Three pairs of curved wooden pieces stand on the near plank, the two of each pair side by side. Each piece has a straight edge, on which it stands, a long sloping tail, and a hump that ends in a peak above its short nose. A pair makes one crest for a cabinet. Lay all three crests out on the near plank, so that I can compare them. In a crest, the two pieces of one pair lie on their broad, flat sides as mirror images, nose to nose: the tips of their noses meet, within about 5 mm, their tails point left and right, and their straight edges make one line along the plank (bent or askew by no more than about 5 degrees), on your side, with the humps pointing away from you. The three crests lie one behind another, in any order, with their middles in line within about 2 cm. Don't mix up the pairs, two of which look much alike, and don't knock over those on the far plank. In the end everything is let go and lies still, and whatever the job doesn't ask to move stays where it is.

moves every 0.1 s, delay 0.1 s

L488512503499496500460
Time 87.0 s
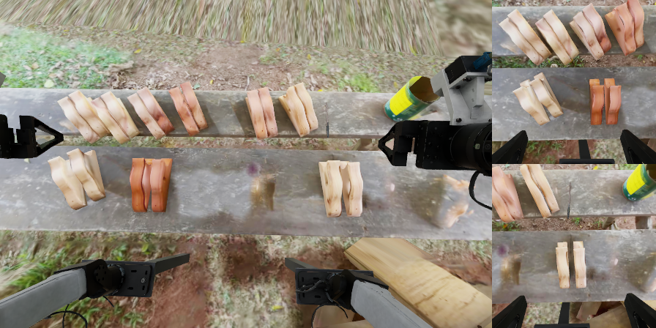C570 R572585292501590544600500497094 L398588300502589545600500496095

L476524505498492500460
L459543508495486500475
L447551511495482501494
L441558514495480501500
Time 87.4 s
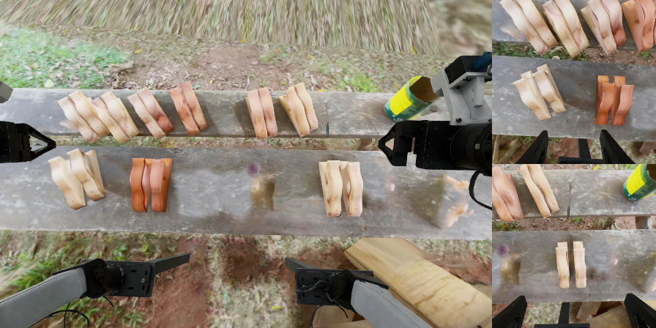C570 R572585292501590544600500497094 L391598299499592538600499506052

L438560515495479501500
L437560516496479500500
L437559515496479500500
L446551513497482500500
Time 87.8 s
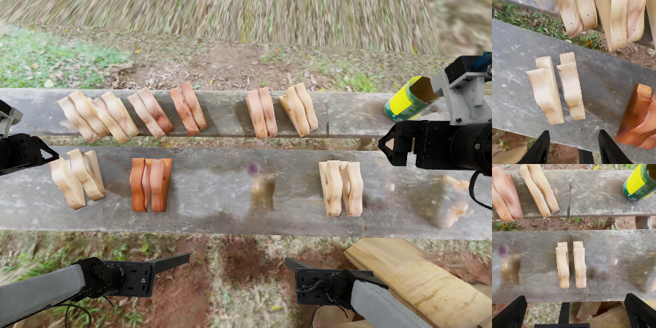C570 R572585292501590544600500497094 L373620300494596526596499528051

L455543510497485500500
L472523508500491501500
L484509506502495501500
L492500504502497502500
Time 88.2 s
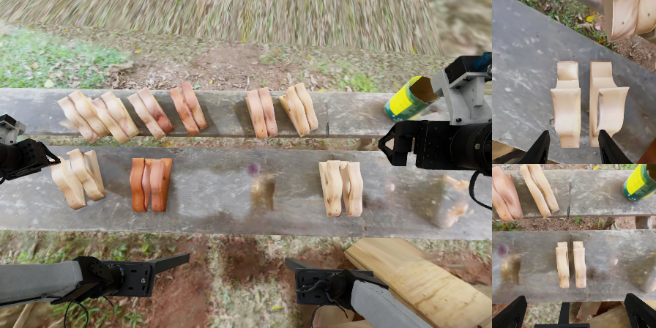C570 R572585292501590544600500497094 L360634302492598520591499541051

L496499502
L497500500
L497500500
L498500500
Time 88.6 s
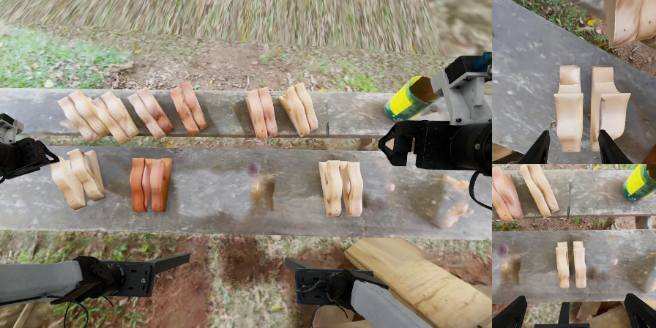C570 R572585292501590544600500497094 L360633303491597521591500542051

hold
hold
hold
hold
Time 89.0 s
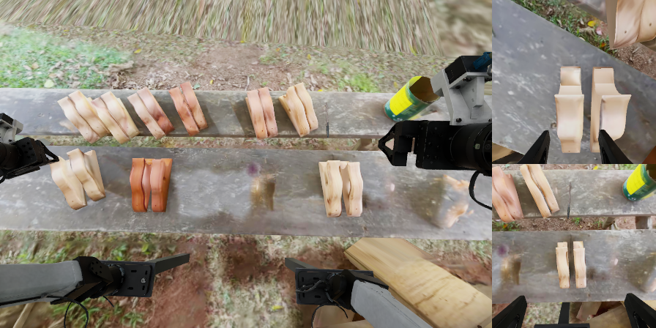C570 R572585292501590544600500497094 L359633303490597521590500543051

L497506499
L495511499
L495516498
L497519499
L498520501
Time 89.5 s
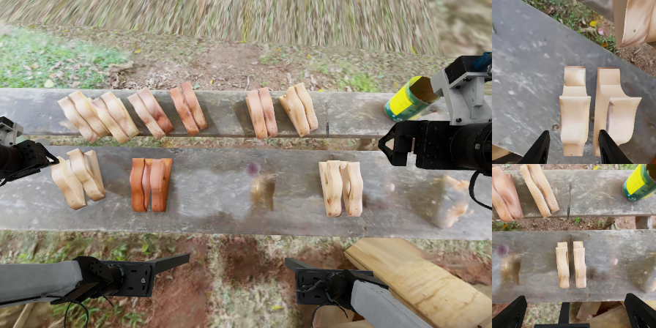C570 R572585292501590544600500497094 L358636302490597521590500544051

L499520502
L499520503
L499519503
L499519503
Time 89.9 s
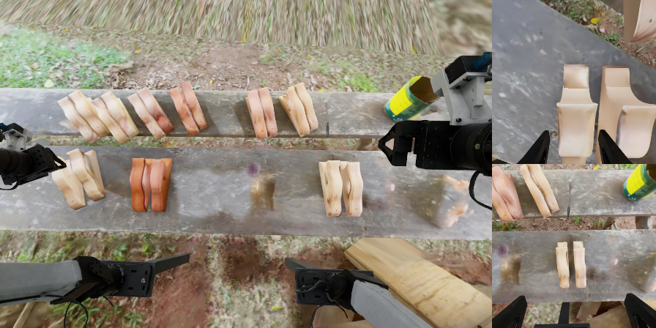C570 R572585292501590544600500497094 L358642302490597520590500545051

L499520502
L499514502
L499508502
L499502503
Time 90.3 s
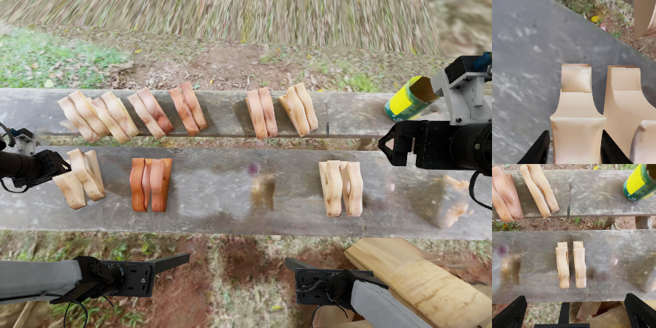C570 R572585292501590544600500497094 L358647301490598520590500545051

L499501502
L500502501
L500502501
L501502500
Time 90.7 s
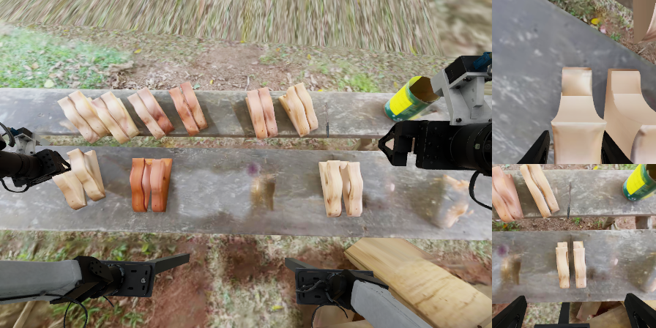C570 R572585292501590544600500497094 L358648302490597521590500544051

L501502500
hold
hold
hold
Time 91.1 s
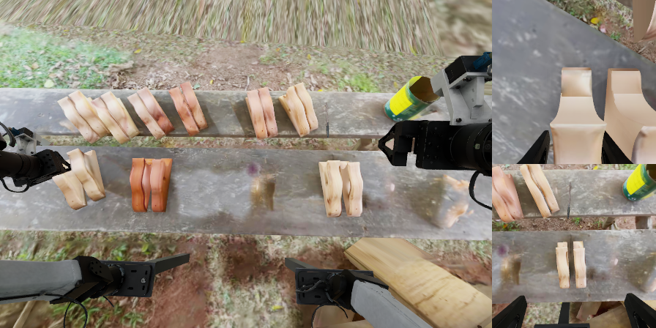C570 R572585292501590544600500497094 L358648302490597521590500543051

hold
hold
L501500500500500499460
L501500500500500499460
L501500500500500499469
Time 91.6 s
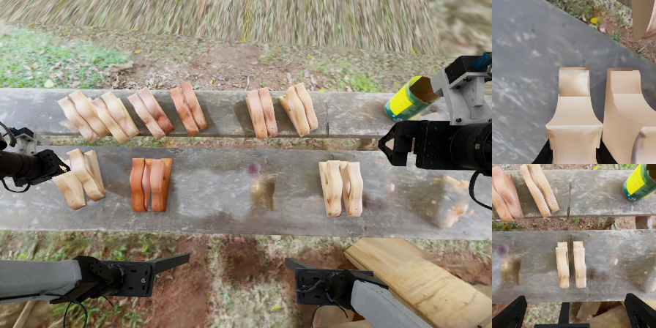C570 R572585292501590544600500497094 L358648302490597521590500543033

L500500500500500500468
L500500500500500500468
hold
L497491499496505508490
L494483498492510517490
L484480497491522524490
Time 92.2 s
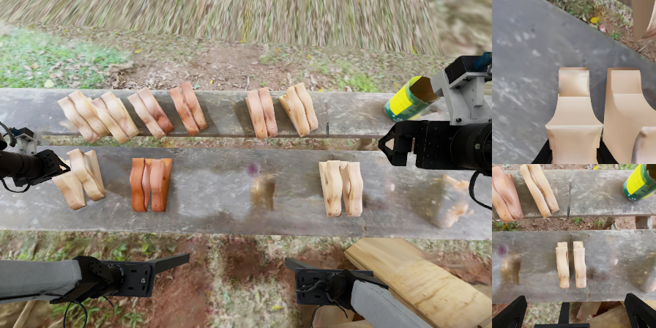C570 R572585292501590544600500497094 L358648302489597520591502541034

L475477496491531529490
L466478494495537529490
L461479493499541530490
L457480492503542530490
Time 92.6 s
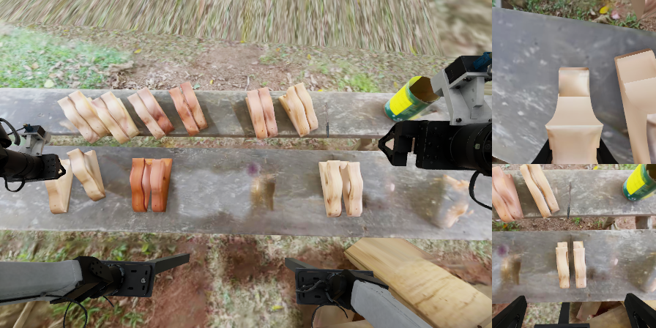C570 R572585292501590544600500497094 L355647301477596517596520517034

L455479494506544530490
L456478497509544531490
L457477498511545532490
L460479498514541534490
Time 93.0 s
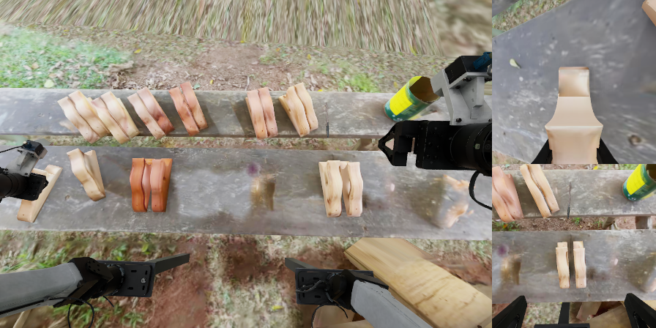C570 R572585292501590544600500497094 L342647293466588532588542478034

L463481497517538535490
L474488500516528531490
L484493503514519526490
L493498508510512517490
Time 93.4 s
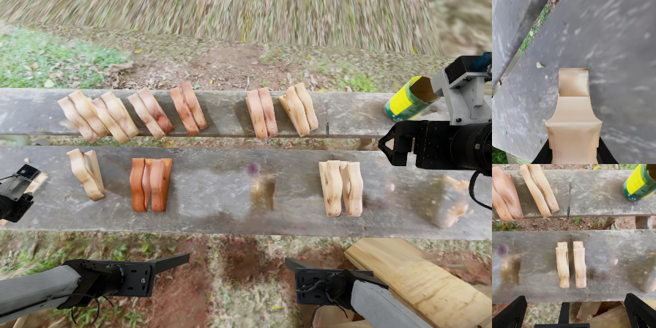C570 R572585292501590544600500497094 L332648288458573553565566462034

L497503508506507509490
L498502507503504505490
L501502505502503502490
L503501503
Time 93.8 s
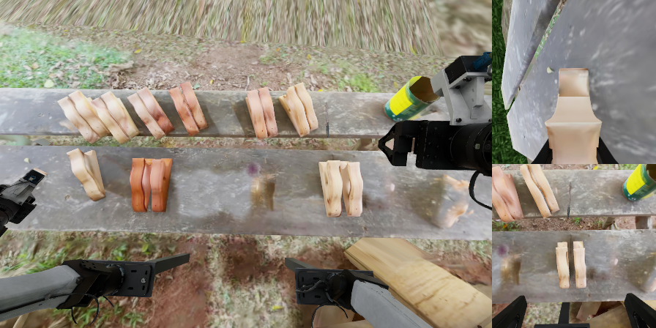C570 R572585292501590544600500497094 L331648289454565560556574462034

L503501502
L503501502
L503501502
L503501502
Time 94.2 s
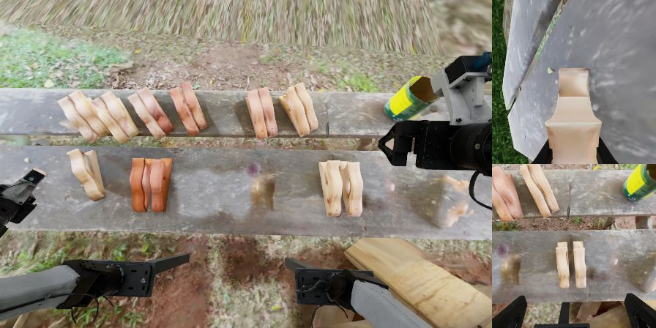C570 R572585292501590544600500497094 L331648289454565561555575462034

L503501502
L503501502
L503501501
L503501501
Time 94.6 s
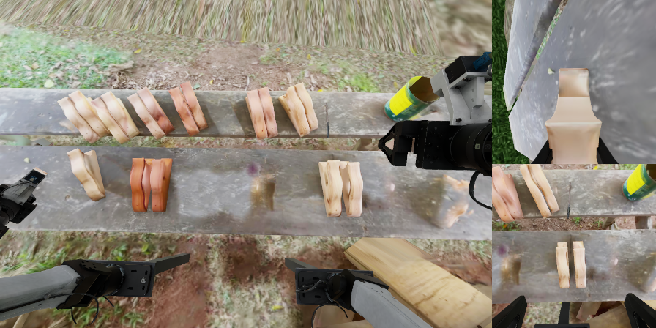C570 R572585292501590544600500497094 L331648289454564561554575462034

L502501501
L502501501
hold
L504498498500500499540
L506496496500500499540
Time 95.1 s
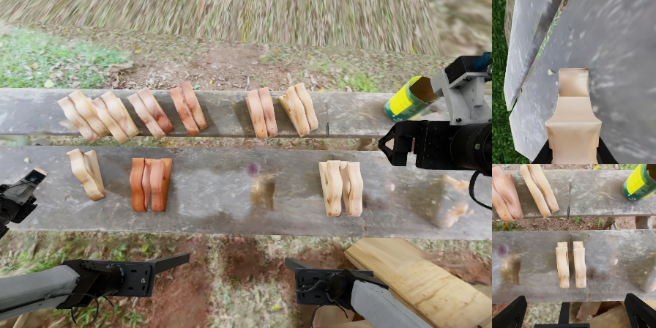C570 R572585292501590544600500497094 L331648289454564562554575462036

L508493495499500499540
L505485496501499502524
L502478496502499504519
L502479496502499504509
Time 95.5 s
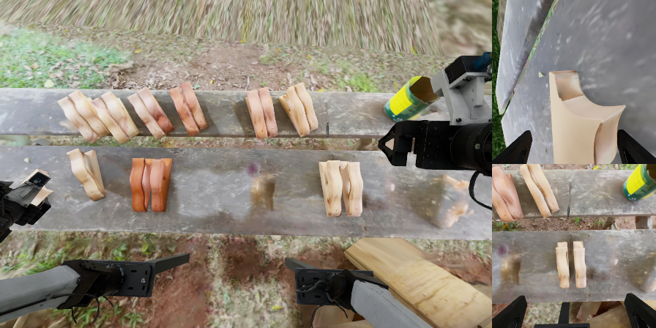C570 R572585292501590544600500497094 L335650288458567561557572460090

L500483497501499504500
L497485498501498504500
L495487499501498504500
L494487499501498504500
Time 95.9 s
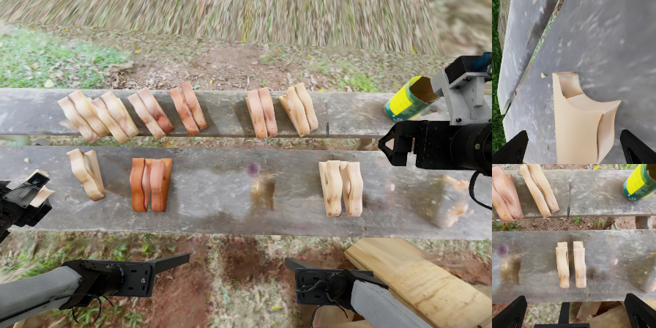C570 R572585292501590544600500497094 L337648287459567561557572460094

L493487500502498505500
L493486500502498505500
L500481492496489495500
L508478484490481484500
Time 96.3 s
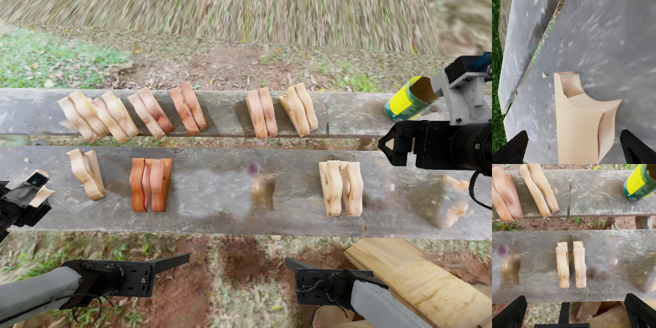C570 R572585292501590544600500497094 L337647287458567561557572460094

L503475487485470470500
L498478493482462460500
L496490494484453455500
L500505489486447452500
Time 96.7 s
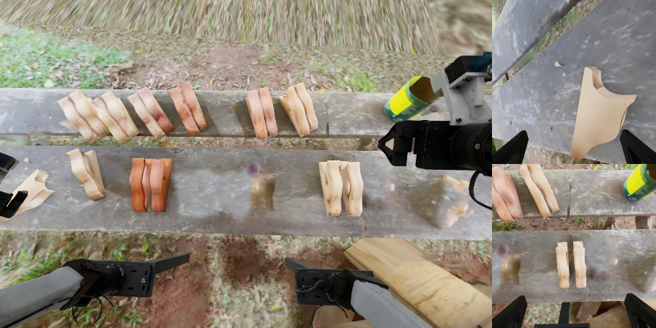C570 R572585292501590544600500497094 L333633289461579546578556472094

L508514483492439461500
L508513483496434471500
L509510485498431481500
L503507489499429487500
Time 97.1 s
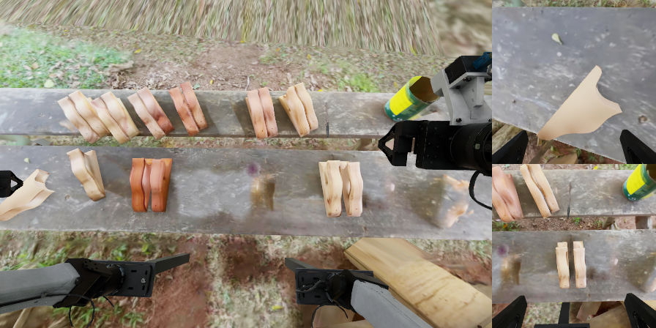C570 R572585292501590544600500497094 L331633288473593526596525511094

L498505491501428491500
L497504491501427494500
L496504491502427495500
L496503492502427497500
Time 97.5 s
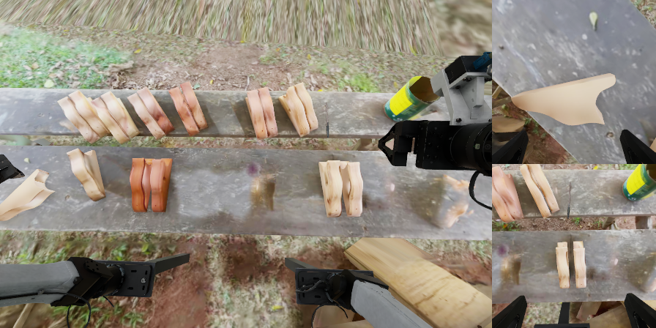C570 R572585292501590544600500497094 L333634287473596509572514568094

L497503492502427498500
L498503492502428499500
L499503491502428500500
L500504490501428500500
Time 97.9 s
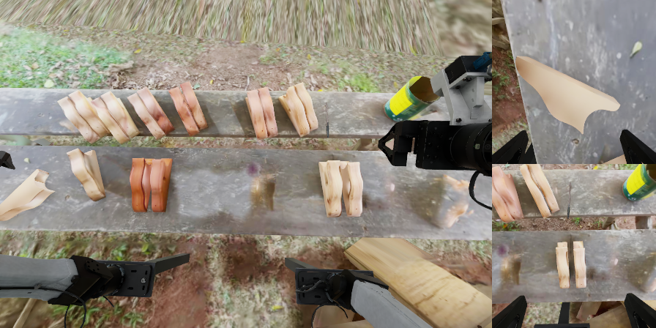C570 R572585292501590544600500497094 L332634288477597495505506600094

L501504490500429501500
L501504491499430502500
L502504490498441502500
L501504491496451502500
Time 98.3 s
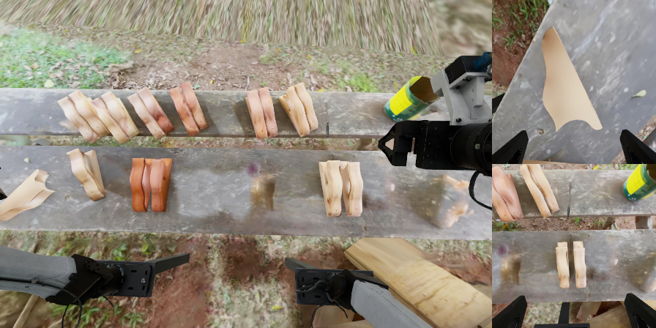C570 R572585292501590544600500497094 L331634288482598488442500582094

L502504490494468501500
L501504490494481500500
L502504489493490499500
L502504490493495499500
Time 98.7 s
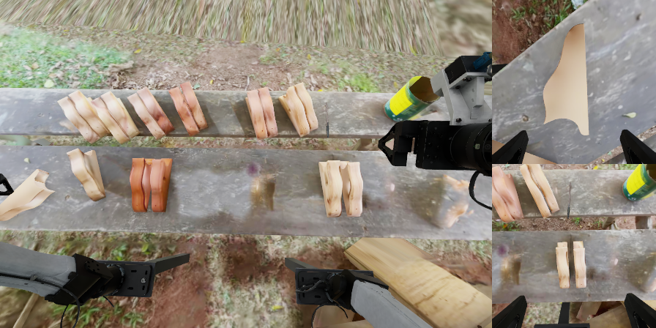C570 R572585292501590544600500497094 L331634288486598484420498560094

L501504491493497499500
L501504492493498499500
L500503492493499499500
L500502494495500500500
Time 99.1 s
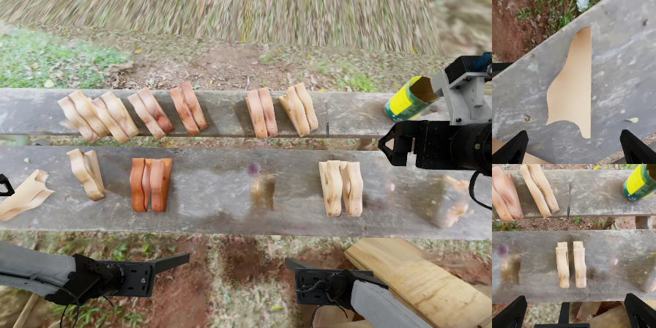C570 R572585292501590544600500497094 L331635287487597482418500557094

L500500496
hold
hold
hold
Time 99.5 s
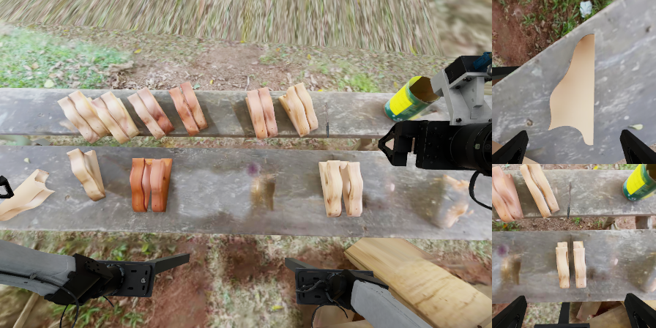C570 R572585292501590544600500497094 L331635286487597478417502556094

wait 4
L500511501501499500500
L500523501501498501500
L500531501
L498532502502497502500
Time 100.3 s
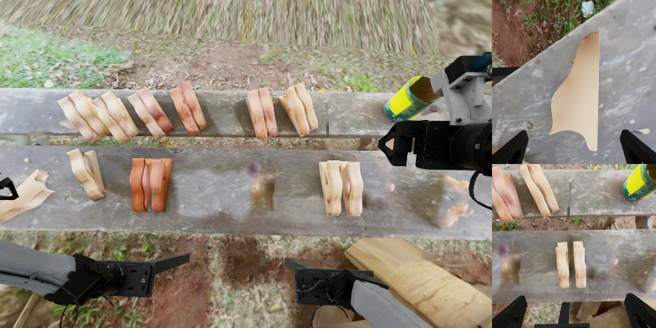C570 R572585292501590544600500497094 L332639285488596476417504556094

L496527505503498503500
L495525506503498502500
L495524505503499502500
L496525505
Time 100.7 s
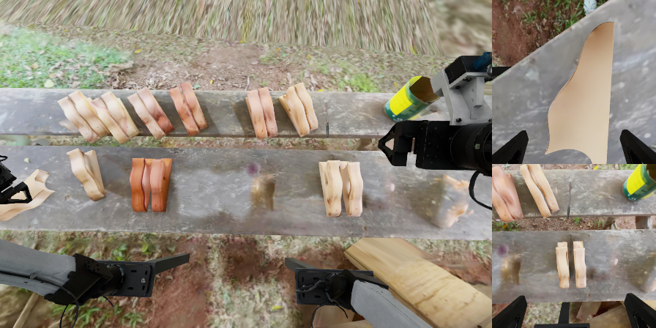C570 R572585292501590544600500497094 L333647285488596476417503555094

L498527503
L498527502501499500500
L498520502
L498513503
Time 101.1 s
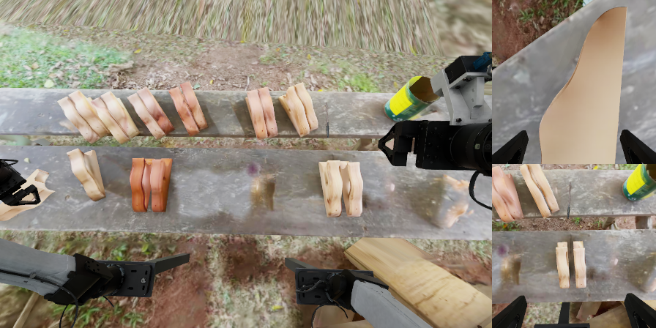C570 R572585292501590544600500497094 L333653284488596477417503555094

L498508503
L499507502
L499506501
L500506501
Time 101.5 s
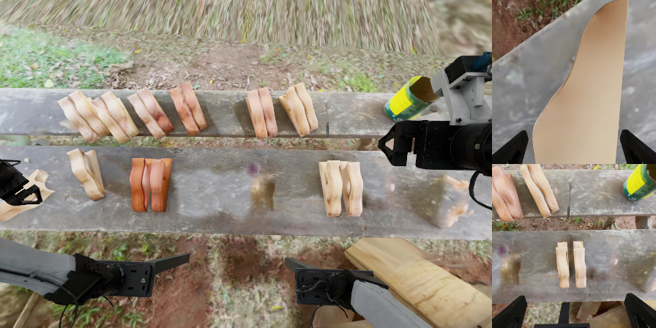C570 R572585292501590544600500497094 L332654285487597477417501555094

L500506500
L501504500
L501503500
hold
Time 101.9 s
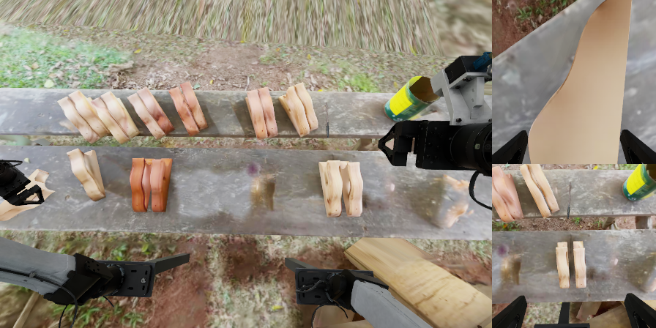C570 R572585292501590544600500497094 L332656285487597477416502555094

hold
hold
L501500500500500499460
L500500500500500499460
L500500500500500499460
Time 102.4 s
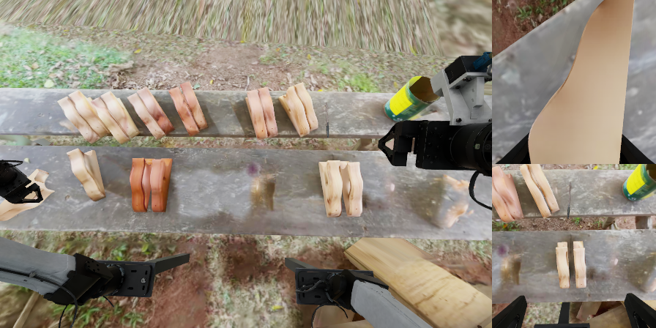C570 R572585292501590544600500497094 L332656285487597477416502554074

L500500500500500500460
L500500500500500500460
L500500500500500500460
L501491499499500499490
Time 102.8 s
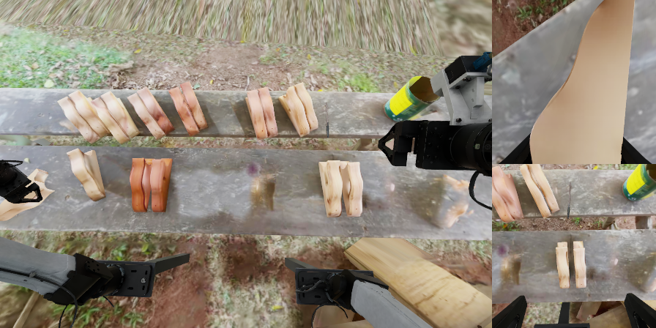C570 R572585292501590544600500497094 L332656285487597477416502554072

L502483498
L502472498
L501461498
L500449499500502501490
L500439499500503502490
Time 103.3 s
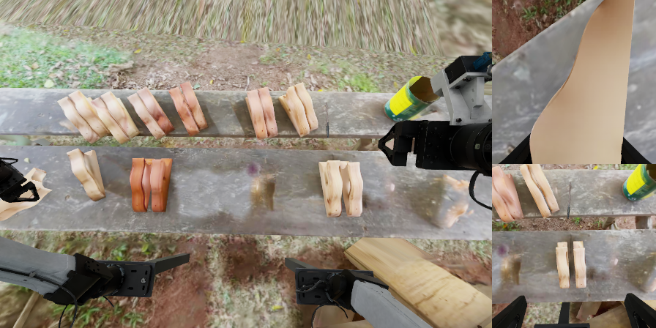C570 R572585292501590544600500497094 L333652285490597476416505554072

L518433499500516502490
L536429499501529503490
L559442499501543503490
L572456499501551503490
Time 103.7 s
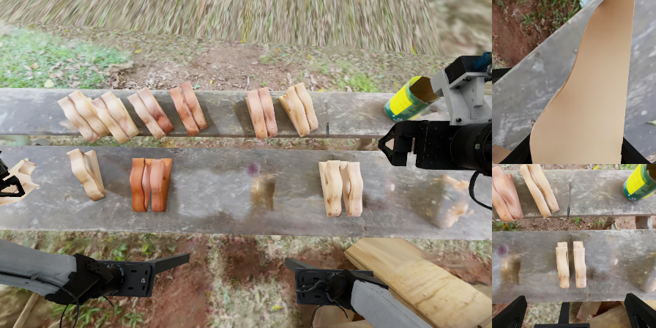C570 R572585292501590544600500497094 L338638287487597479425504566072

L575475497501555503490
L570484501502556503490
L567487505504555504490
L566486508506555504490
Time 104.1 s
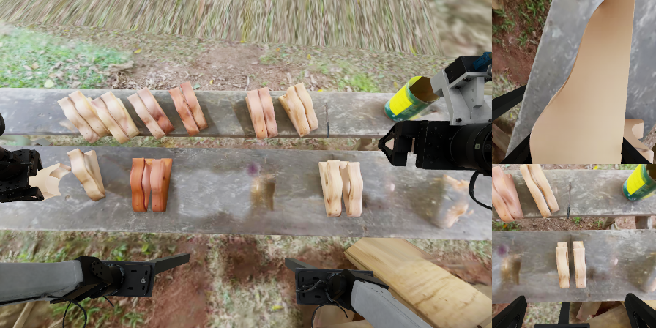C570 R572585292501590544600500497094 L365632285481597487472508596072

L567487509506555503490
L568488508506554503490
L569489508506554502490
L570490508507554501490
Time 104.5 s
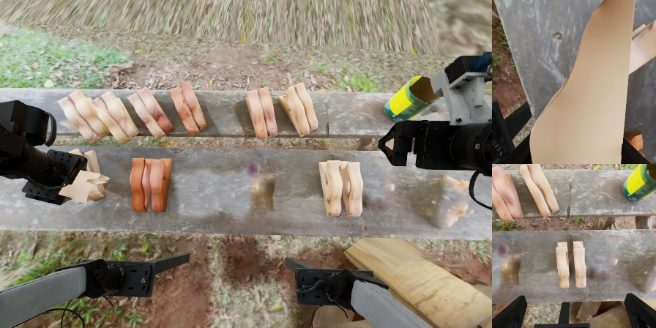C570 R572585292501590544600500497094 L386631286478598499523506597072

L570490508507553500490
L571490509507553500490
L572491509507553499490
L574491510507554499490
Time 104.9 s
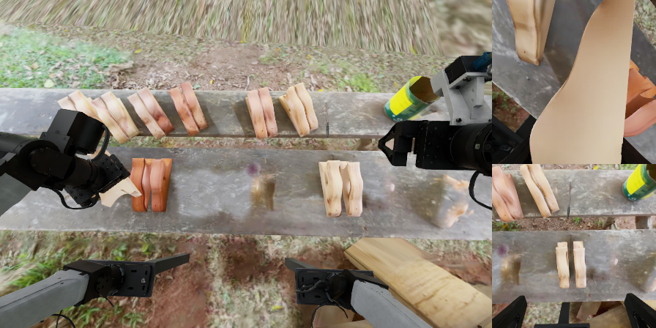C570 R572585292501590544600500497094 L414631287483598511578506563072

L574491510507554498490
L577490512507555497490
L580487515507555496490
L583485517508556494490
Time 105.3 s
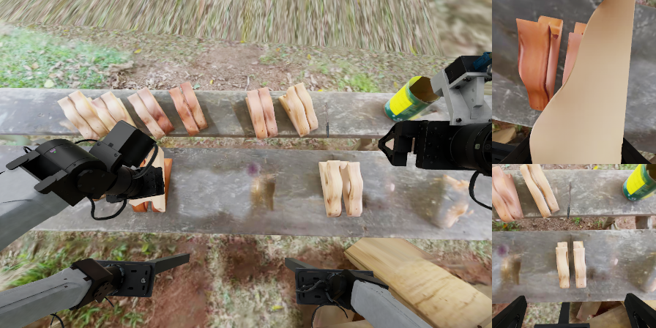C570 R572585292501590544600500497094 L434632285491598515598506517072

L585485516508556493490
L585485514507557493490
L586484512506558493490
L587484511506559492490
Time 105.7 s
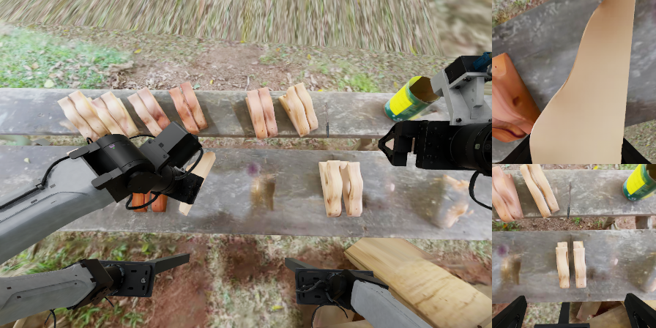C570 R572585292501590544600500497094 L462633287504599514590503455072

L587484509505559492490
L586484506505559492490
L586486505504559492490
L584487503503559492490
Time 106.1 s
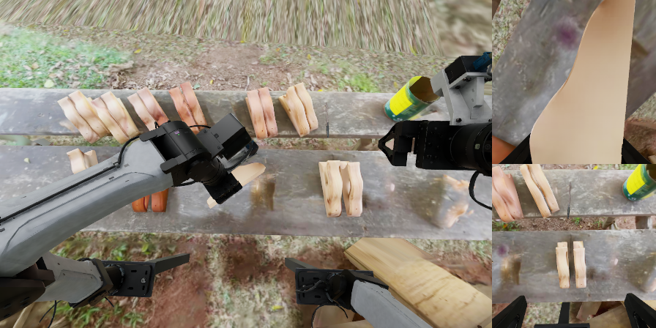C570 R572585292501590544600500497094 L485633290513599508557500418072

L574504503503551492490
L564519501503544492490
L538530498502528494490
L524532500503516493490
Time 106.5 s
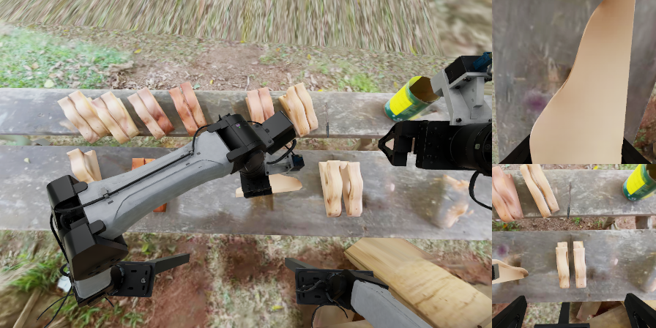C570 R572585292501590544600500497094 L509641291518598498507497400072

L516524502503508492490
L515520504504505491490
L517512507504503490490
L516510506503503490490
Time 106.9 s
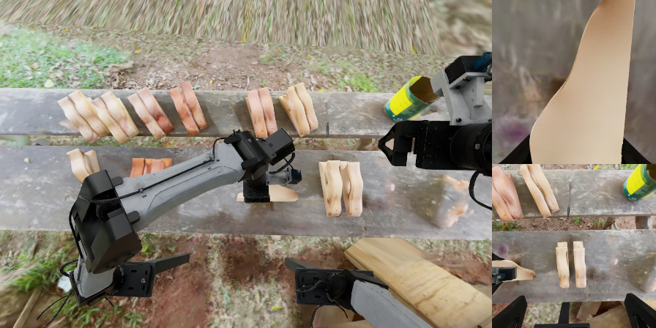C570 R572585292501590544600500497094 L510654289516599495499495400072

L514503505503502492490
L511500504503502494490
L510498504503502495490
L510498504503502495490
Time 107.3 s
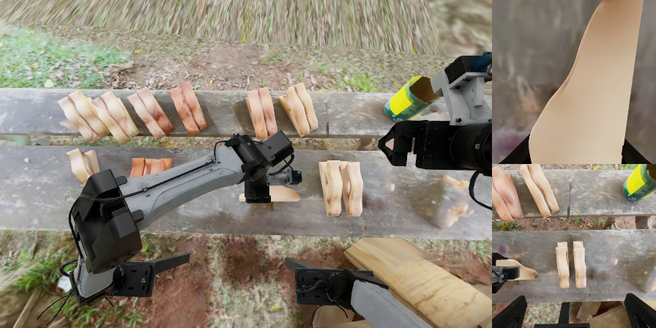C570 R572585292501590544600500497094 L511656289519598496498496400072

L509498504502502495490
L509498504502502495490
L508498504502501495490
L508498503502501496490
L508498503502501496490
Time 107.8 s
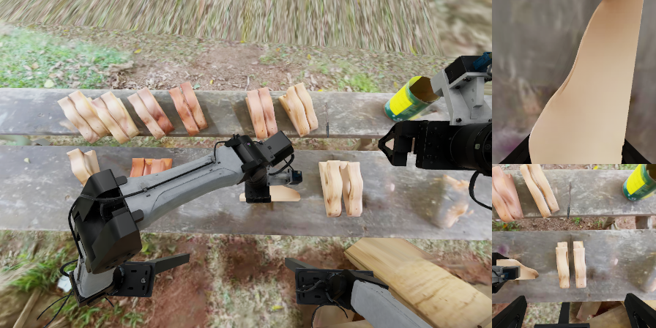C570 R572585292501590544600500497094 L512656289520598496498497400072

L508498503502501496490
L507498503502501496490
L507498503502501496490
L507498503501501496490
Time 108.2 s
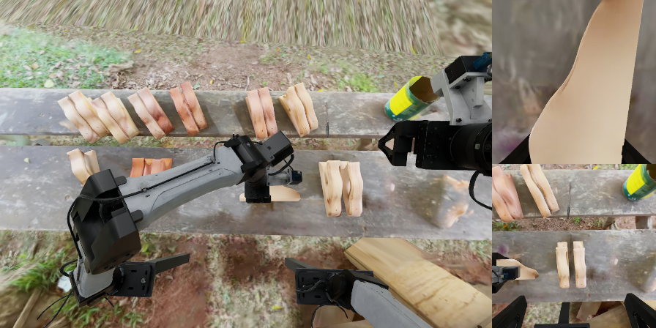C570 R572585292501590544600500497094 L512656289520598496498497400072

L507498503501501497490
L507498503501501497490
L507498503501501497490
L507498503501501497490
L507498503501501497518
L507498503501501497518
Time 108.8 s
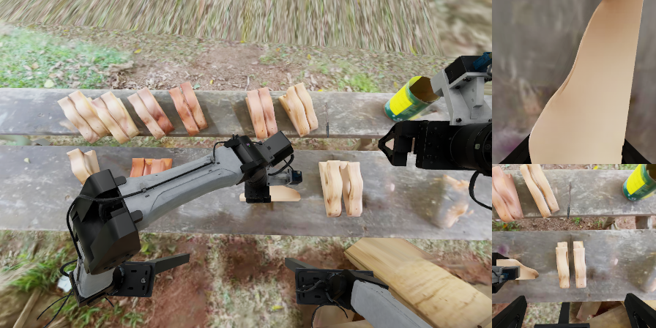C570 R572585292501590544600500497094 L512656290520598497497497400072

L504498501500500498516
L498499498
L496500497
L495500497
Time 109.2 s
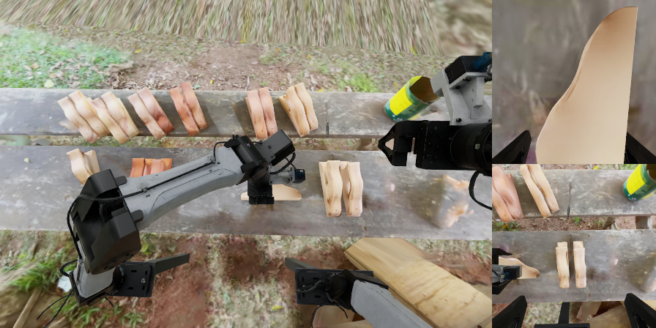C570 R572585292501590544600500497094 L515655291525597499496500400088

L494490496498500503500
L493481496498500503500
L495466497499499502500
L497456499
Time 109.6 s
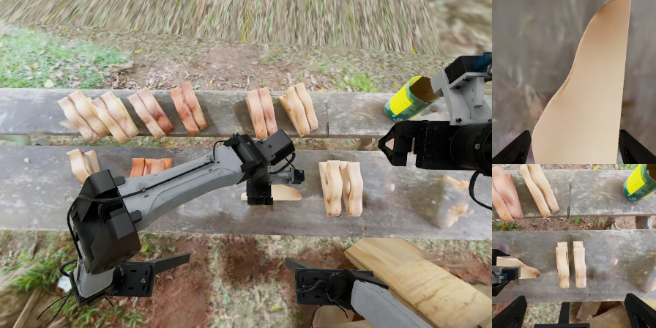C570 R572585292501590544600500497094 L513654290523597497496498400088

L481447503501490500500
L464442506501482499500
L438449508501472499500
L420456514503465498500
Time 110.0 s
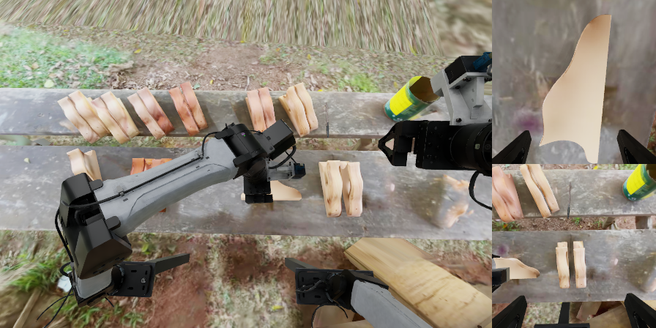C570 R572585292501590544600500497094 L511645290522597496500496400088

L411470517504461499500
L414480519505460499500
L418486520505460499500
L418489519505460499500
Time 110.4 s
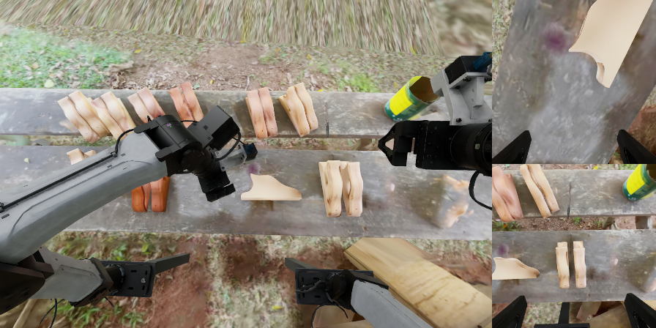C570 R572585292501590544600500497094 L480636293520598504540495408088

L416488519506461499500
L415488518506461499500
L415488517506462500500
L415490516506462501500
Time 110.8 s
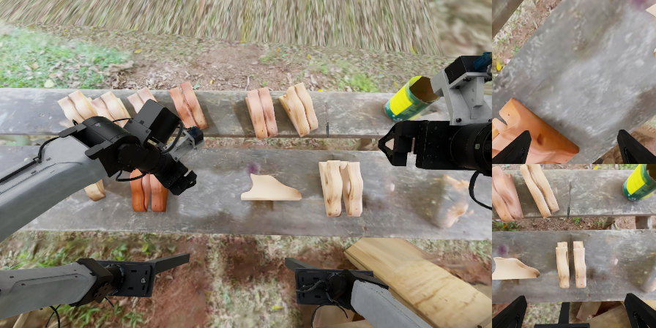C570 R572585292501590544600500497094 L452635297516598511573496432088

L415492514505462501500
L414493512505463502500
L413492512505463502500
L413492511504463503500
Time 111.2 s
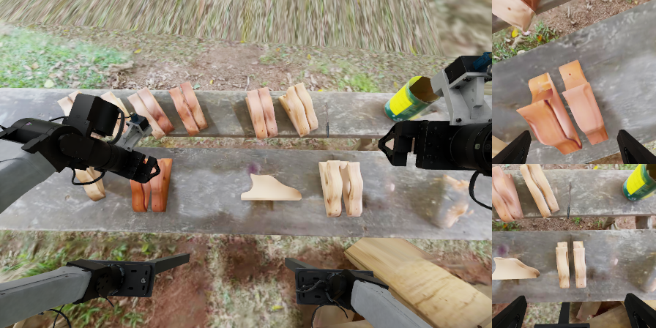C570 R572585292501590544600500497094 L428635301511598517592496462088

L413493511504463503500
L413493510504463503500
L414493512503464503500
L414492515503464504500
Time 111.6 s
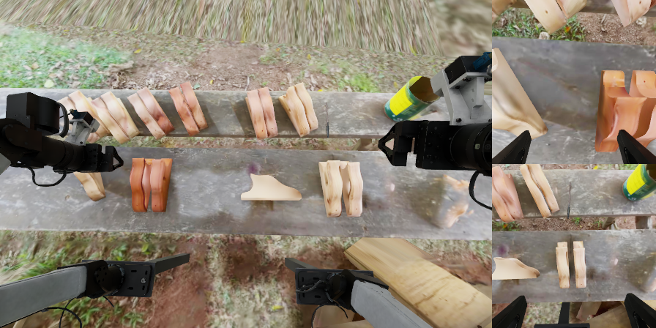C570 R572585292501590544600500497094 L397635303502598520600497506088

L425491515503469504500
L436491512503474505500
L460492507503484504500
L478492504502491504500
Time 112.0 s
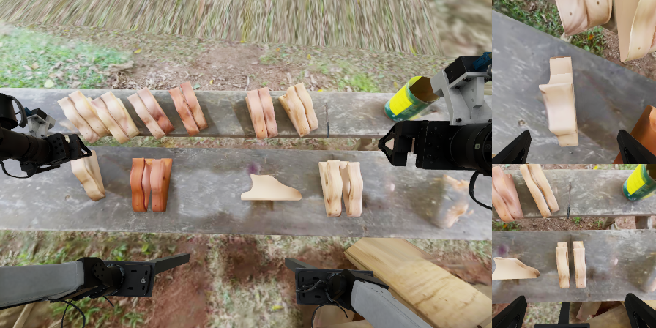C570 R572585292501590544600500497094 L375635307495598519593497537088

L489492502502495504500
L492492503502497504500
L492492502502497504500
L492492503502497504500
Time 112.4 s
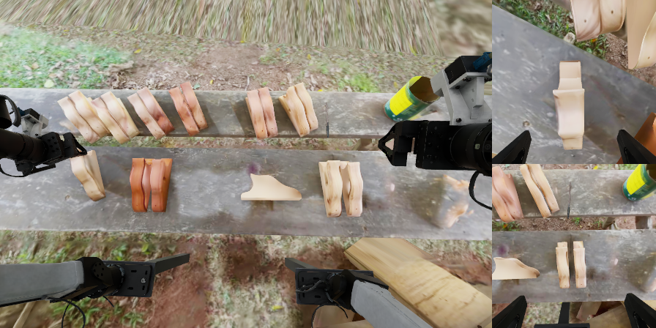C570 R572585292501590544600500497094 L373635307494598520592497540088

L493493502502497503500
L494494502502498503500
L496496501
L498496500
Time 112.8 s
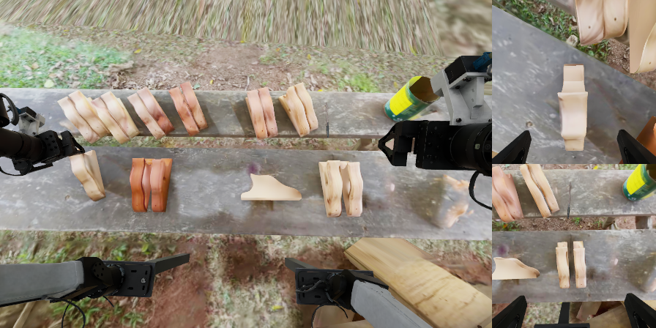C570 R572585292501590544600500497094 L371634308492598520591499542088

L499497500
L500497500
L500497500
L500497500
L500497500
L500498500
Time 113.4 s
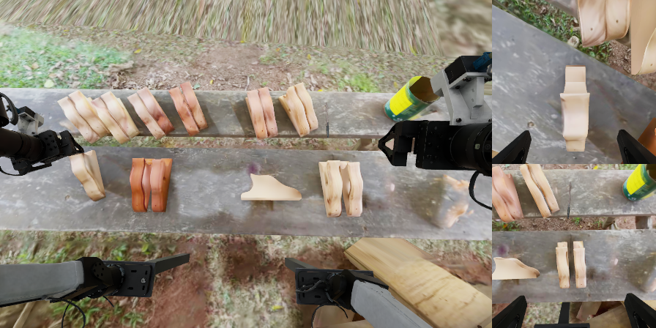C570 R572585292501590544600500497094 L371634308491597521591500542088

hold
hold
hold
L500510502500500500474
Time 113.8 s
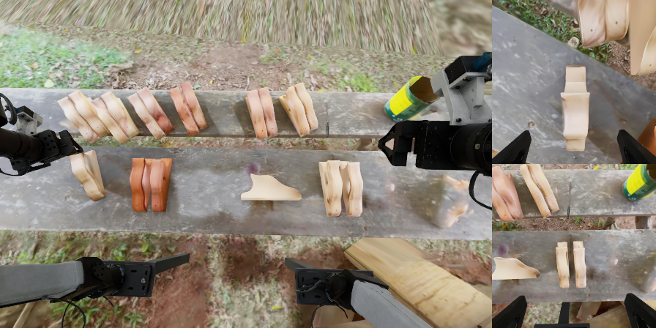C570 R572585292501590544600500497094 L371633308490597521591500542088

L500519505501500500474
L501529504500500500486
L502538501
L503541498
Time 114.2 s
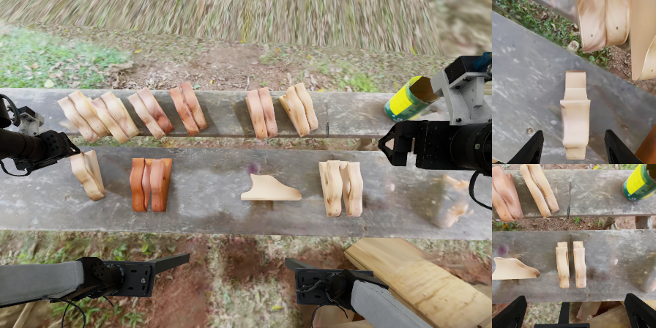C570 R572585292501590544600500497094 L370635310489597524591500542063

L504543498497500498500
L504535498496500498500
L503526499497500498500
L503517499
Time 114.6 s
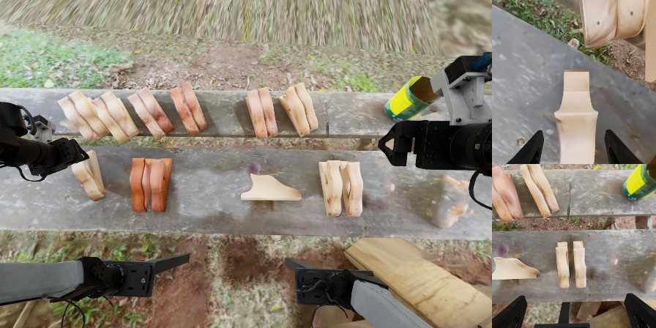C570 R572585292501590544600500497094 L370644309489597523590500543063

L504516497497501499500
L505516495496501498500
L505516494495501498500
L505514495496501498500
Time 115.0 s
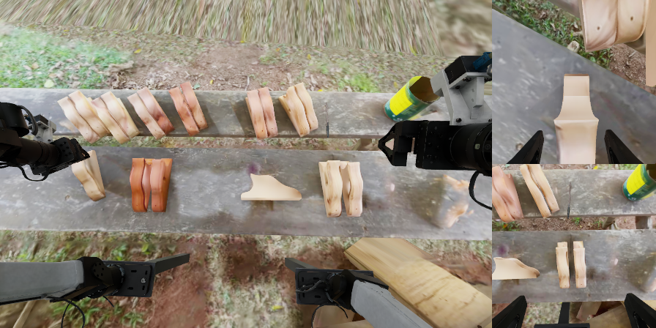C570 R572585292501590544600500497094 L370645310489596524590500543063

L504510496497501498500
L502505498
hold
hold
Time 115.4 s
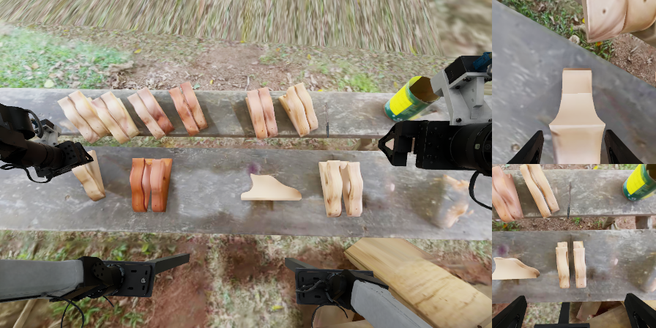C570 R572585292501590544600500497094 L371648308490597521590500543063

hold
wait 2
L500499500500500500460
L500499500500500500460
L500499500500500500460
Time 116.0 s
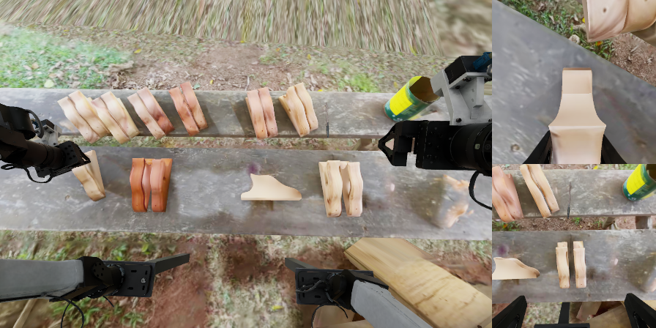C570 R572585292501590544600500497094 L371648308491597521590500543038

L500499500500500500469
L500499500500500501469
L500499500500500501469
L505491497504502491490
L511482494509504481490
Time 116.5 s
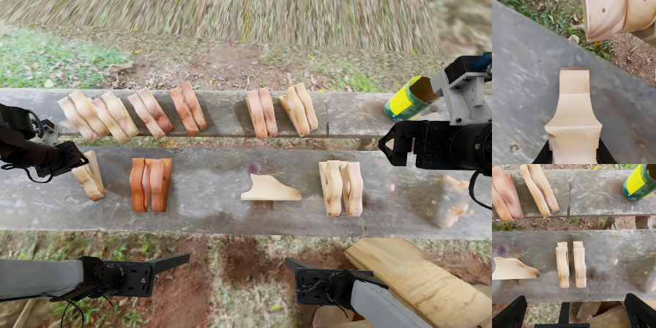C570 R572585292501590544600500497094 L371648308491597521590499543033

L524479485514508470490
L537475477518511464490
L551478472520514461490
L560482470521516460490
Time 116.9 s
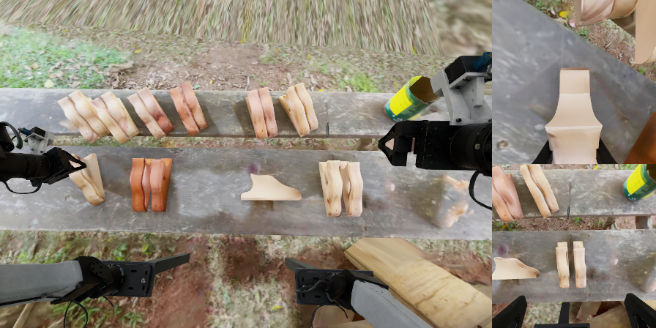C570 R572585292501590544600500497094 L372646304511595528589478541033

L555488475521514459490
L547490479520512460490
L530494489517507467490
L519500496513504473490
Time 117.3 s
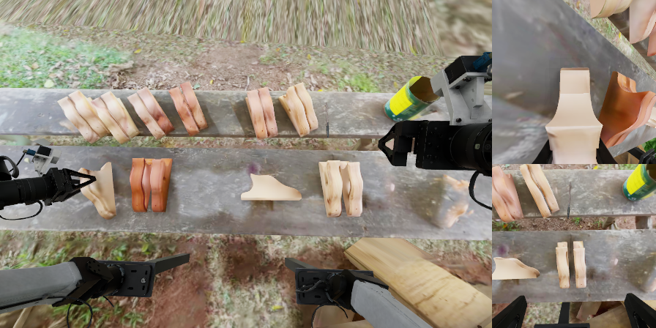C570 R572585292501590544600500497094 L386646293550578539575439525033

L515501499509502481490
L513500501507500487490
L511497500504500492490
L510496499503499493490
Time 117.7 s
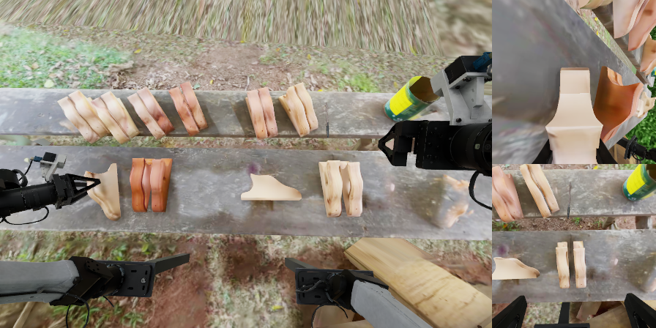C570 R572585292501590544600500497094 L388649293562567542566427519033

L508496499502499494490
L508496499502499494490
L508496499502499494490
L508496499502499494490
L506496500502499495490
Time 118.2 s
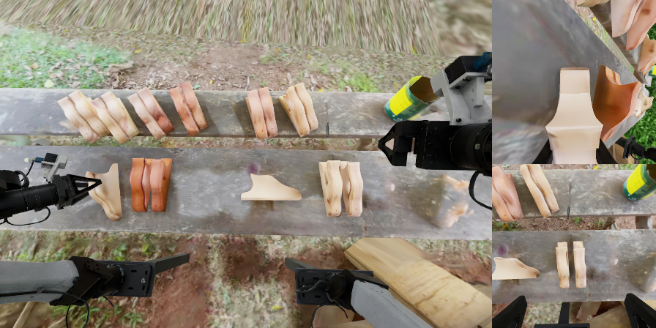C570 R572585292501590544600500497094 L389649292563565542565426518033

L504496501501499496490
L502496501501499497490
L502496500
L502497500
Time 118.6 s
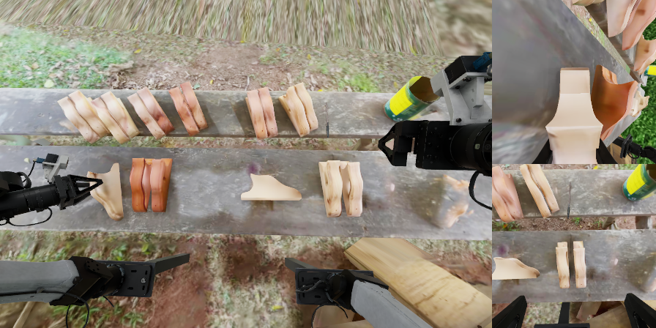C570 R572585292501590544600500497094 L390649293564563543563424518033

L501498499
hold
hold
hold
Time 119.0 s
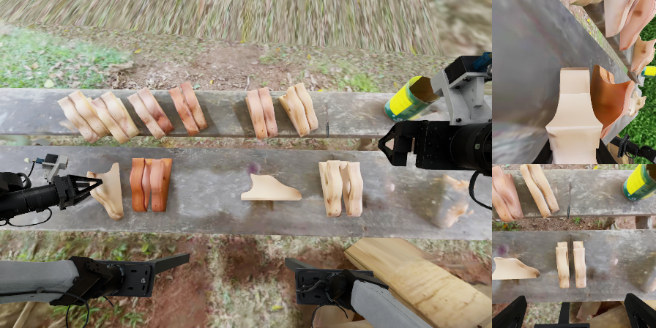C570 R572585292501590544600500497094 L390648292565562544561423518033

hold
hold
L497497499500500500540
L495494498500501500540
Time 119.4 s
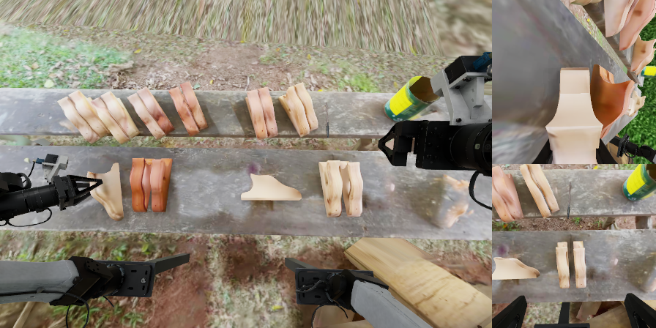C570 R572585292501590544600500497094 L390648292565562544561423518033

L492492498500501501540
L490492499500501502525
L489494499500501503520
L489495498500501503508
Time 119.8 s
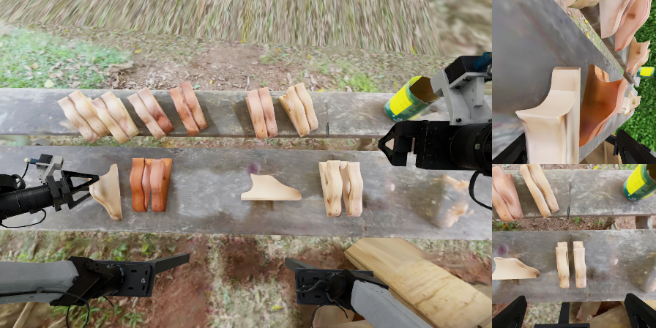C570 R572585292501590544600500497094 L389645292566561544559422518086

L491497499500502503500
L493500500500502503500
L495502500499502503500
L496503500499502502500
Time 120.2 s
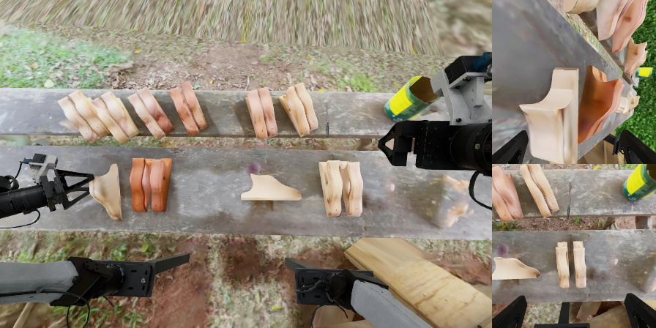C570 R572585292501590544600500497094 L387643292566560545560422518094

L496503500499501502500
L496503500499501503500
L494506500495500512500
L493510500491499522500
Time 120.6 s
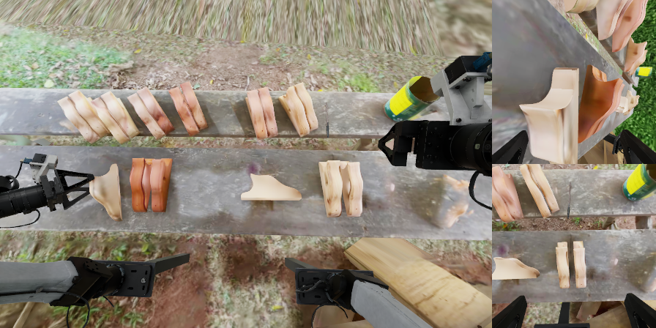C570 R572585292501590544600500497094 L387643292566560545559421518094

L494514501489498532500
L496516501488498538500
L493521501488496541500
L488524502488494542500
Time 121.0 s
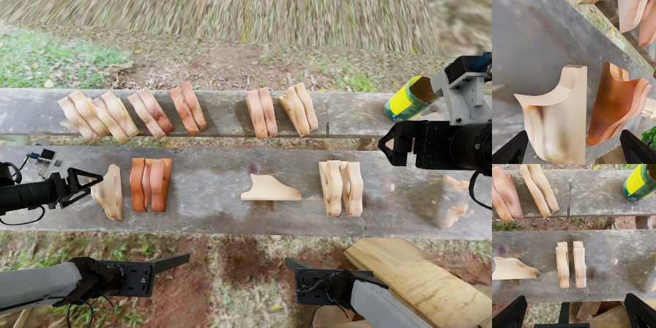C570 R572585292501590544600500497094 L389646291549579537578442521094

L485523502489493543500
L483520504491493543500
L484515506494494538500
L486510507497495532500
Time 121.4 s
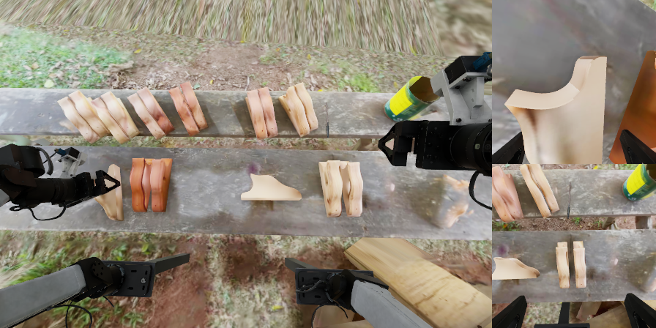C570 R572585292501590544600500497094 L392653290519595523594476523094

L485504507500494523500
L484500506503494516500
L484498506504494511500
L487497505504495509500
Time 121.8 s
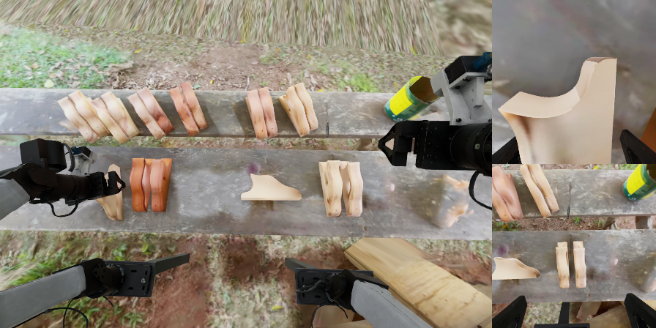C570 R572585292501590544600500497094 L391656290502598519597494523094

L490497505504496507500
L491497506505496506500
L493497505504497505500
L495498504503498503500
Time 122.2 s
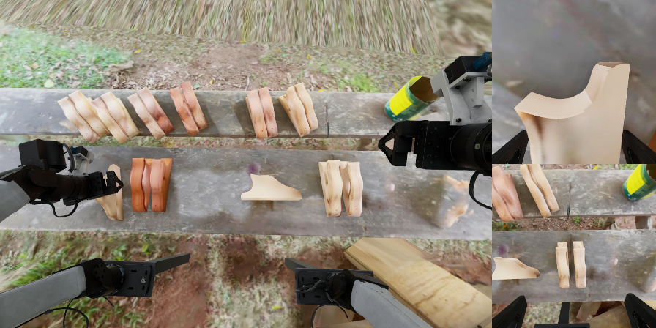C570 R572585292501590544600500497094 L389655290497598520597498526094

L497499503
hold
hold
hold
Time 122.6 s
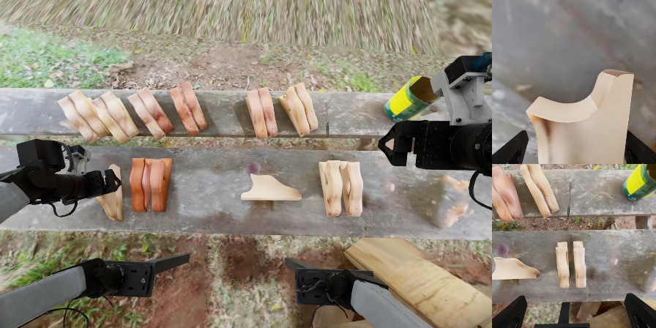C570 R572585292501590544600500497094 L388655291494597523596500527094

hold
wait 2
L501500499500501500460
L501500499500501500460
L501500499500501500460
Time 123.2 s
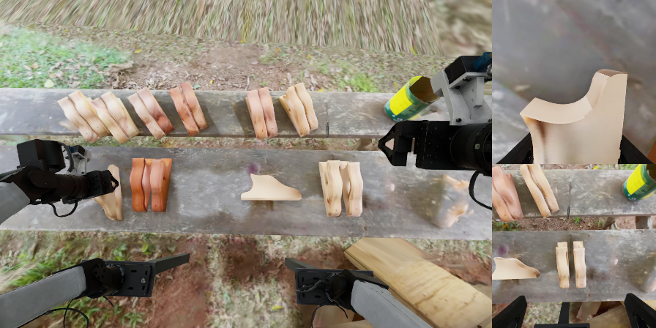C570 R572585292501590544600500497094 L388655291494597523596499527075

L500500499499500500460
L500500499500500500460
L500500499500500500460
L501491498499500500490
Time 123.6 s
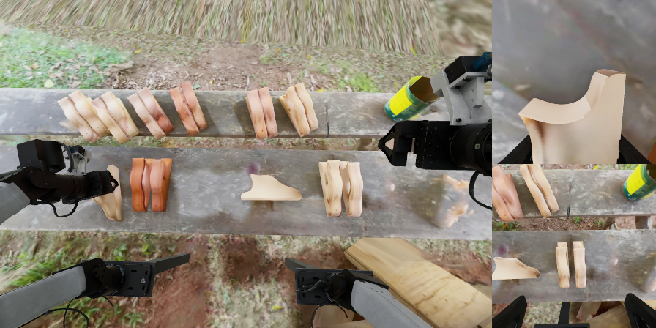C570 R572585292501590544600500497094 L388655291494597523596499527074

L501483496498500500490
L502471496
L500459501499500500490
L501446505501502500490
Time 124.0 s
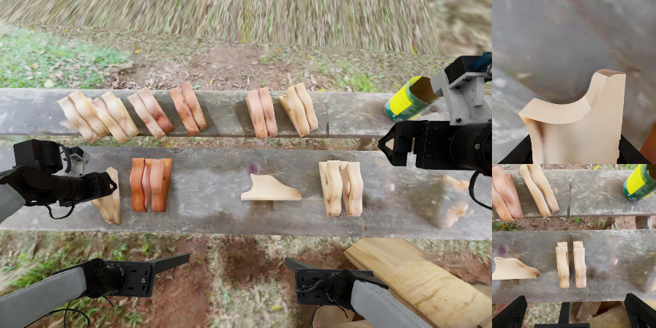C570 R572585292501590544600500497094 L389652289495598520596499527074

L504441503500504500490
L529444500500520500490
L553450498499535500490
L574468496499548500490
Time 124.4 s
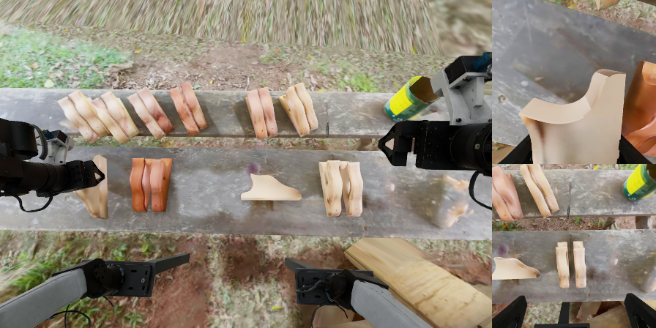C570 R572585292501590544600500497094 L390636292494597523597500523074

L581481496499552499490
L583491497499554498490
L584492500500555498490
L584492503501555498490
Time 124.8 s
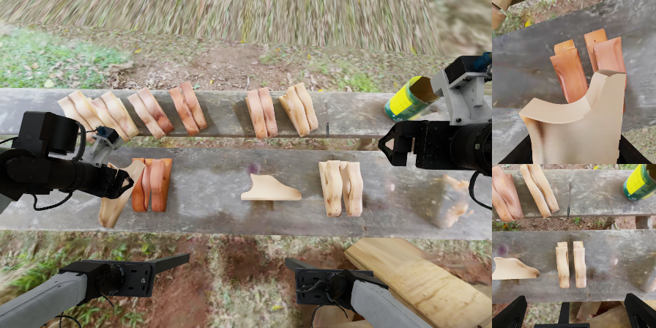C570 R572585292501590544600500497094 L419630290508598520592501462074

L586493504501556497490
L586494504501556497490
L587493505501557496490
L588498505502556496490
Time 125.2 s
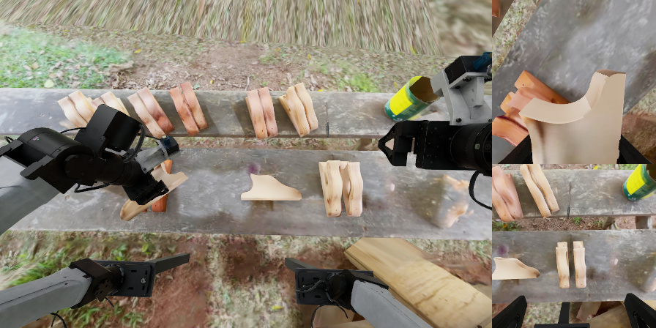C570 R572585292501590544600500497094 L442630289516598512561499421074

L589503505502556495490
L569523503501543496490
L551539504501530495490
L527546503500516496490
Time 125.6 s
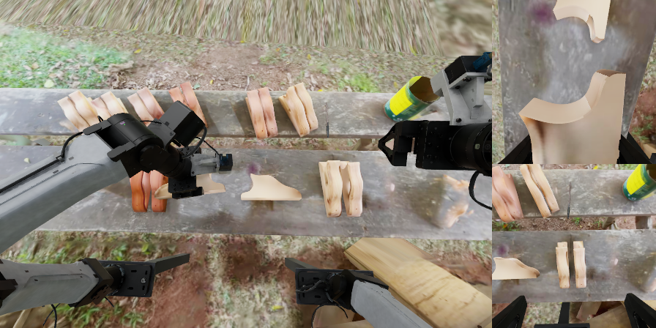C570 R572585292501590544600500497094 L471634290521598500505499400074

L515547504500508496490
L510541503500504497490
L509536503500502496490
L509522504500502496490
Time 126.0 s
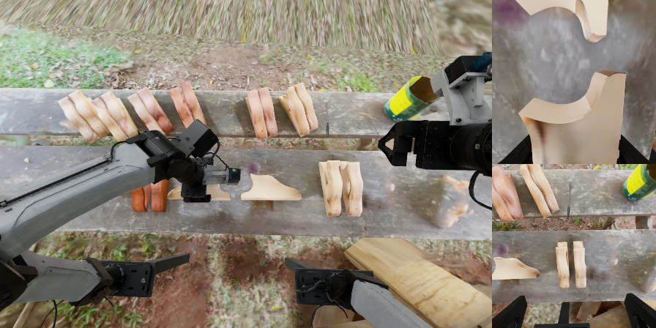C570 R572585292501590544600500497094 L473649289520598497497498400073

L509511504500501496490
L509504504500501496490
L508502502499501497490
L506503500498501497490
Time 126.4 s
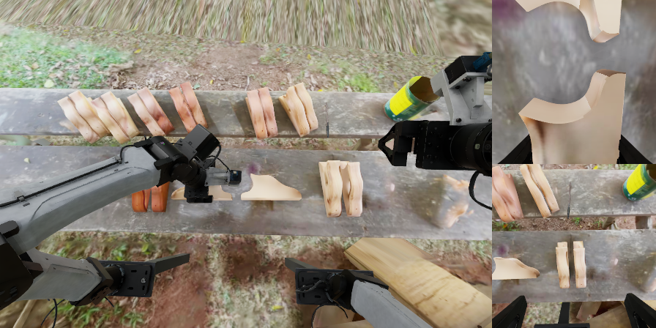C570 R572585292501590544600500497094 L473653290522598499496499400073

L505503499498501498490
L505502500498501498490
L504502499
L503500500
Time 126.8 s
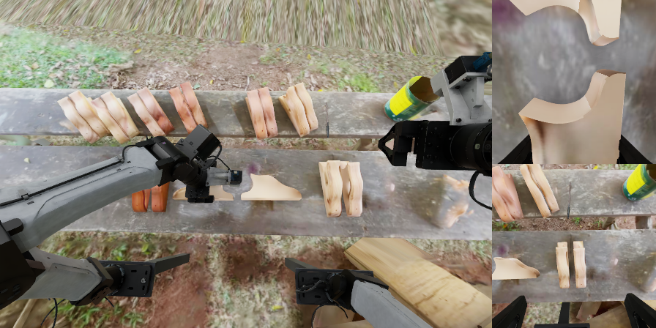C570 R572585292501590544600500497094 L474653290523597497496498400073

L503498501
L502497502
L501498502
L501498502
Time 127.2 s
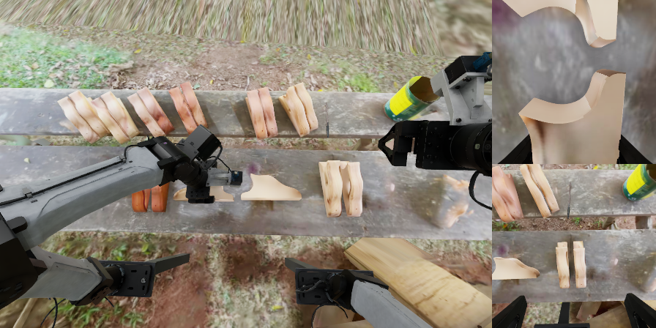C570 R572585292501590544600500497094 L475654289523597496495497400073

L501498502
L501498502
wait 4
L503501501
L507502502
L510503503
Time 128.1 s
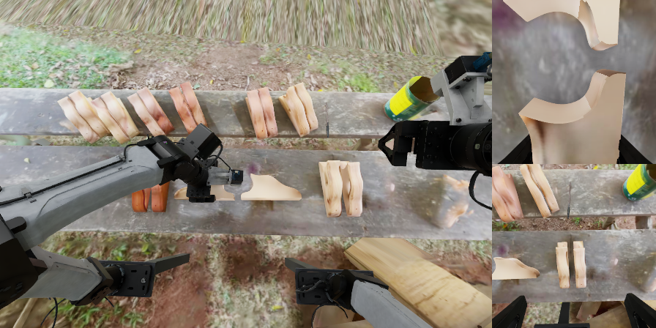C570 R572585292501590544600500497094 L476653290524597497495498400073

L511503502
L510502500
L509501500
L505500500
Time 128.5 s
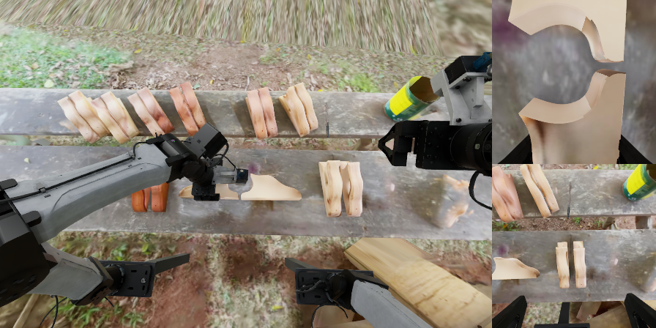C570 R572585292501590544600500497094 L479654291524597497494498400073

L502501500
hold
hold
L500501499500498501518
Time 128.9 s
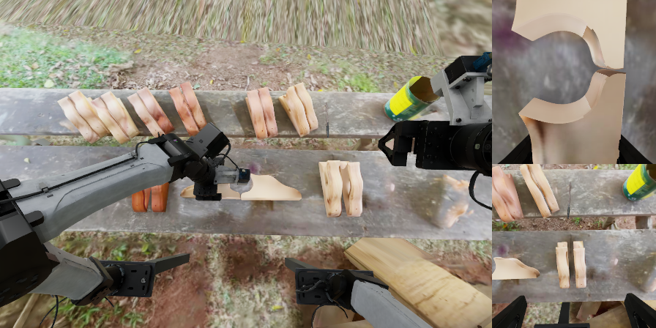C570 R572585292501590544600500497094 L480654291524597497494498400073

L500501499500498501518
L500501499500498501516
hold
L498501500
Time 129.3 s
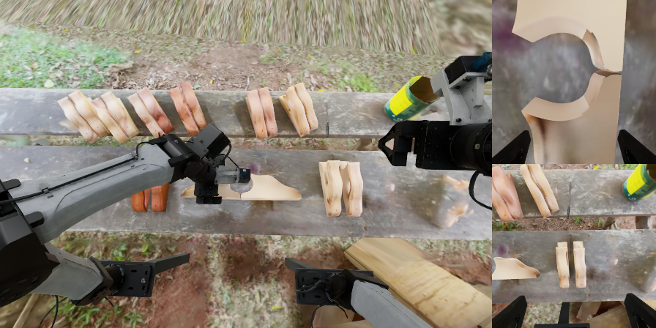C570 R572585292501590544600500497094 L480654291524597497495498400090

L498501501
L497491499500500501500
L496481498499500502500
L495467498499498502500
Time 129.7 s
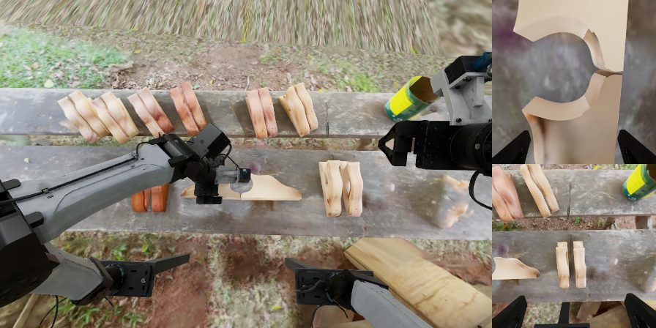C570 R572585292501590544600500497094 L480653291524597497496498400090

L493456499499496501500
L473450501499481501500
L454447504500467501500
L436458507500454501500
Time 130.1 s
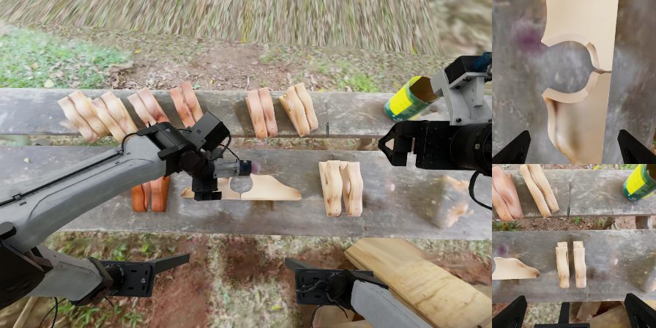C570 R572585292501590544600500497094 L479642292524597499504498400090

L425474509500447501500
L421494506497444502500
L422502506497443502500
L425502508498443501500
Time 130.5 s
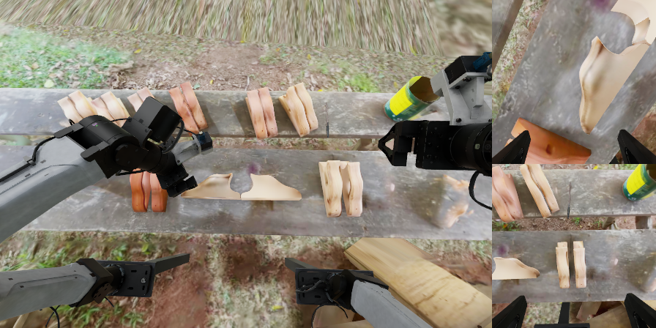C570 R572585292501590544600500497094 L457633297521597512553499415090

L426499509500444501500
L428498510501445500500
L429499509501446500500
L439500506501454501500
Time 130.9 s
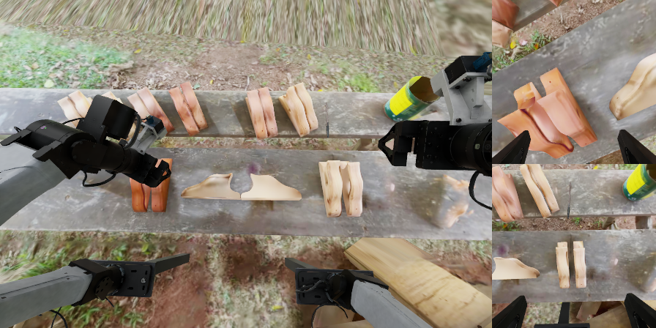C570 R572585292501590544600500497094 L437633300512597519588499452090

L448500504501462501500
L468500500501476501500
L482500497501487501500
L492500496501494501500
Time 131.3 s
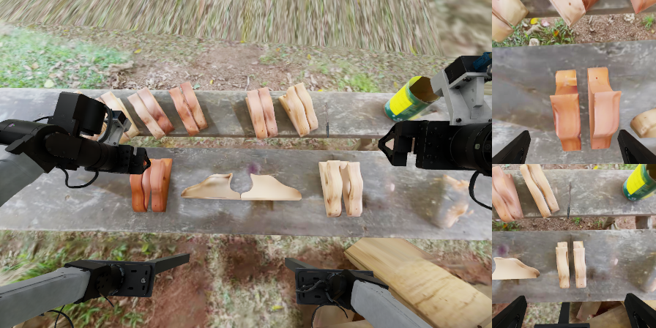C570 R572585292501590544600500497094 L420633303503598522600499493090

L494499496501497501500
L494499496
L494499496
L495499497
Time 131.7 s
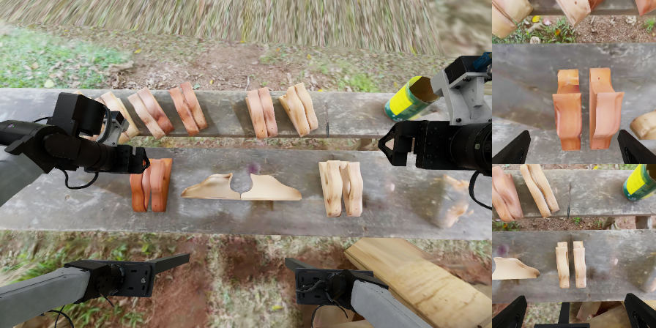C570 R572585292501590544600500497094 L420633302502597522600499496090

L496500498
L497500499
hold
hold
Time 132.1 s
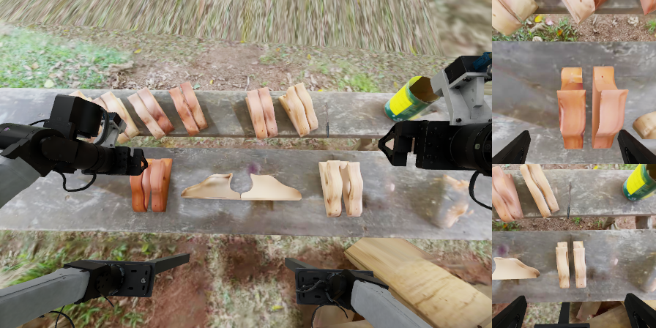C570 R572585292501590544600500497094 L418633302501597523600500497090

hold
hold
L500505501501500500463
L500511502501499500463
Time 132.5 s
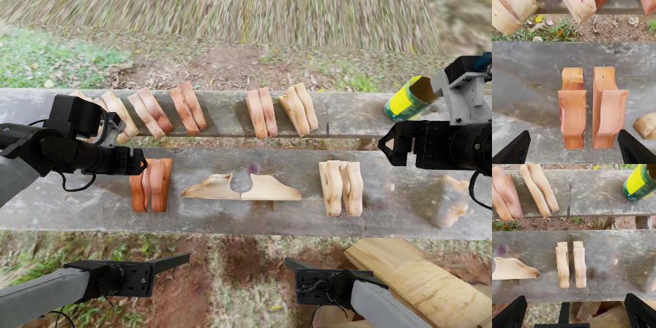C570 R572585292501590544600500497094 L418633302501597523600500497081

L500516501501498500480
L500517503
L501516504
L501516505
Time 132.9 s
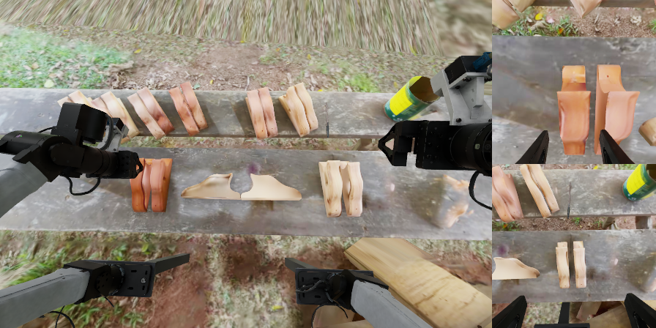C570 R572585292501590544600500497094 L418637301500597522600500498053

L501517505
L501519504
L501520504
L501521504
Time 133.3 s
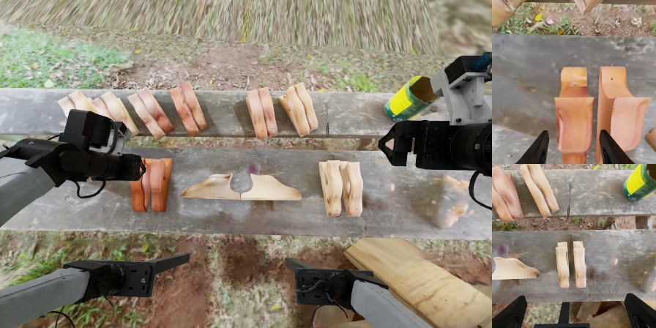C570 R572585292501590544600500497094 L418642301500597524600500499053

L501522504
L501523503498499500500
L501517503
L501511503
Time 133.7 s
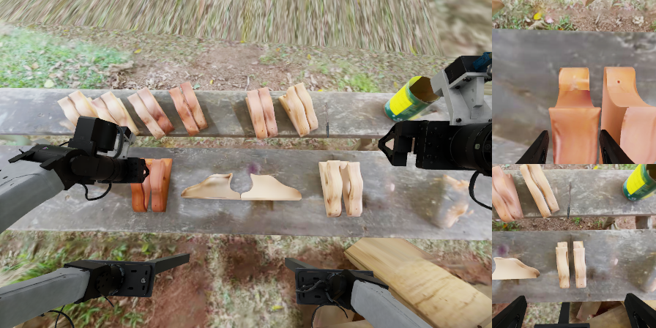C570 R572585292501590544600500497094 L418647301500597524600500499053

L501507502
L501506501
L501506500
L501504499
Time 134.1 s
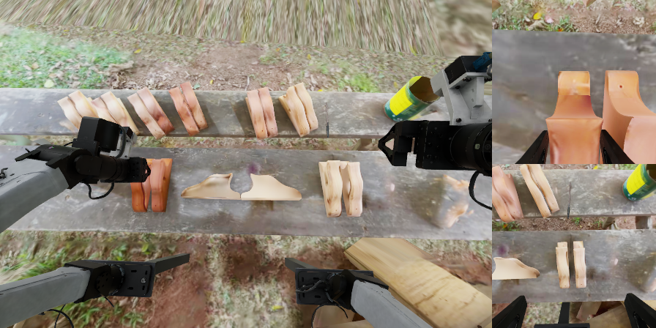C570 R572585292501590544600500497094 L418649301500597524600500499053

L501502499
hold
hold
L500500499500501500460
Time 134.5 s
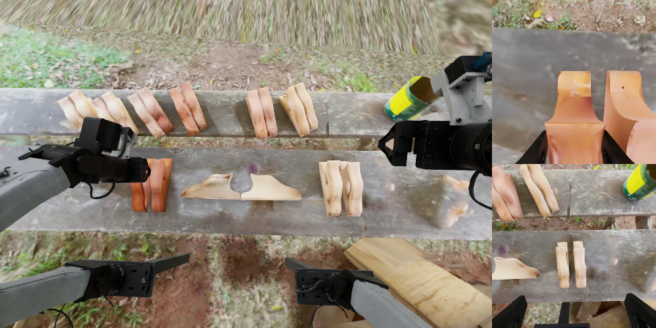C570 R572585292501590544600500497094 L418650301500597523600500500053

L500500499500501500460
L500500499500501500467
L500500499500501500467
L500500499500501500467
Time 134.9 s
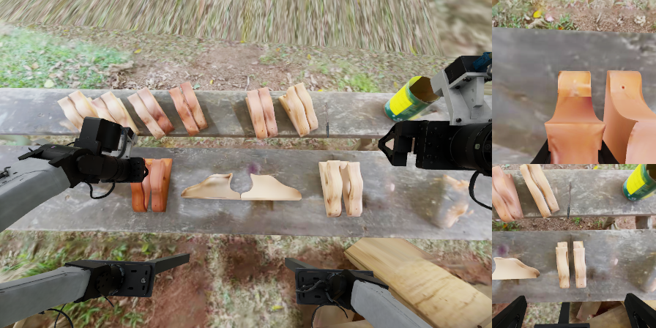C570 R572585292501590544600500497094 L418650301500597523600500500035

L494491500500506510490
L489482502500511519490
L476478509502522527490
L466476518505531529490
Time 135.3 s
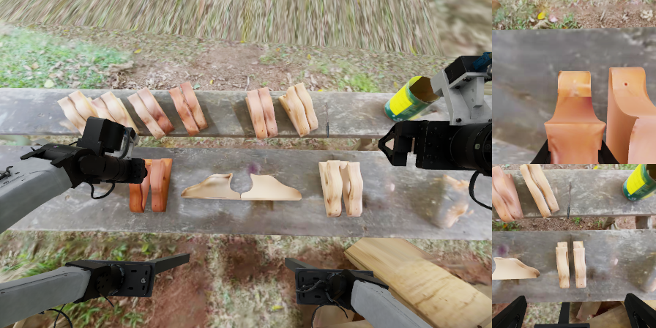C570 R572585292501590544600500497094 L417649301494597523599508493035

L458479525508538527490
L452481529511541526490
L450482529515544524490
L452482529517546523490
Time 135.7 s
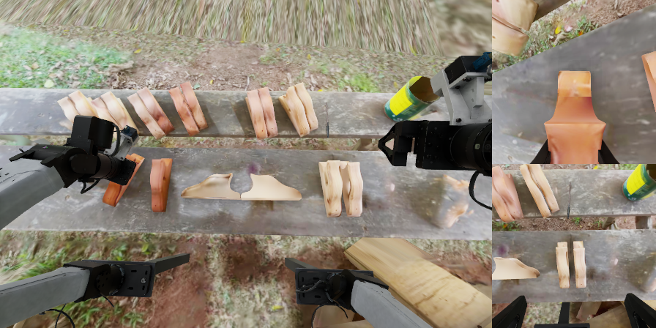C570 R572585292501590544600500497094 L405647304481594530587530462035

L453480531521547522490
L456477535525547521490
L458478532528543521490
L460479530531540522490
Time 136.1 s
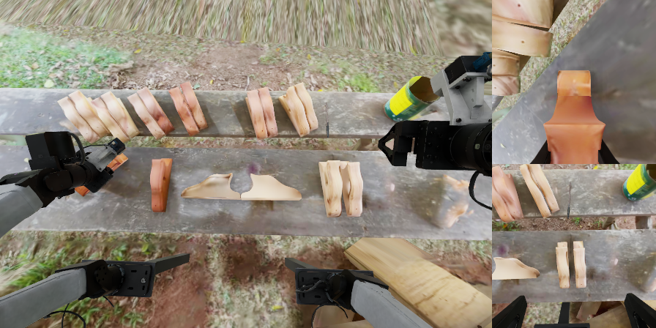C570 R572585292501590544600500497094 L390648306481587545565546440035

L474486524528530520490
L487492519525521516490
L499497515517514510490
L502503511510509504490
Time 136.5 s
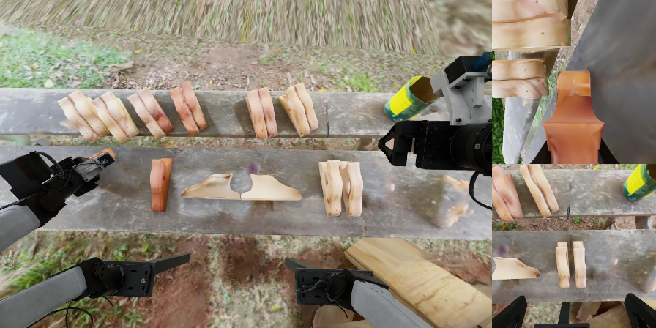C570 R572585292501590544600500497094 L379649310483570570538570439035

L502502508505505501490
L503502505503503500490
L503502502501503499490
L503501501501503498490
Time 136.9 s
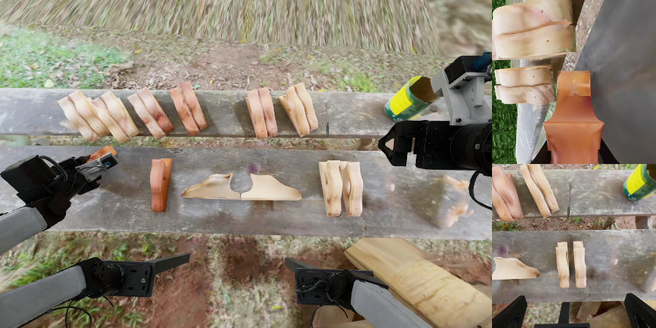C570 R572585292501590544600500497094 L379649312483565574533575442035

L503501501500502498490
L503501501
L503501501
L503501501
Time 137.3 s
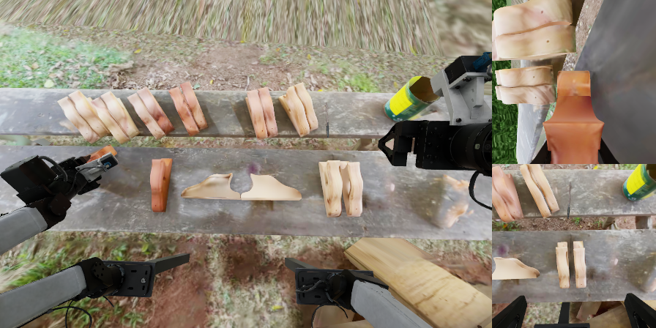C570 R572585292501590544600500497094 L379649312483564575532575442035

L503501501
L503501500
L503501500
L503501500
L503501500
L504499497499501498540
L506496494499501498540
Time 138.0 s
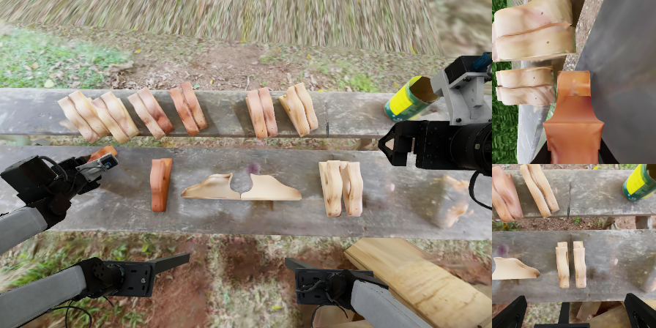C570 R572585292501590544600500497094 L379649312484564575532575442037

L506494492499501498540
L501485494502499502523
L500485492502497502518
L499489488500495502508
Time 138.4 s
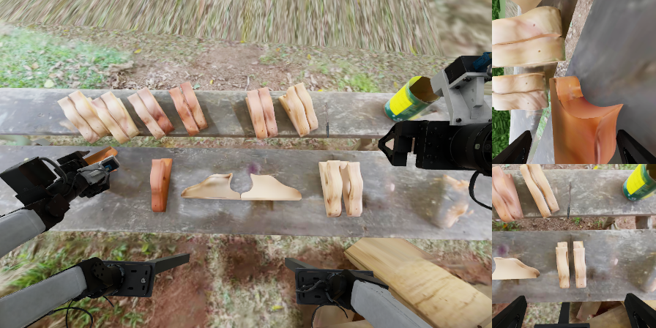C570 R572585292501590544600500497094 L382650309490567573534572439090

L500483483492488498500
L501475478485481493500
L495466488476471485500
L489465496470462479500
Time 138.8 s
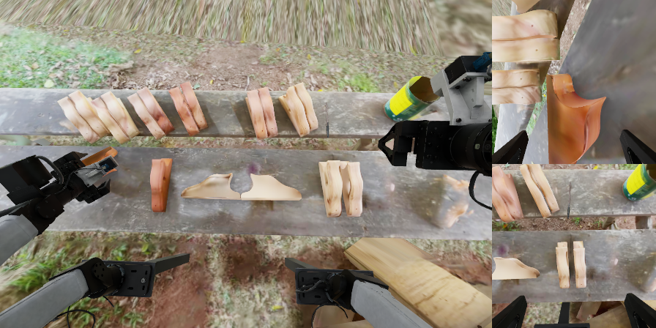C570 R572585292501590544600500497094 L385645306490575566544562436094

L485477498469453474500
L487490492470447472500
L489498484478439478500
L490497485486434486500
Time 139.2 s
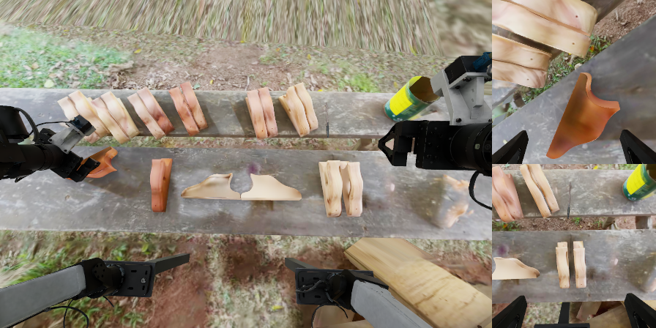C570 R572585292501590544600500497094 L381636311493591540582528450094

L491496486493431493500
L489495491496429498500
L486493495499428501500
L485492498501428502500
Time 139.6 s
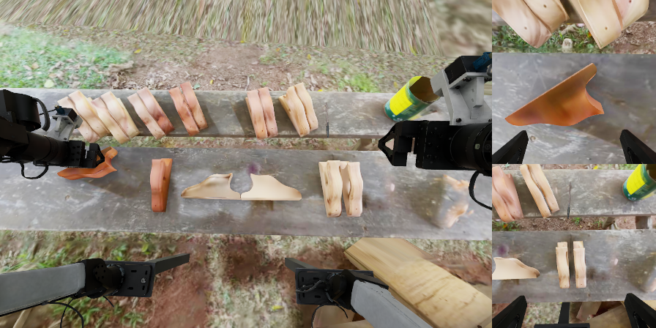C570 R572585292501590544600500497094 L382637308488597520599511506094

L485491498503428503500
L485491498503429504500
L486491498504429505500
L487491497504430506500
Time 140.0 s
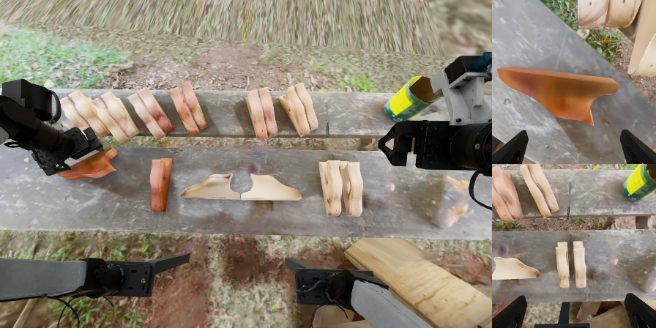C570 R572585292501590544600500497094 L382637309483598507573508568094

L487491496504430507500
L488491496504430508500
L488492496503431509500
L488492495503432510500
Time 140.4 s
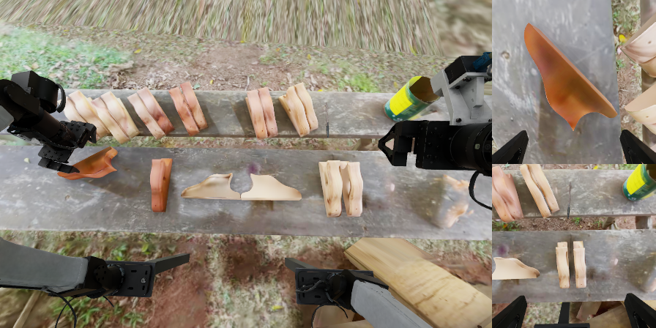C570 R572585292501590544600500497094 L381637309483599497514506599094

L488492496501443511500
L488492495500453510500
L488492495499470510500
L489493493499483509500
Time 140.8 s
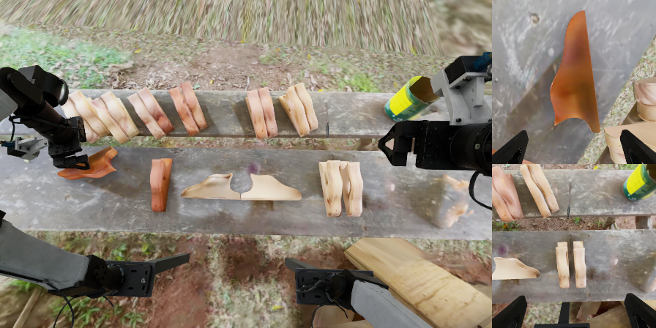C570 R572585292501590544600500497094 L381637310485598489460504591094

L490493493498493508500
L490493494498498508500
L490493495498500508500
L490493495498501508500
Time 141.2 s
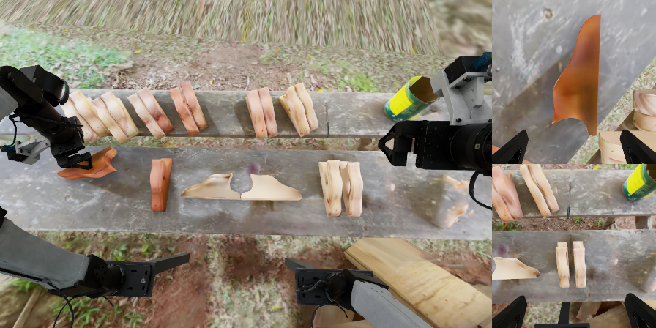C570 R572585292501590544600500497094 L381637310485598487450504586094

L490493496498501507500
L491493497498501506500
L493494498499501505500
L495496500500501503500
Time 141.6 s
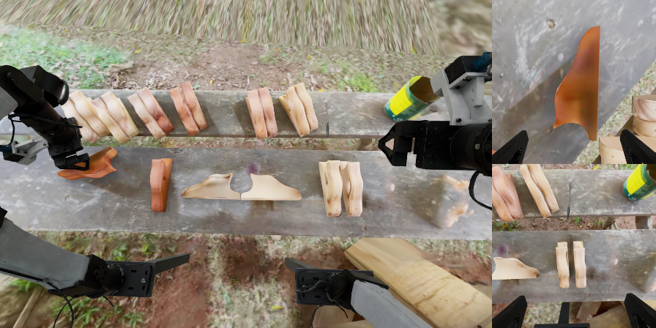C570 R572585292501590544600500497094 L379636309481597485450503586094

L497498500
hold
hold
hold
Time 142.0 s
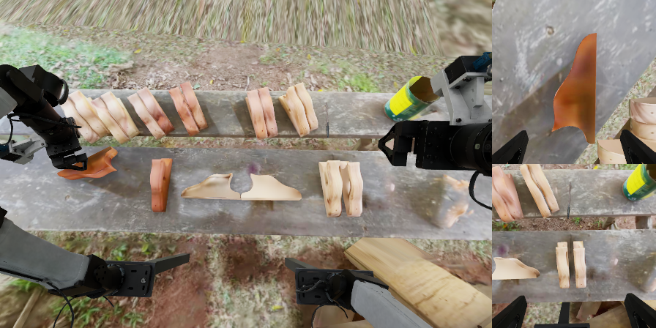C570 R572585292501590544600500497094 L378636308479596485450503586094

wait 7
L500510502501499500500
L498521503502497500500
L498530501502497500500
L498536499501497500500
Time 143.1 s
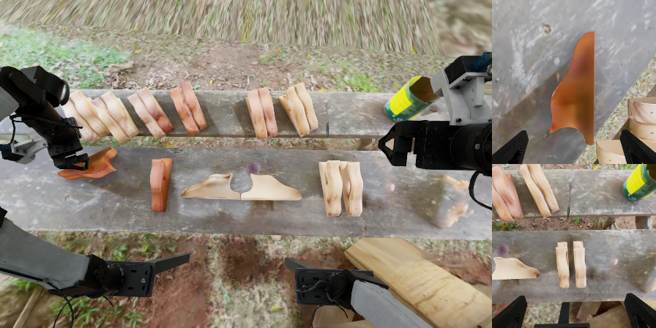C570 R572585292501590544600500497094 L378638309478597486450502587094

L498534500501497500500
L497531502501497500500
L497530502501497500500
L498532501499497500500
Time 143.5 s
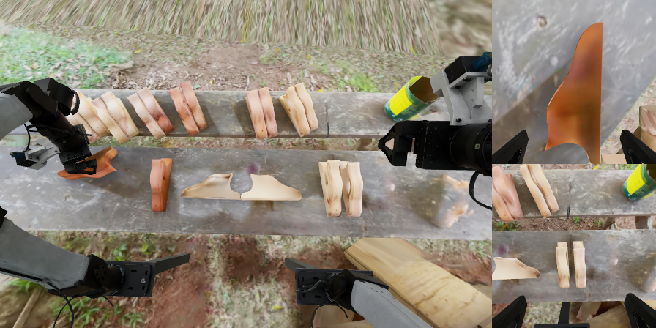C570 R572585292501590544600500497094 L378644308478597487450501587094

L498534498498497499500
L499536496497497499500
L499529495497497499500
L499522496497497499500
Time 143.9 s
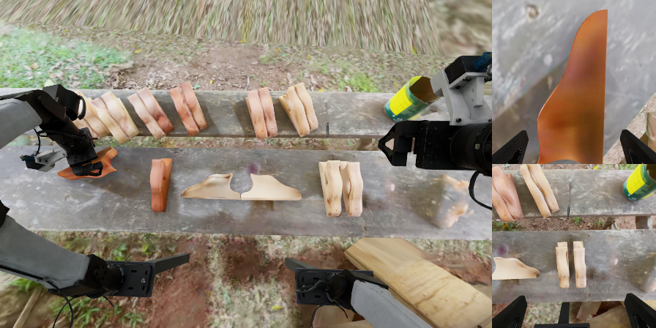C570 R572585292501590544600500497094 L378651309478597488450500587094

L499517497497497499500
L499515495497497499500
L499515495497497499500
L499515495497497499500
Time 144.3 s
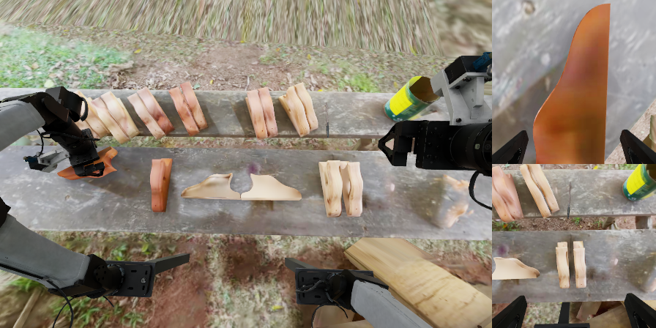C570 R572585292501590544600500497094 L378652309478597488450499586094

L499513494497498499500
L500509495498499499500
L501504498
L501501500
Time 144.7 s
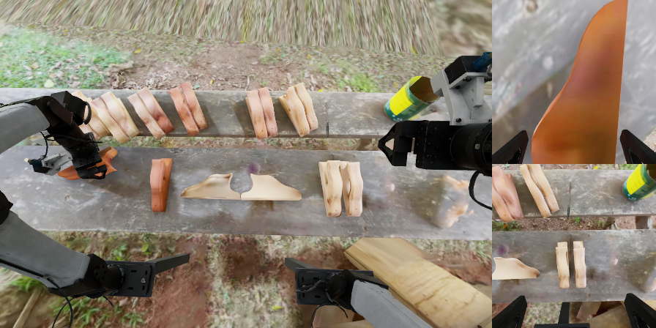C570 R572585292501590544600500497094 L378656308479597485448502585094

hold
hold
hold
hold
L500499500499500500460
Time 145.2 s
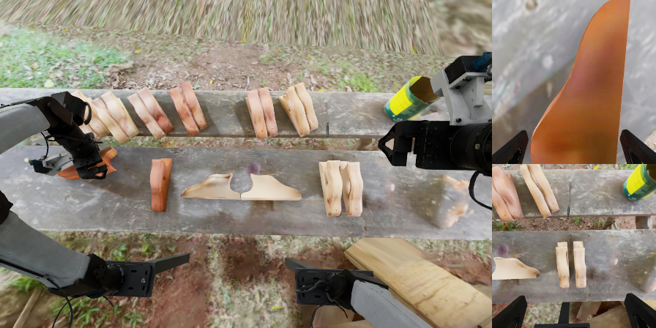C570 R572585292501590544600500497094 L378656308479597485448502585094

L500499500499500500460
L500499500500500500460
L500499500500500500460
L500499500500500500460
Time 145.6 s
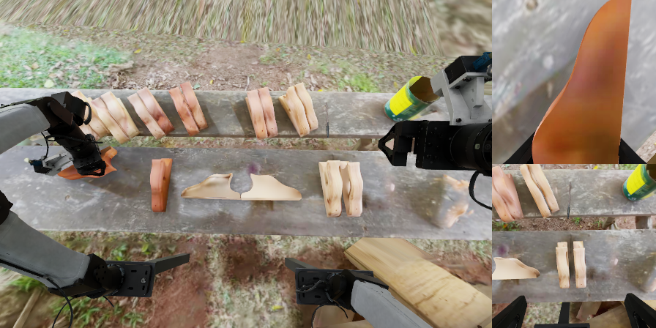C570 R572585292501590544600500497094 L378656308479597485448502585067

L500499500500500500460
L500490499499500500490
L501481498
L500469498
L500459499499500501490
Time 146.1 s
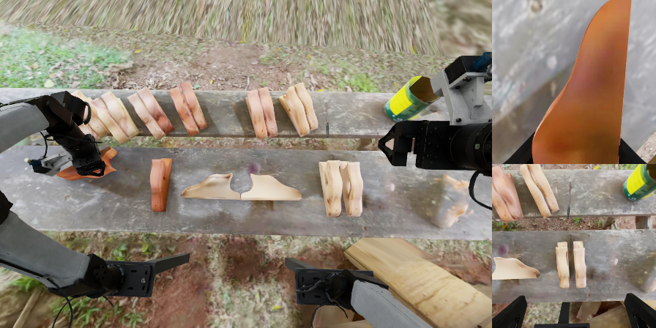C570 R572585292501590544600500497094 L378655307480597483448504585067

L500447499500502501490
L502437498501504501490
L521435491501520501490
L539436485502536501490
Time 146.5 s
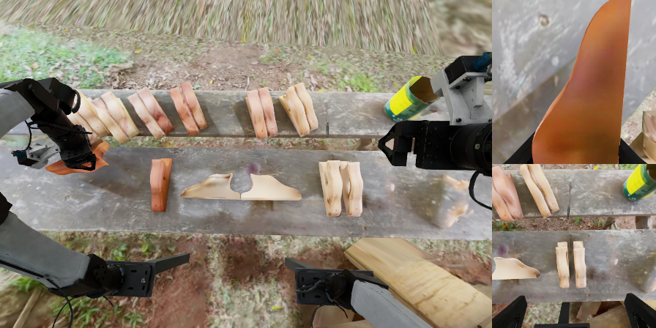C570 R572585292501590544600500497094 L378646309480596482448505585067

L557451479501549501490
L563468476501555501490
L562485474500557502490
L559492478501557502490
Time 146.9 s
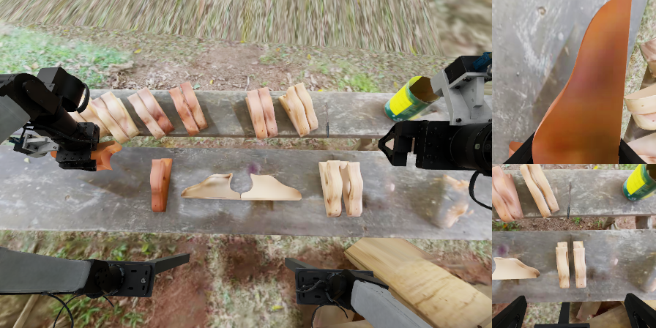C570 R572585292501590544600500497094 L394631304477597494485503599067

L559492484503557501490
L560490488505557501490
L561490489506557500490
L563491488506557499490
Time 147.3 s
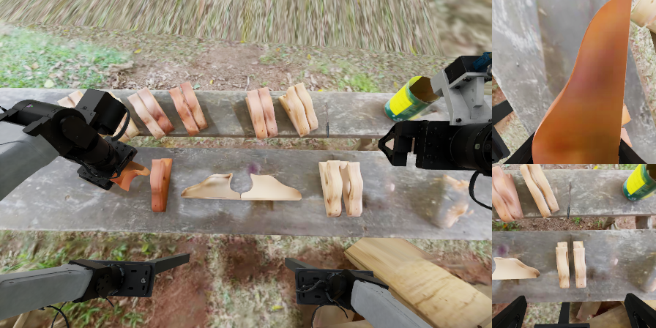C570 R572585292501590544600500497094 L417631295477597505550507587067

L564491488506557498490
L565491488506557497490
L567492487505557497490
L568492487505558496490
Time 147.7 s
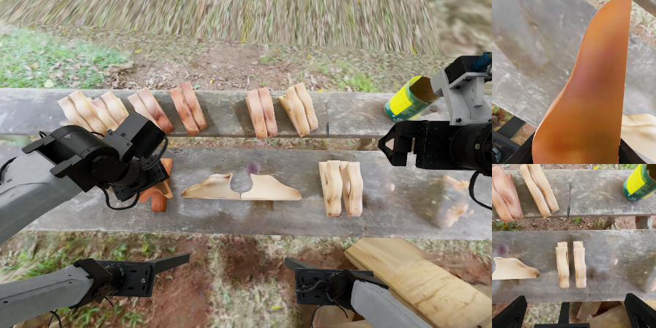C570 R572585292501590544600500497094 L435631289484598515586506550067

L569491486505558495490
L571491487505558495490
L573491487505559495490
L577490488504559494490
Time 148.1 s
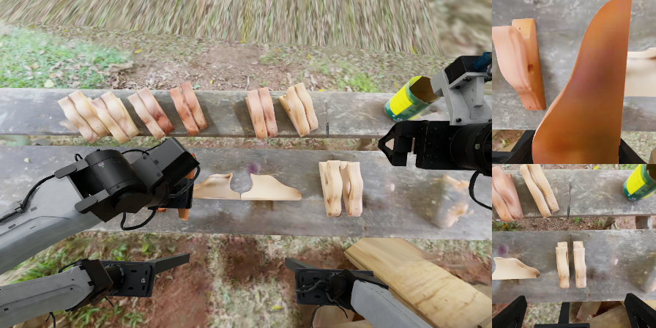C570 R572585292501590544600500497094 L456631280497598518599506487067

L579489488504560492490
L580488487504560492490
L580488485504561491490
L580487484503561491490
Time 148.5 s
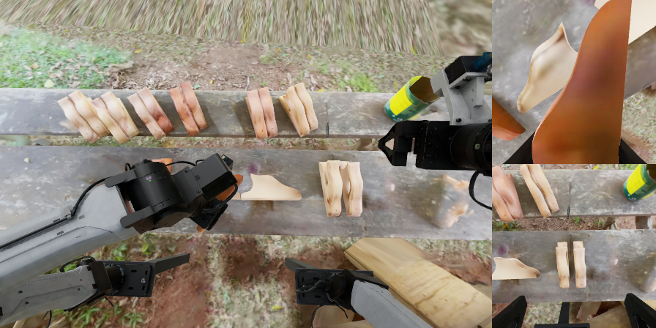C570 R572585292501590544600500497094 L474632275506599514580503440067

L581489483503560490490
L581491482503560490490
L573507482503554490490
L565522484502547491490
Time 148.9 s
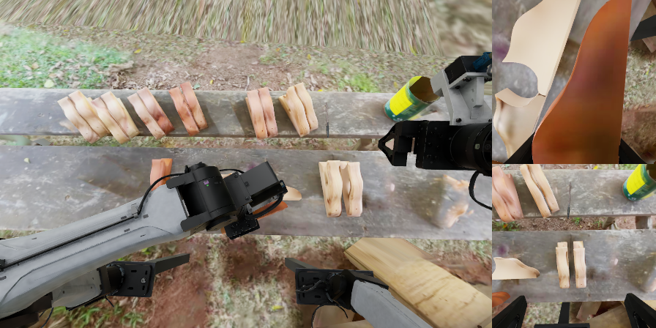C570 R572585292501590544600500497094 L497633270515599506535500406067

L544533490502531492490
L531536496502517491490
L522529501502509489490
L519526504502505490490
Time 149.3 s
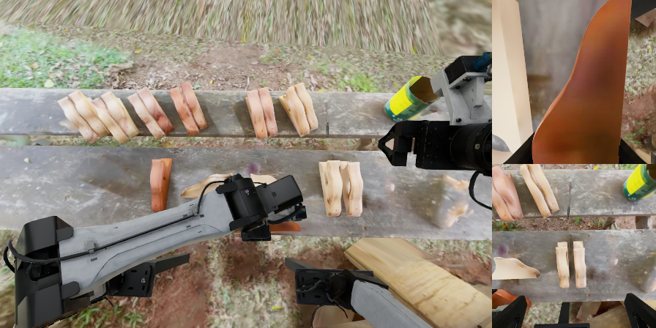C570 R572585292501590544600500497094 L508647265515599498500498400067

L520520506502504490490
L520515507501504491490
L517507506501503491490
L513504505501502493490
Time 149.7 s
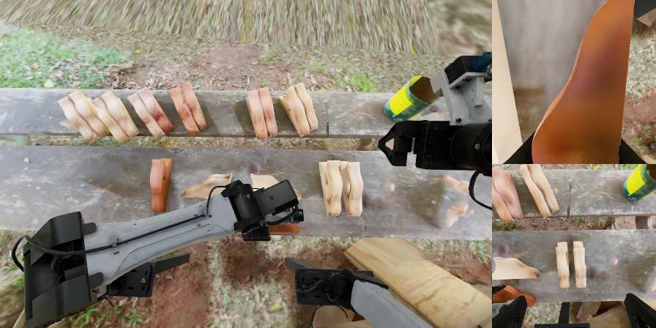C570 R572585292501590544600500497094 L510655266518598498498498400067

L510502503501502495490
L509501503501502496490
L508501503501502496490
L508501503501502496490
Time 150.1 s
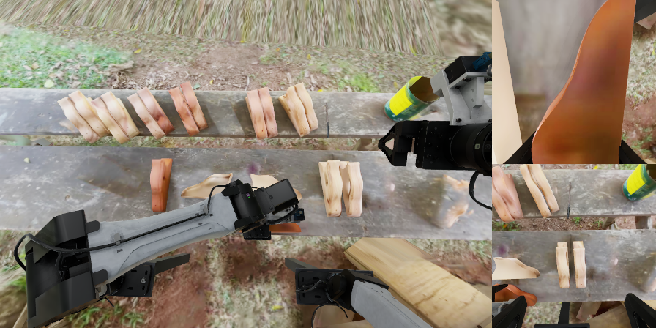C570 R572585292501590544600500497094 L511655266520598497497498400067

L507500502501501497490
L505499501
L503499501
L502498500
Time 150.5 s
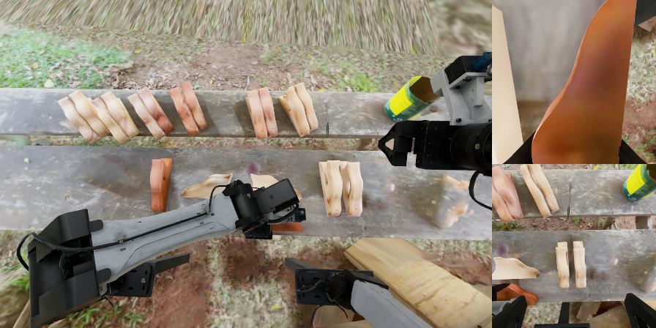C570 R572585292501590544600500497094 L512656267522598498496499400067

L502499500
L502499500
L502499500
L502499500
L502499500
L502499500
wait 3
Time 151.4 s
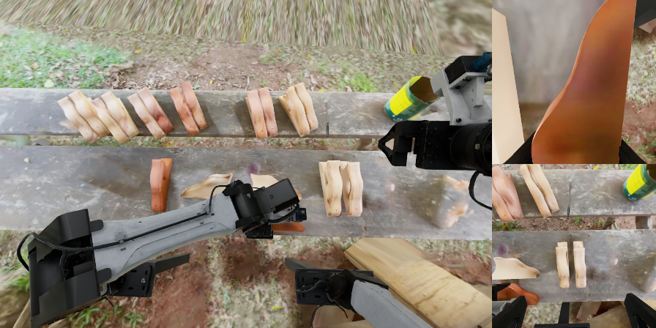C570 R572585292501590544600500497094 L513656267523597498496499400067

hold
L499499499499500500514
L499499499499500500513
L499499499499500500512
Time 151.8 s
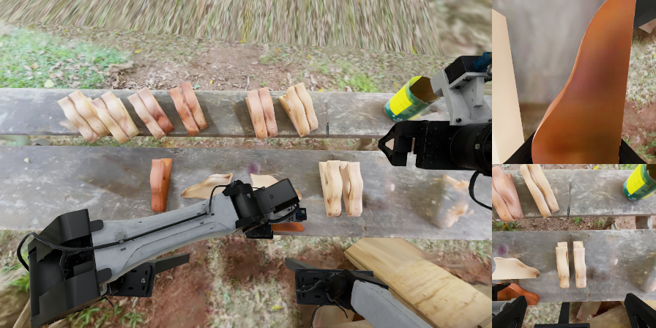C570 R572585292501590544600500497094 L513656267523597498496499400073

hold
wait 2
L497490500
L495481499500500502500
L495467500
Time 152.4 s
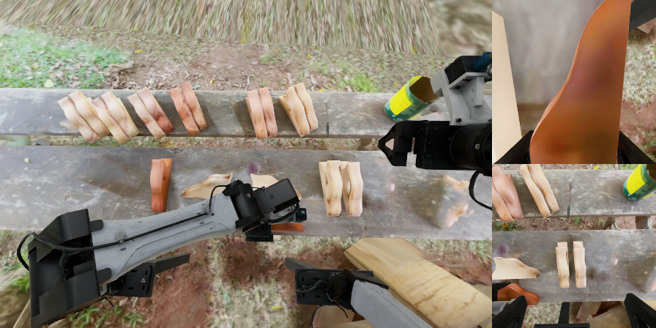C570 R572585292501590544600500497094 L513656266523597497496498400079

L498454501500498500500
L485443509501489499500
L469437515502479498500
L444447525502466499500
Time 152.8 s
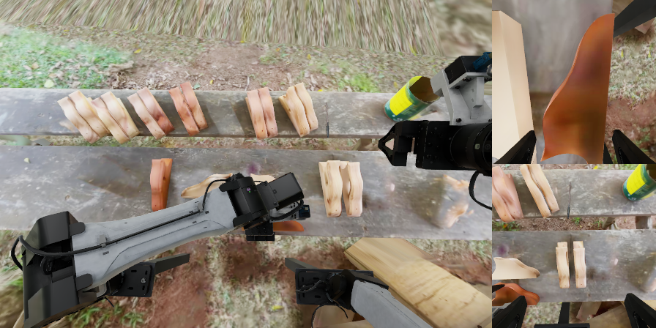C570 R572585292501590544600500497094 L511646267522598497500497400079

L428461532502457499500
L415482533501451502500
L415494534500449503500
L418497534501449502500
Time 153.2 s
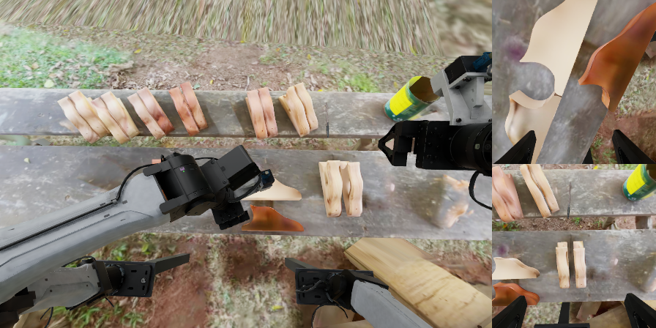C570 R572585292501590544600500497094 L489634277522597507540498408079

L419496534502450501500
L419495535503450501500
L420494535504450501500
L420495534503451501500
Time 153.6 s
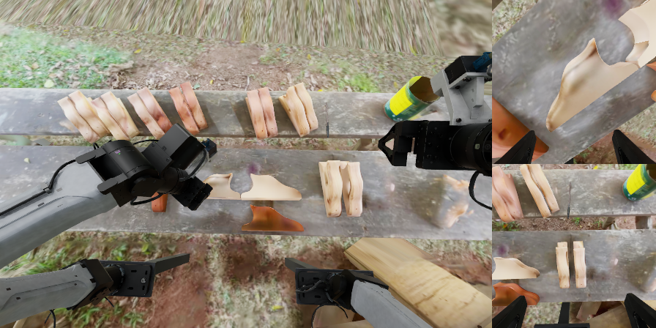C570 R572585292501590544600500497094 L463634289515598516580498440079

L420496532502452502500
L430497526502459502500
L441497520502466503500
L464497508502479503500
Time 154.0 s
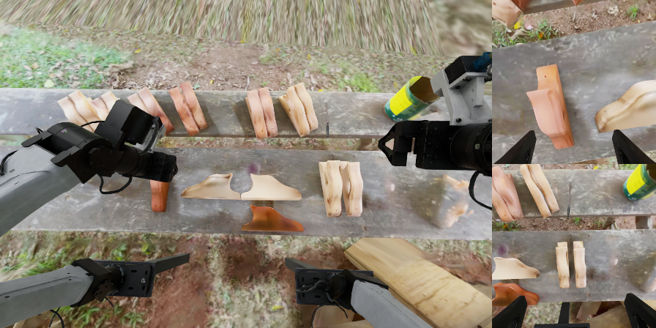C570 R572585292501590544600500497094 L441634299506598521598498481079

L481497502502489503500
L492497498501495502500
L494497497501497502500
L495497497501498503500
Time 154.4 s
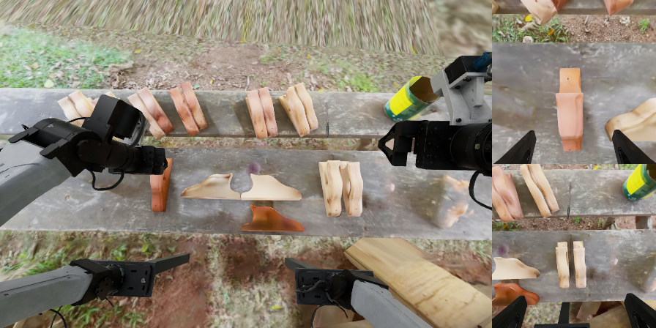C570 R572585292501590544600500497094 L433634302502597522600498497079

L495497497501498503500
L496497497
L496498498
L498499498
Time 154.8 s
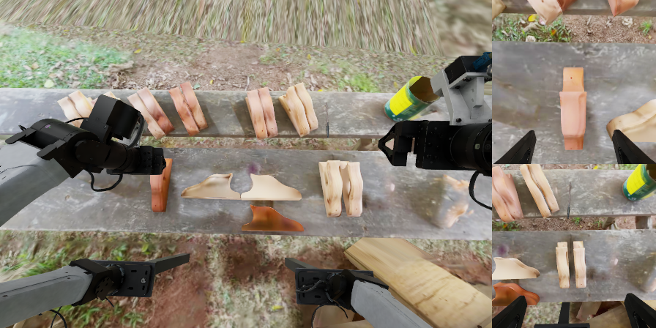C570 R572585292501590544600500497094 L432633302500597523600500499079

hold
hold
hold
hold
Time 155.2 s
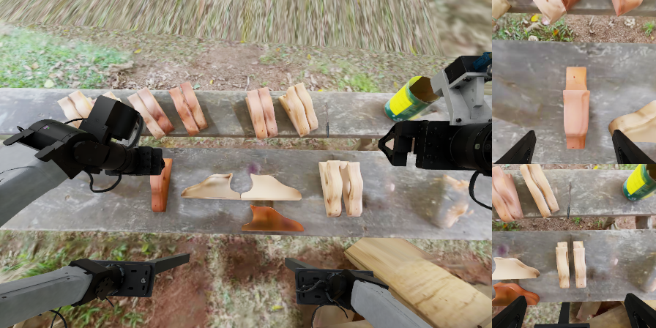C570 R572585292501590544600500497094 L432633301499597523600501499079

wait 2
L502509502501501499485
L504518503501500499485
L505524504502500499492
L506525507503500498500
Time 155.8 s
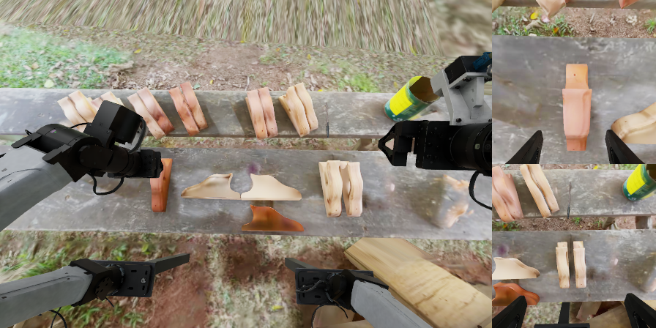C570 R572585292501590544600500497094 L431636300499598522600502499065

L505526509503500498500
L504527510
L504529509
L503530507501500499500
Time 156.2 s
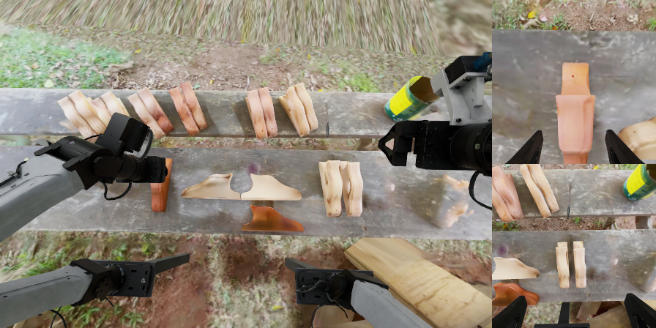C570 R572585292501590544600500497094 L432644299499597523600501499065

L503521507
L504512508
L504505509
L503504507
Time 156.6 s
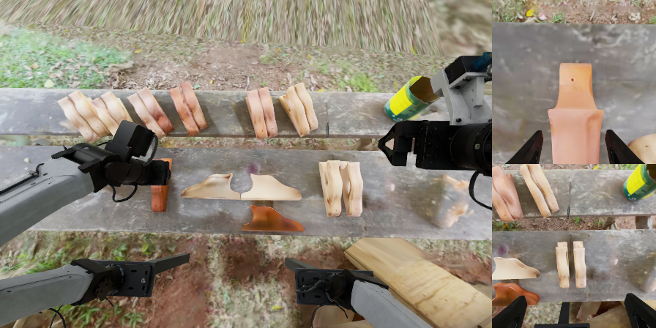C570 R572585292501590544600500497094 L432650299499597523600501499065

L502505504
L502505503
L502504502
L501503502
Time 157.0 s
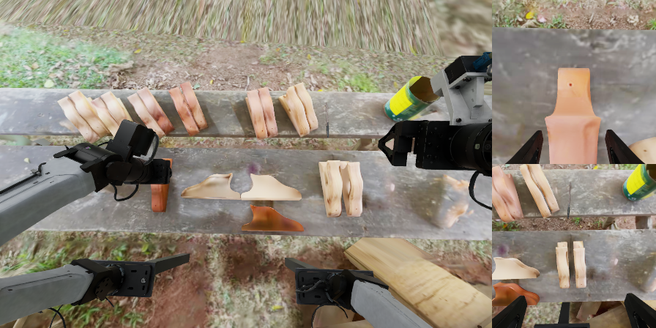C570 R572585292501590544600500497094 L432650301500597524600501499065

hold
hold
hold
hold
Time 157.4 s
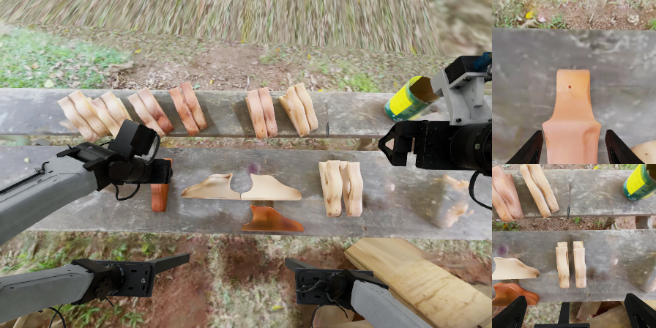C570 R572585292501590544600500497094 L432651301500597524600501499065

L501499500499500500460
L501499500499500500460
L500499500500500500460
L500499500500500500468
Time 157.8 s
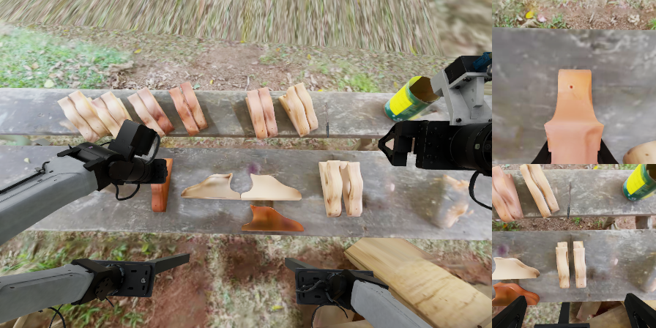C570 R572585292501590544600500497094 L432651301499597524600501499034

L500499500500500500468
L500499500500500500468
L501492498499503490490
L502485496499506479490
L501482496499510467490
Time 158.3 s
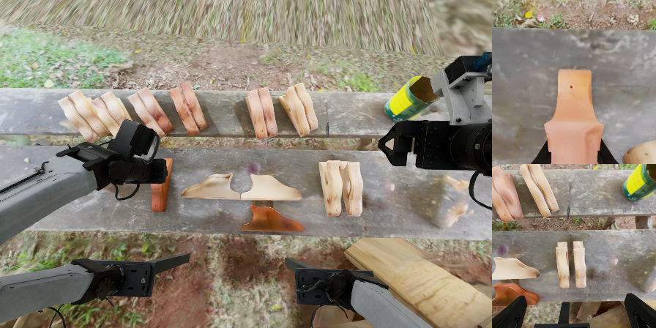C570 R572585292501590544600500497094 L432651301503597523600498499034

L500481496501514460490
L500484497502516458490
L503486498503518456490
L504491499502518456490
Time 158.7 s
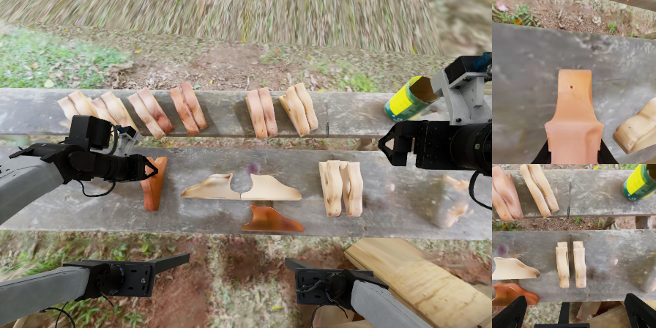C570 R572585292501590544600500497094 L427648302536591520593463498034

L504494499501516457490
L505493503502512463490
L505494502503508471490
L508496498503505481490
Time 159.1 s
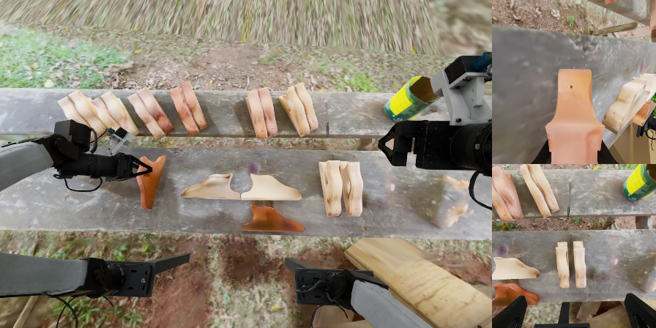C570 R572585292501590544600500497094 L424650303566574513575435493034

L508499496501503488490
L507498495501502493490
L506498495500501494490
L505497495500501495490
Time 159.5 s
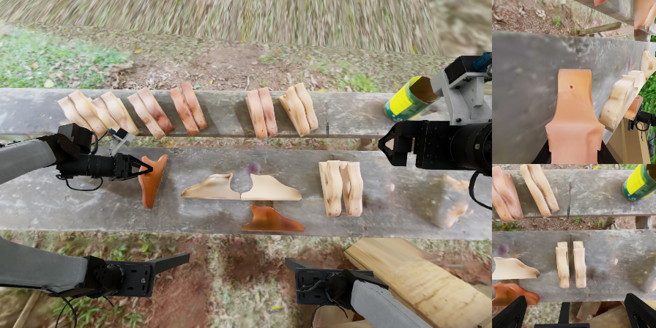C570 R572585292501590544600500497094 L425651304574566512567426490034

L505497495500501495490
L505497495500501495490
L505497495500501495490
L505498496500501495490
L504498496500500496490
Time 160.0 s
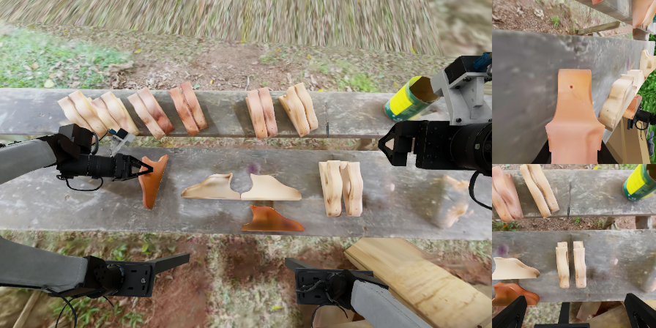C570 R572585292501590544600500497094 L425651303575565511566425489034

L502498498
L501498499
L500497501
L500498501
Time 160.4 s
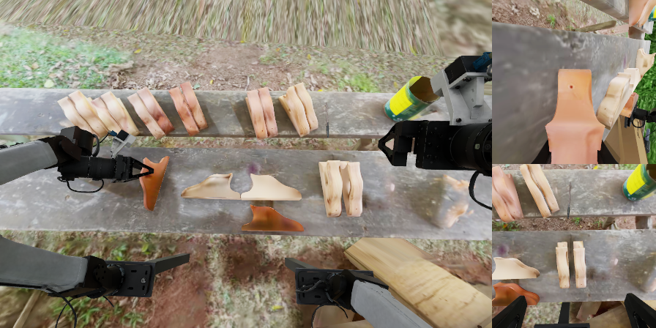C570 R572585292501590544600500497094 L426651302577563511564424489034

hold
hold
L497496500500500500540
L495493500500500500540
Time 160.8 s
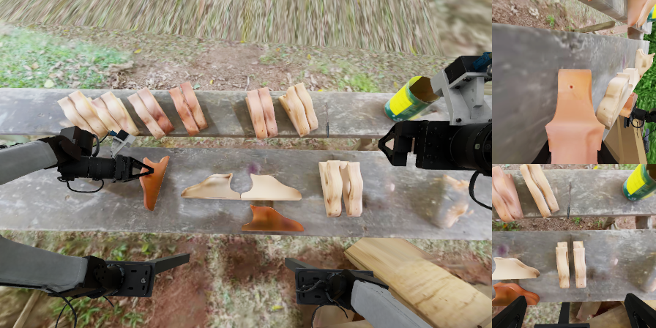C570 R572585292501590544600500497094 L426650302578562511563423489037

L492491501500500500540
L490491503501501502524
L488492505501501503519
L488494504500501505508
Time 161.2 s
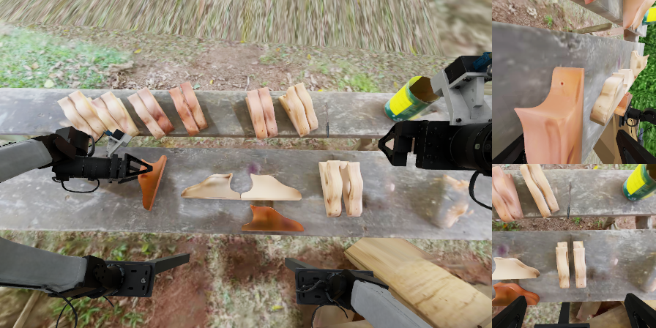C570 R572585292501590544600500497094 L424648302579560511561422491090

L489499504501501514500
L491503503502500524500
L492508503504500534500
L493511504507499541500
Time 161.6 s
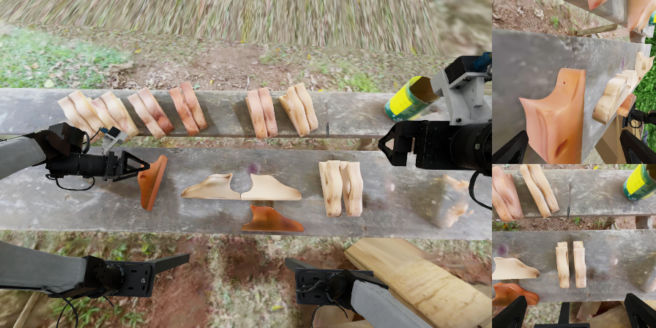C570 R572585292501590544600500497094 L422647303576564512565425492094

L491518505507498545500
L486523507507496547500
L484523509508494546500
L483520511510494546500
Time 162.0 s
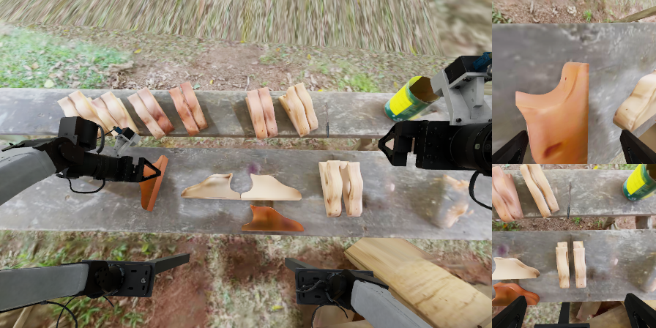C570 R572585292501590544600500497094 L426650300546588512588456483094

L484514512511495540500
L487509514512496534500
L485503515511495524500
L484499515510495517500
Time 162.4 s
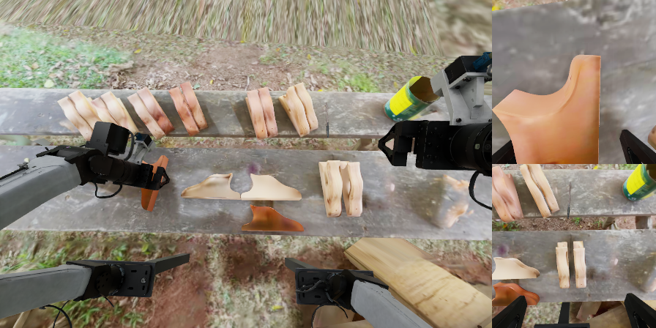C570 R572585292501590544600500497094 L426656298519597514596484479094

L485496515509495512500
L487495514508495509500
L489495512507496508500
L490495512507497507500
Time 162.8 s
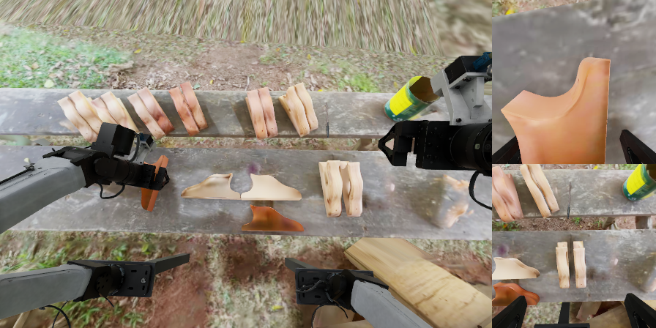C570 R572585292501590544600500497094 L425657299511598516598493479094

L491496510506497506500
L493496508505498505500
L495498504503499504500
L498499502
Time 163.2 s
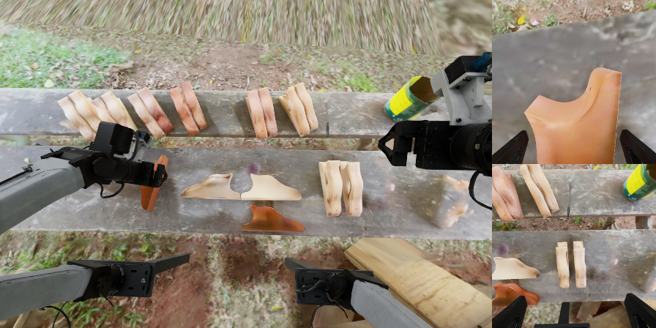C570 R572585292501590544600500497094 L423656302506597522598498482094

hold
hold
hold
hold
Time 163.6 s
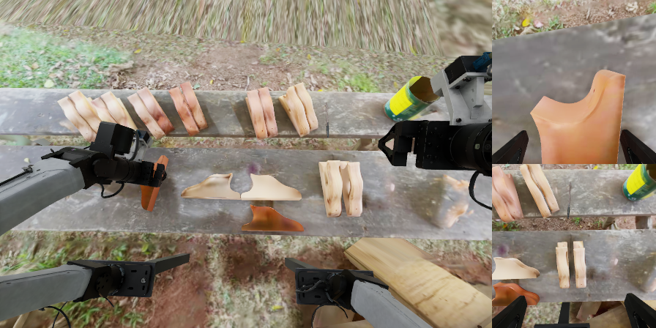C570 R572585292501590544600500497094 L422655302504597523598501482094

L501501499499500499460
L501501499499500499460
L501501499499500499460
L500501499499500500460
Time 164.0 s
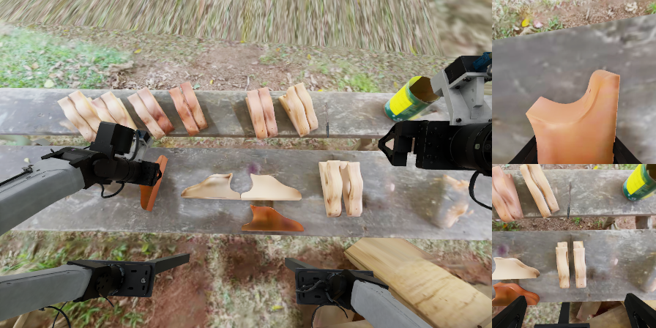C570 R572585292501590544600500497094 L423655302504597523598500482062

L500501499499500500460
L500501499499500500460
L499492498
L499483496498500500490
L499470496
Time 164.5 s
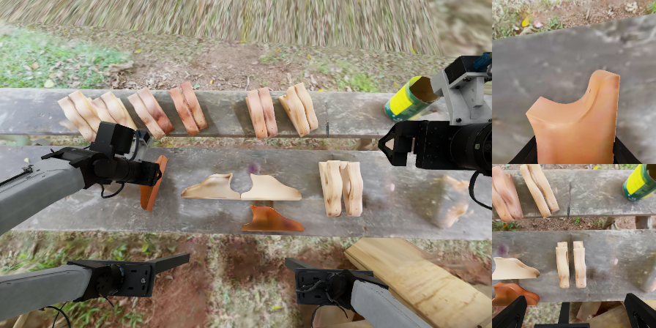C570 R572585292501590544600500497094 L423655302504597522598500482062

L500458498499502500490
L517453493502515499490
L534454482502528499490
L553469465501543499490
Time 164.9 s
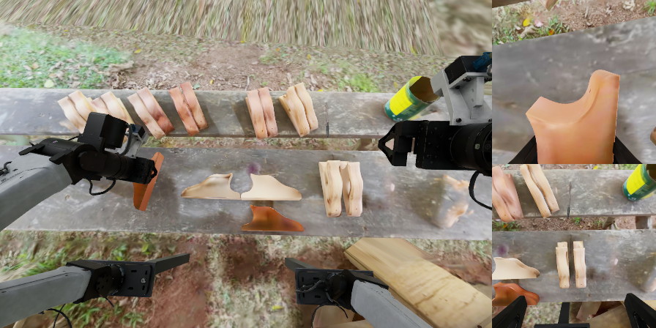C570 R572585292501590544600500497094 L424645301504598522597501477062

L565481456500552499490
L568489453500556499490
L568494451499557499490
L567497451499557498490
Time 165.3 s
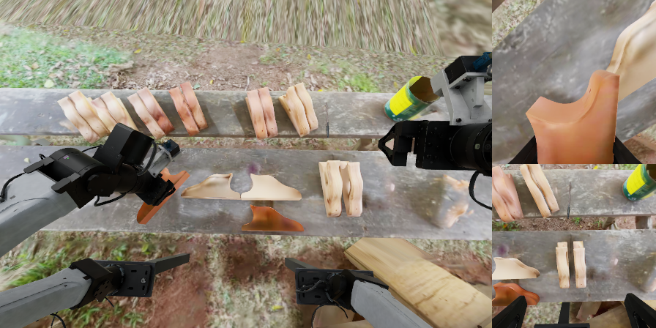C570 R572585292501590544600500497094 L445639288515597517572501431062

L567496452500557498490
L570501456500556497490
L573505459501555496490
L553518474501538496490
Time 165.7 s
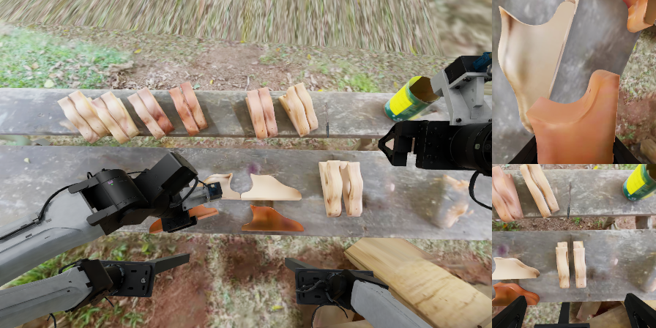C570 R572585292501590544600500497094 L466641271520598503521499402062

L533528489501522495490
L515531504501509496490
L506533510500504497490
L505522509500502497490
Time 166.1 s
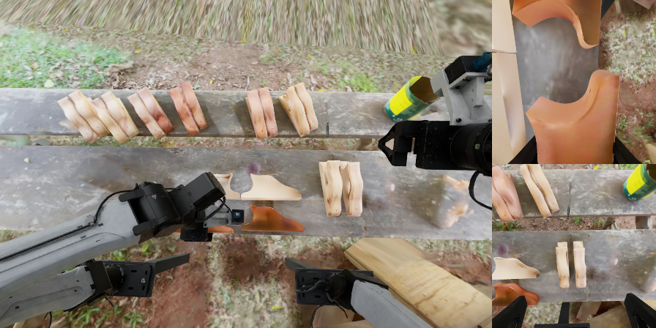C570 R572585292501590544600500497094 L475650265520598498496498400062

L507510508500501496490
L508501505500502496490
L507500503500502496490
L505500502499502497490
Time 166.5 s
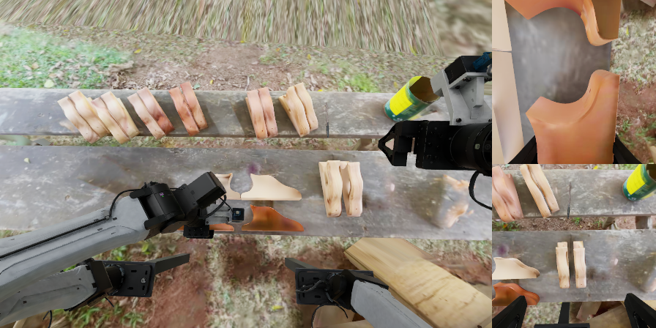C570 R572585292501590544600500497094 L475654267521598498496499400061

L505500502499501497490
L504501501
L503501500
hold
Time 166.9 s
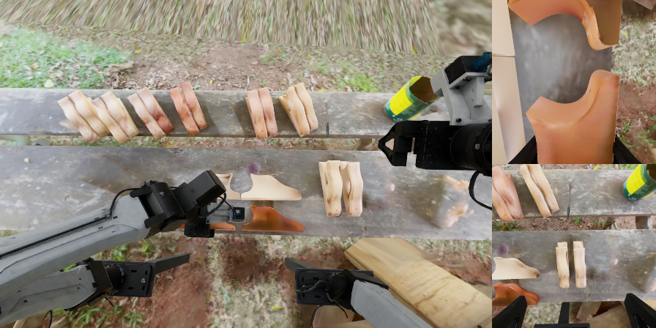C570 R572585292501590544600500497094 L476654267523597498495499400061

hold
hold
hold
hold
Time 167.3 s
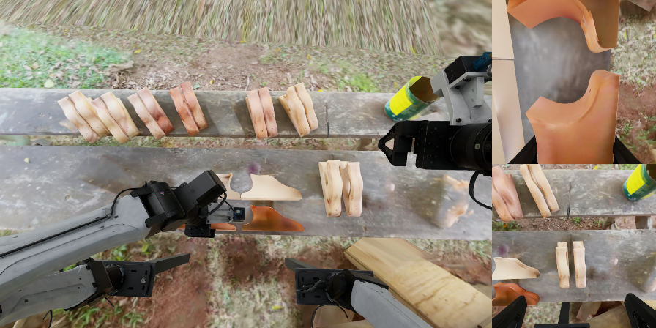C570 R572585292501590544600500497094 L476654267524597497495498400061

L503501501
L507502501
L510501501
L513499502
L513497502
L513497500
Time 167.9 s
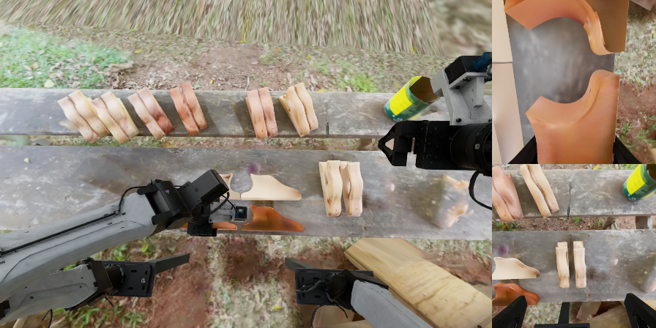C570 R572585292501590544600500497094 L478655268523597497495498400061

L510497499
L507497500
L505497500
L505497500
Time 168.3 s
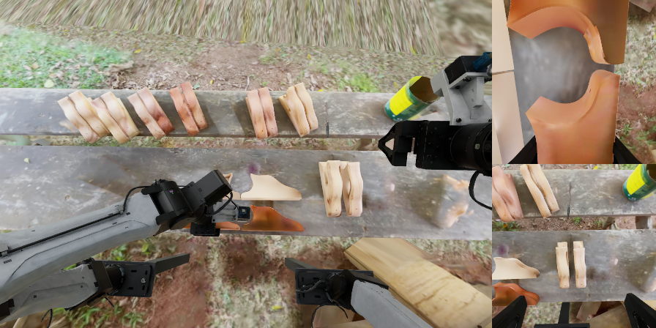C570 R572585292501590544600500497094 L479655267523597497495498400061

L505497500
L505497500
L504497500
L503497501
L501498501
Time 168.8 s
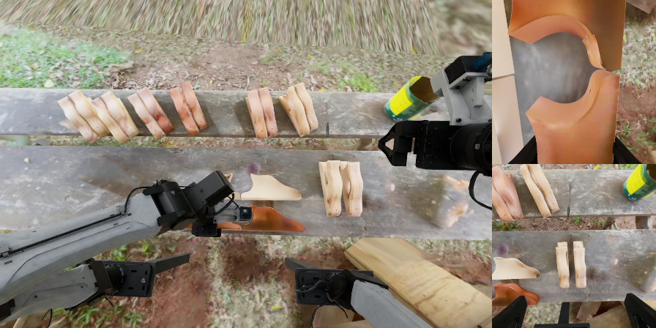C570 R572585292501590544600500497094 L480655267524597497495498400061

hold
hold
hold
R500500500500500500460 L499500501500500501518
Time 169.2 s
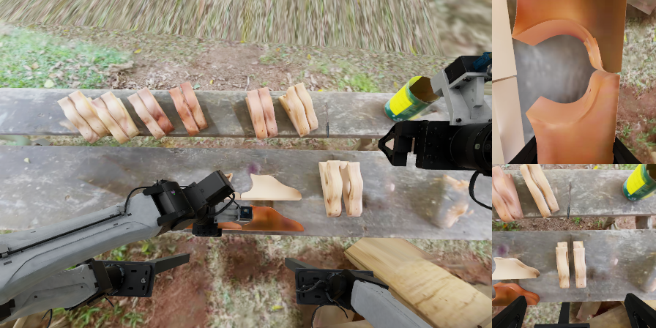C570 R572585292501590544600500497094 L481655267524597497496498400061

R500500500500500500460 L499500500500500501518
R500500500500500500474 L499500500500500501516
R500500500500500500494 L497502499
L496503498
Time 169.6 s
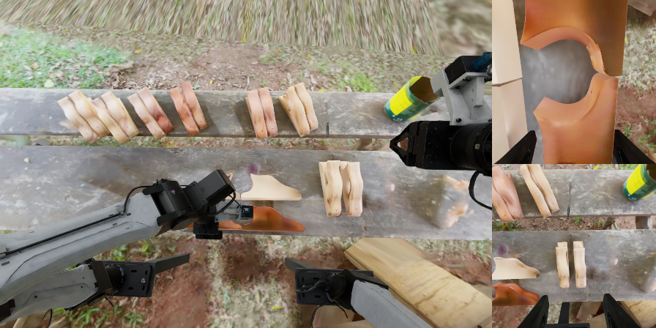C570 R572585292501590544600500497053 L481654268525597498496499400078

L496503498
L497503498
L497503499
L496493498
L495482496499500502500
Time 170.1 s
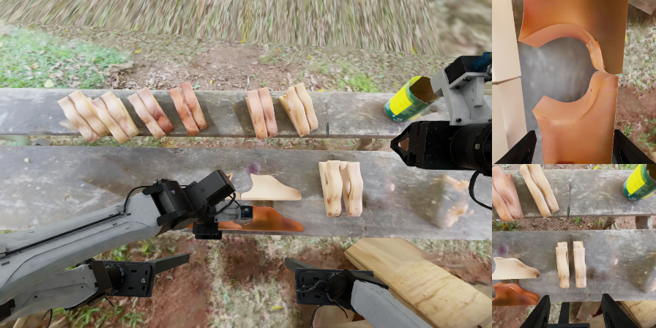C570 R572585292501590544600500497050 L481654268524597498496499400078

L494468497499499502500
L497454500500498500500
L486440505501491497500
L473434509500484497500
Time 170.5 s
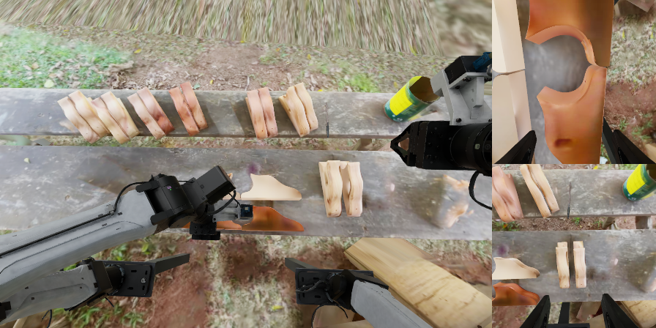C570 R572585292501590544600500497050 L480646267521598497497497400078

L452436514500474496500
L439441520500467496500
L429449521500462496500
L427454521501461496500
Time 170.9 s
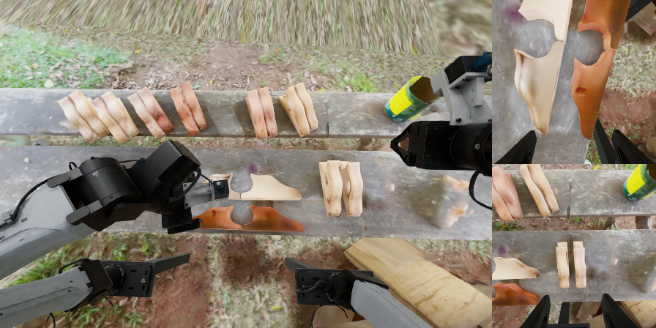C570 R572585292501590544600500497050 L470629273526596504517499402078

L428456522502460495500
L429457522503460495500
R502516504498499500500 L430456522504461495500
R505533508497498499500 L430456522504461496500
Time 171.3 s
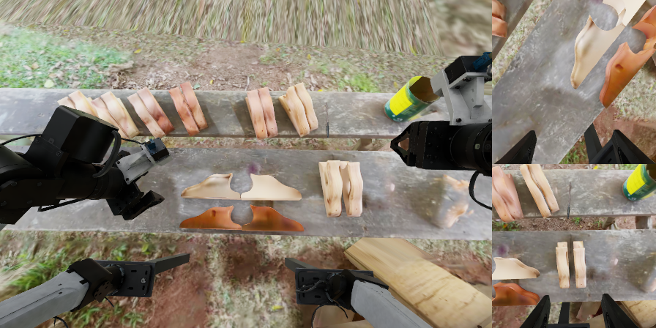C570 R572586292501590544600500497050 L443614283526595520563499422078

R507559511493497499500 L430457521505461496500
R509573514492496498500 L431457521505461497500
R511578516492496498500 L431459521506462497500
R514580519493496497500 L432460522506462498500
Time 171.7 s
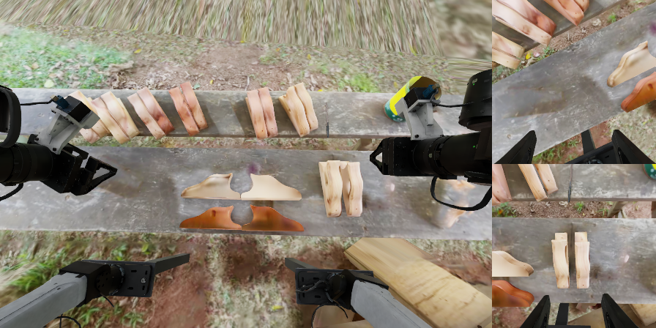C570 R572603293498594534600502500050 L422602291518593533588500452078

R513571518493497497500 L441467520505468499500
R511562515494497497500 L451472517504473500500
R509534512498498497500 L472482509503484500500
R507515509501498498500 L486491503502491500500
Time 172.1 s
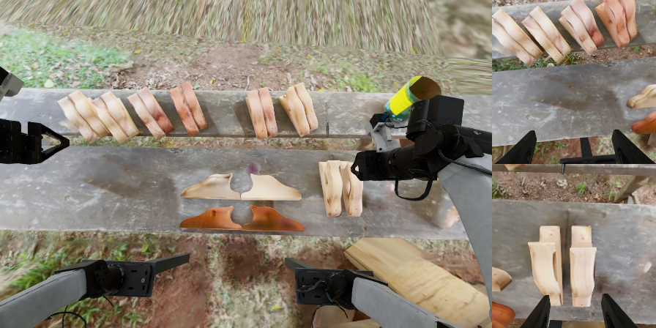C570 R574628295497598521600503503050 L402590299505590543599500487078

R505503506502499498500 L495496500502496500500
R504501502 L496496500502497500500
R502502500 L496495501
R502502498 L496495501
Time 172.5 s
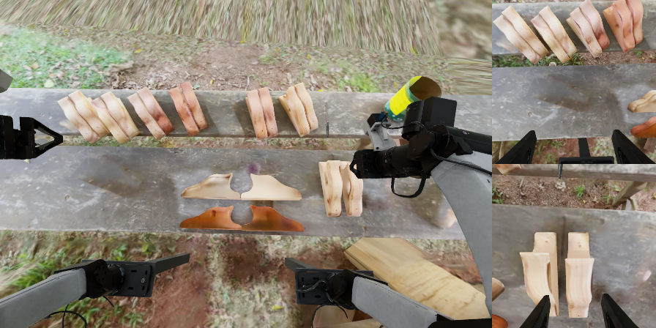C570 R575631298498597523600501504050 L399589300503590543600500494078

R502503498 L496495501
R501503498 L497495501
R501503498 L499496501
R500502498 L500496501
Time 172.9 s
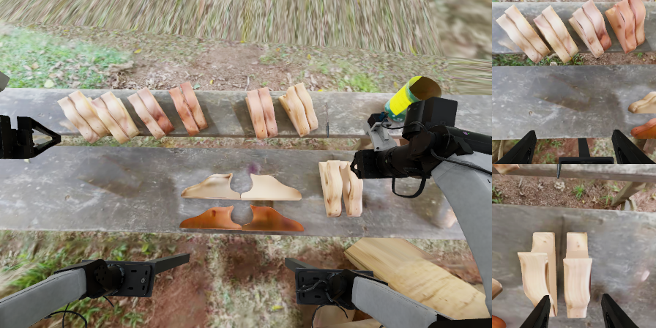C570 R576631298499597523600500504050 L399589300502590543600500496078

L500497501
L500497501
L500497501
L500498501
hold
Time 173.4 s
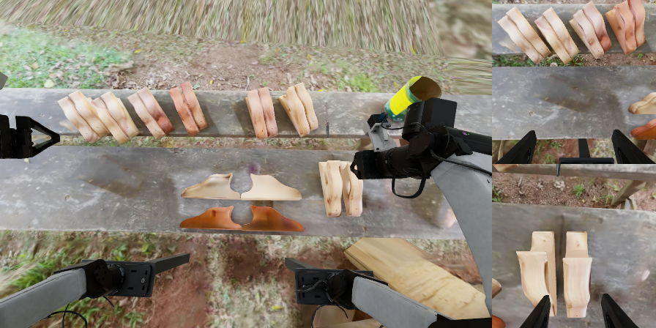C570 R576631297499597522600500504050 L398588300502590544600500496078

hold
hold
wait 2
R501506501
R503512502501501500500
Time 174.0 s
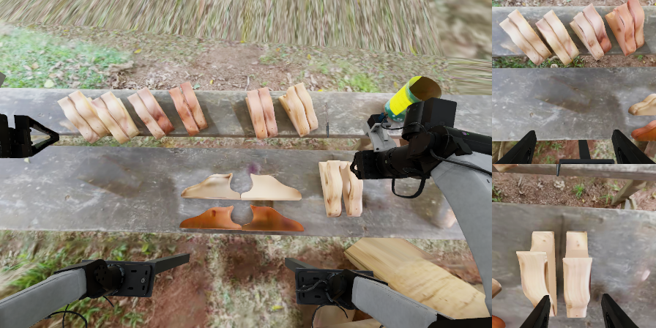C570 R576632297499597522600500504050 L398588300501589545600500496078

R503516503
R503517504
R502515507
R502515507503500499500
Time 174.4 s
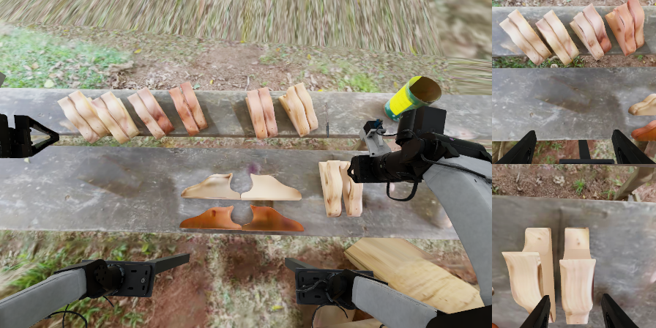C570 R576638296498598520600501503050 L398588300501589545600500496078

R502515508503500499500
R502515507503500499500
R502515506503500499500
R501515505
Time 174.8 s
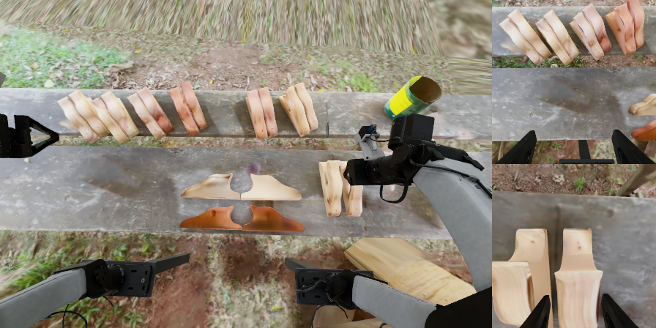C570 R576644296498598520600501503050 L398588300501589545600500496078

R502509506
R502503507
R502498507
R502498506
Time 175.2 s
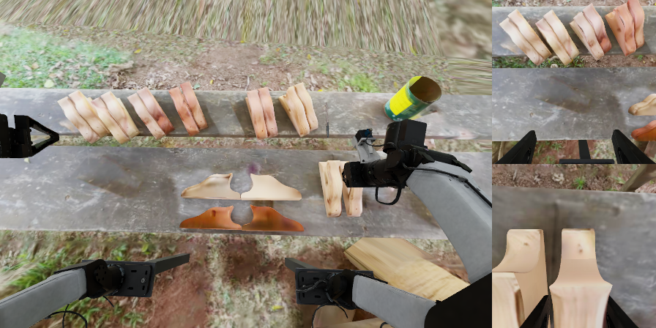C570 R576647296498598520600501503050 L398588300501589545600500496078

R501498504
R501498503
R501498502
R500499502
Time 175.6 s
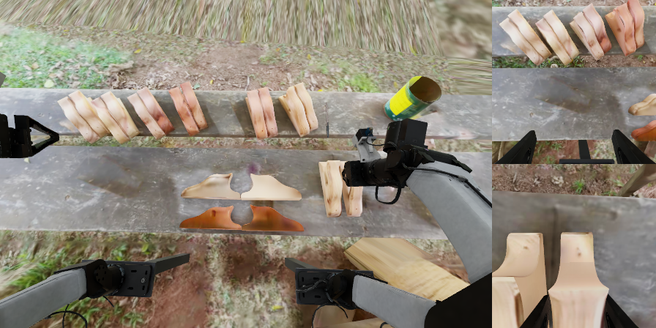C570 R576647297499598522600500503050 L398588300501589545600500496078

hold
hold
hold
hold
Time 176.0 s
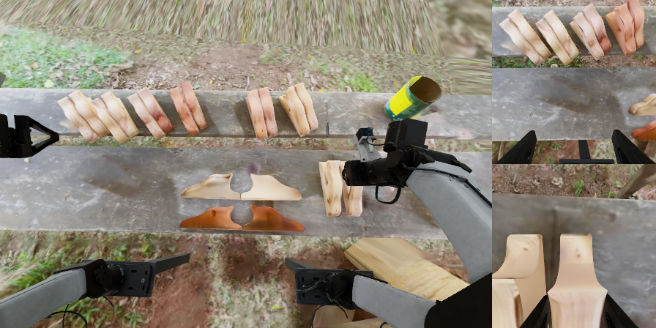C570 R577647297499597522600500503050 L398588300501589545600500496078

R500499500500500500460
R500499500500500500460
R500499500500500501468
R500499500500500501467
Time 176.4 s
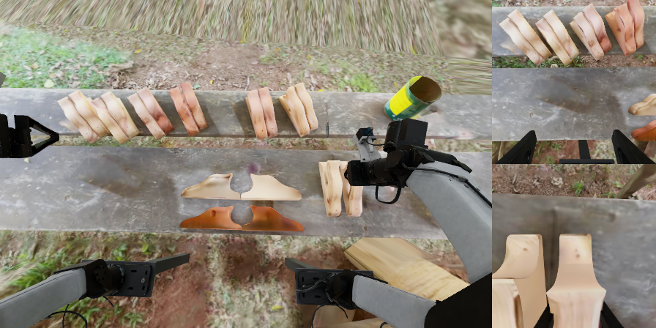C570 R577647297499597522600500503034 L398588300501589545600500496078

R500499500500500501467
R503491501500496492490
R507483502500492483490
R518479507502482475490
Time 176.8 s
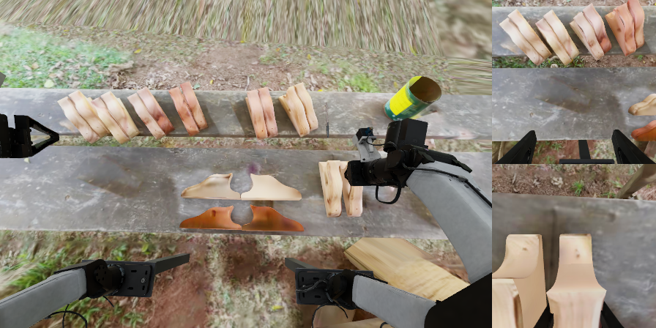C570 R577647297501598522600498505034 L398588300501589545600500496078

R527476512505474471490
R537478517509468471490
R541481521512464472490
R545486519514463473490
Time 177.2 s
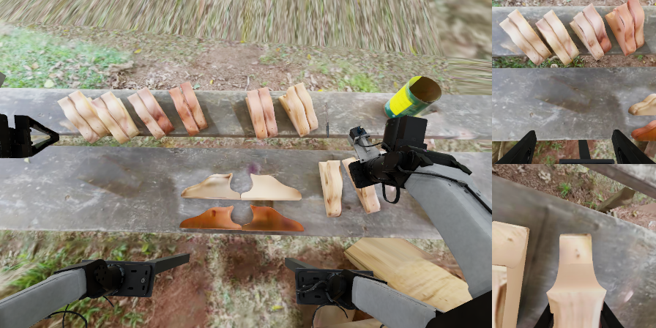C570 R582644299516595527593476528034 L398588300501589545600500496078

R545488519515461473490
R544485522519461473490
R542481526523460474490
R538480525527464474490
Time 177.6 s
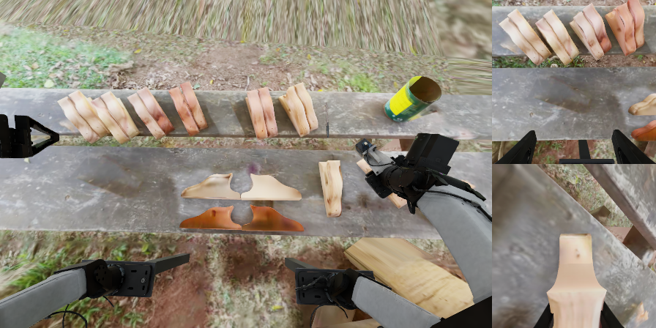C570 R596646298524588541573456552034 L398588300501589545600500496078

R534481523529468473490
R522486519526477477490
R512492515521485482490
R504496514514490488490
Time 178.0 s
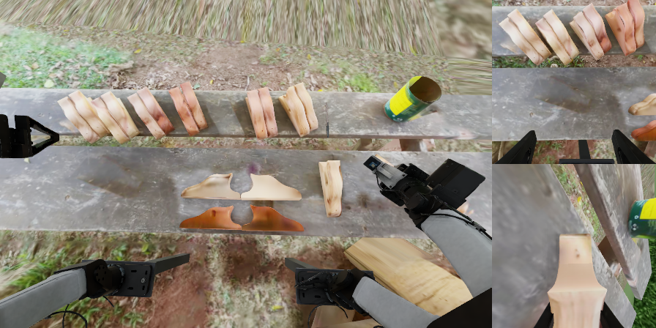C570 R606647298526573563550434556034 L398588300501589545600500496078

R502500512509494493490
R500500509506496496490
R499499506504497498490
R498499504503498499490
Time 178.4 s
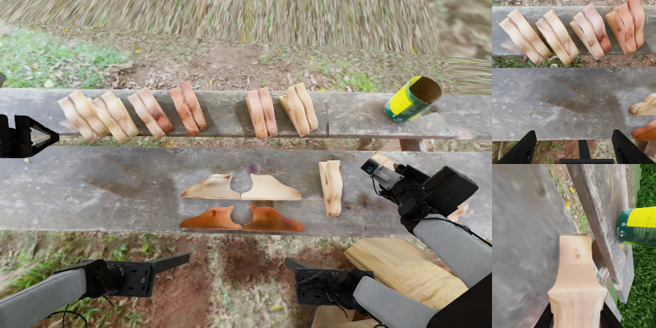C570 R607648301528566569542427553034 L398588300501589545600500496078

R498499504502498499490
R498499504502498499490
R498499504502498499490
R499499503
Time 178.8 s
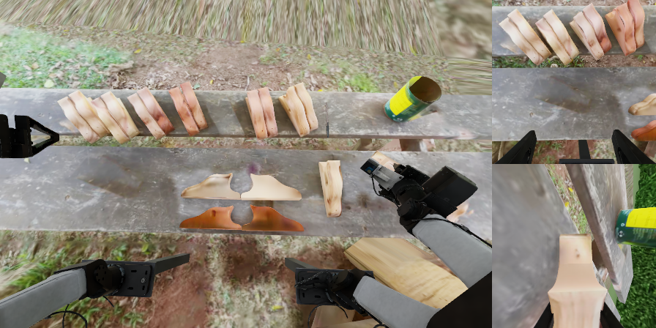C570 R607648301528566570541426553034 L398588300501589545600500496078

R499499502
hold
hold
hold
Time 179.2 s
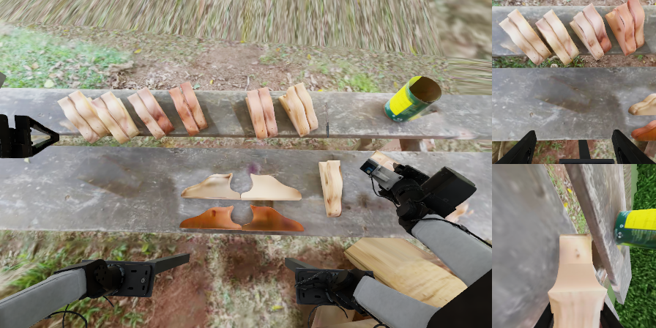C570 R607648301528565571540425553034 L398588300501589545600500496078

R498496498500500501540
R496494495500500501540
R494491493500500501540
R492490491500500501523
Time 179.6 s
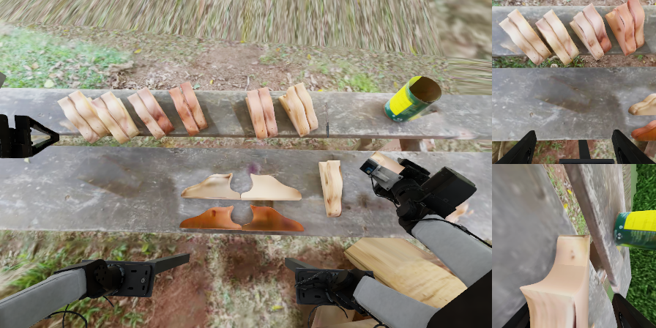C570 R607647301527564571540425552073 L398588300501589545600500496078

R492492488498501502519
R491497485496502503508
R489491479489510510500
R487484475483517516500
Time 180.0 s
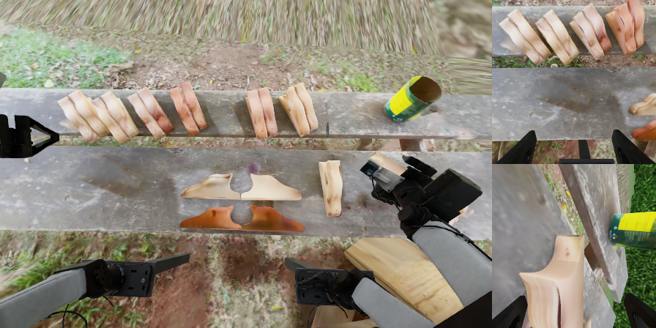C570 R605644299527565571541425552094 L398588300501589545600500496078

R494477482475529526500
R500477489470538534500
R504489490470548540500
R501502483471554542500
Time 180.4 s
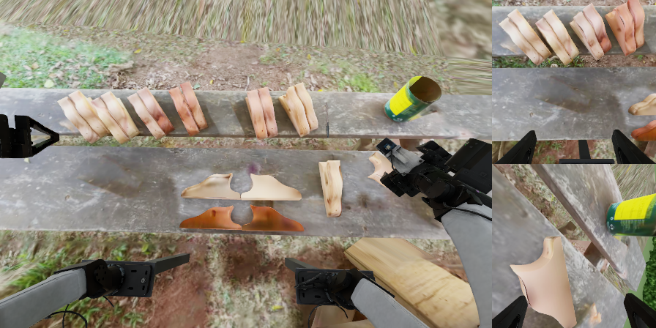C570 R606631303526578557565443550094 L398588300501589545600500496078

R496510474478562535500
R495508473485567526500
R494506475491570518500
R498503479494572513500
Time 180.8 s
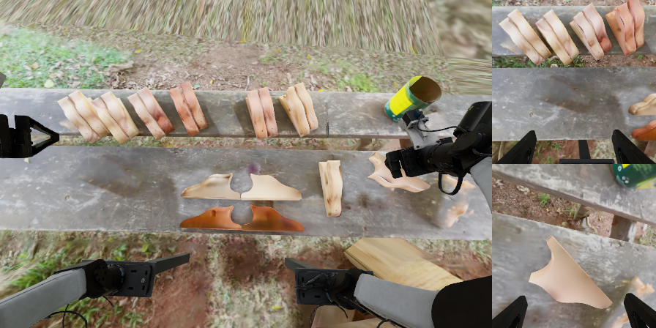C570 R607631303519592533595474519094 L398588300501589545600500496078

R502501483497573509500
R503499485498574507500
R503498485499574505500
R503497485500574504500
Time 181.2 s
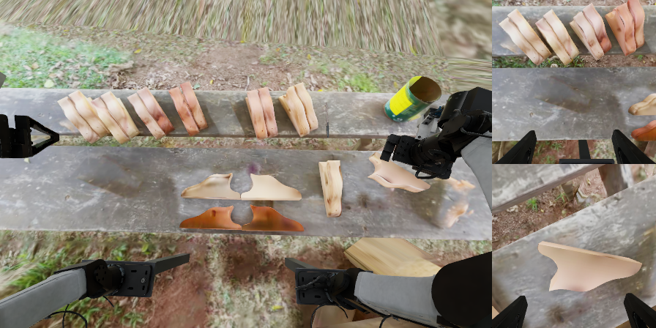C570 R606633303523596515586488450094 L398588300501589545600500496078

R503497485500574503500
R503496484500573502500
R502496484500573501500
R501496483500572500500
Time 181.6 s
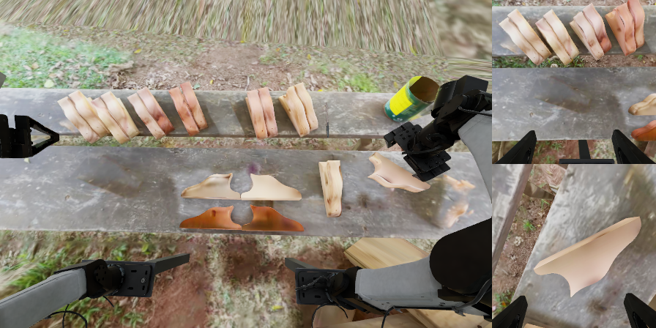C570 R607633304522598503535495406094 L398588300501589545600500496078

R501496483499571499500
R501496483499570498500
R501496484497560497500
R501496483495550497500
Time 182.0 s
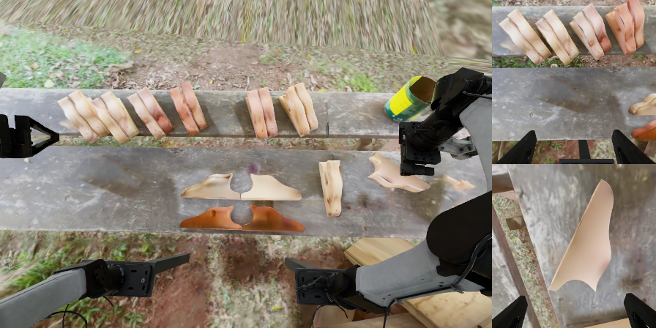C570 R608633305518598496470501405094 L398588300501589545600500496078

R501495482494534497500
R500495482493521497500
R500495481492511498500
R500494483492506498500
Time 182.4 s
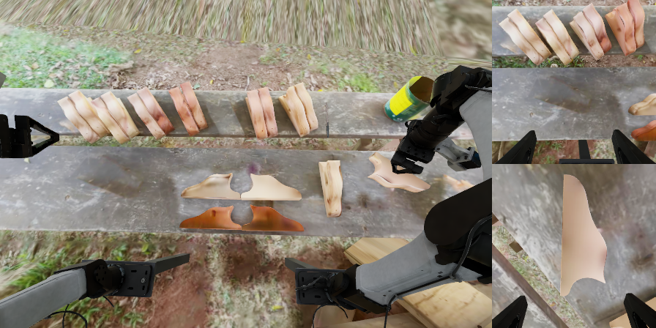C570 R608634305516598492442503419094 L398588300501589545600500496078

R501494484492504498500
R501495485492503498500
R502496486493502498500
R501498487494501498500
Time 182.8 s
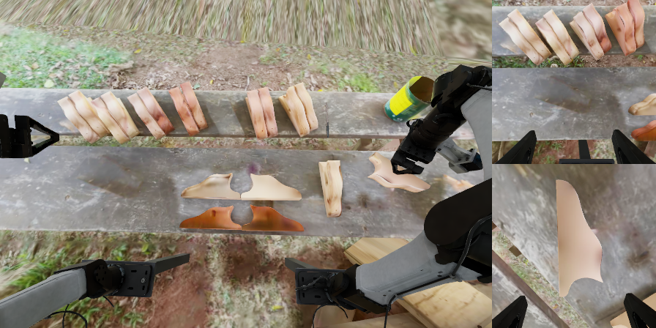C570 R608633303517598489438502421094 L398588300501589545600500496078

R501499491495500499500
R500499494497500499500
R500500497
hold
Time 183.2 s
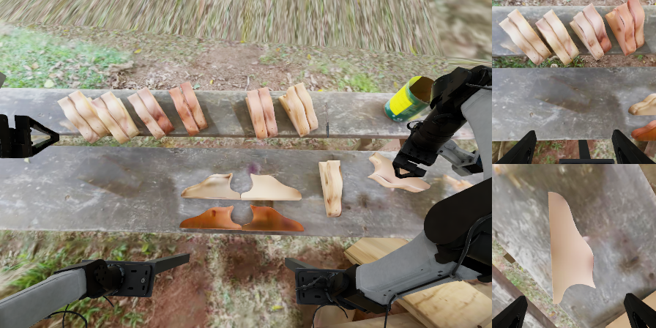C570 R608632300518597484438498422094 L398588300501589545600500496078

hold
hold
R503511501
R507522502502500500500
R508531501
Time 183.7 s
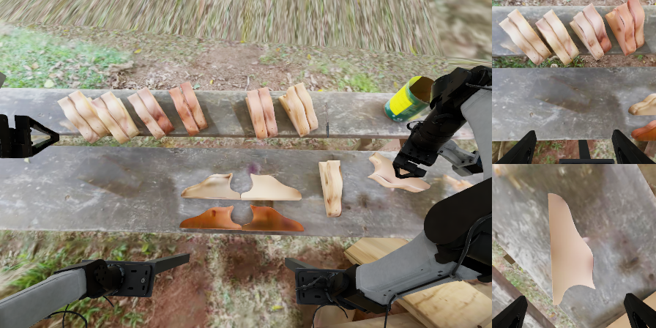C570 R608633300518597484438498422094 L398588300501589545600500496078

R508535501
R507533503
R505530504
R504527505
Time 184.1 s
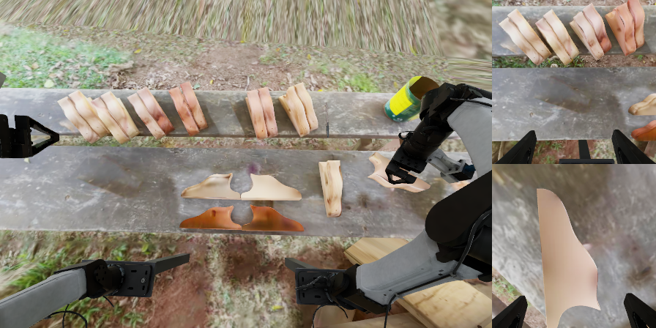C570 R609642299518597483437498422094 L398588300501589545600500496078

R504525505
R503525504501499500500
R502525502
R502519501
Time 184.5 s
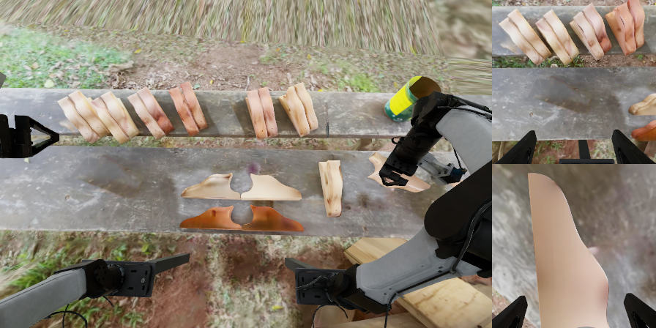C570 R610649299518597483437498422094 L398588300501589545600500496078

R502512501
R502506502
R502504501
R501504500
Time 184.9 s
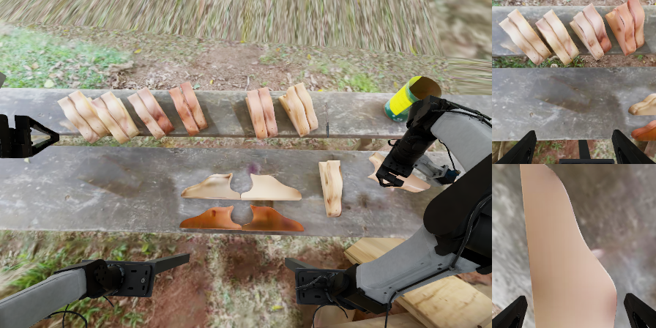C570 R610652300518597484437499422094 L398588300501589545600500496078

R501504500
R501504499
R500503499
R500502499
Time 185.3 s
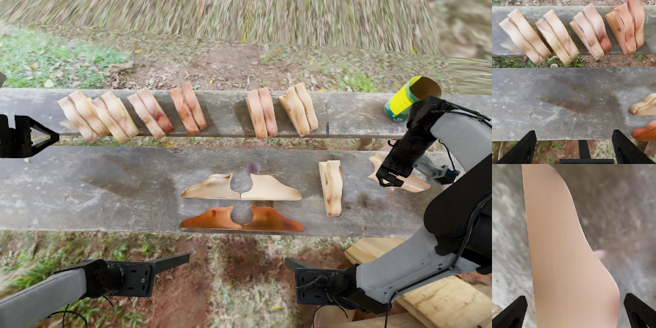C570 R610653300518597484437499422094 L398588300501589545600500496078

hold
hold
hold
R499501500500500501460
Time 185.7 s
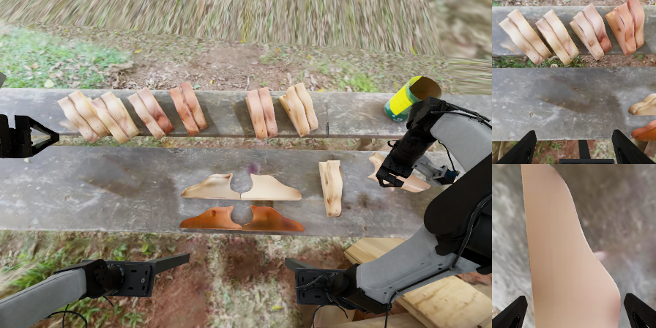C570 R610653300518597484438499422094 L398588300501589545600500496078

R499501500500500501460
R499500500500500501460
R499500500500500501460
R499500500500500500460
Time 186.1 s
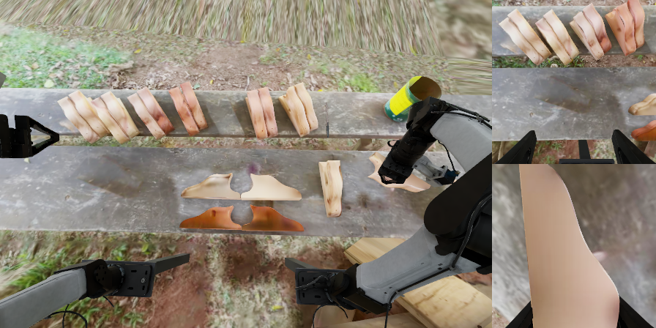C570 R610653300518597484438499422067 L398588300501589545600500496078

R499500500500500501460
R499492499
R498483498
R498471497499500501490
R498460498
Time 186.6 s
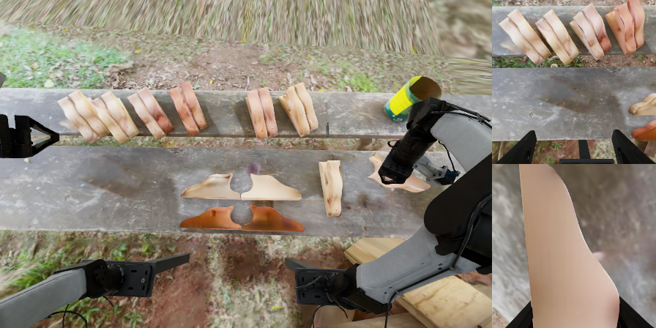C570 R610653299517597483438497422067 L398588300501589545600500496078

R499445501500498499490
R499436501501496499490
R481433503502480499490
R463433505502465499490
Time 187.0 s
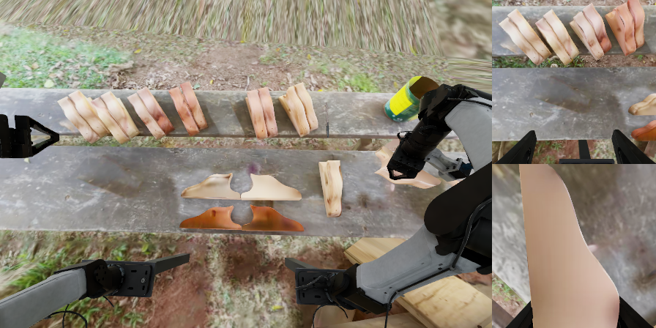C570 R610642300516597482440496420067 L398588300501589545600500496078

R444446506502451499490
R436460510503444498490
R436477507502442499490
R440485510502442499490
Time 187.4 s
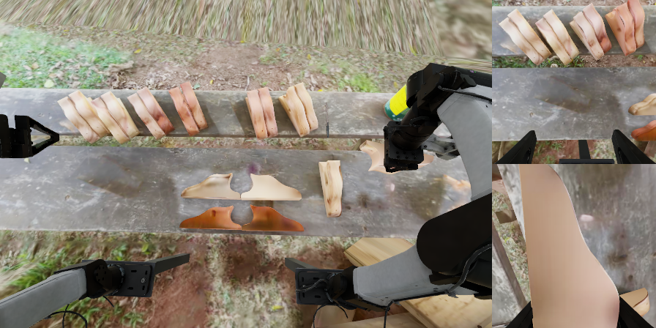C570 R596630303521597491475496403067 L398588300501589545600500496078

R442487515505442499490
R440486518507442499490
R439484519508442500490
R438483520508442501490
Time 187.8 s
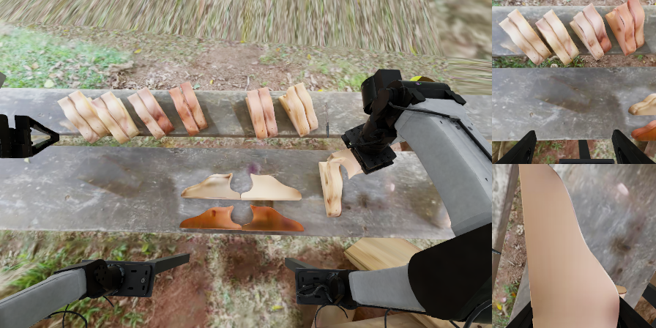C570 R575630303521598499533492406067 L398588300501589545600500496078

R438484520508441501490
R436485519508441502490
R435484518508441502490
R434483518508441503490
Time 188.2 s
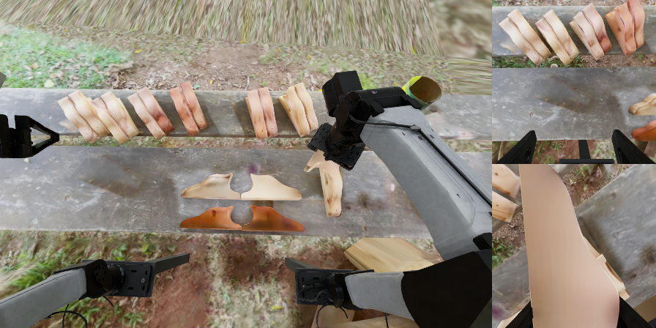C570 R555630306515598509581494441067 L398588300501589545600500496078

R433483518508440504490
R431483519508440505490
R429483522508439505490
R427484522508439506490
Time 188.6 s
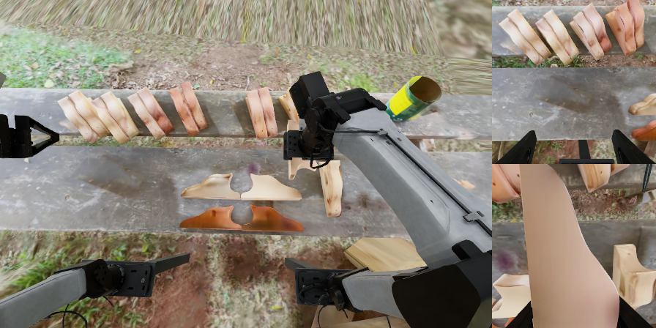C570 R534630308503599514600497503067 L398588300501589545600500496078

R427485520507439506490
R427484518507439507490
R427484515506439507490
R427484511504438507490
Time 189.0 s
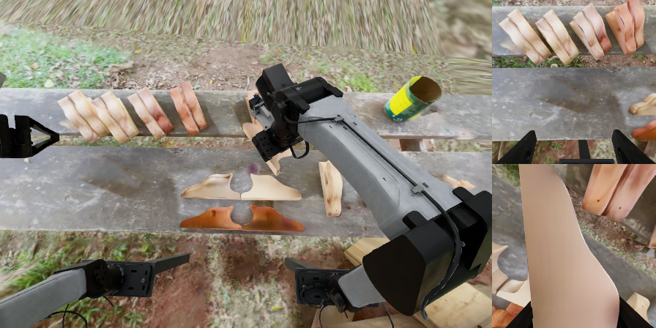C570 R514630313491599512581500559067 L398588300501589545600500496078

R427487509503438506490
R427489507503439506490
R433505505503445506490
R439519503502451506490
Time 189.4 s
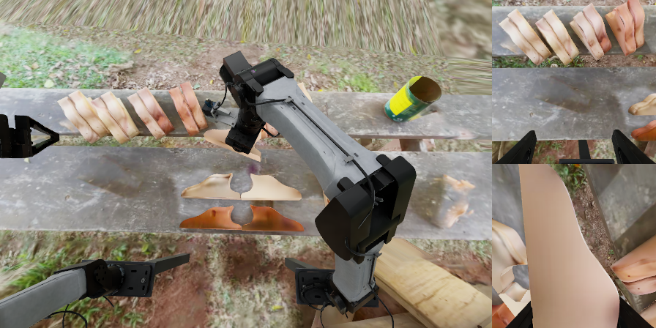C570 R496631318484599506541501591067 L398588300501589545600500496078

R459531499501467506490
R474534499501482506490
R485528496502492507490
R485522499504496508490
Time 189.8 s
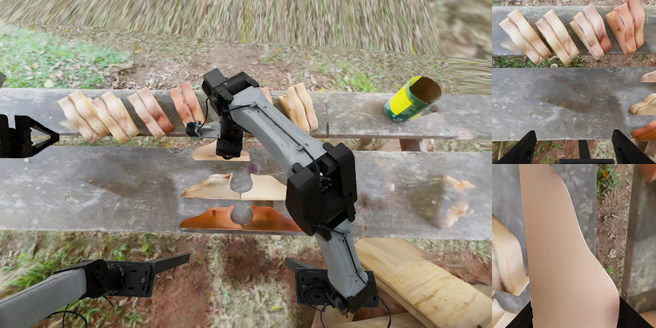C570 R485646317484599496504505600067 L398588300501589545600500496078

R484512500505497509490
R483501500506498509490
R485498500505498507490
R485497500503498506490
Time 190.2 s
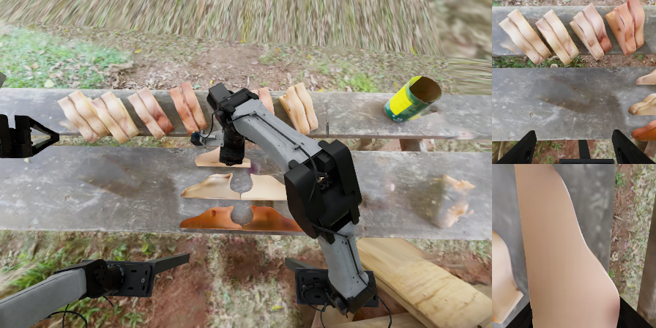C570 R485653316482598496503504600067 L398588300501589545600500496078

R486497499502498505490
R486497498501498505490
R487497498501498504490
R488497497501498504490
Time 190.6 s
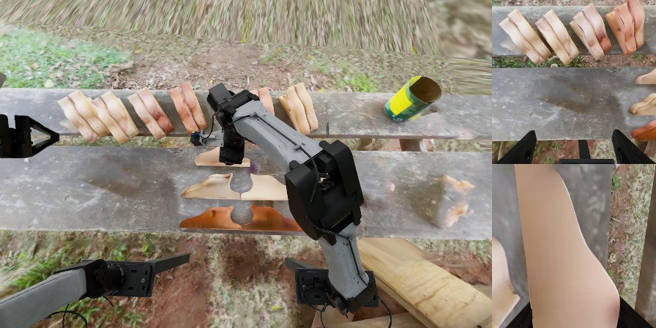C570 R484653317481598498503502600067 L398588300501589545600500496078

R489497497501499504490
R492496497500499503490
R494496497
R495496497
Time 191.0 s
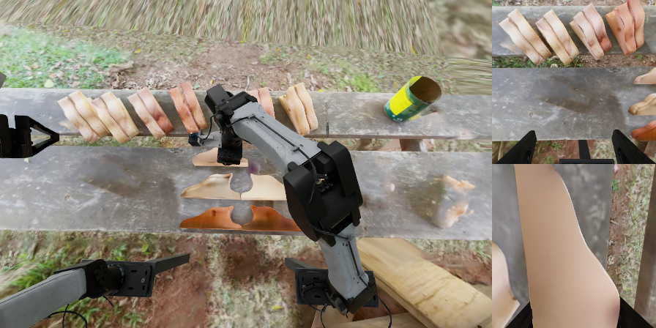C570 R483653317480598499502501600067 L398588300501589545600500496078

R495496497
R496497498
R499497499
R501497500
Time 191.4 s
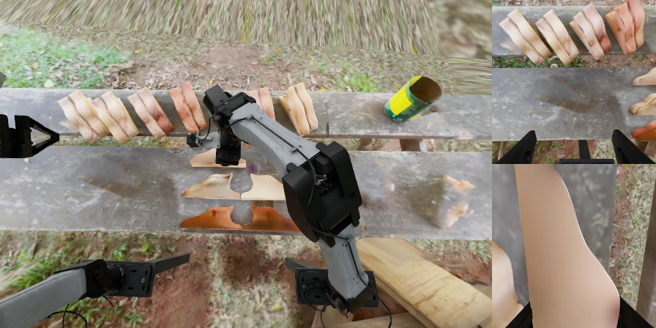C570 R481653316478598499500502600067 L398588300501589545600500496078

R502498501
R502498501
R501498501
R501498501
R502498501
R501498501
R501498501
R501498501
R501498501500501500518
R501498501500501500518
R501498502500501500517
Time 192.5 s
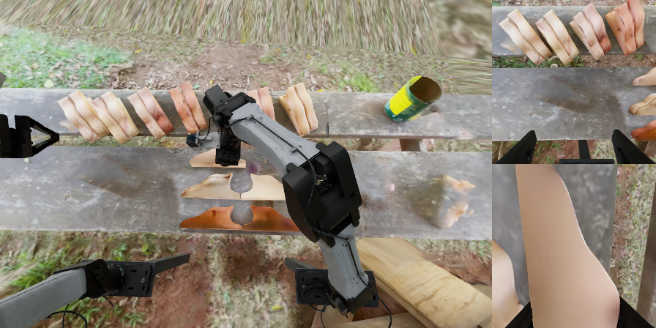C570 R481653315477597498500502600075 L398588300501589545600500496078

R502498503
R502498504
R501499504
R503489503
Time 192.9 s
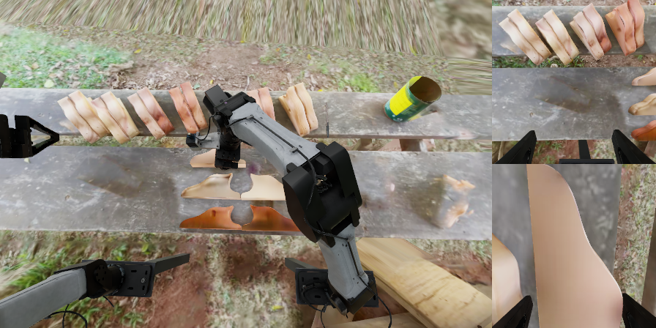C570 R481653315477597497501504600084 L398588300501589545600500496078

R504481500501500498500
R504469500501501498500
R504459501
R521451498501512499500
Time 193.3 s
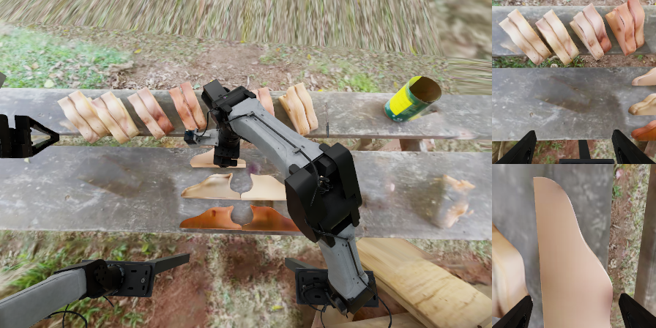C570 R480647316477597497501503600084 L398588300501589545600500496078

R537448494501521499500
R562461486500533498500
R578475486500541498500
R586493484500546497500
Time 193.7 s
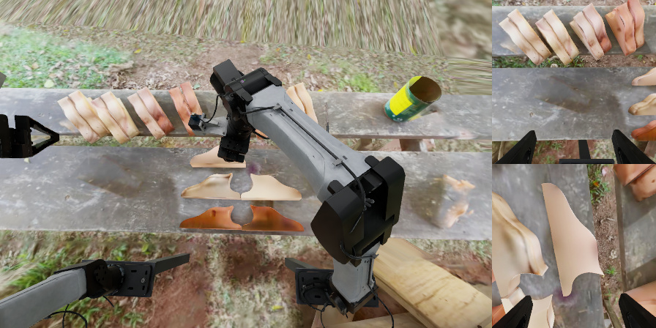C570 R491632312476597503521502598084 L398588300501589545600500496078

R583501489501548498500
R581505490502548498500
R580504491503548499500
R581503490503547498500
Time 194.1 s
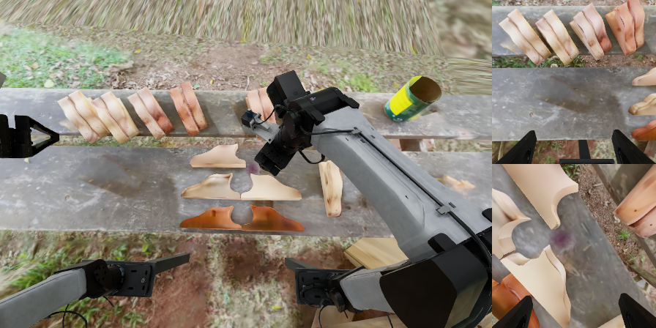C570 R519630305482598511564504576084 L398588300501589545600500496078

R581503489503547498500
R581504488502546498500
R581505486502545498500
R569505488501538497500
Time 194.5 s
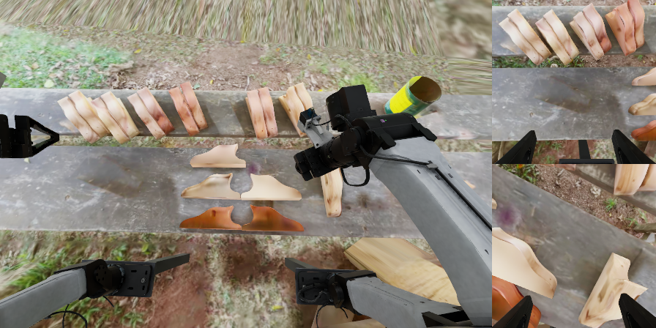C570 R545629300489598519593503536084 L398588300501589545600500496078

R558505490501531497500
R534506495500518497500
R517507497500509498500
R507507499500504498500
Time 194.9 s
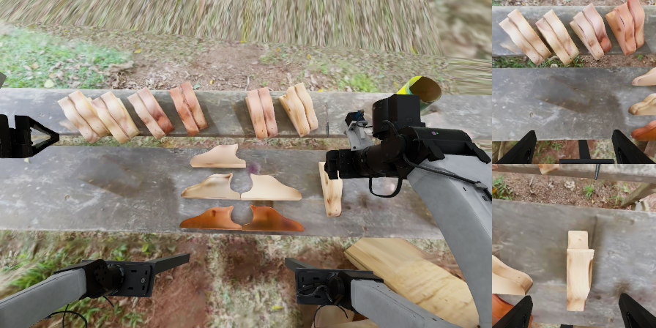C570 R562629297496598522600502506084 L398588300501589545600500496078

R505507499500502498500
R504506500
R504505500
R503504501
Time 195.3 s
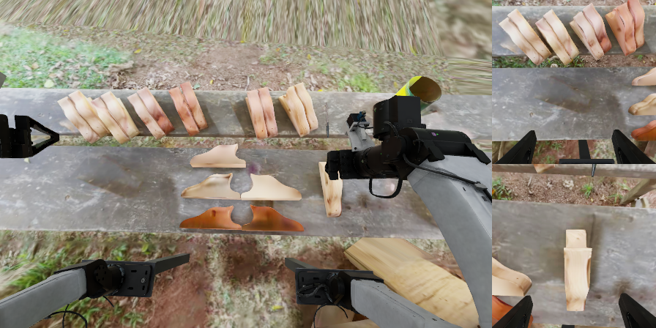C570 R562629297497598522600503504084 L398588300501589545600500496078

R503502501
R502501501
hold
hold
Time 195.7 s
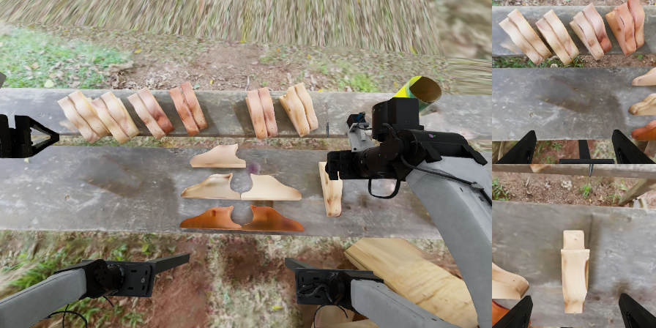C570 R563630297498598522600501504084 L398588300501589545600500496078

hold
hold
R499508501500500500480
R499516502501500500480
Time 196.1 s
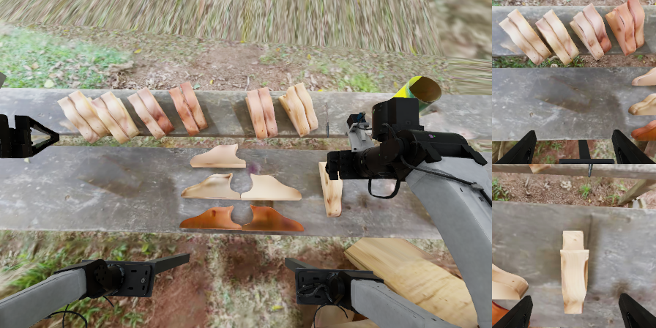C570 R563631297498597522600501504079 L398588300501589545600500496078

R499523503501500500489
R500524504
R501524506
R501525507
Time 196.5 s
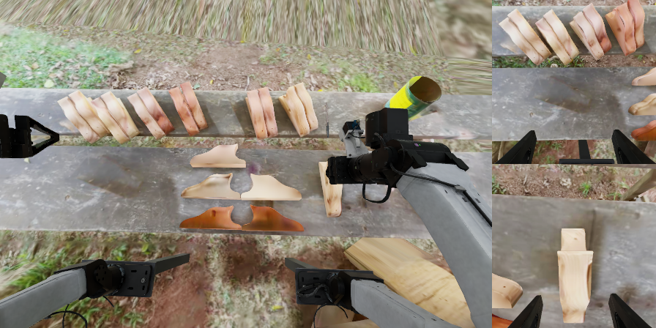C570 R563637296498598522600501503065 L398588300501589545600500496078

R500527505
R500529504499500500500
R500520504
R500512505
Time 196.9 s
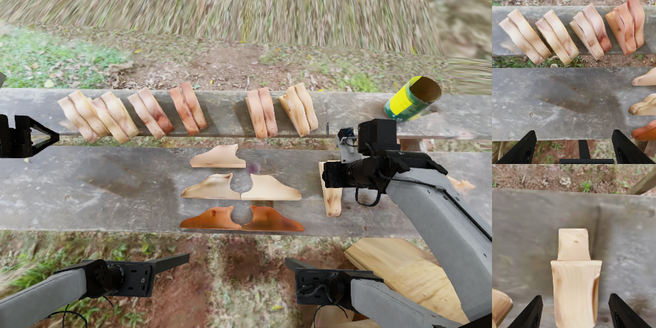C570 R563645295499598522600501503065 L398588300501589545600500496078

R500505505
R500504503
R500505501
R500505500
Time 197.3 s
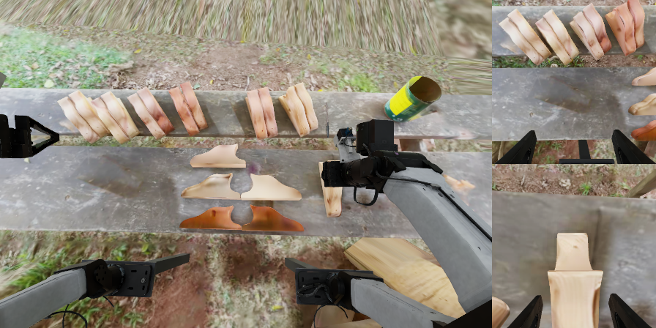C570 R563646297499597523600500503065 L398588300501589545600500496078

R500504500
R500503500
hold
hold
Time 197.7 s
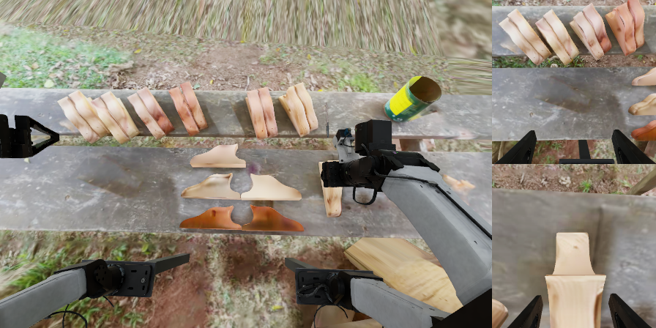C570 R563647297499598522600501503065 L398588300501589545600500496078

hold
hold
R500499500500500500460
R500499500500500500460
R500499500500500500460
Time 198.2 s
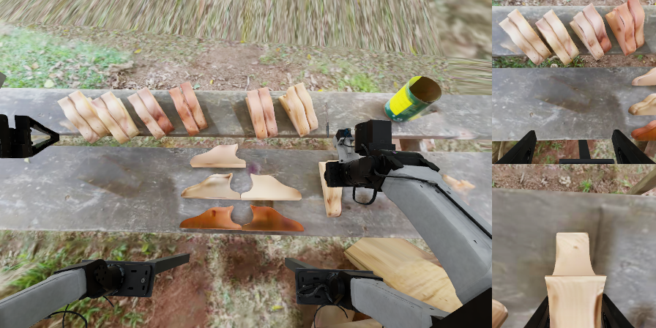C570 R563647297499598522600501503045 L398588300501589545600500496078

R500499500500500500467
R500499500500500500467
R500499500500500500467
R498492499500497510490
R497485498500495521490
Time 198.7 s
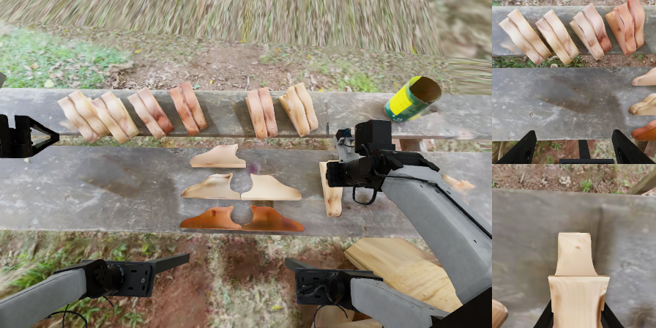C570 R563647297498598522600501503034 L398588300501589545600500496078

R499482499499491532490
R497481502501487539490
R493486503501484543490
R489488500500482545490
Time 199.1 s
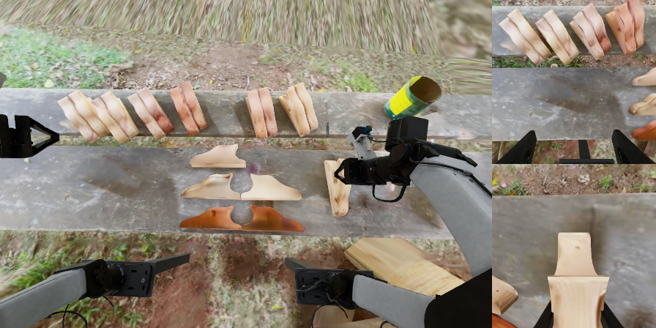C570 R568644297478596520598522502034 L398588300501589545600500496078

R488490501500484545490
R490489502500487545490
R489490500500491538490
R489493497499494531490
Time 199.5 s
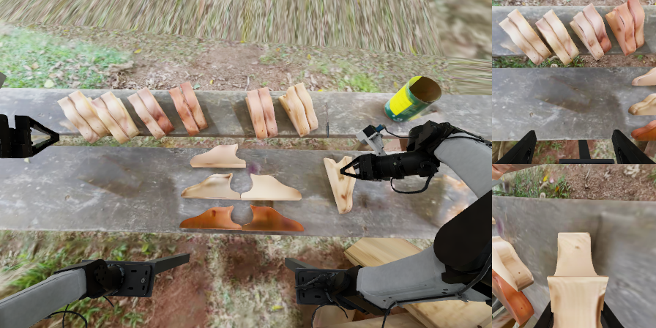C570 R572646300442581512581557511034 L398588300501589545600500496078

R487495494499497521490
R486498493499498514490
R487497494499499510490
R489497494499499508490
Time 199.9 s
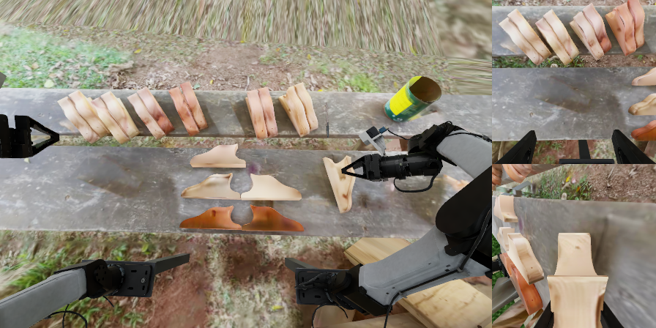C570 R573647300427567510568572513034 L398588300501589545600500496078

R489497494499499508490
R490497495499499508490
R490497495499499507490
R490497495499500507490
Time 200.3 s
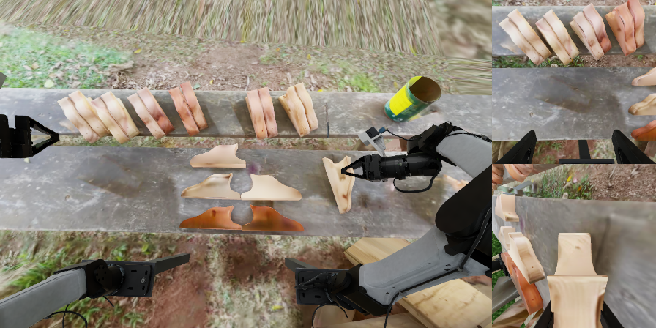C570 R572647300426566510567573513034 L398588300501589545600500496078

R492497496499500506490
R493497496499500505490
R495497498499500504490
R497497499
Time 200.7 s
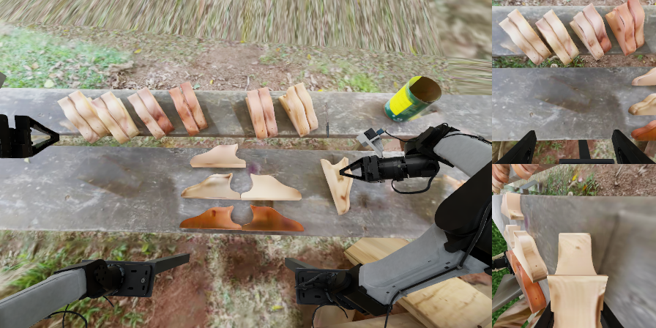C570 R571647299423563509564576514034 L398588300501589545600500496078

R498497499
R499497500
R499497500
R499498500
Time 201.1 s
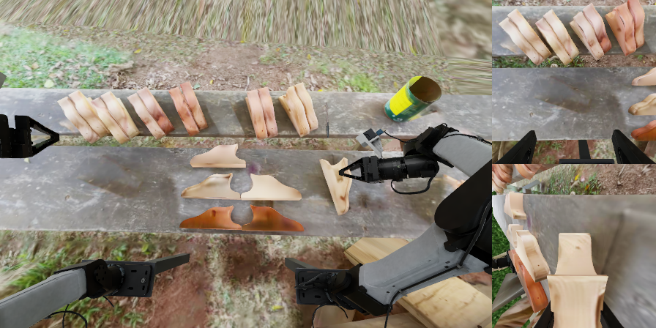C570 R570647299422562509563577513034 L398588300501589545600500496078

hold
hold
hold
R503496501499501499540
R505493501499501499540
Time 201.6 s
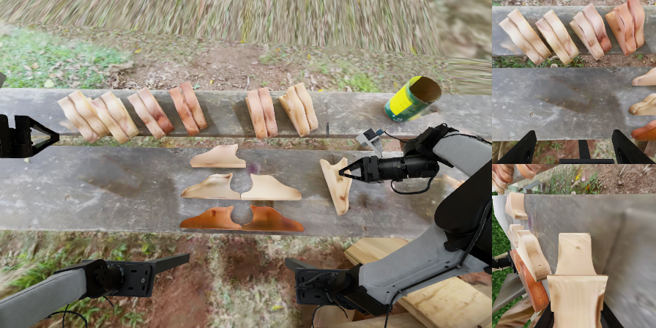C570 R570647299422562509562577513036 L398588300501589545600500496078

R508491501500500499540
R512491503501500498524
R515493505502499497519
R517496504502499496508
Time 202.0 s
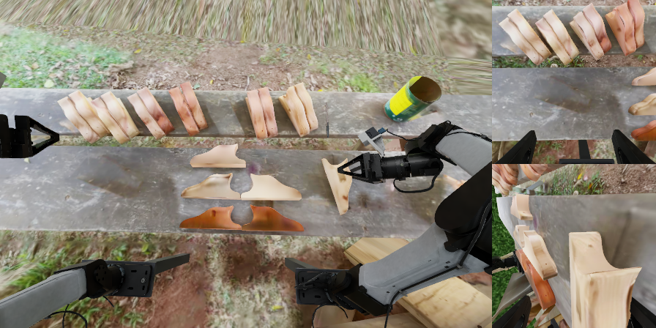C570 R570644299421560508561579511090 L398588300501589545600500496078

R514502503503499486500
R511508502503499477500
R510513501505499466500
R511513504508499458500
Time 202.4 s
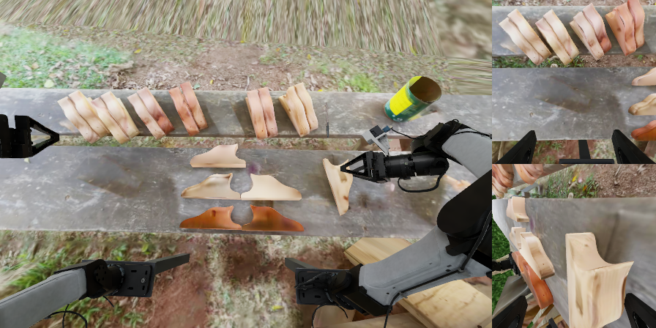C570 R572643299425566509567574510094 L398588300501589545600500496078

R513517508510500454500
R518522511511502453500
R521523514512503453500
R523521517513504453500
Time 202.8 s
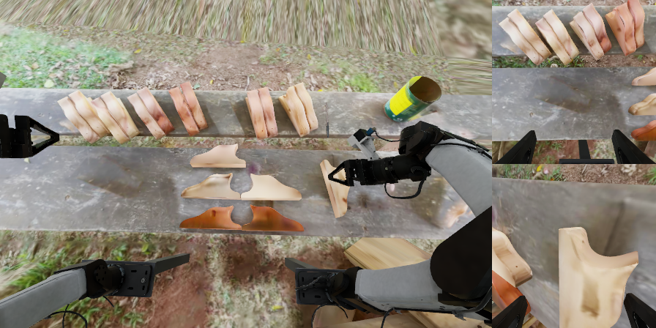C570 R568646296448585510585550517094 L398588300501589545600500496078

R522515519513503458500
R520509520514503464500
R522503521512503474500
R522498520511504481500
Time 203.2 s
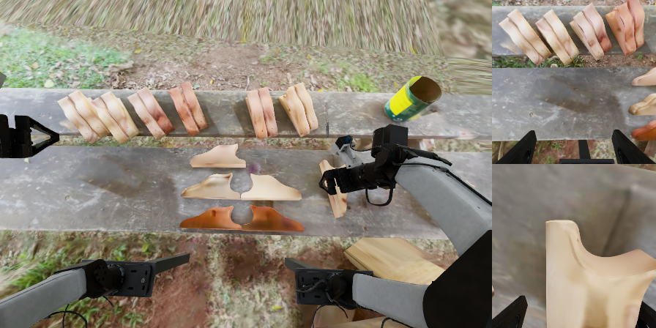C570 R566654293480597513596516523094 L398588300501589545600500496078

R522495521510504486500
R519494519509504489500
R517494517508503490500
R515494516508502491500
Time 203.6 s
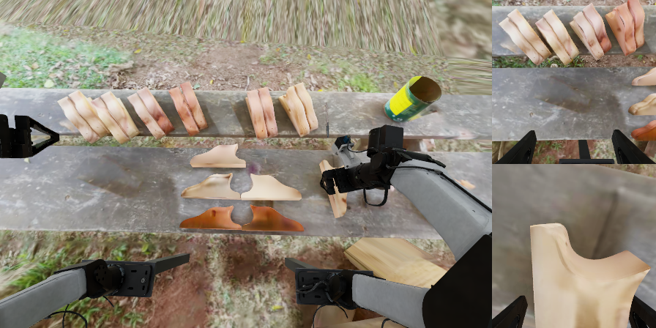C570 R568654294487598515597509521094 L398588300501589545600500496078

R513494515508502492500
R509495512506501494500
R506497509504501497500
R503500505
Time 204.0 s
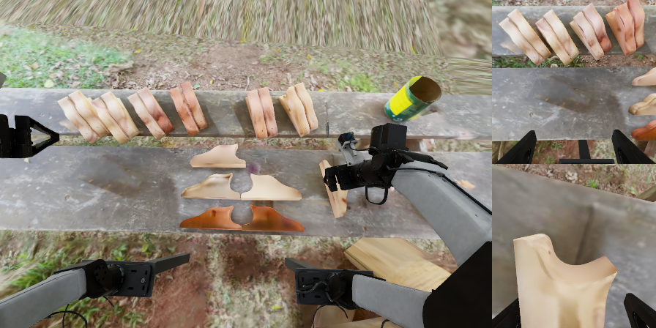C570 R570653297494598520598502520094 L398588300501589545600500496078

R501500502
hold
hold
hold
R500501500500500500460
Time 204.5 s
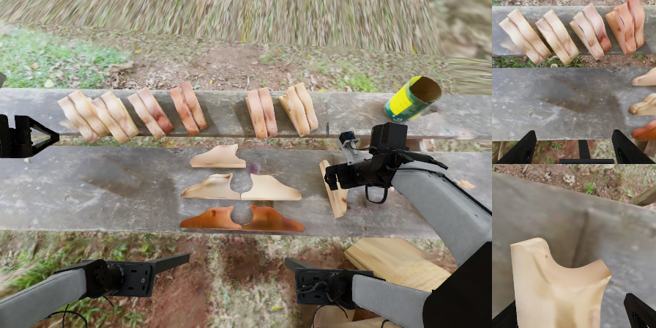C570 R571653298495598522598500520094 L398588300501589545600500496078

R500501500500500500460
R500501500500500500460
R499501500500500501460
R499501500500500500460
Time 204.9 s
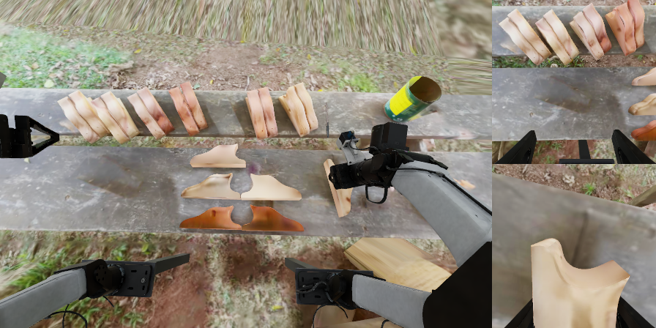C570 R571653298495597522598500520068 L398588300501589545600500496078

R499501500500500500460
R499493499499499501490
R498485497499498501490
R480479504499484501490
R462473511500470500490
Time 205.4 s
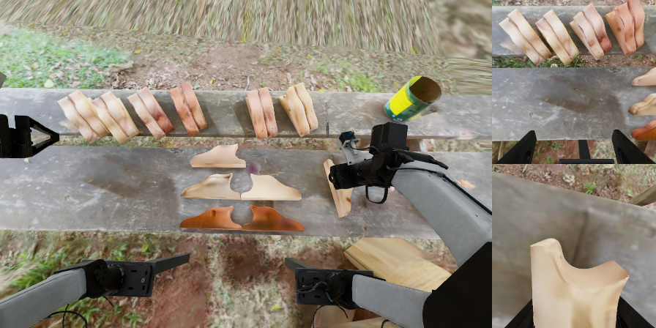C570 R571652298495598521598501521068 L398588300501589545600500496078

R442475521502456501490
R432482523501448502490
R429492520499445502490
R429497517497444501490
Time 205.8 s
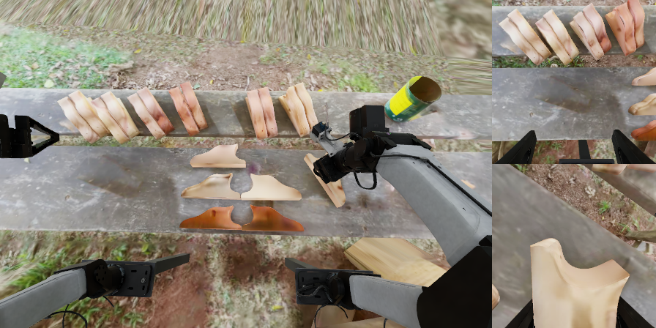C570 R557646304489597520585499552067 L398588300501589545600500496078

R429497517498443501490
R430495517499443502490
R431497517499444502490
R433499515498446502490
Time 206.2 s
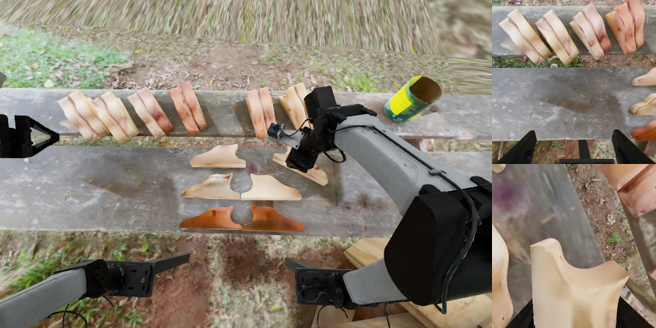C570 R532647313480598509538499593067 L398588300501589545600500496078

R450508504497459502490
R467515493496472501490
R486512486495485501490
R495506490496492501490
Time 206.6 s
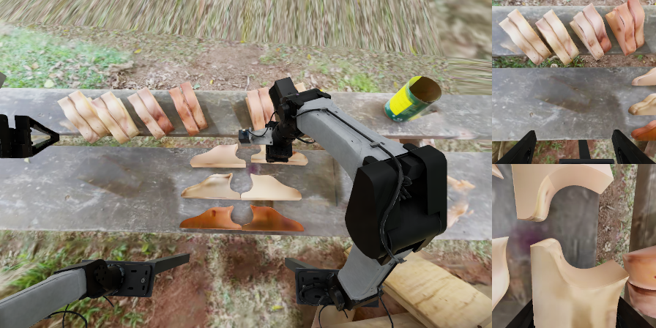C570 R516650317478597502499498600067 L398588300501589545600500496078

R498502492496495501490
R498502492496497501490
R498501492496497501490
R498501493496498501490
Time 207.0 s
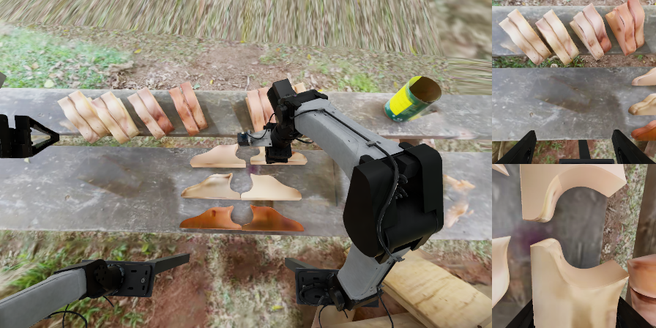C570 R516651317478598501496498600067 L398588300501589545600500496078

R499502493496498501490
R499501495497499501490
R499499498
R499498500
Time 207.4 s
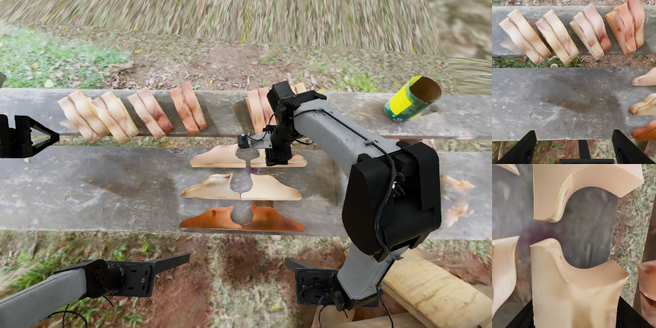C570 R516652315478597497494501600067 L398588300501589545600500496078

R499498502
R499498503
R499498503
R499498502
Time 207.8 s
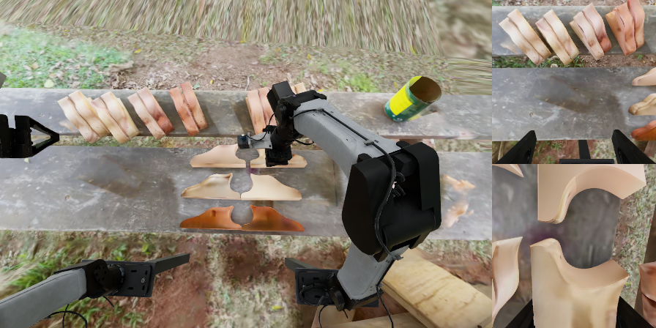C570 R516652314477597496494502600067 L398588300501589545600500496078

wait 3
R496502501501502500490
R492504502
R490504502
R489504501
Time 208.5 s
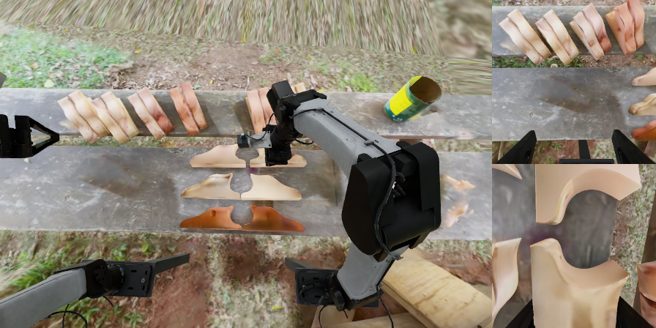C570 R515651315477597497494502600067 L398588300501589545600500496078

R491503501
R495501502
R497500503
R498500503
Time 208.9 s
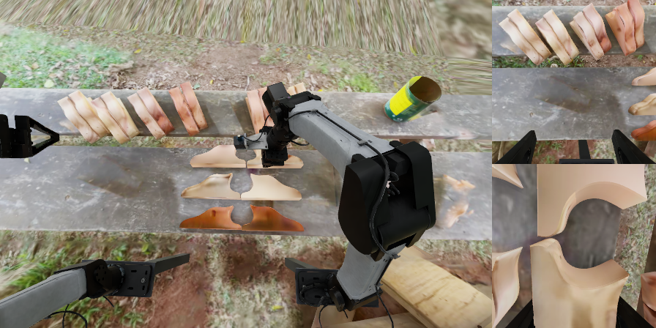C570 R513652314477597496494503600067 L398588300501589545600500496078

R498500503
R498500503
R498500502
R499500502
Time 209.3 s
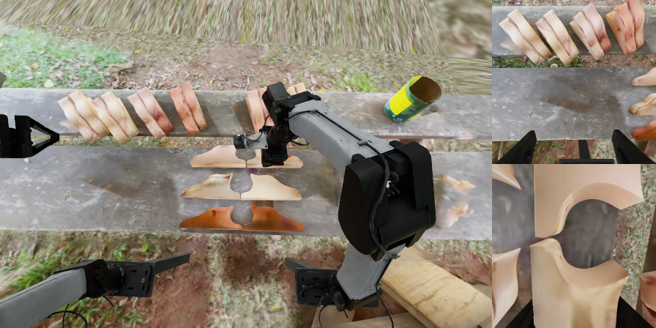C570 R513652315477597497495502600067 L398588300501589545600500496078

hold
hold
hold
hold
R501500500500500499518
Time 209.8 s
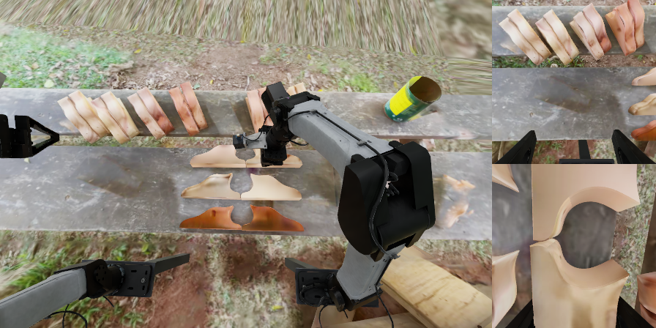C570 R512652315476597497495502600067 L398588300501589545600500496078

R501500500500500499518
R501501500500500499516
R501502498
R501503497
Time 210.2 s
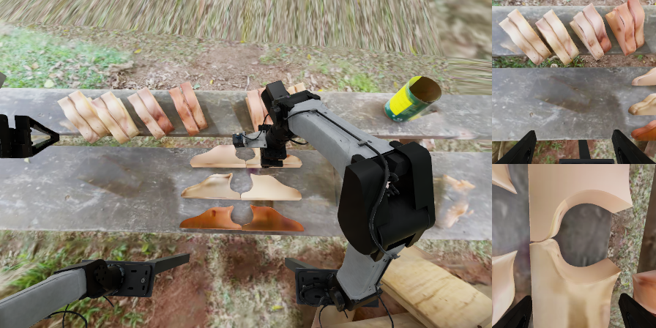C570 R512652316476597498496501600083 L398588300501589545600500496078

R501503497
R502493496498500500500
R503483495497500499500
R502470496498501500500
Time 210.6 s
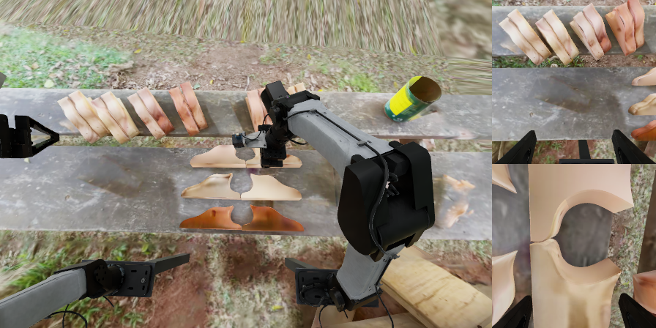C570 R512651315477597498495501600083 L398588300501589545600500496078

R502459497
R510448492498509501500
R518437488498515502500
R534428482500529504500
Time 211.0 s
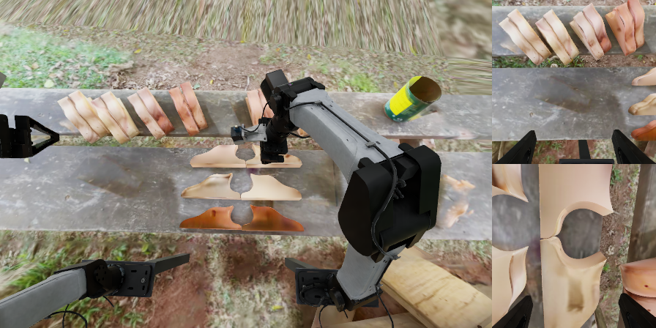C570 R512642315477597497498503600083 L398588300501589545600500496078

R548424479501539506500
R560430474501548508500
R564441469500552508500
R563452467499554509500
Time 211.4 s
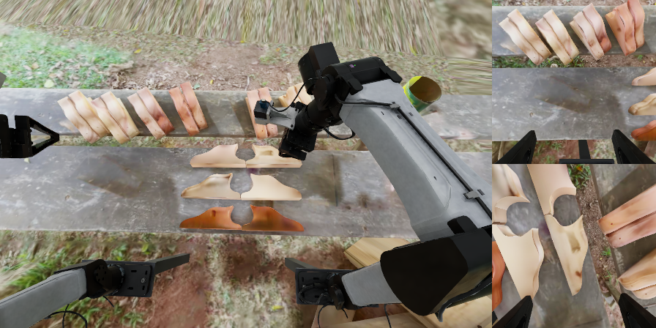C570 R527619311474596512536498593083 L398588300501589545600500496078

R561455468500554508500
R562455469502554507500
R563455469504554506500
R564456469504554505500
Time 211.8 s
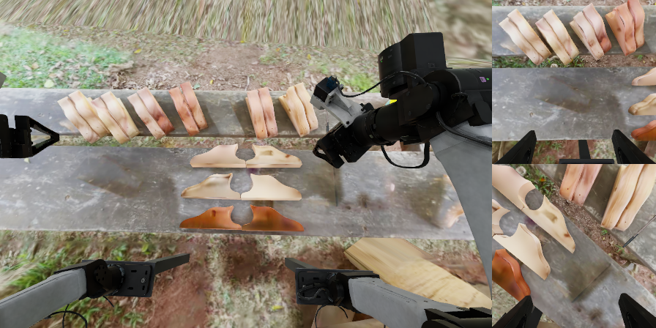C570 R548603303479593529580500560083 L398588300501589545600500496078

R563456469505553504500
R554459476506545502500
R545462480507536501500
R527475487505523500500
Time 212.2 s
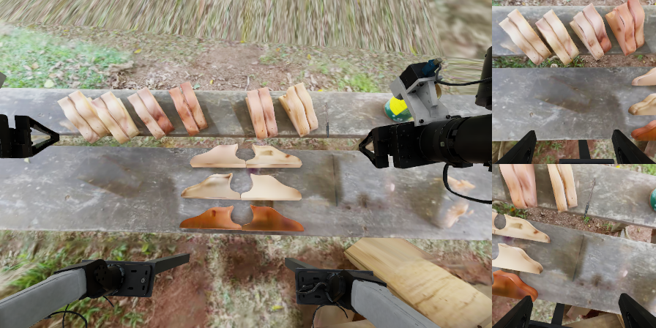C570 R567590295494591541599501513083 L398588300501589545600500496078

R514486492503513500500
R505493495502506499500
R503494497502503499500
R503493498503502499500
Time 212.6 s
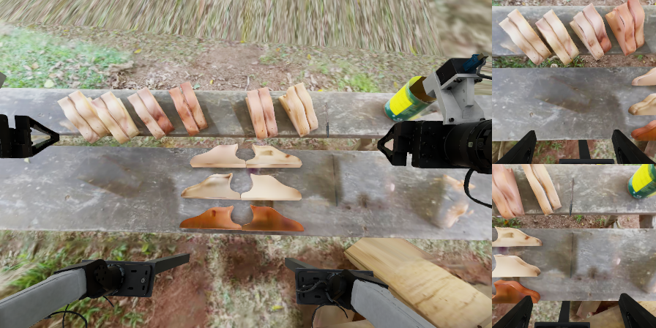C570 R571587293499591542600501499083 L398588300501589545600500496078

R503493499503501499500
R502493499504501499500
R501493500503500499500
R501495500
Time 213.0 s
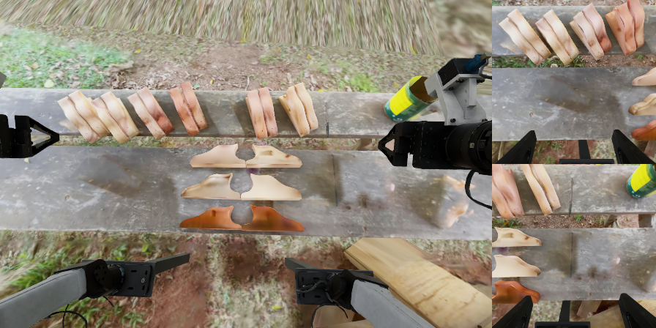C570 R571586292500590543600501498083 L398588300501589545600500496078

R502498502
R502500502
R501501502
R501501502
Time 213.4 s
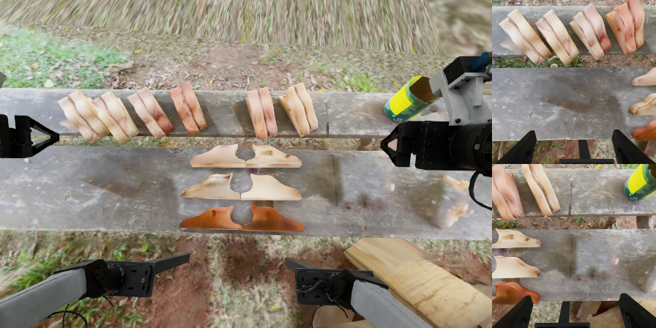C570 R571585292500590544600501498083 L398588300501589545600500496078

hold
hold
hold
hold
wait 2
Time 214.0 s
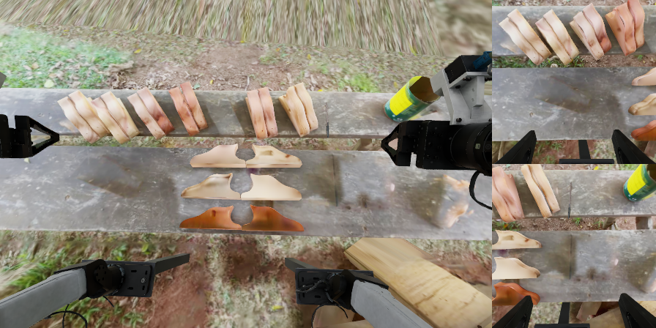C570 R572585292501590544600500498083 L398588300501589545600500496078

hold
hold
hold
hold
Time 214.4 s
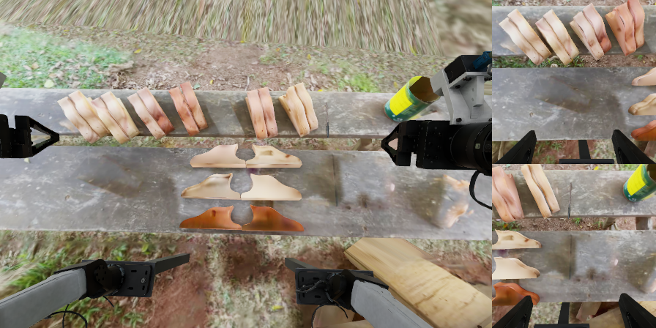C570 R572585292501590544600500498083 L398588300501589545600500496078

hold
hold
hold
hold
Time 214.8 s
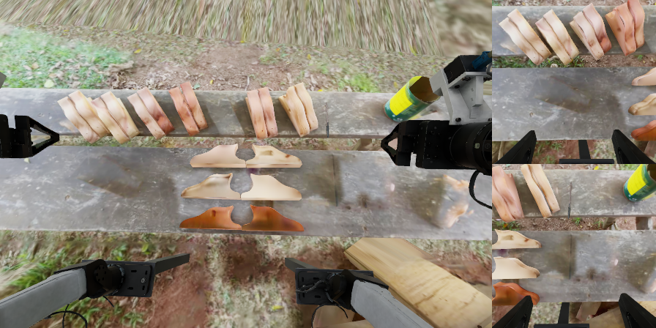C570 R572585293501590544600500498083 L398588300501589545600500496078

done
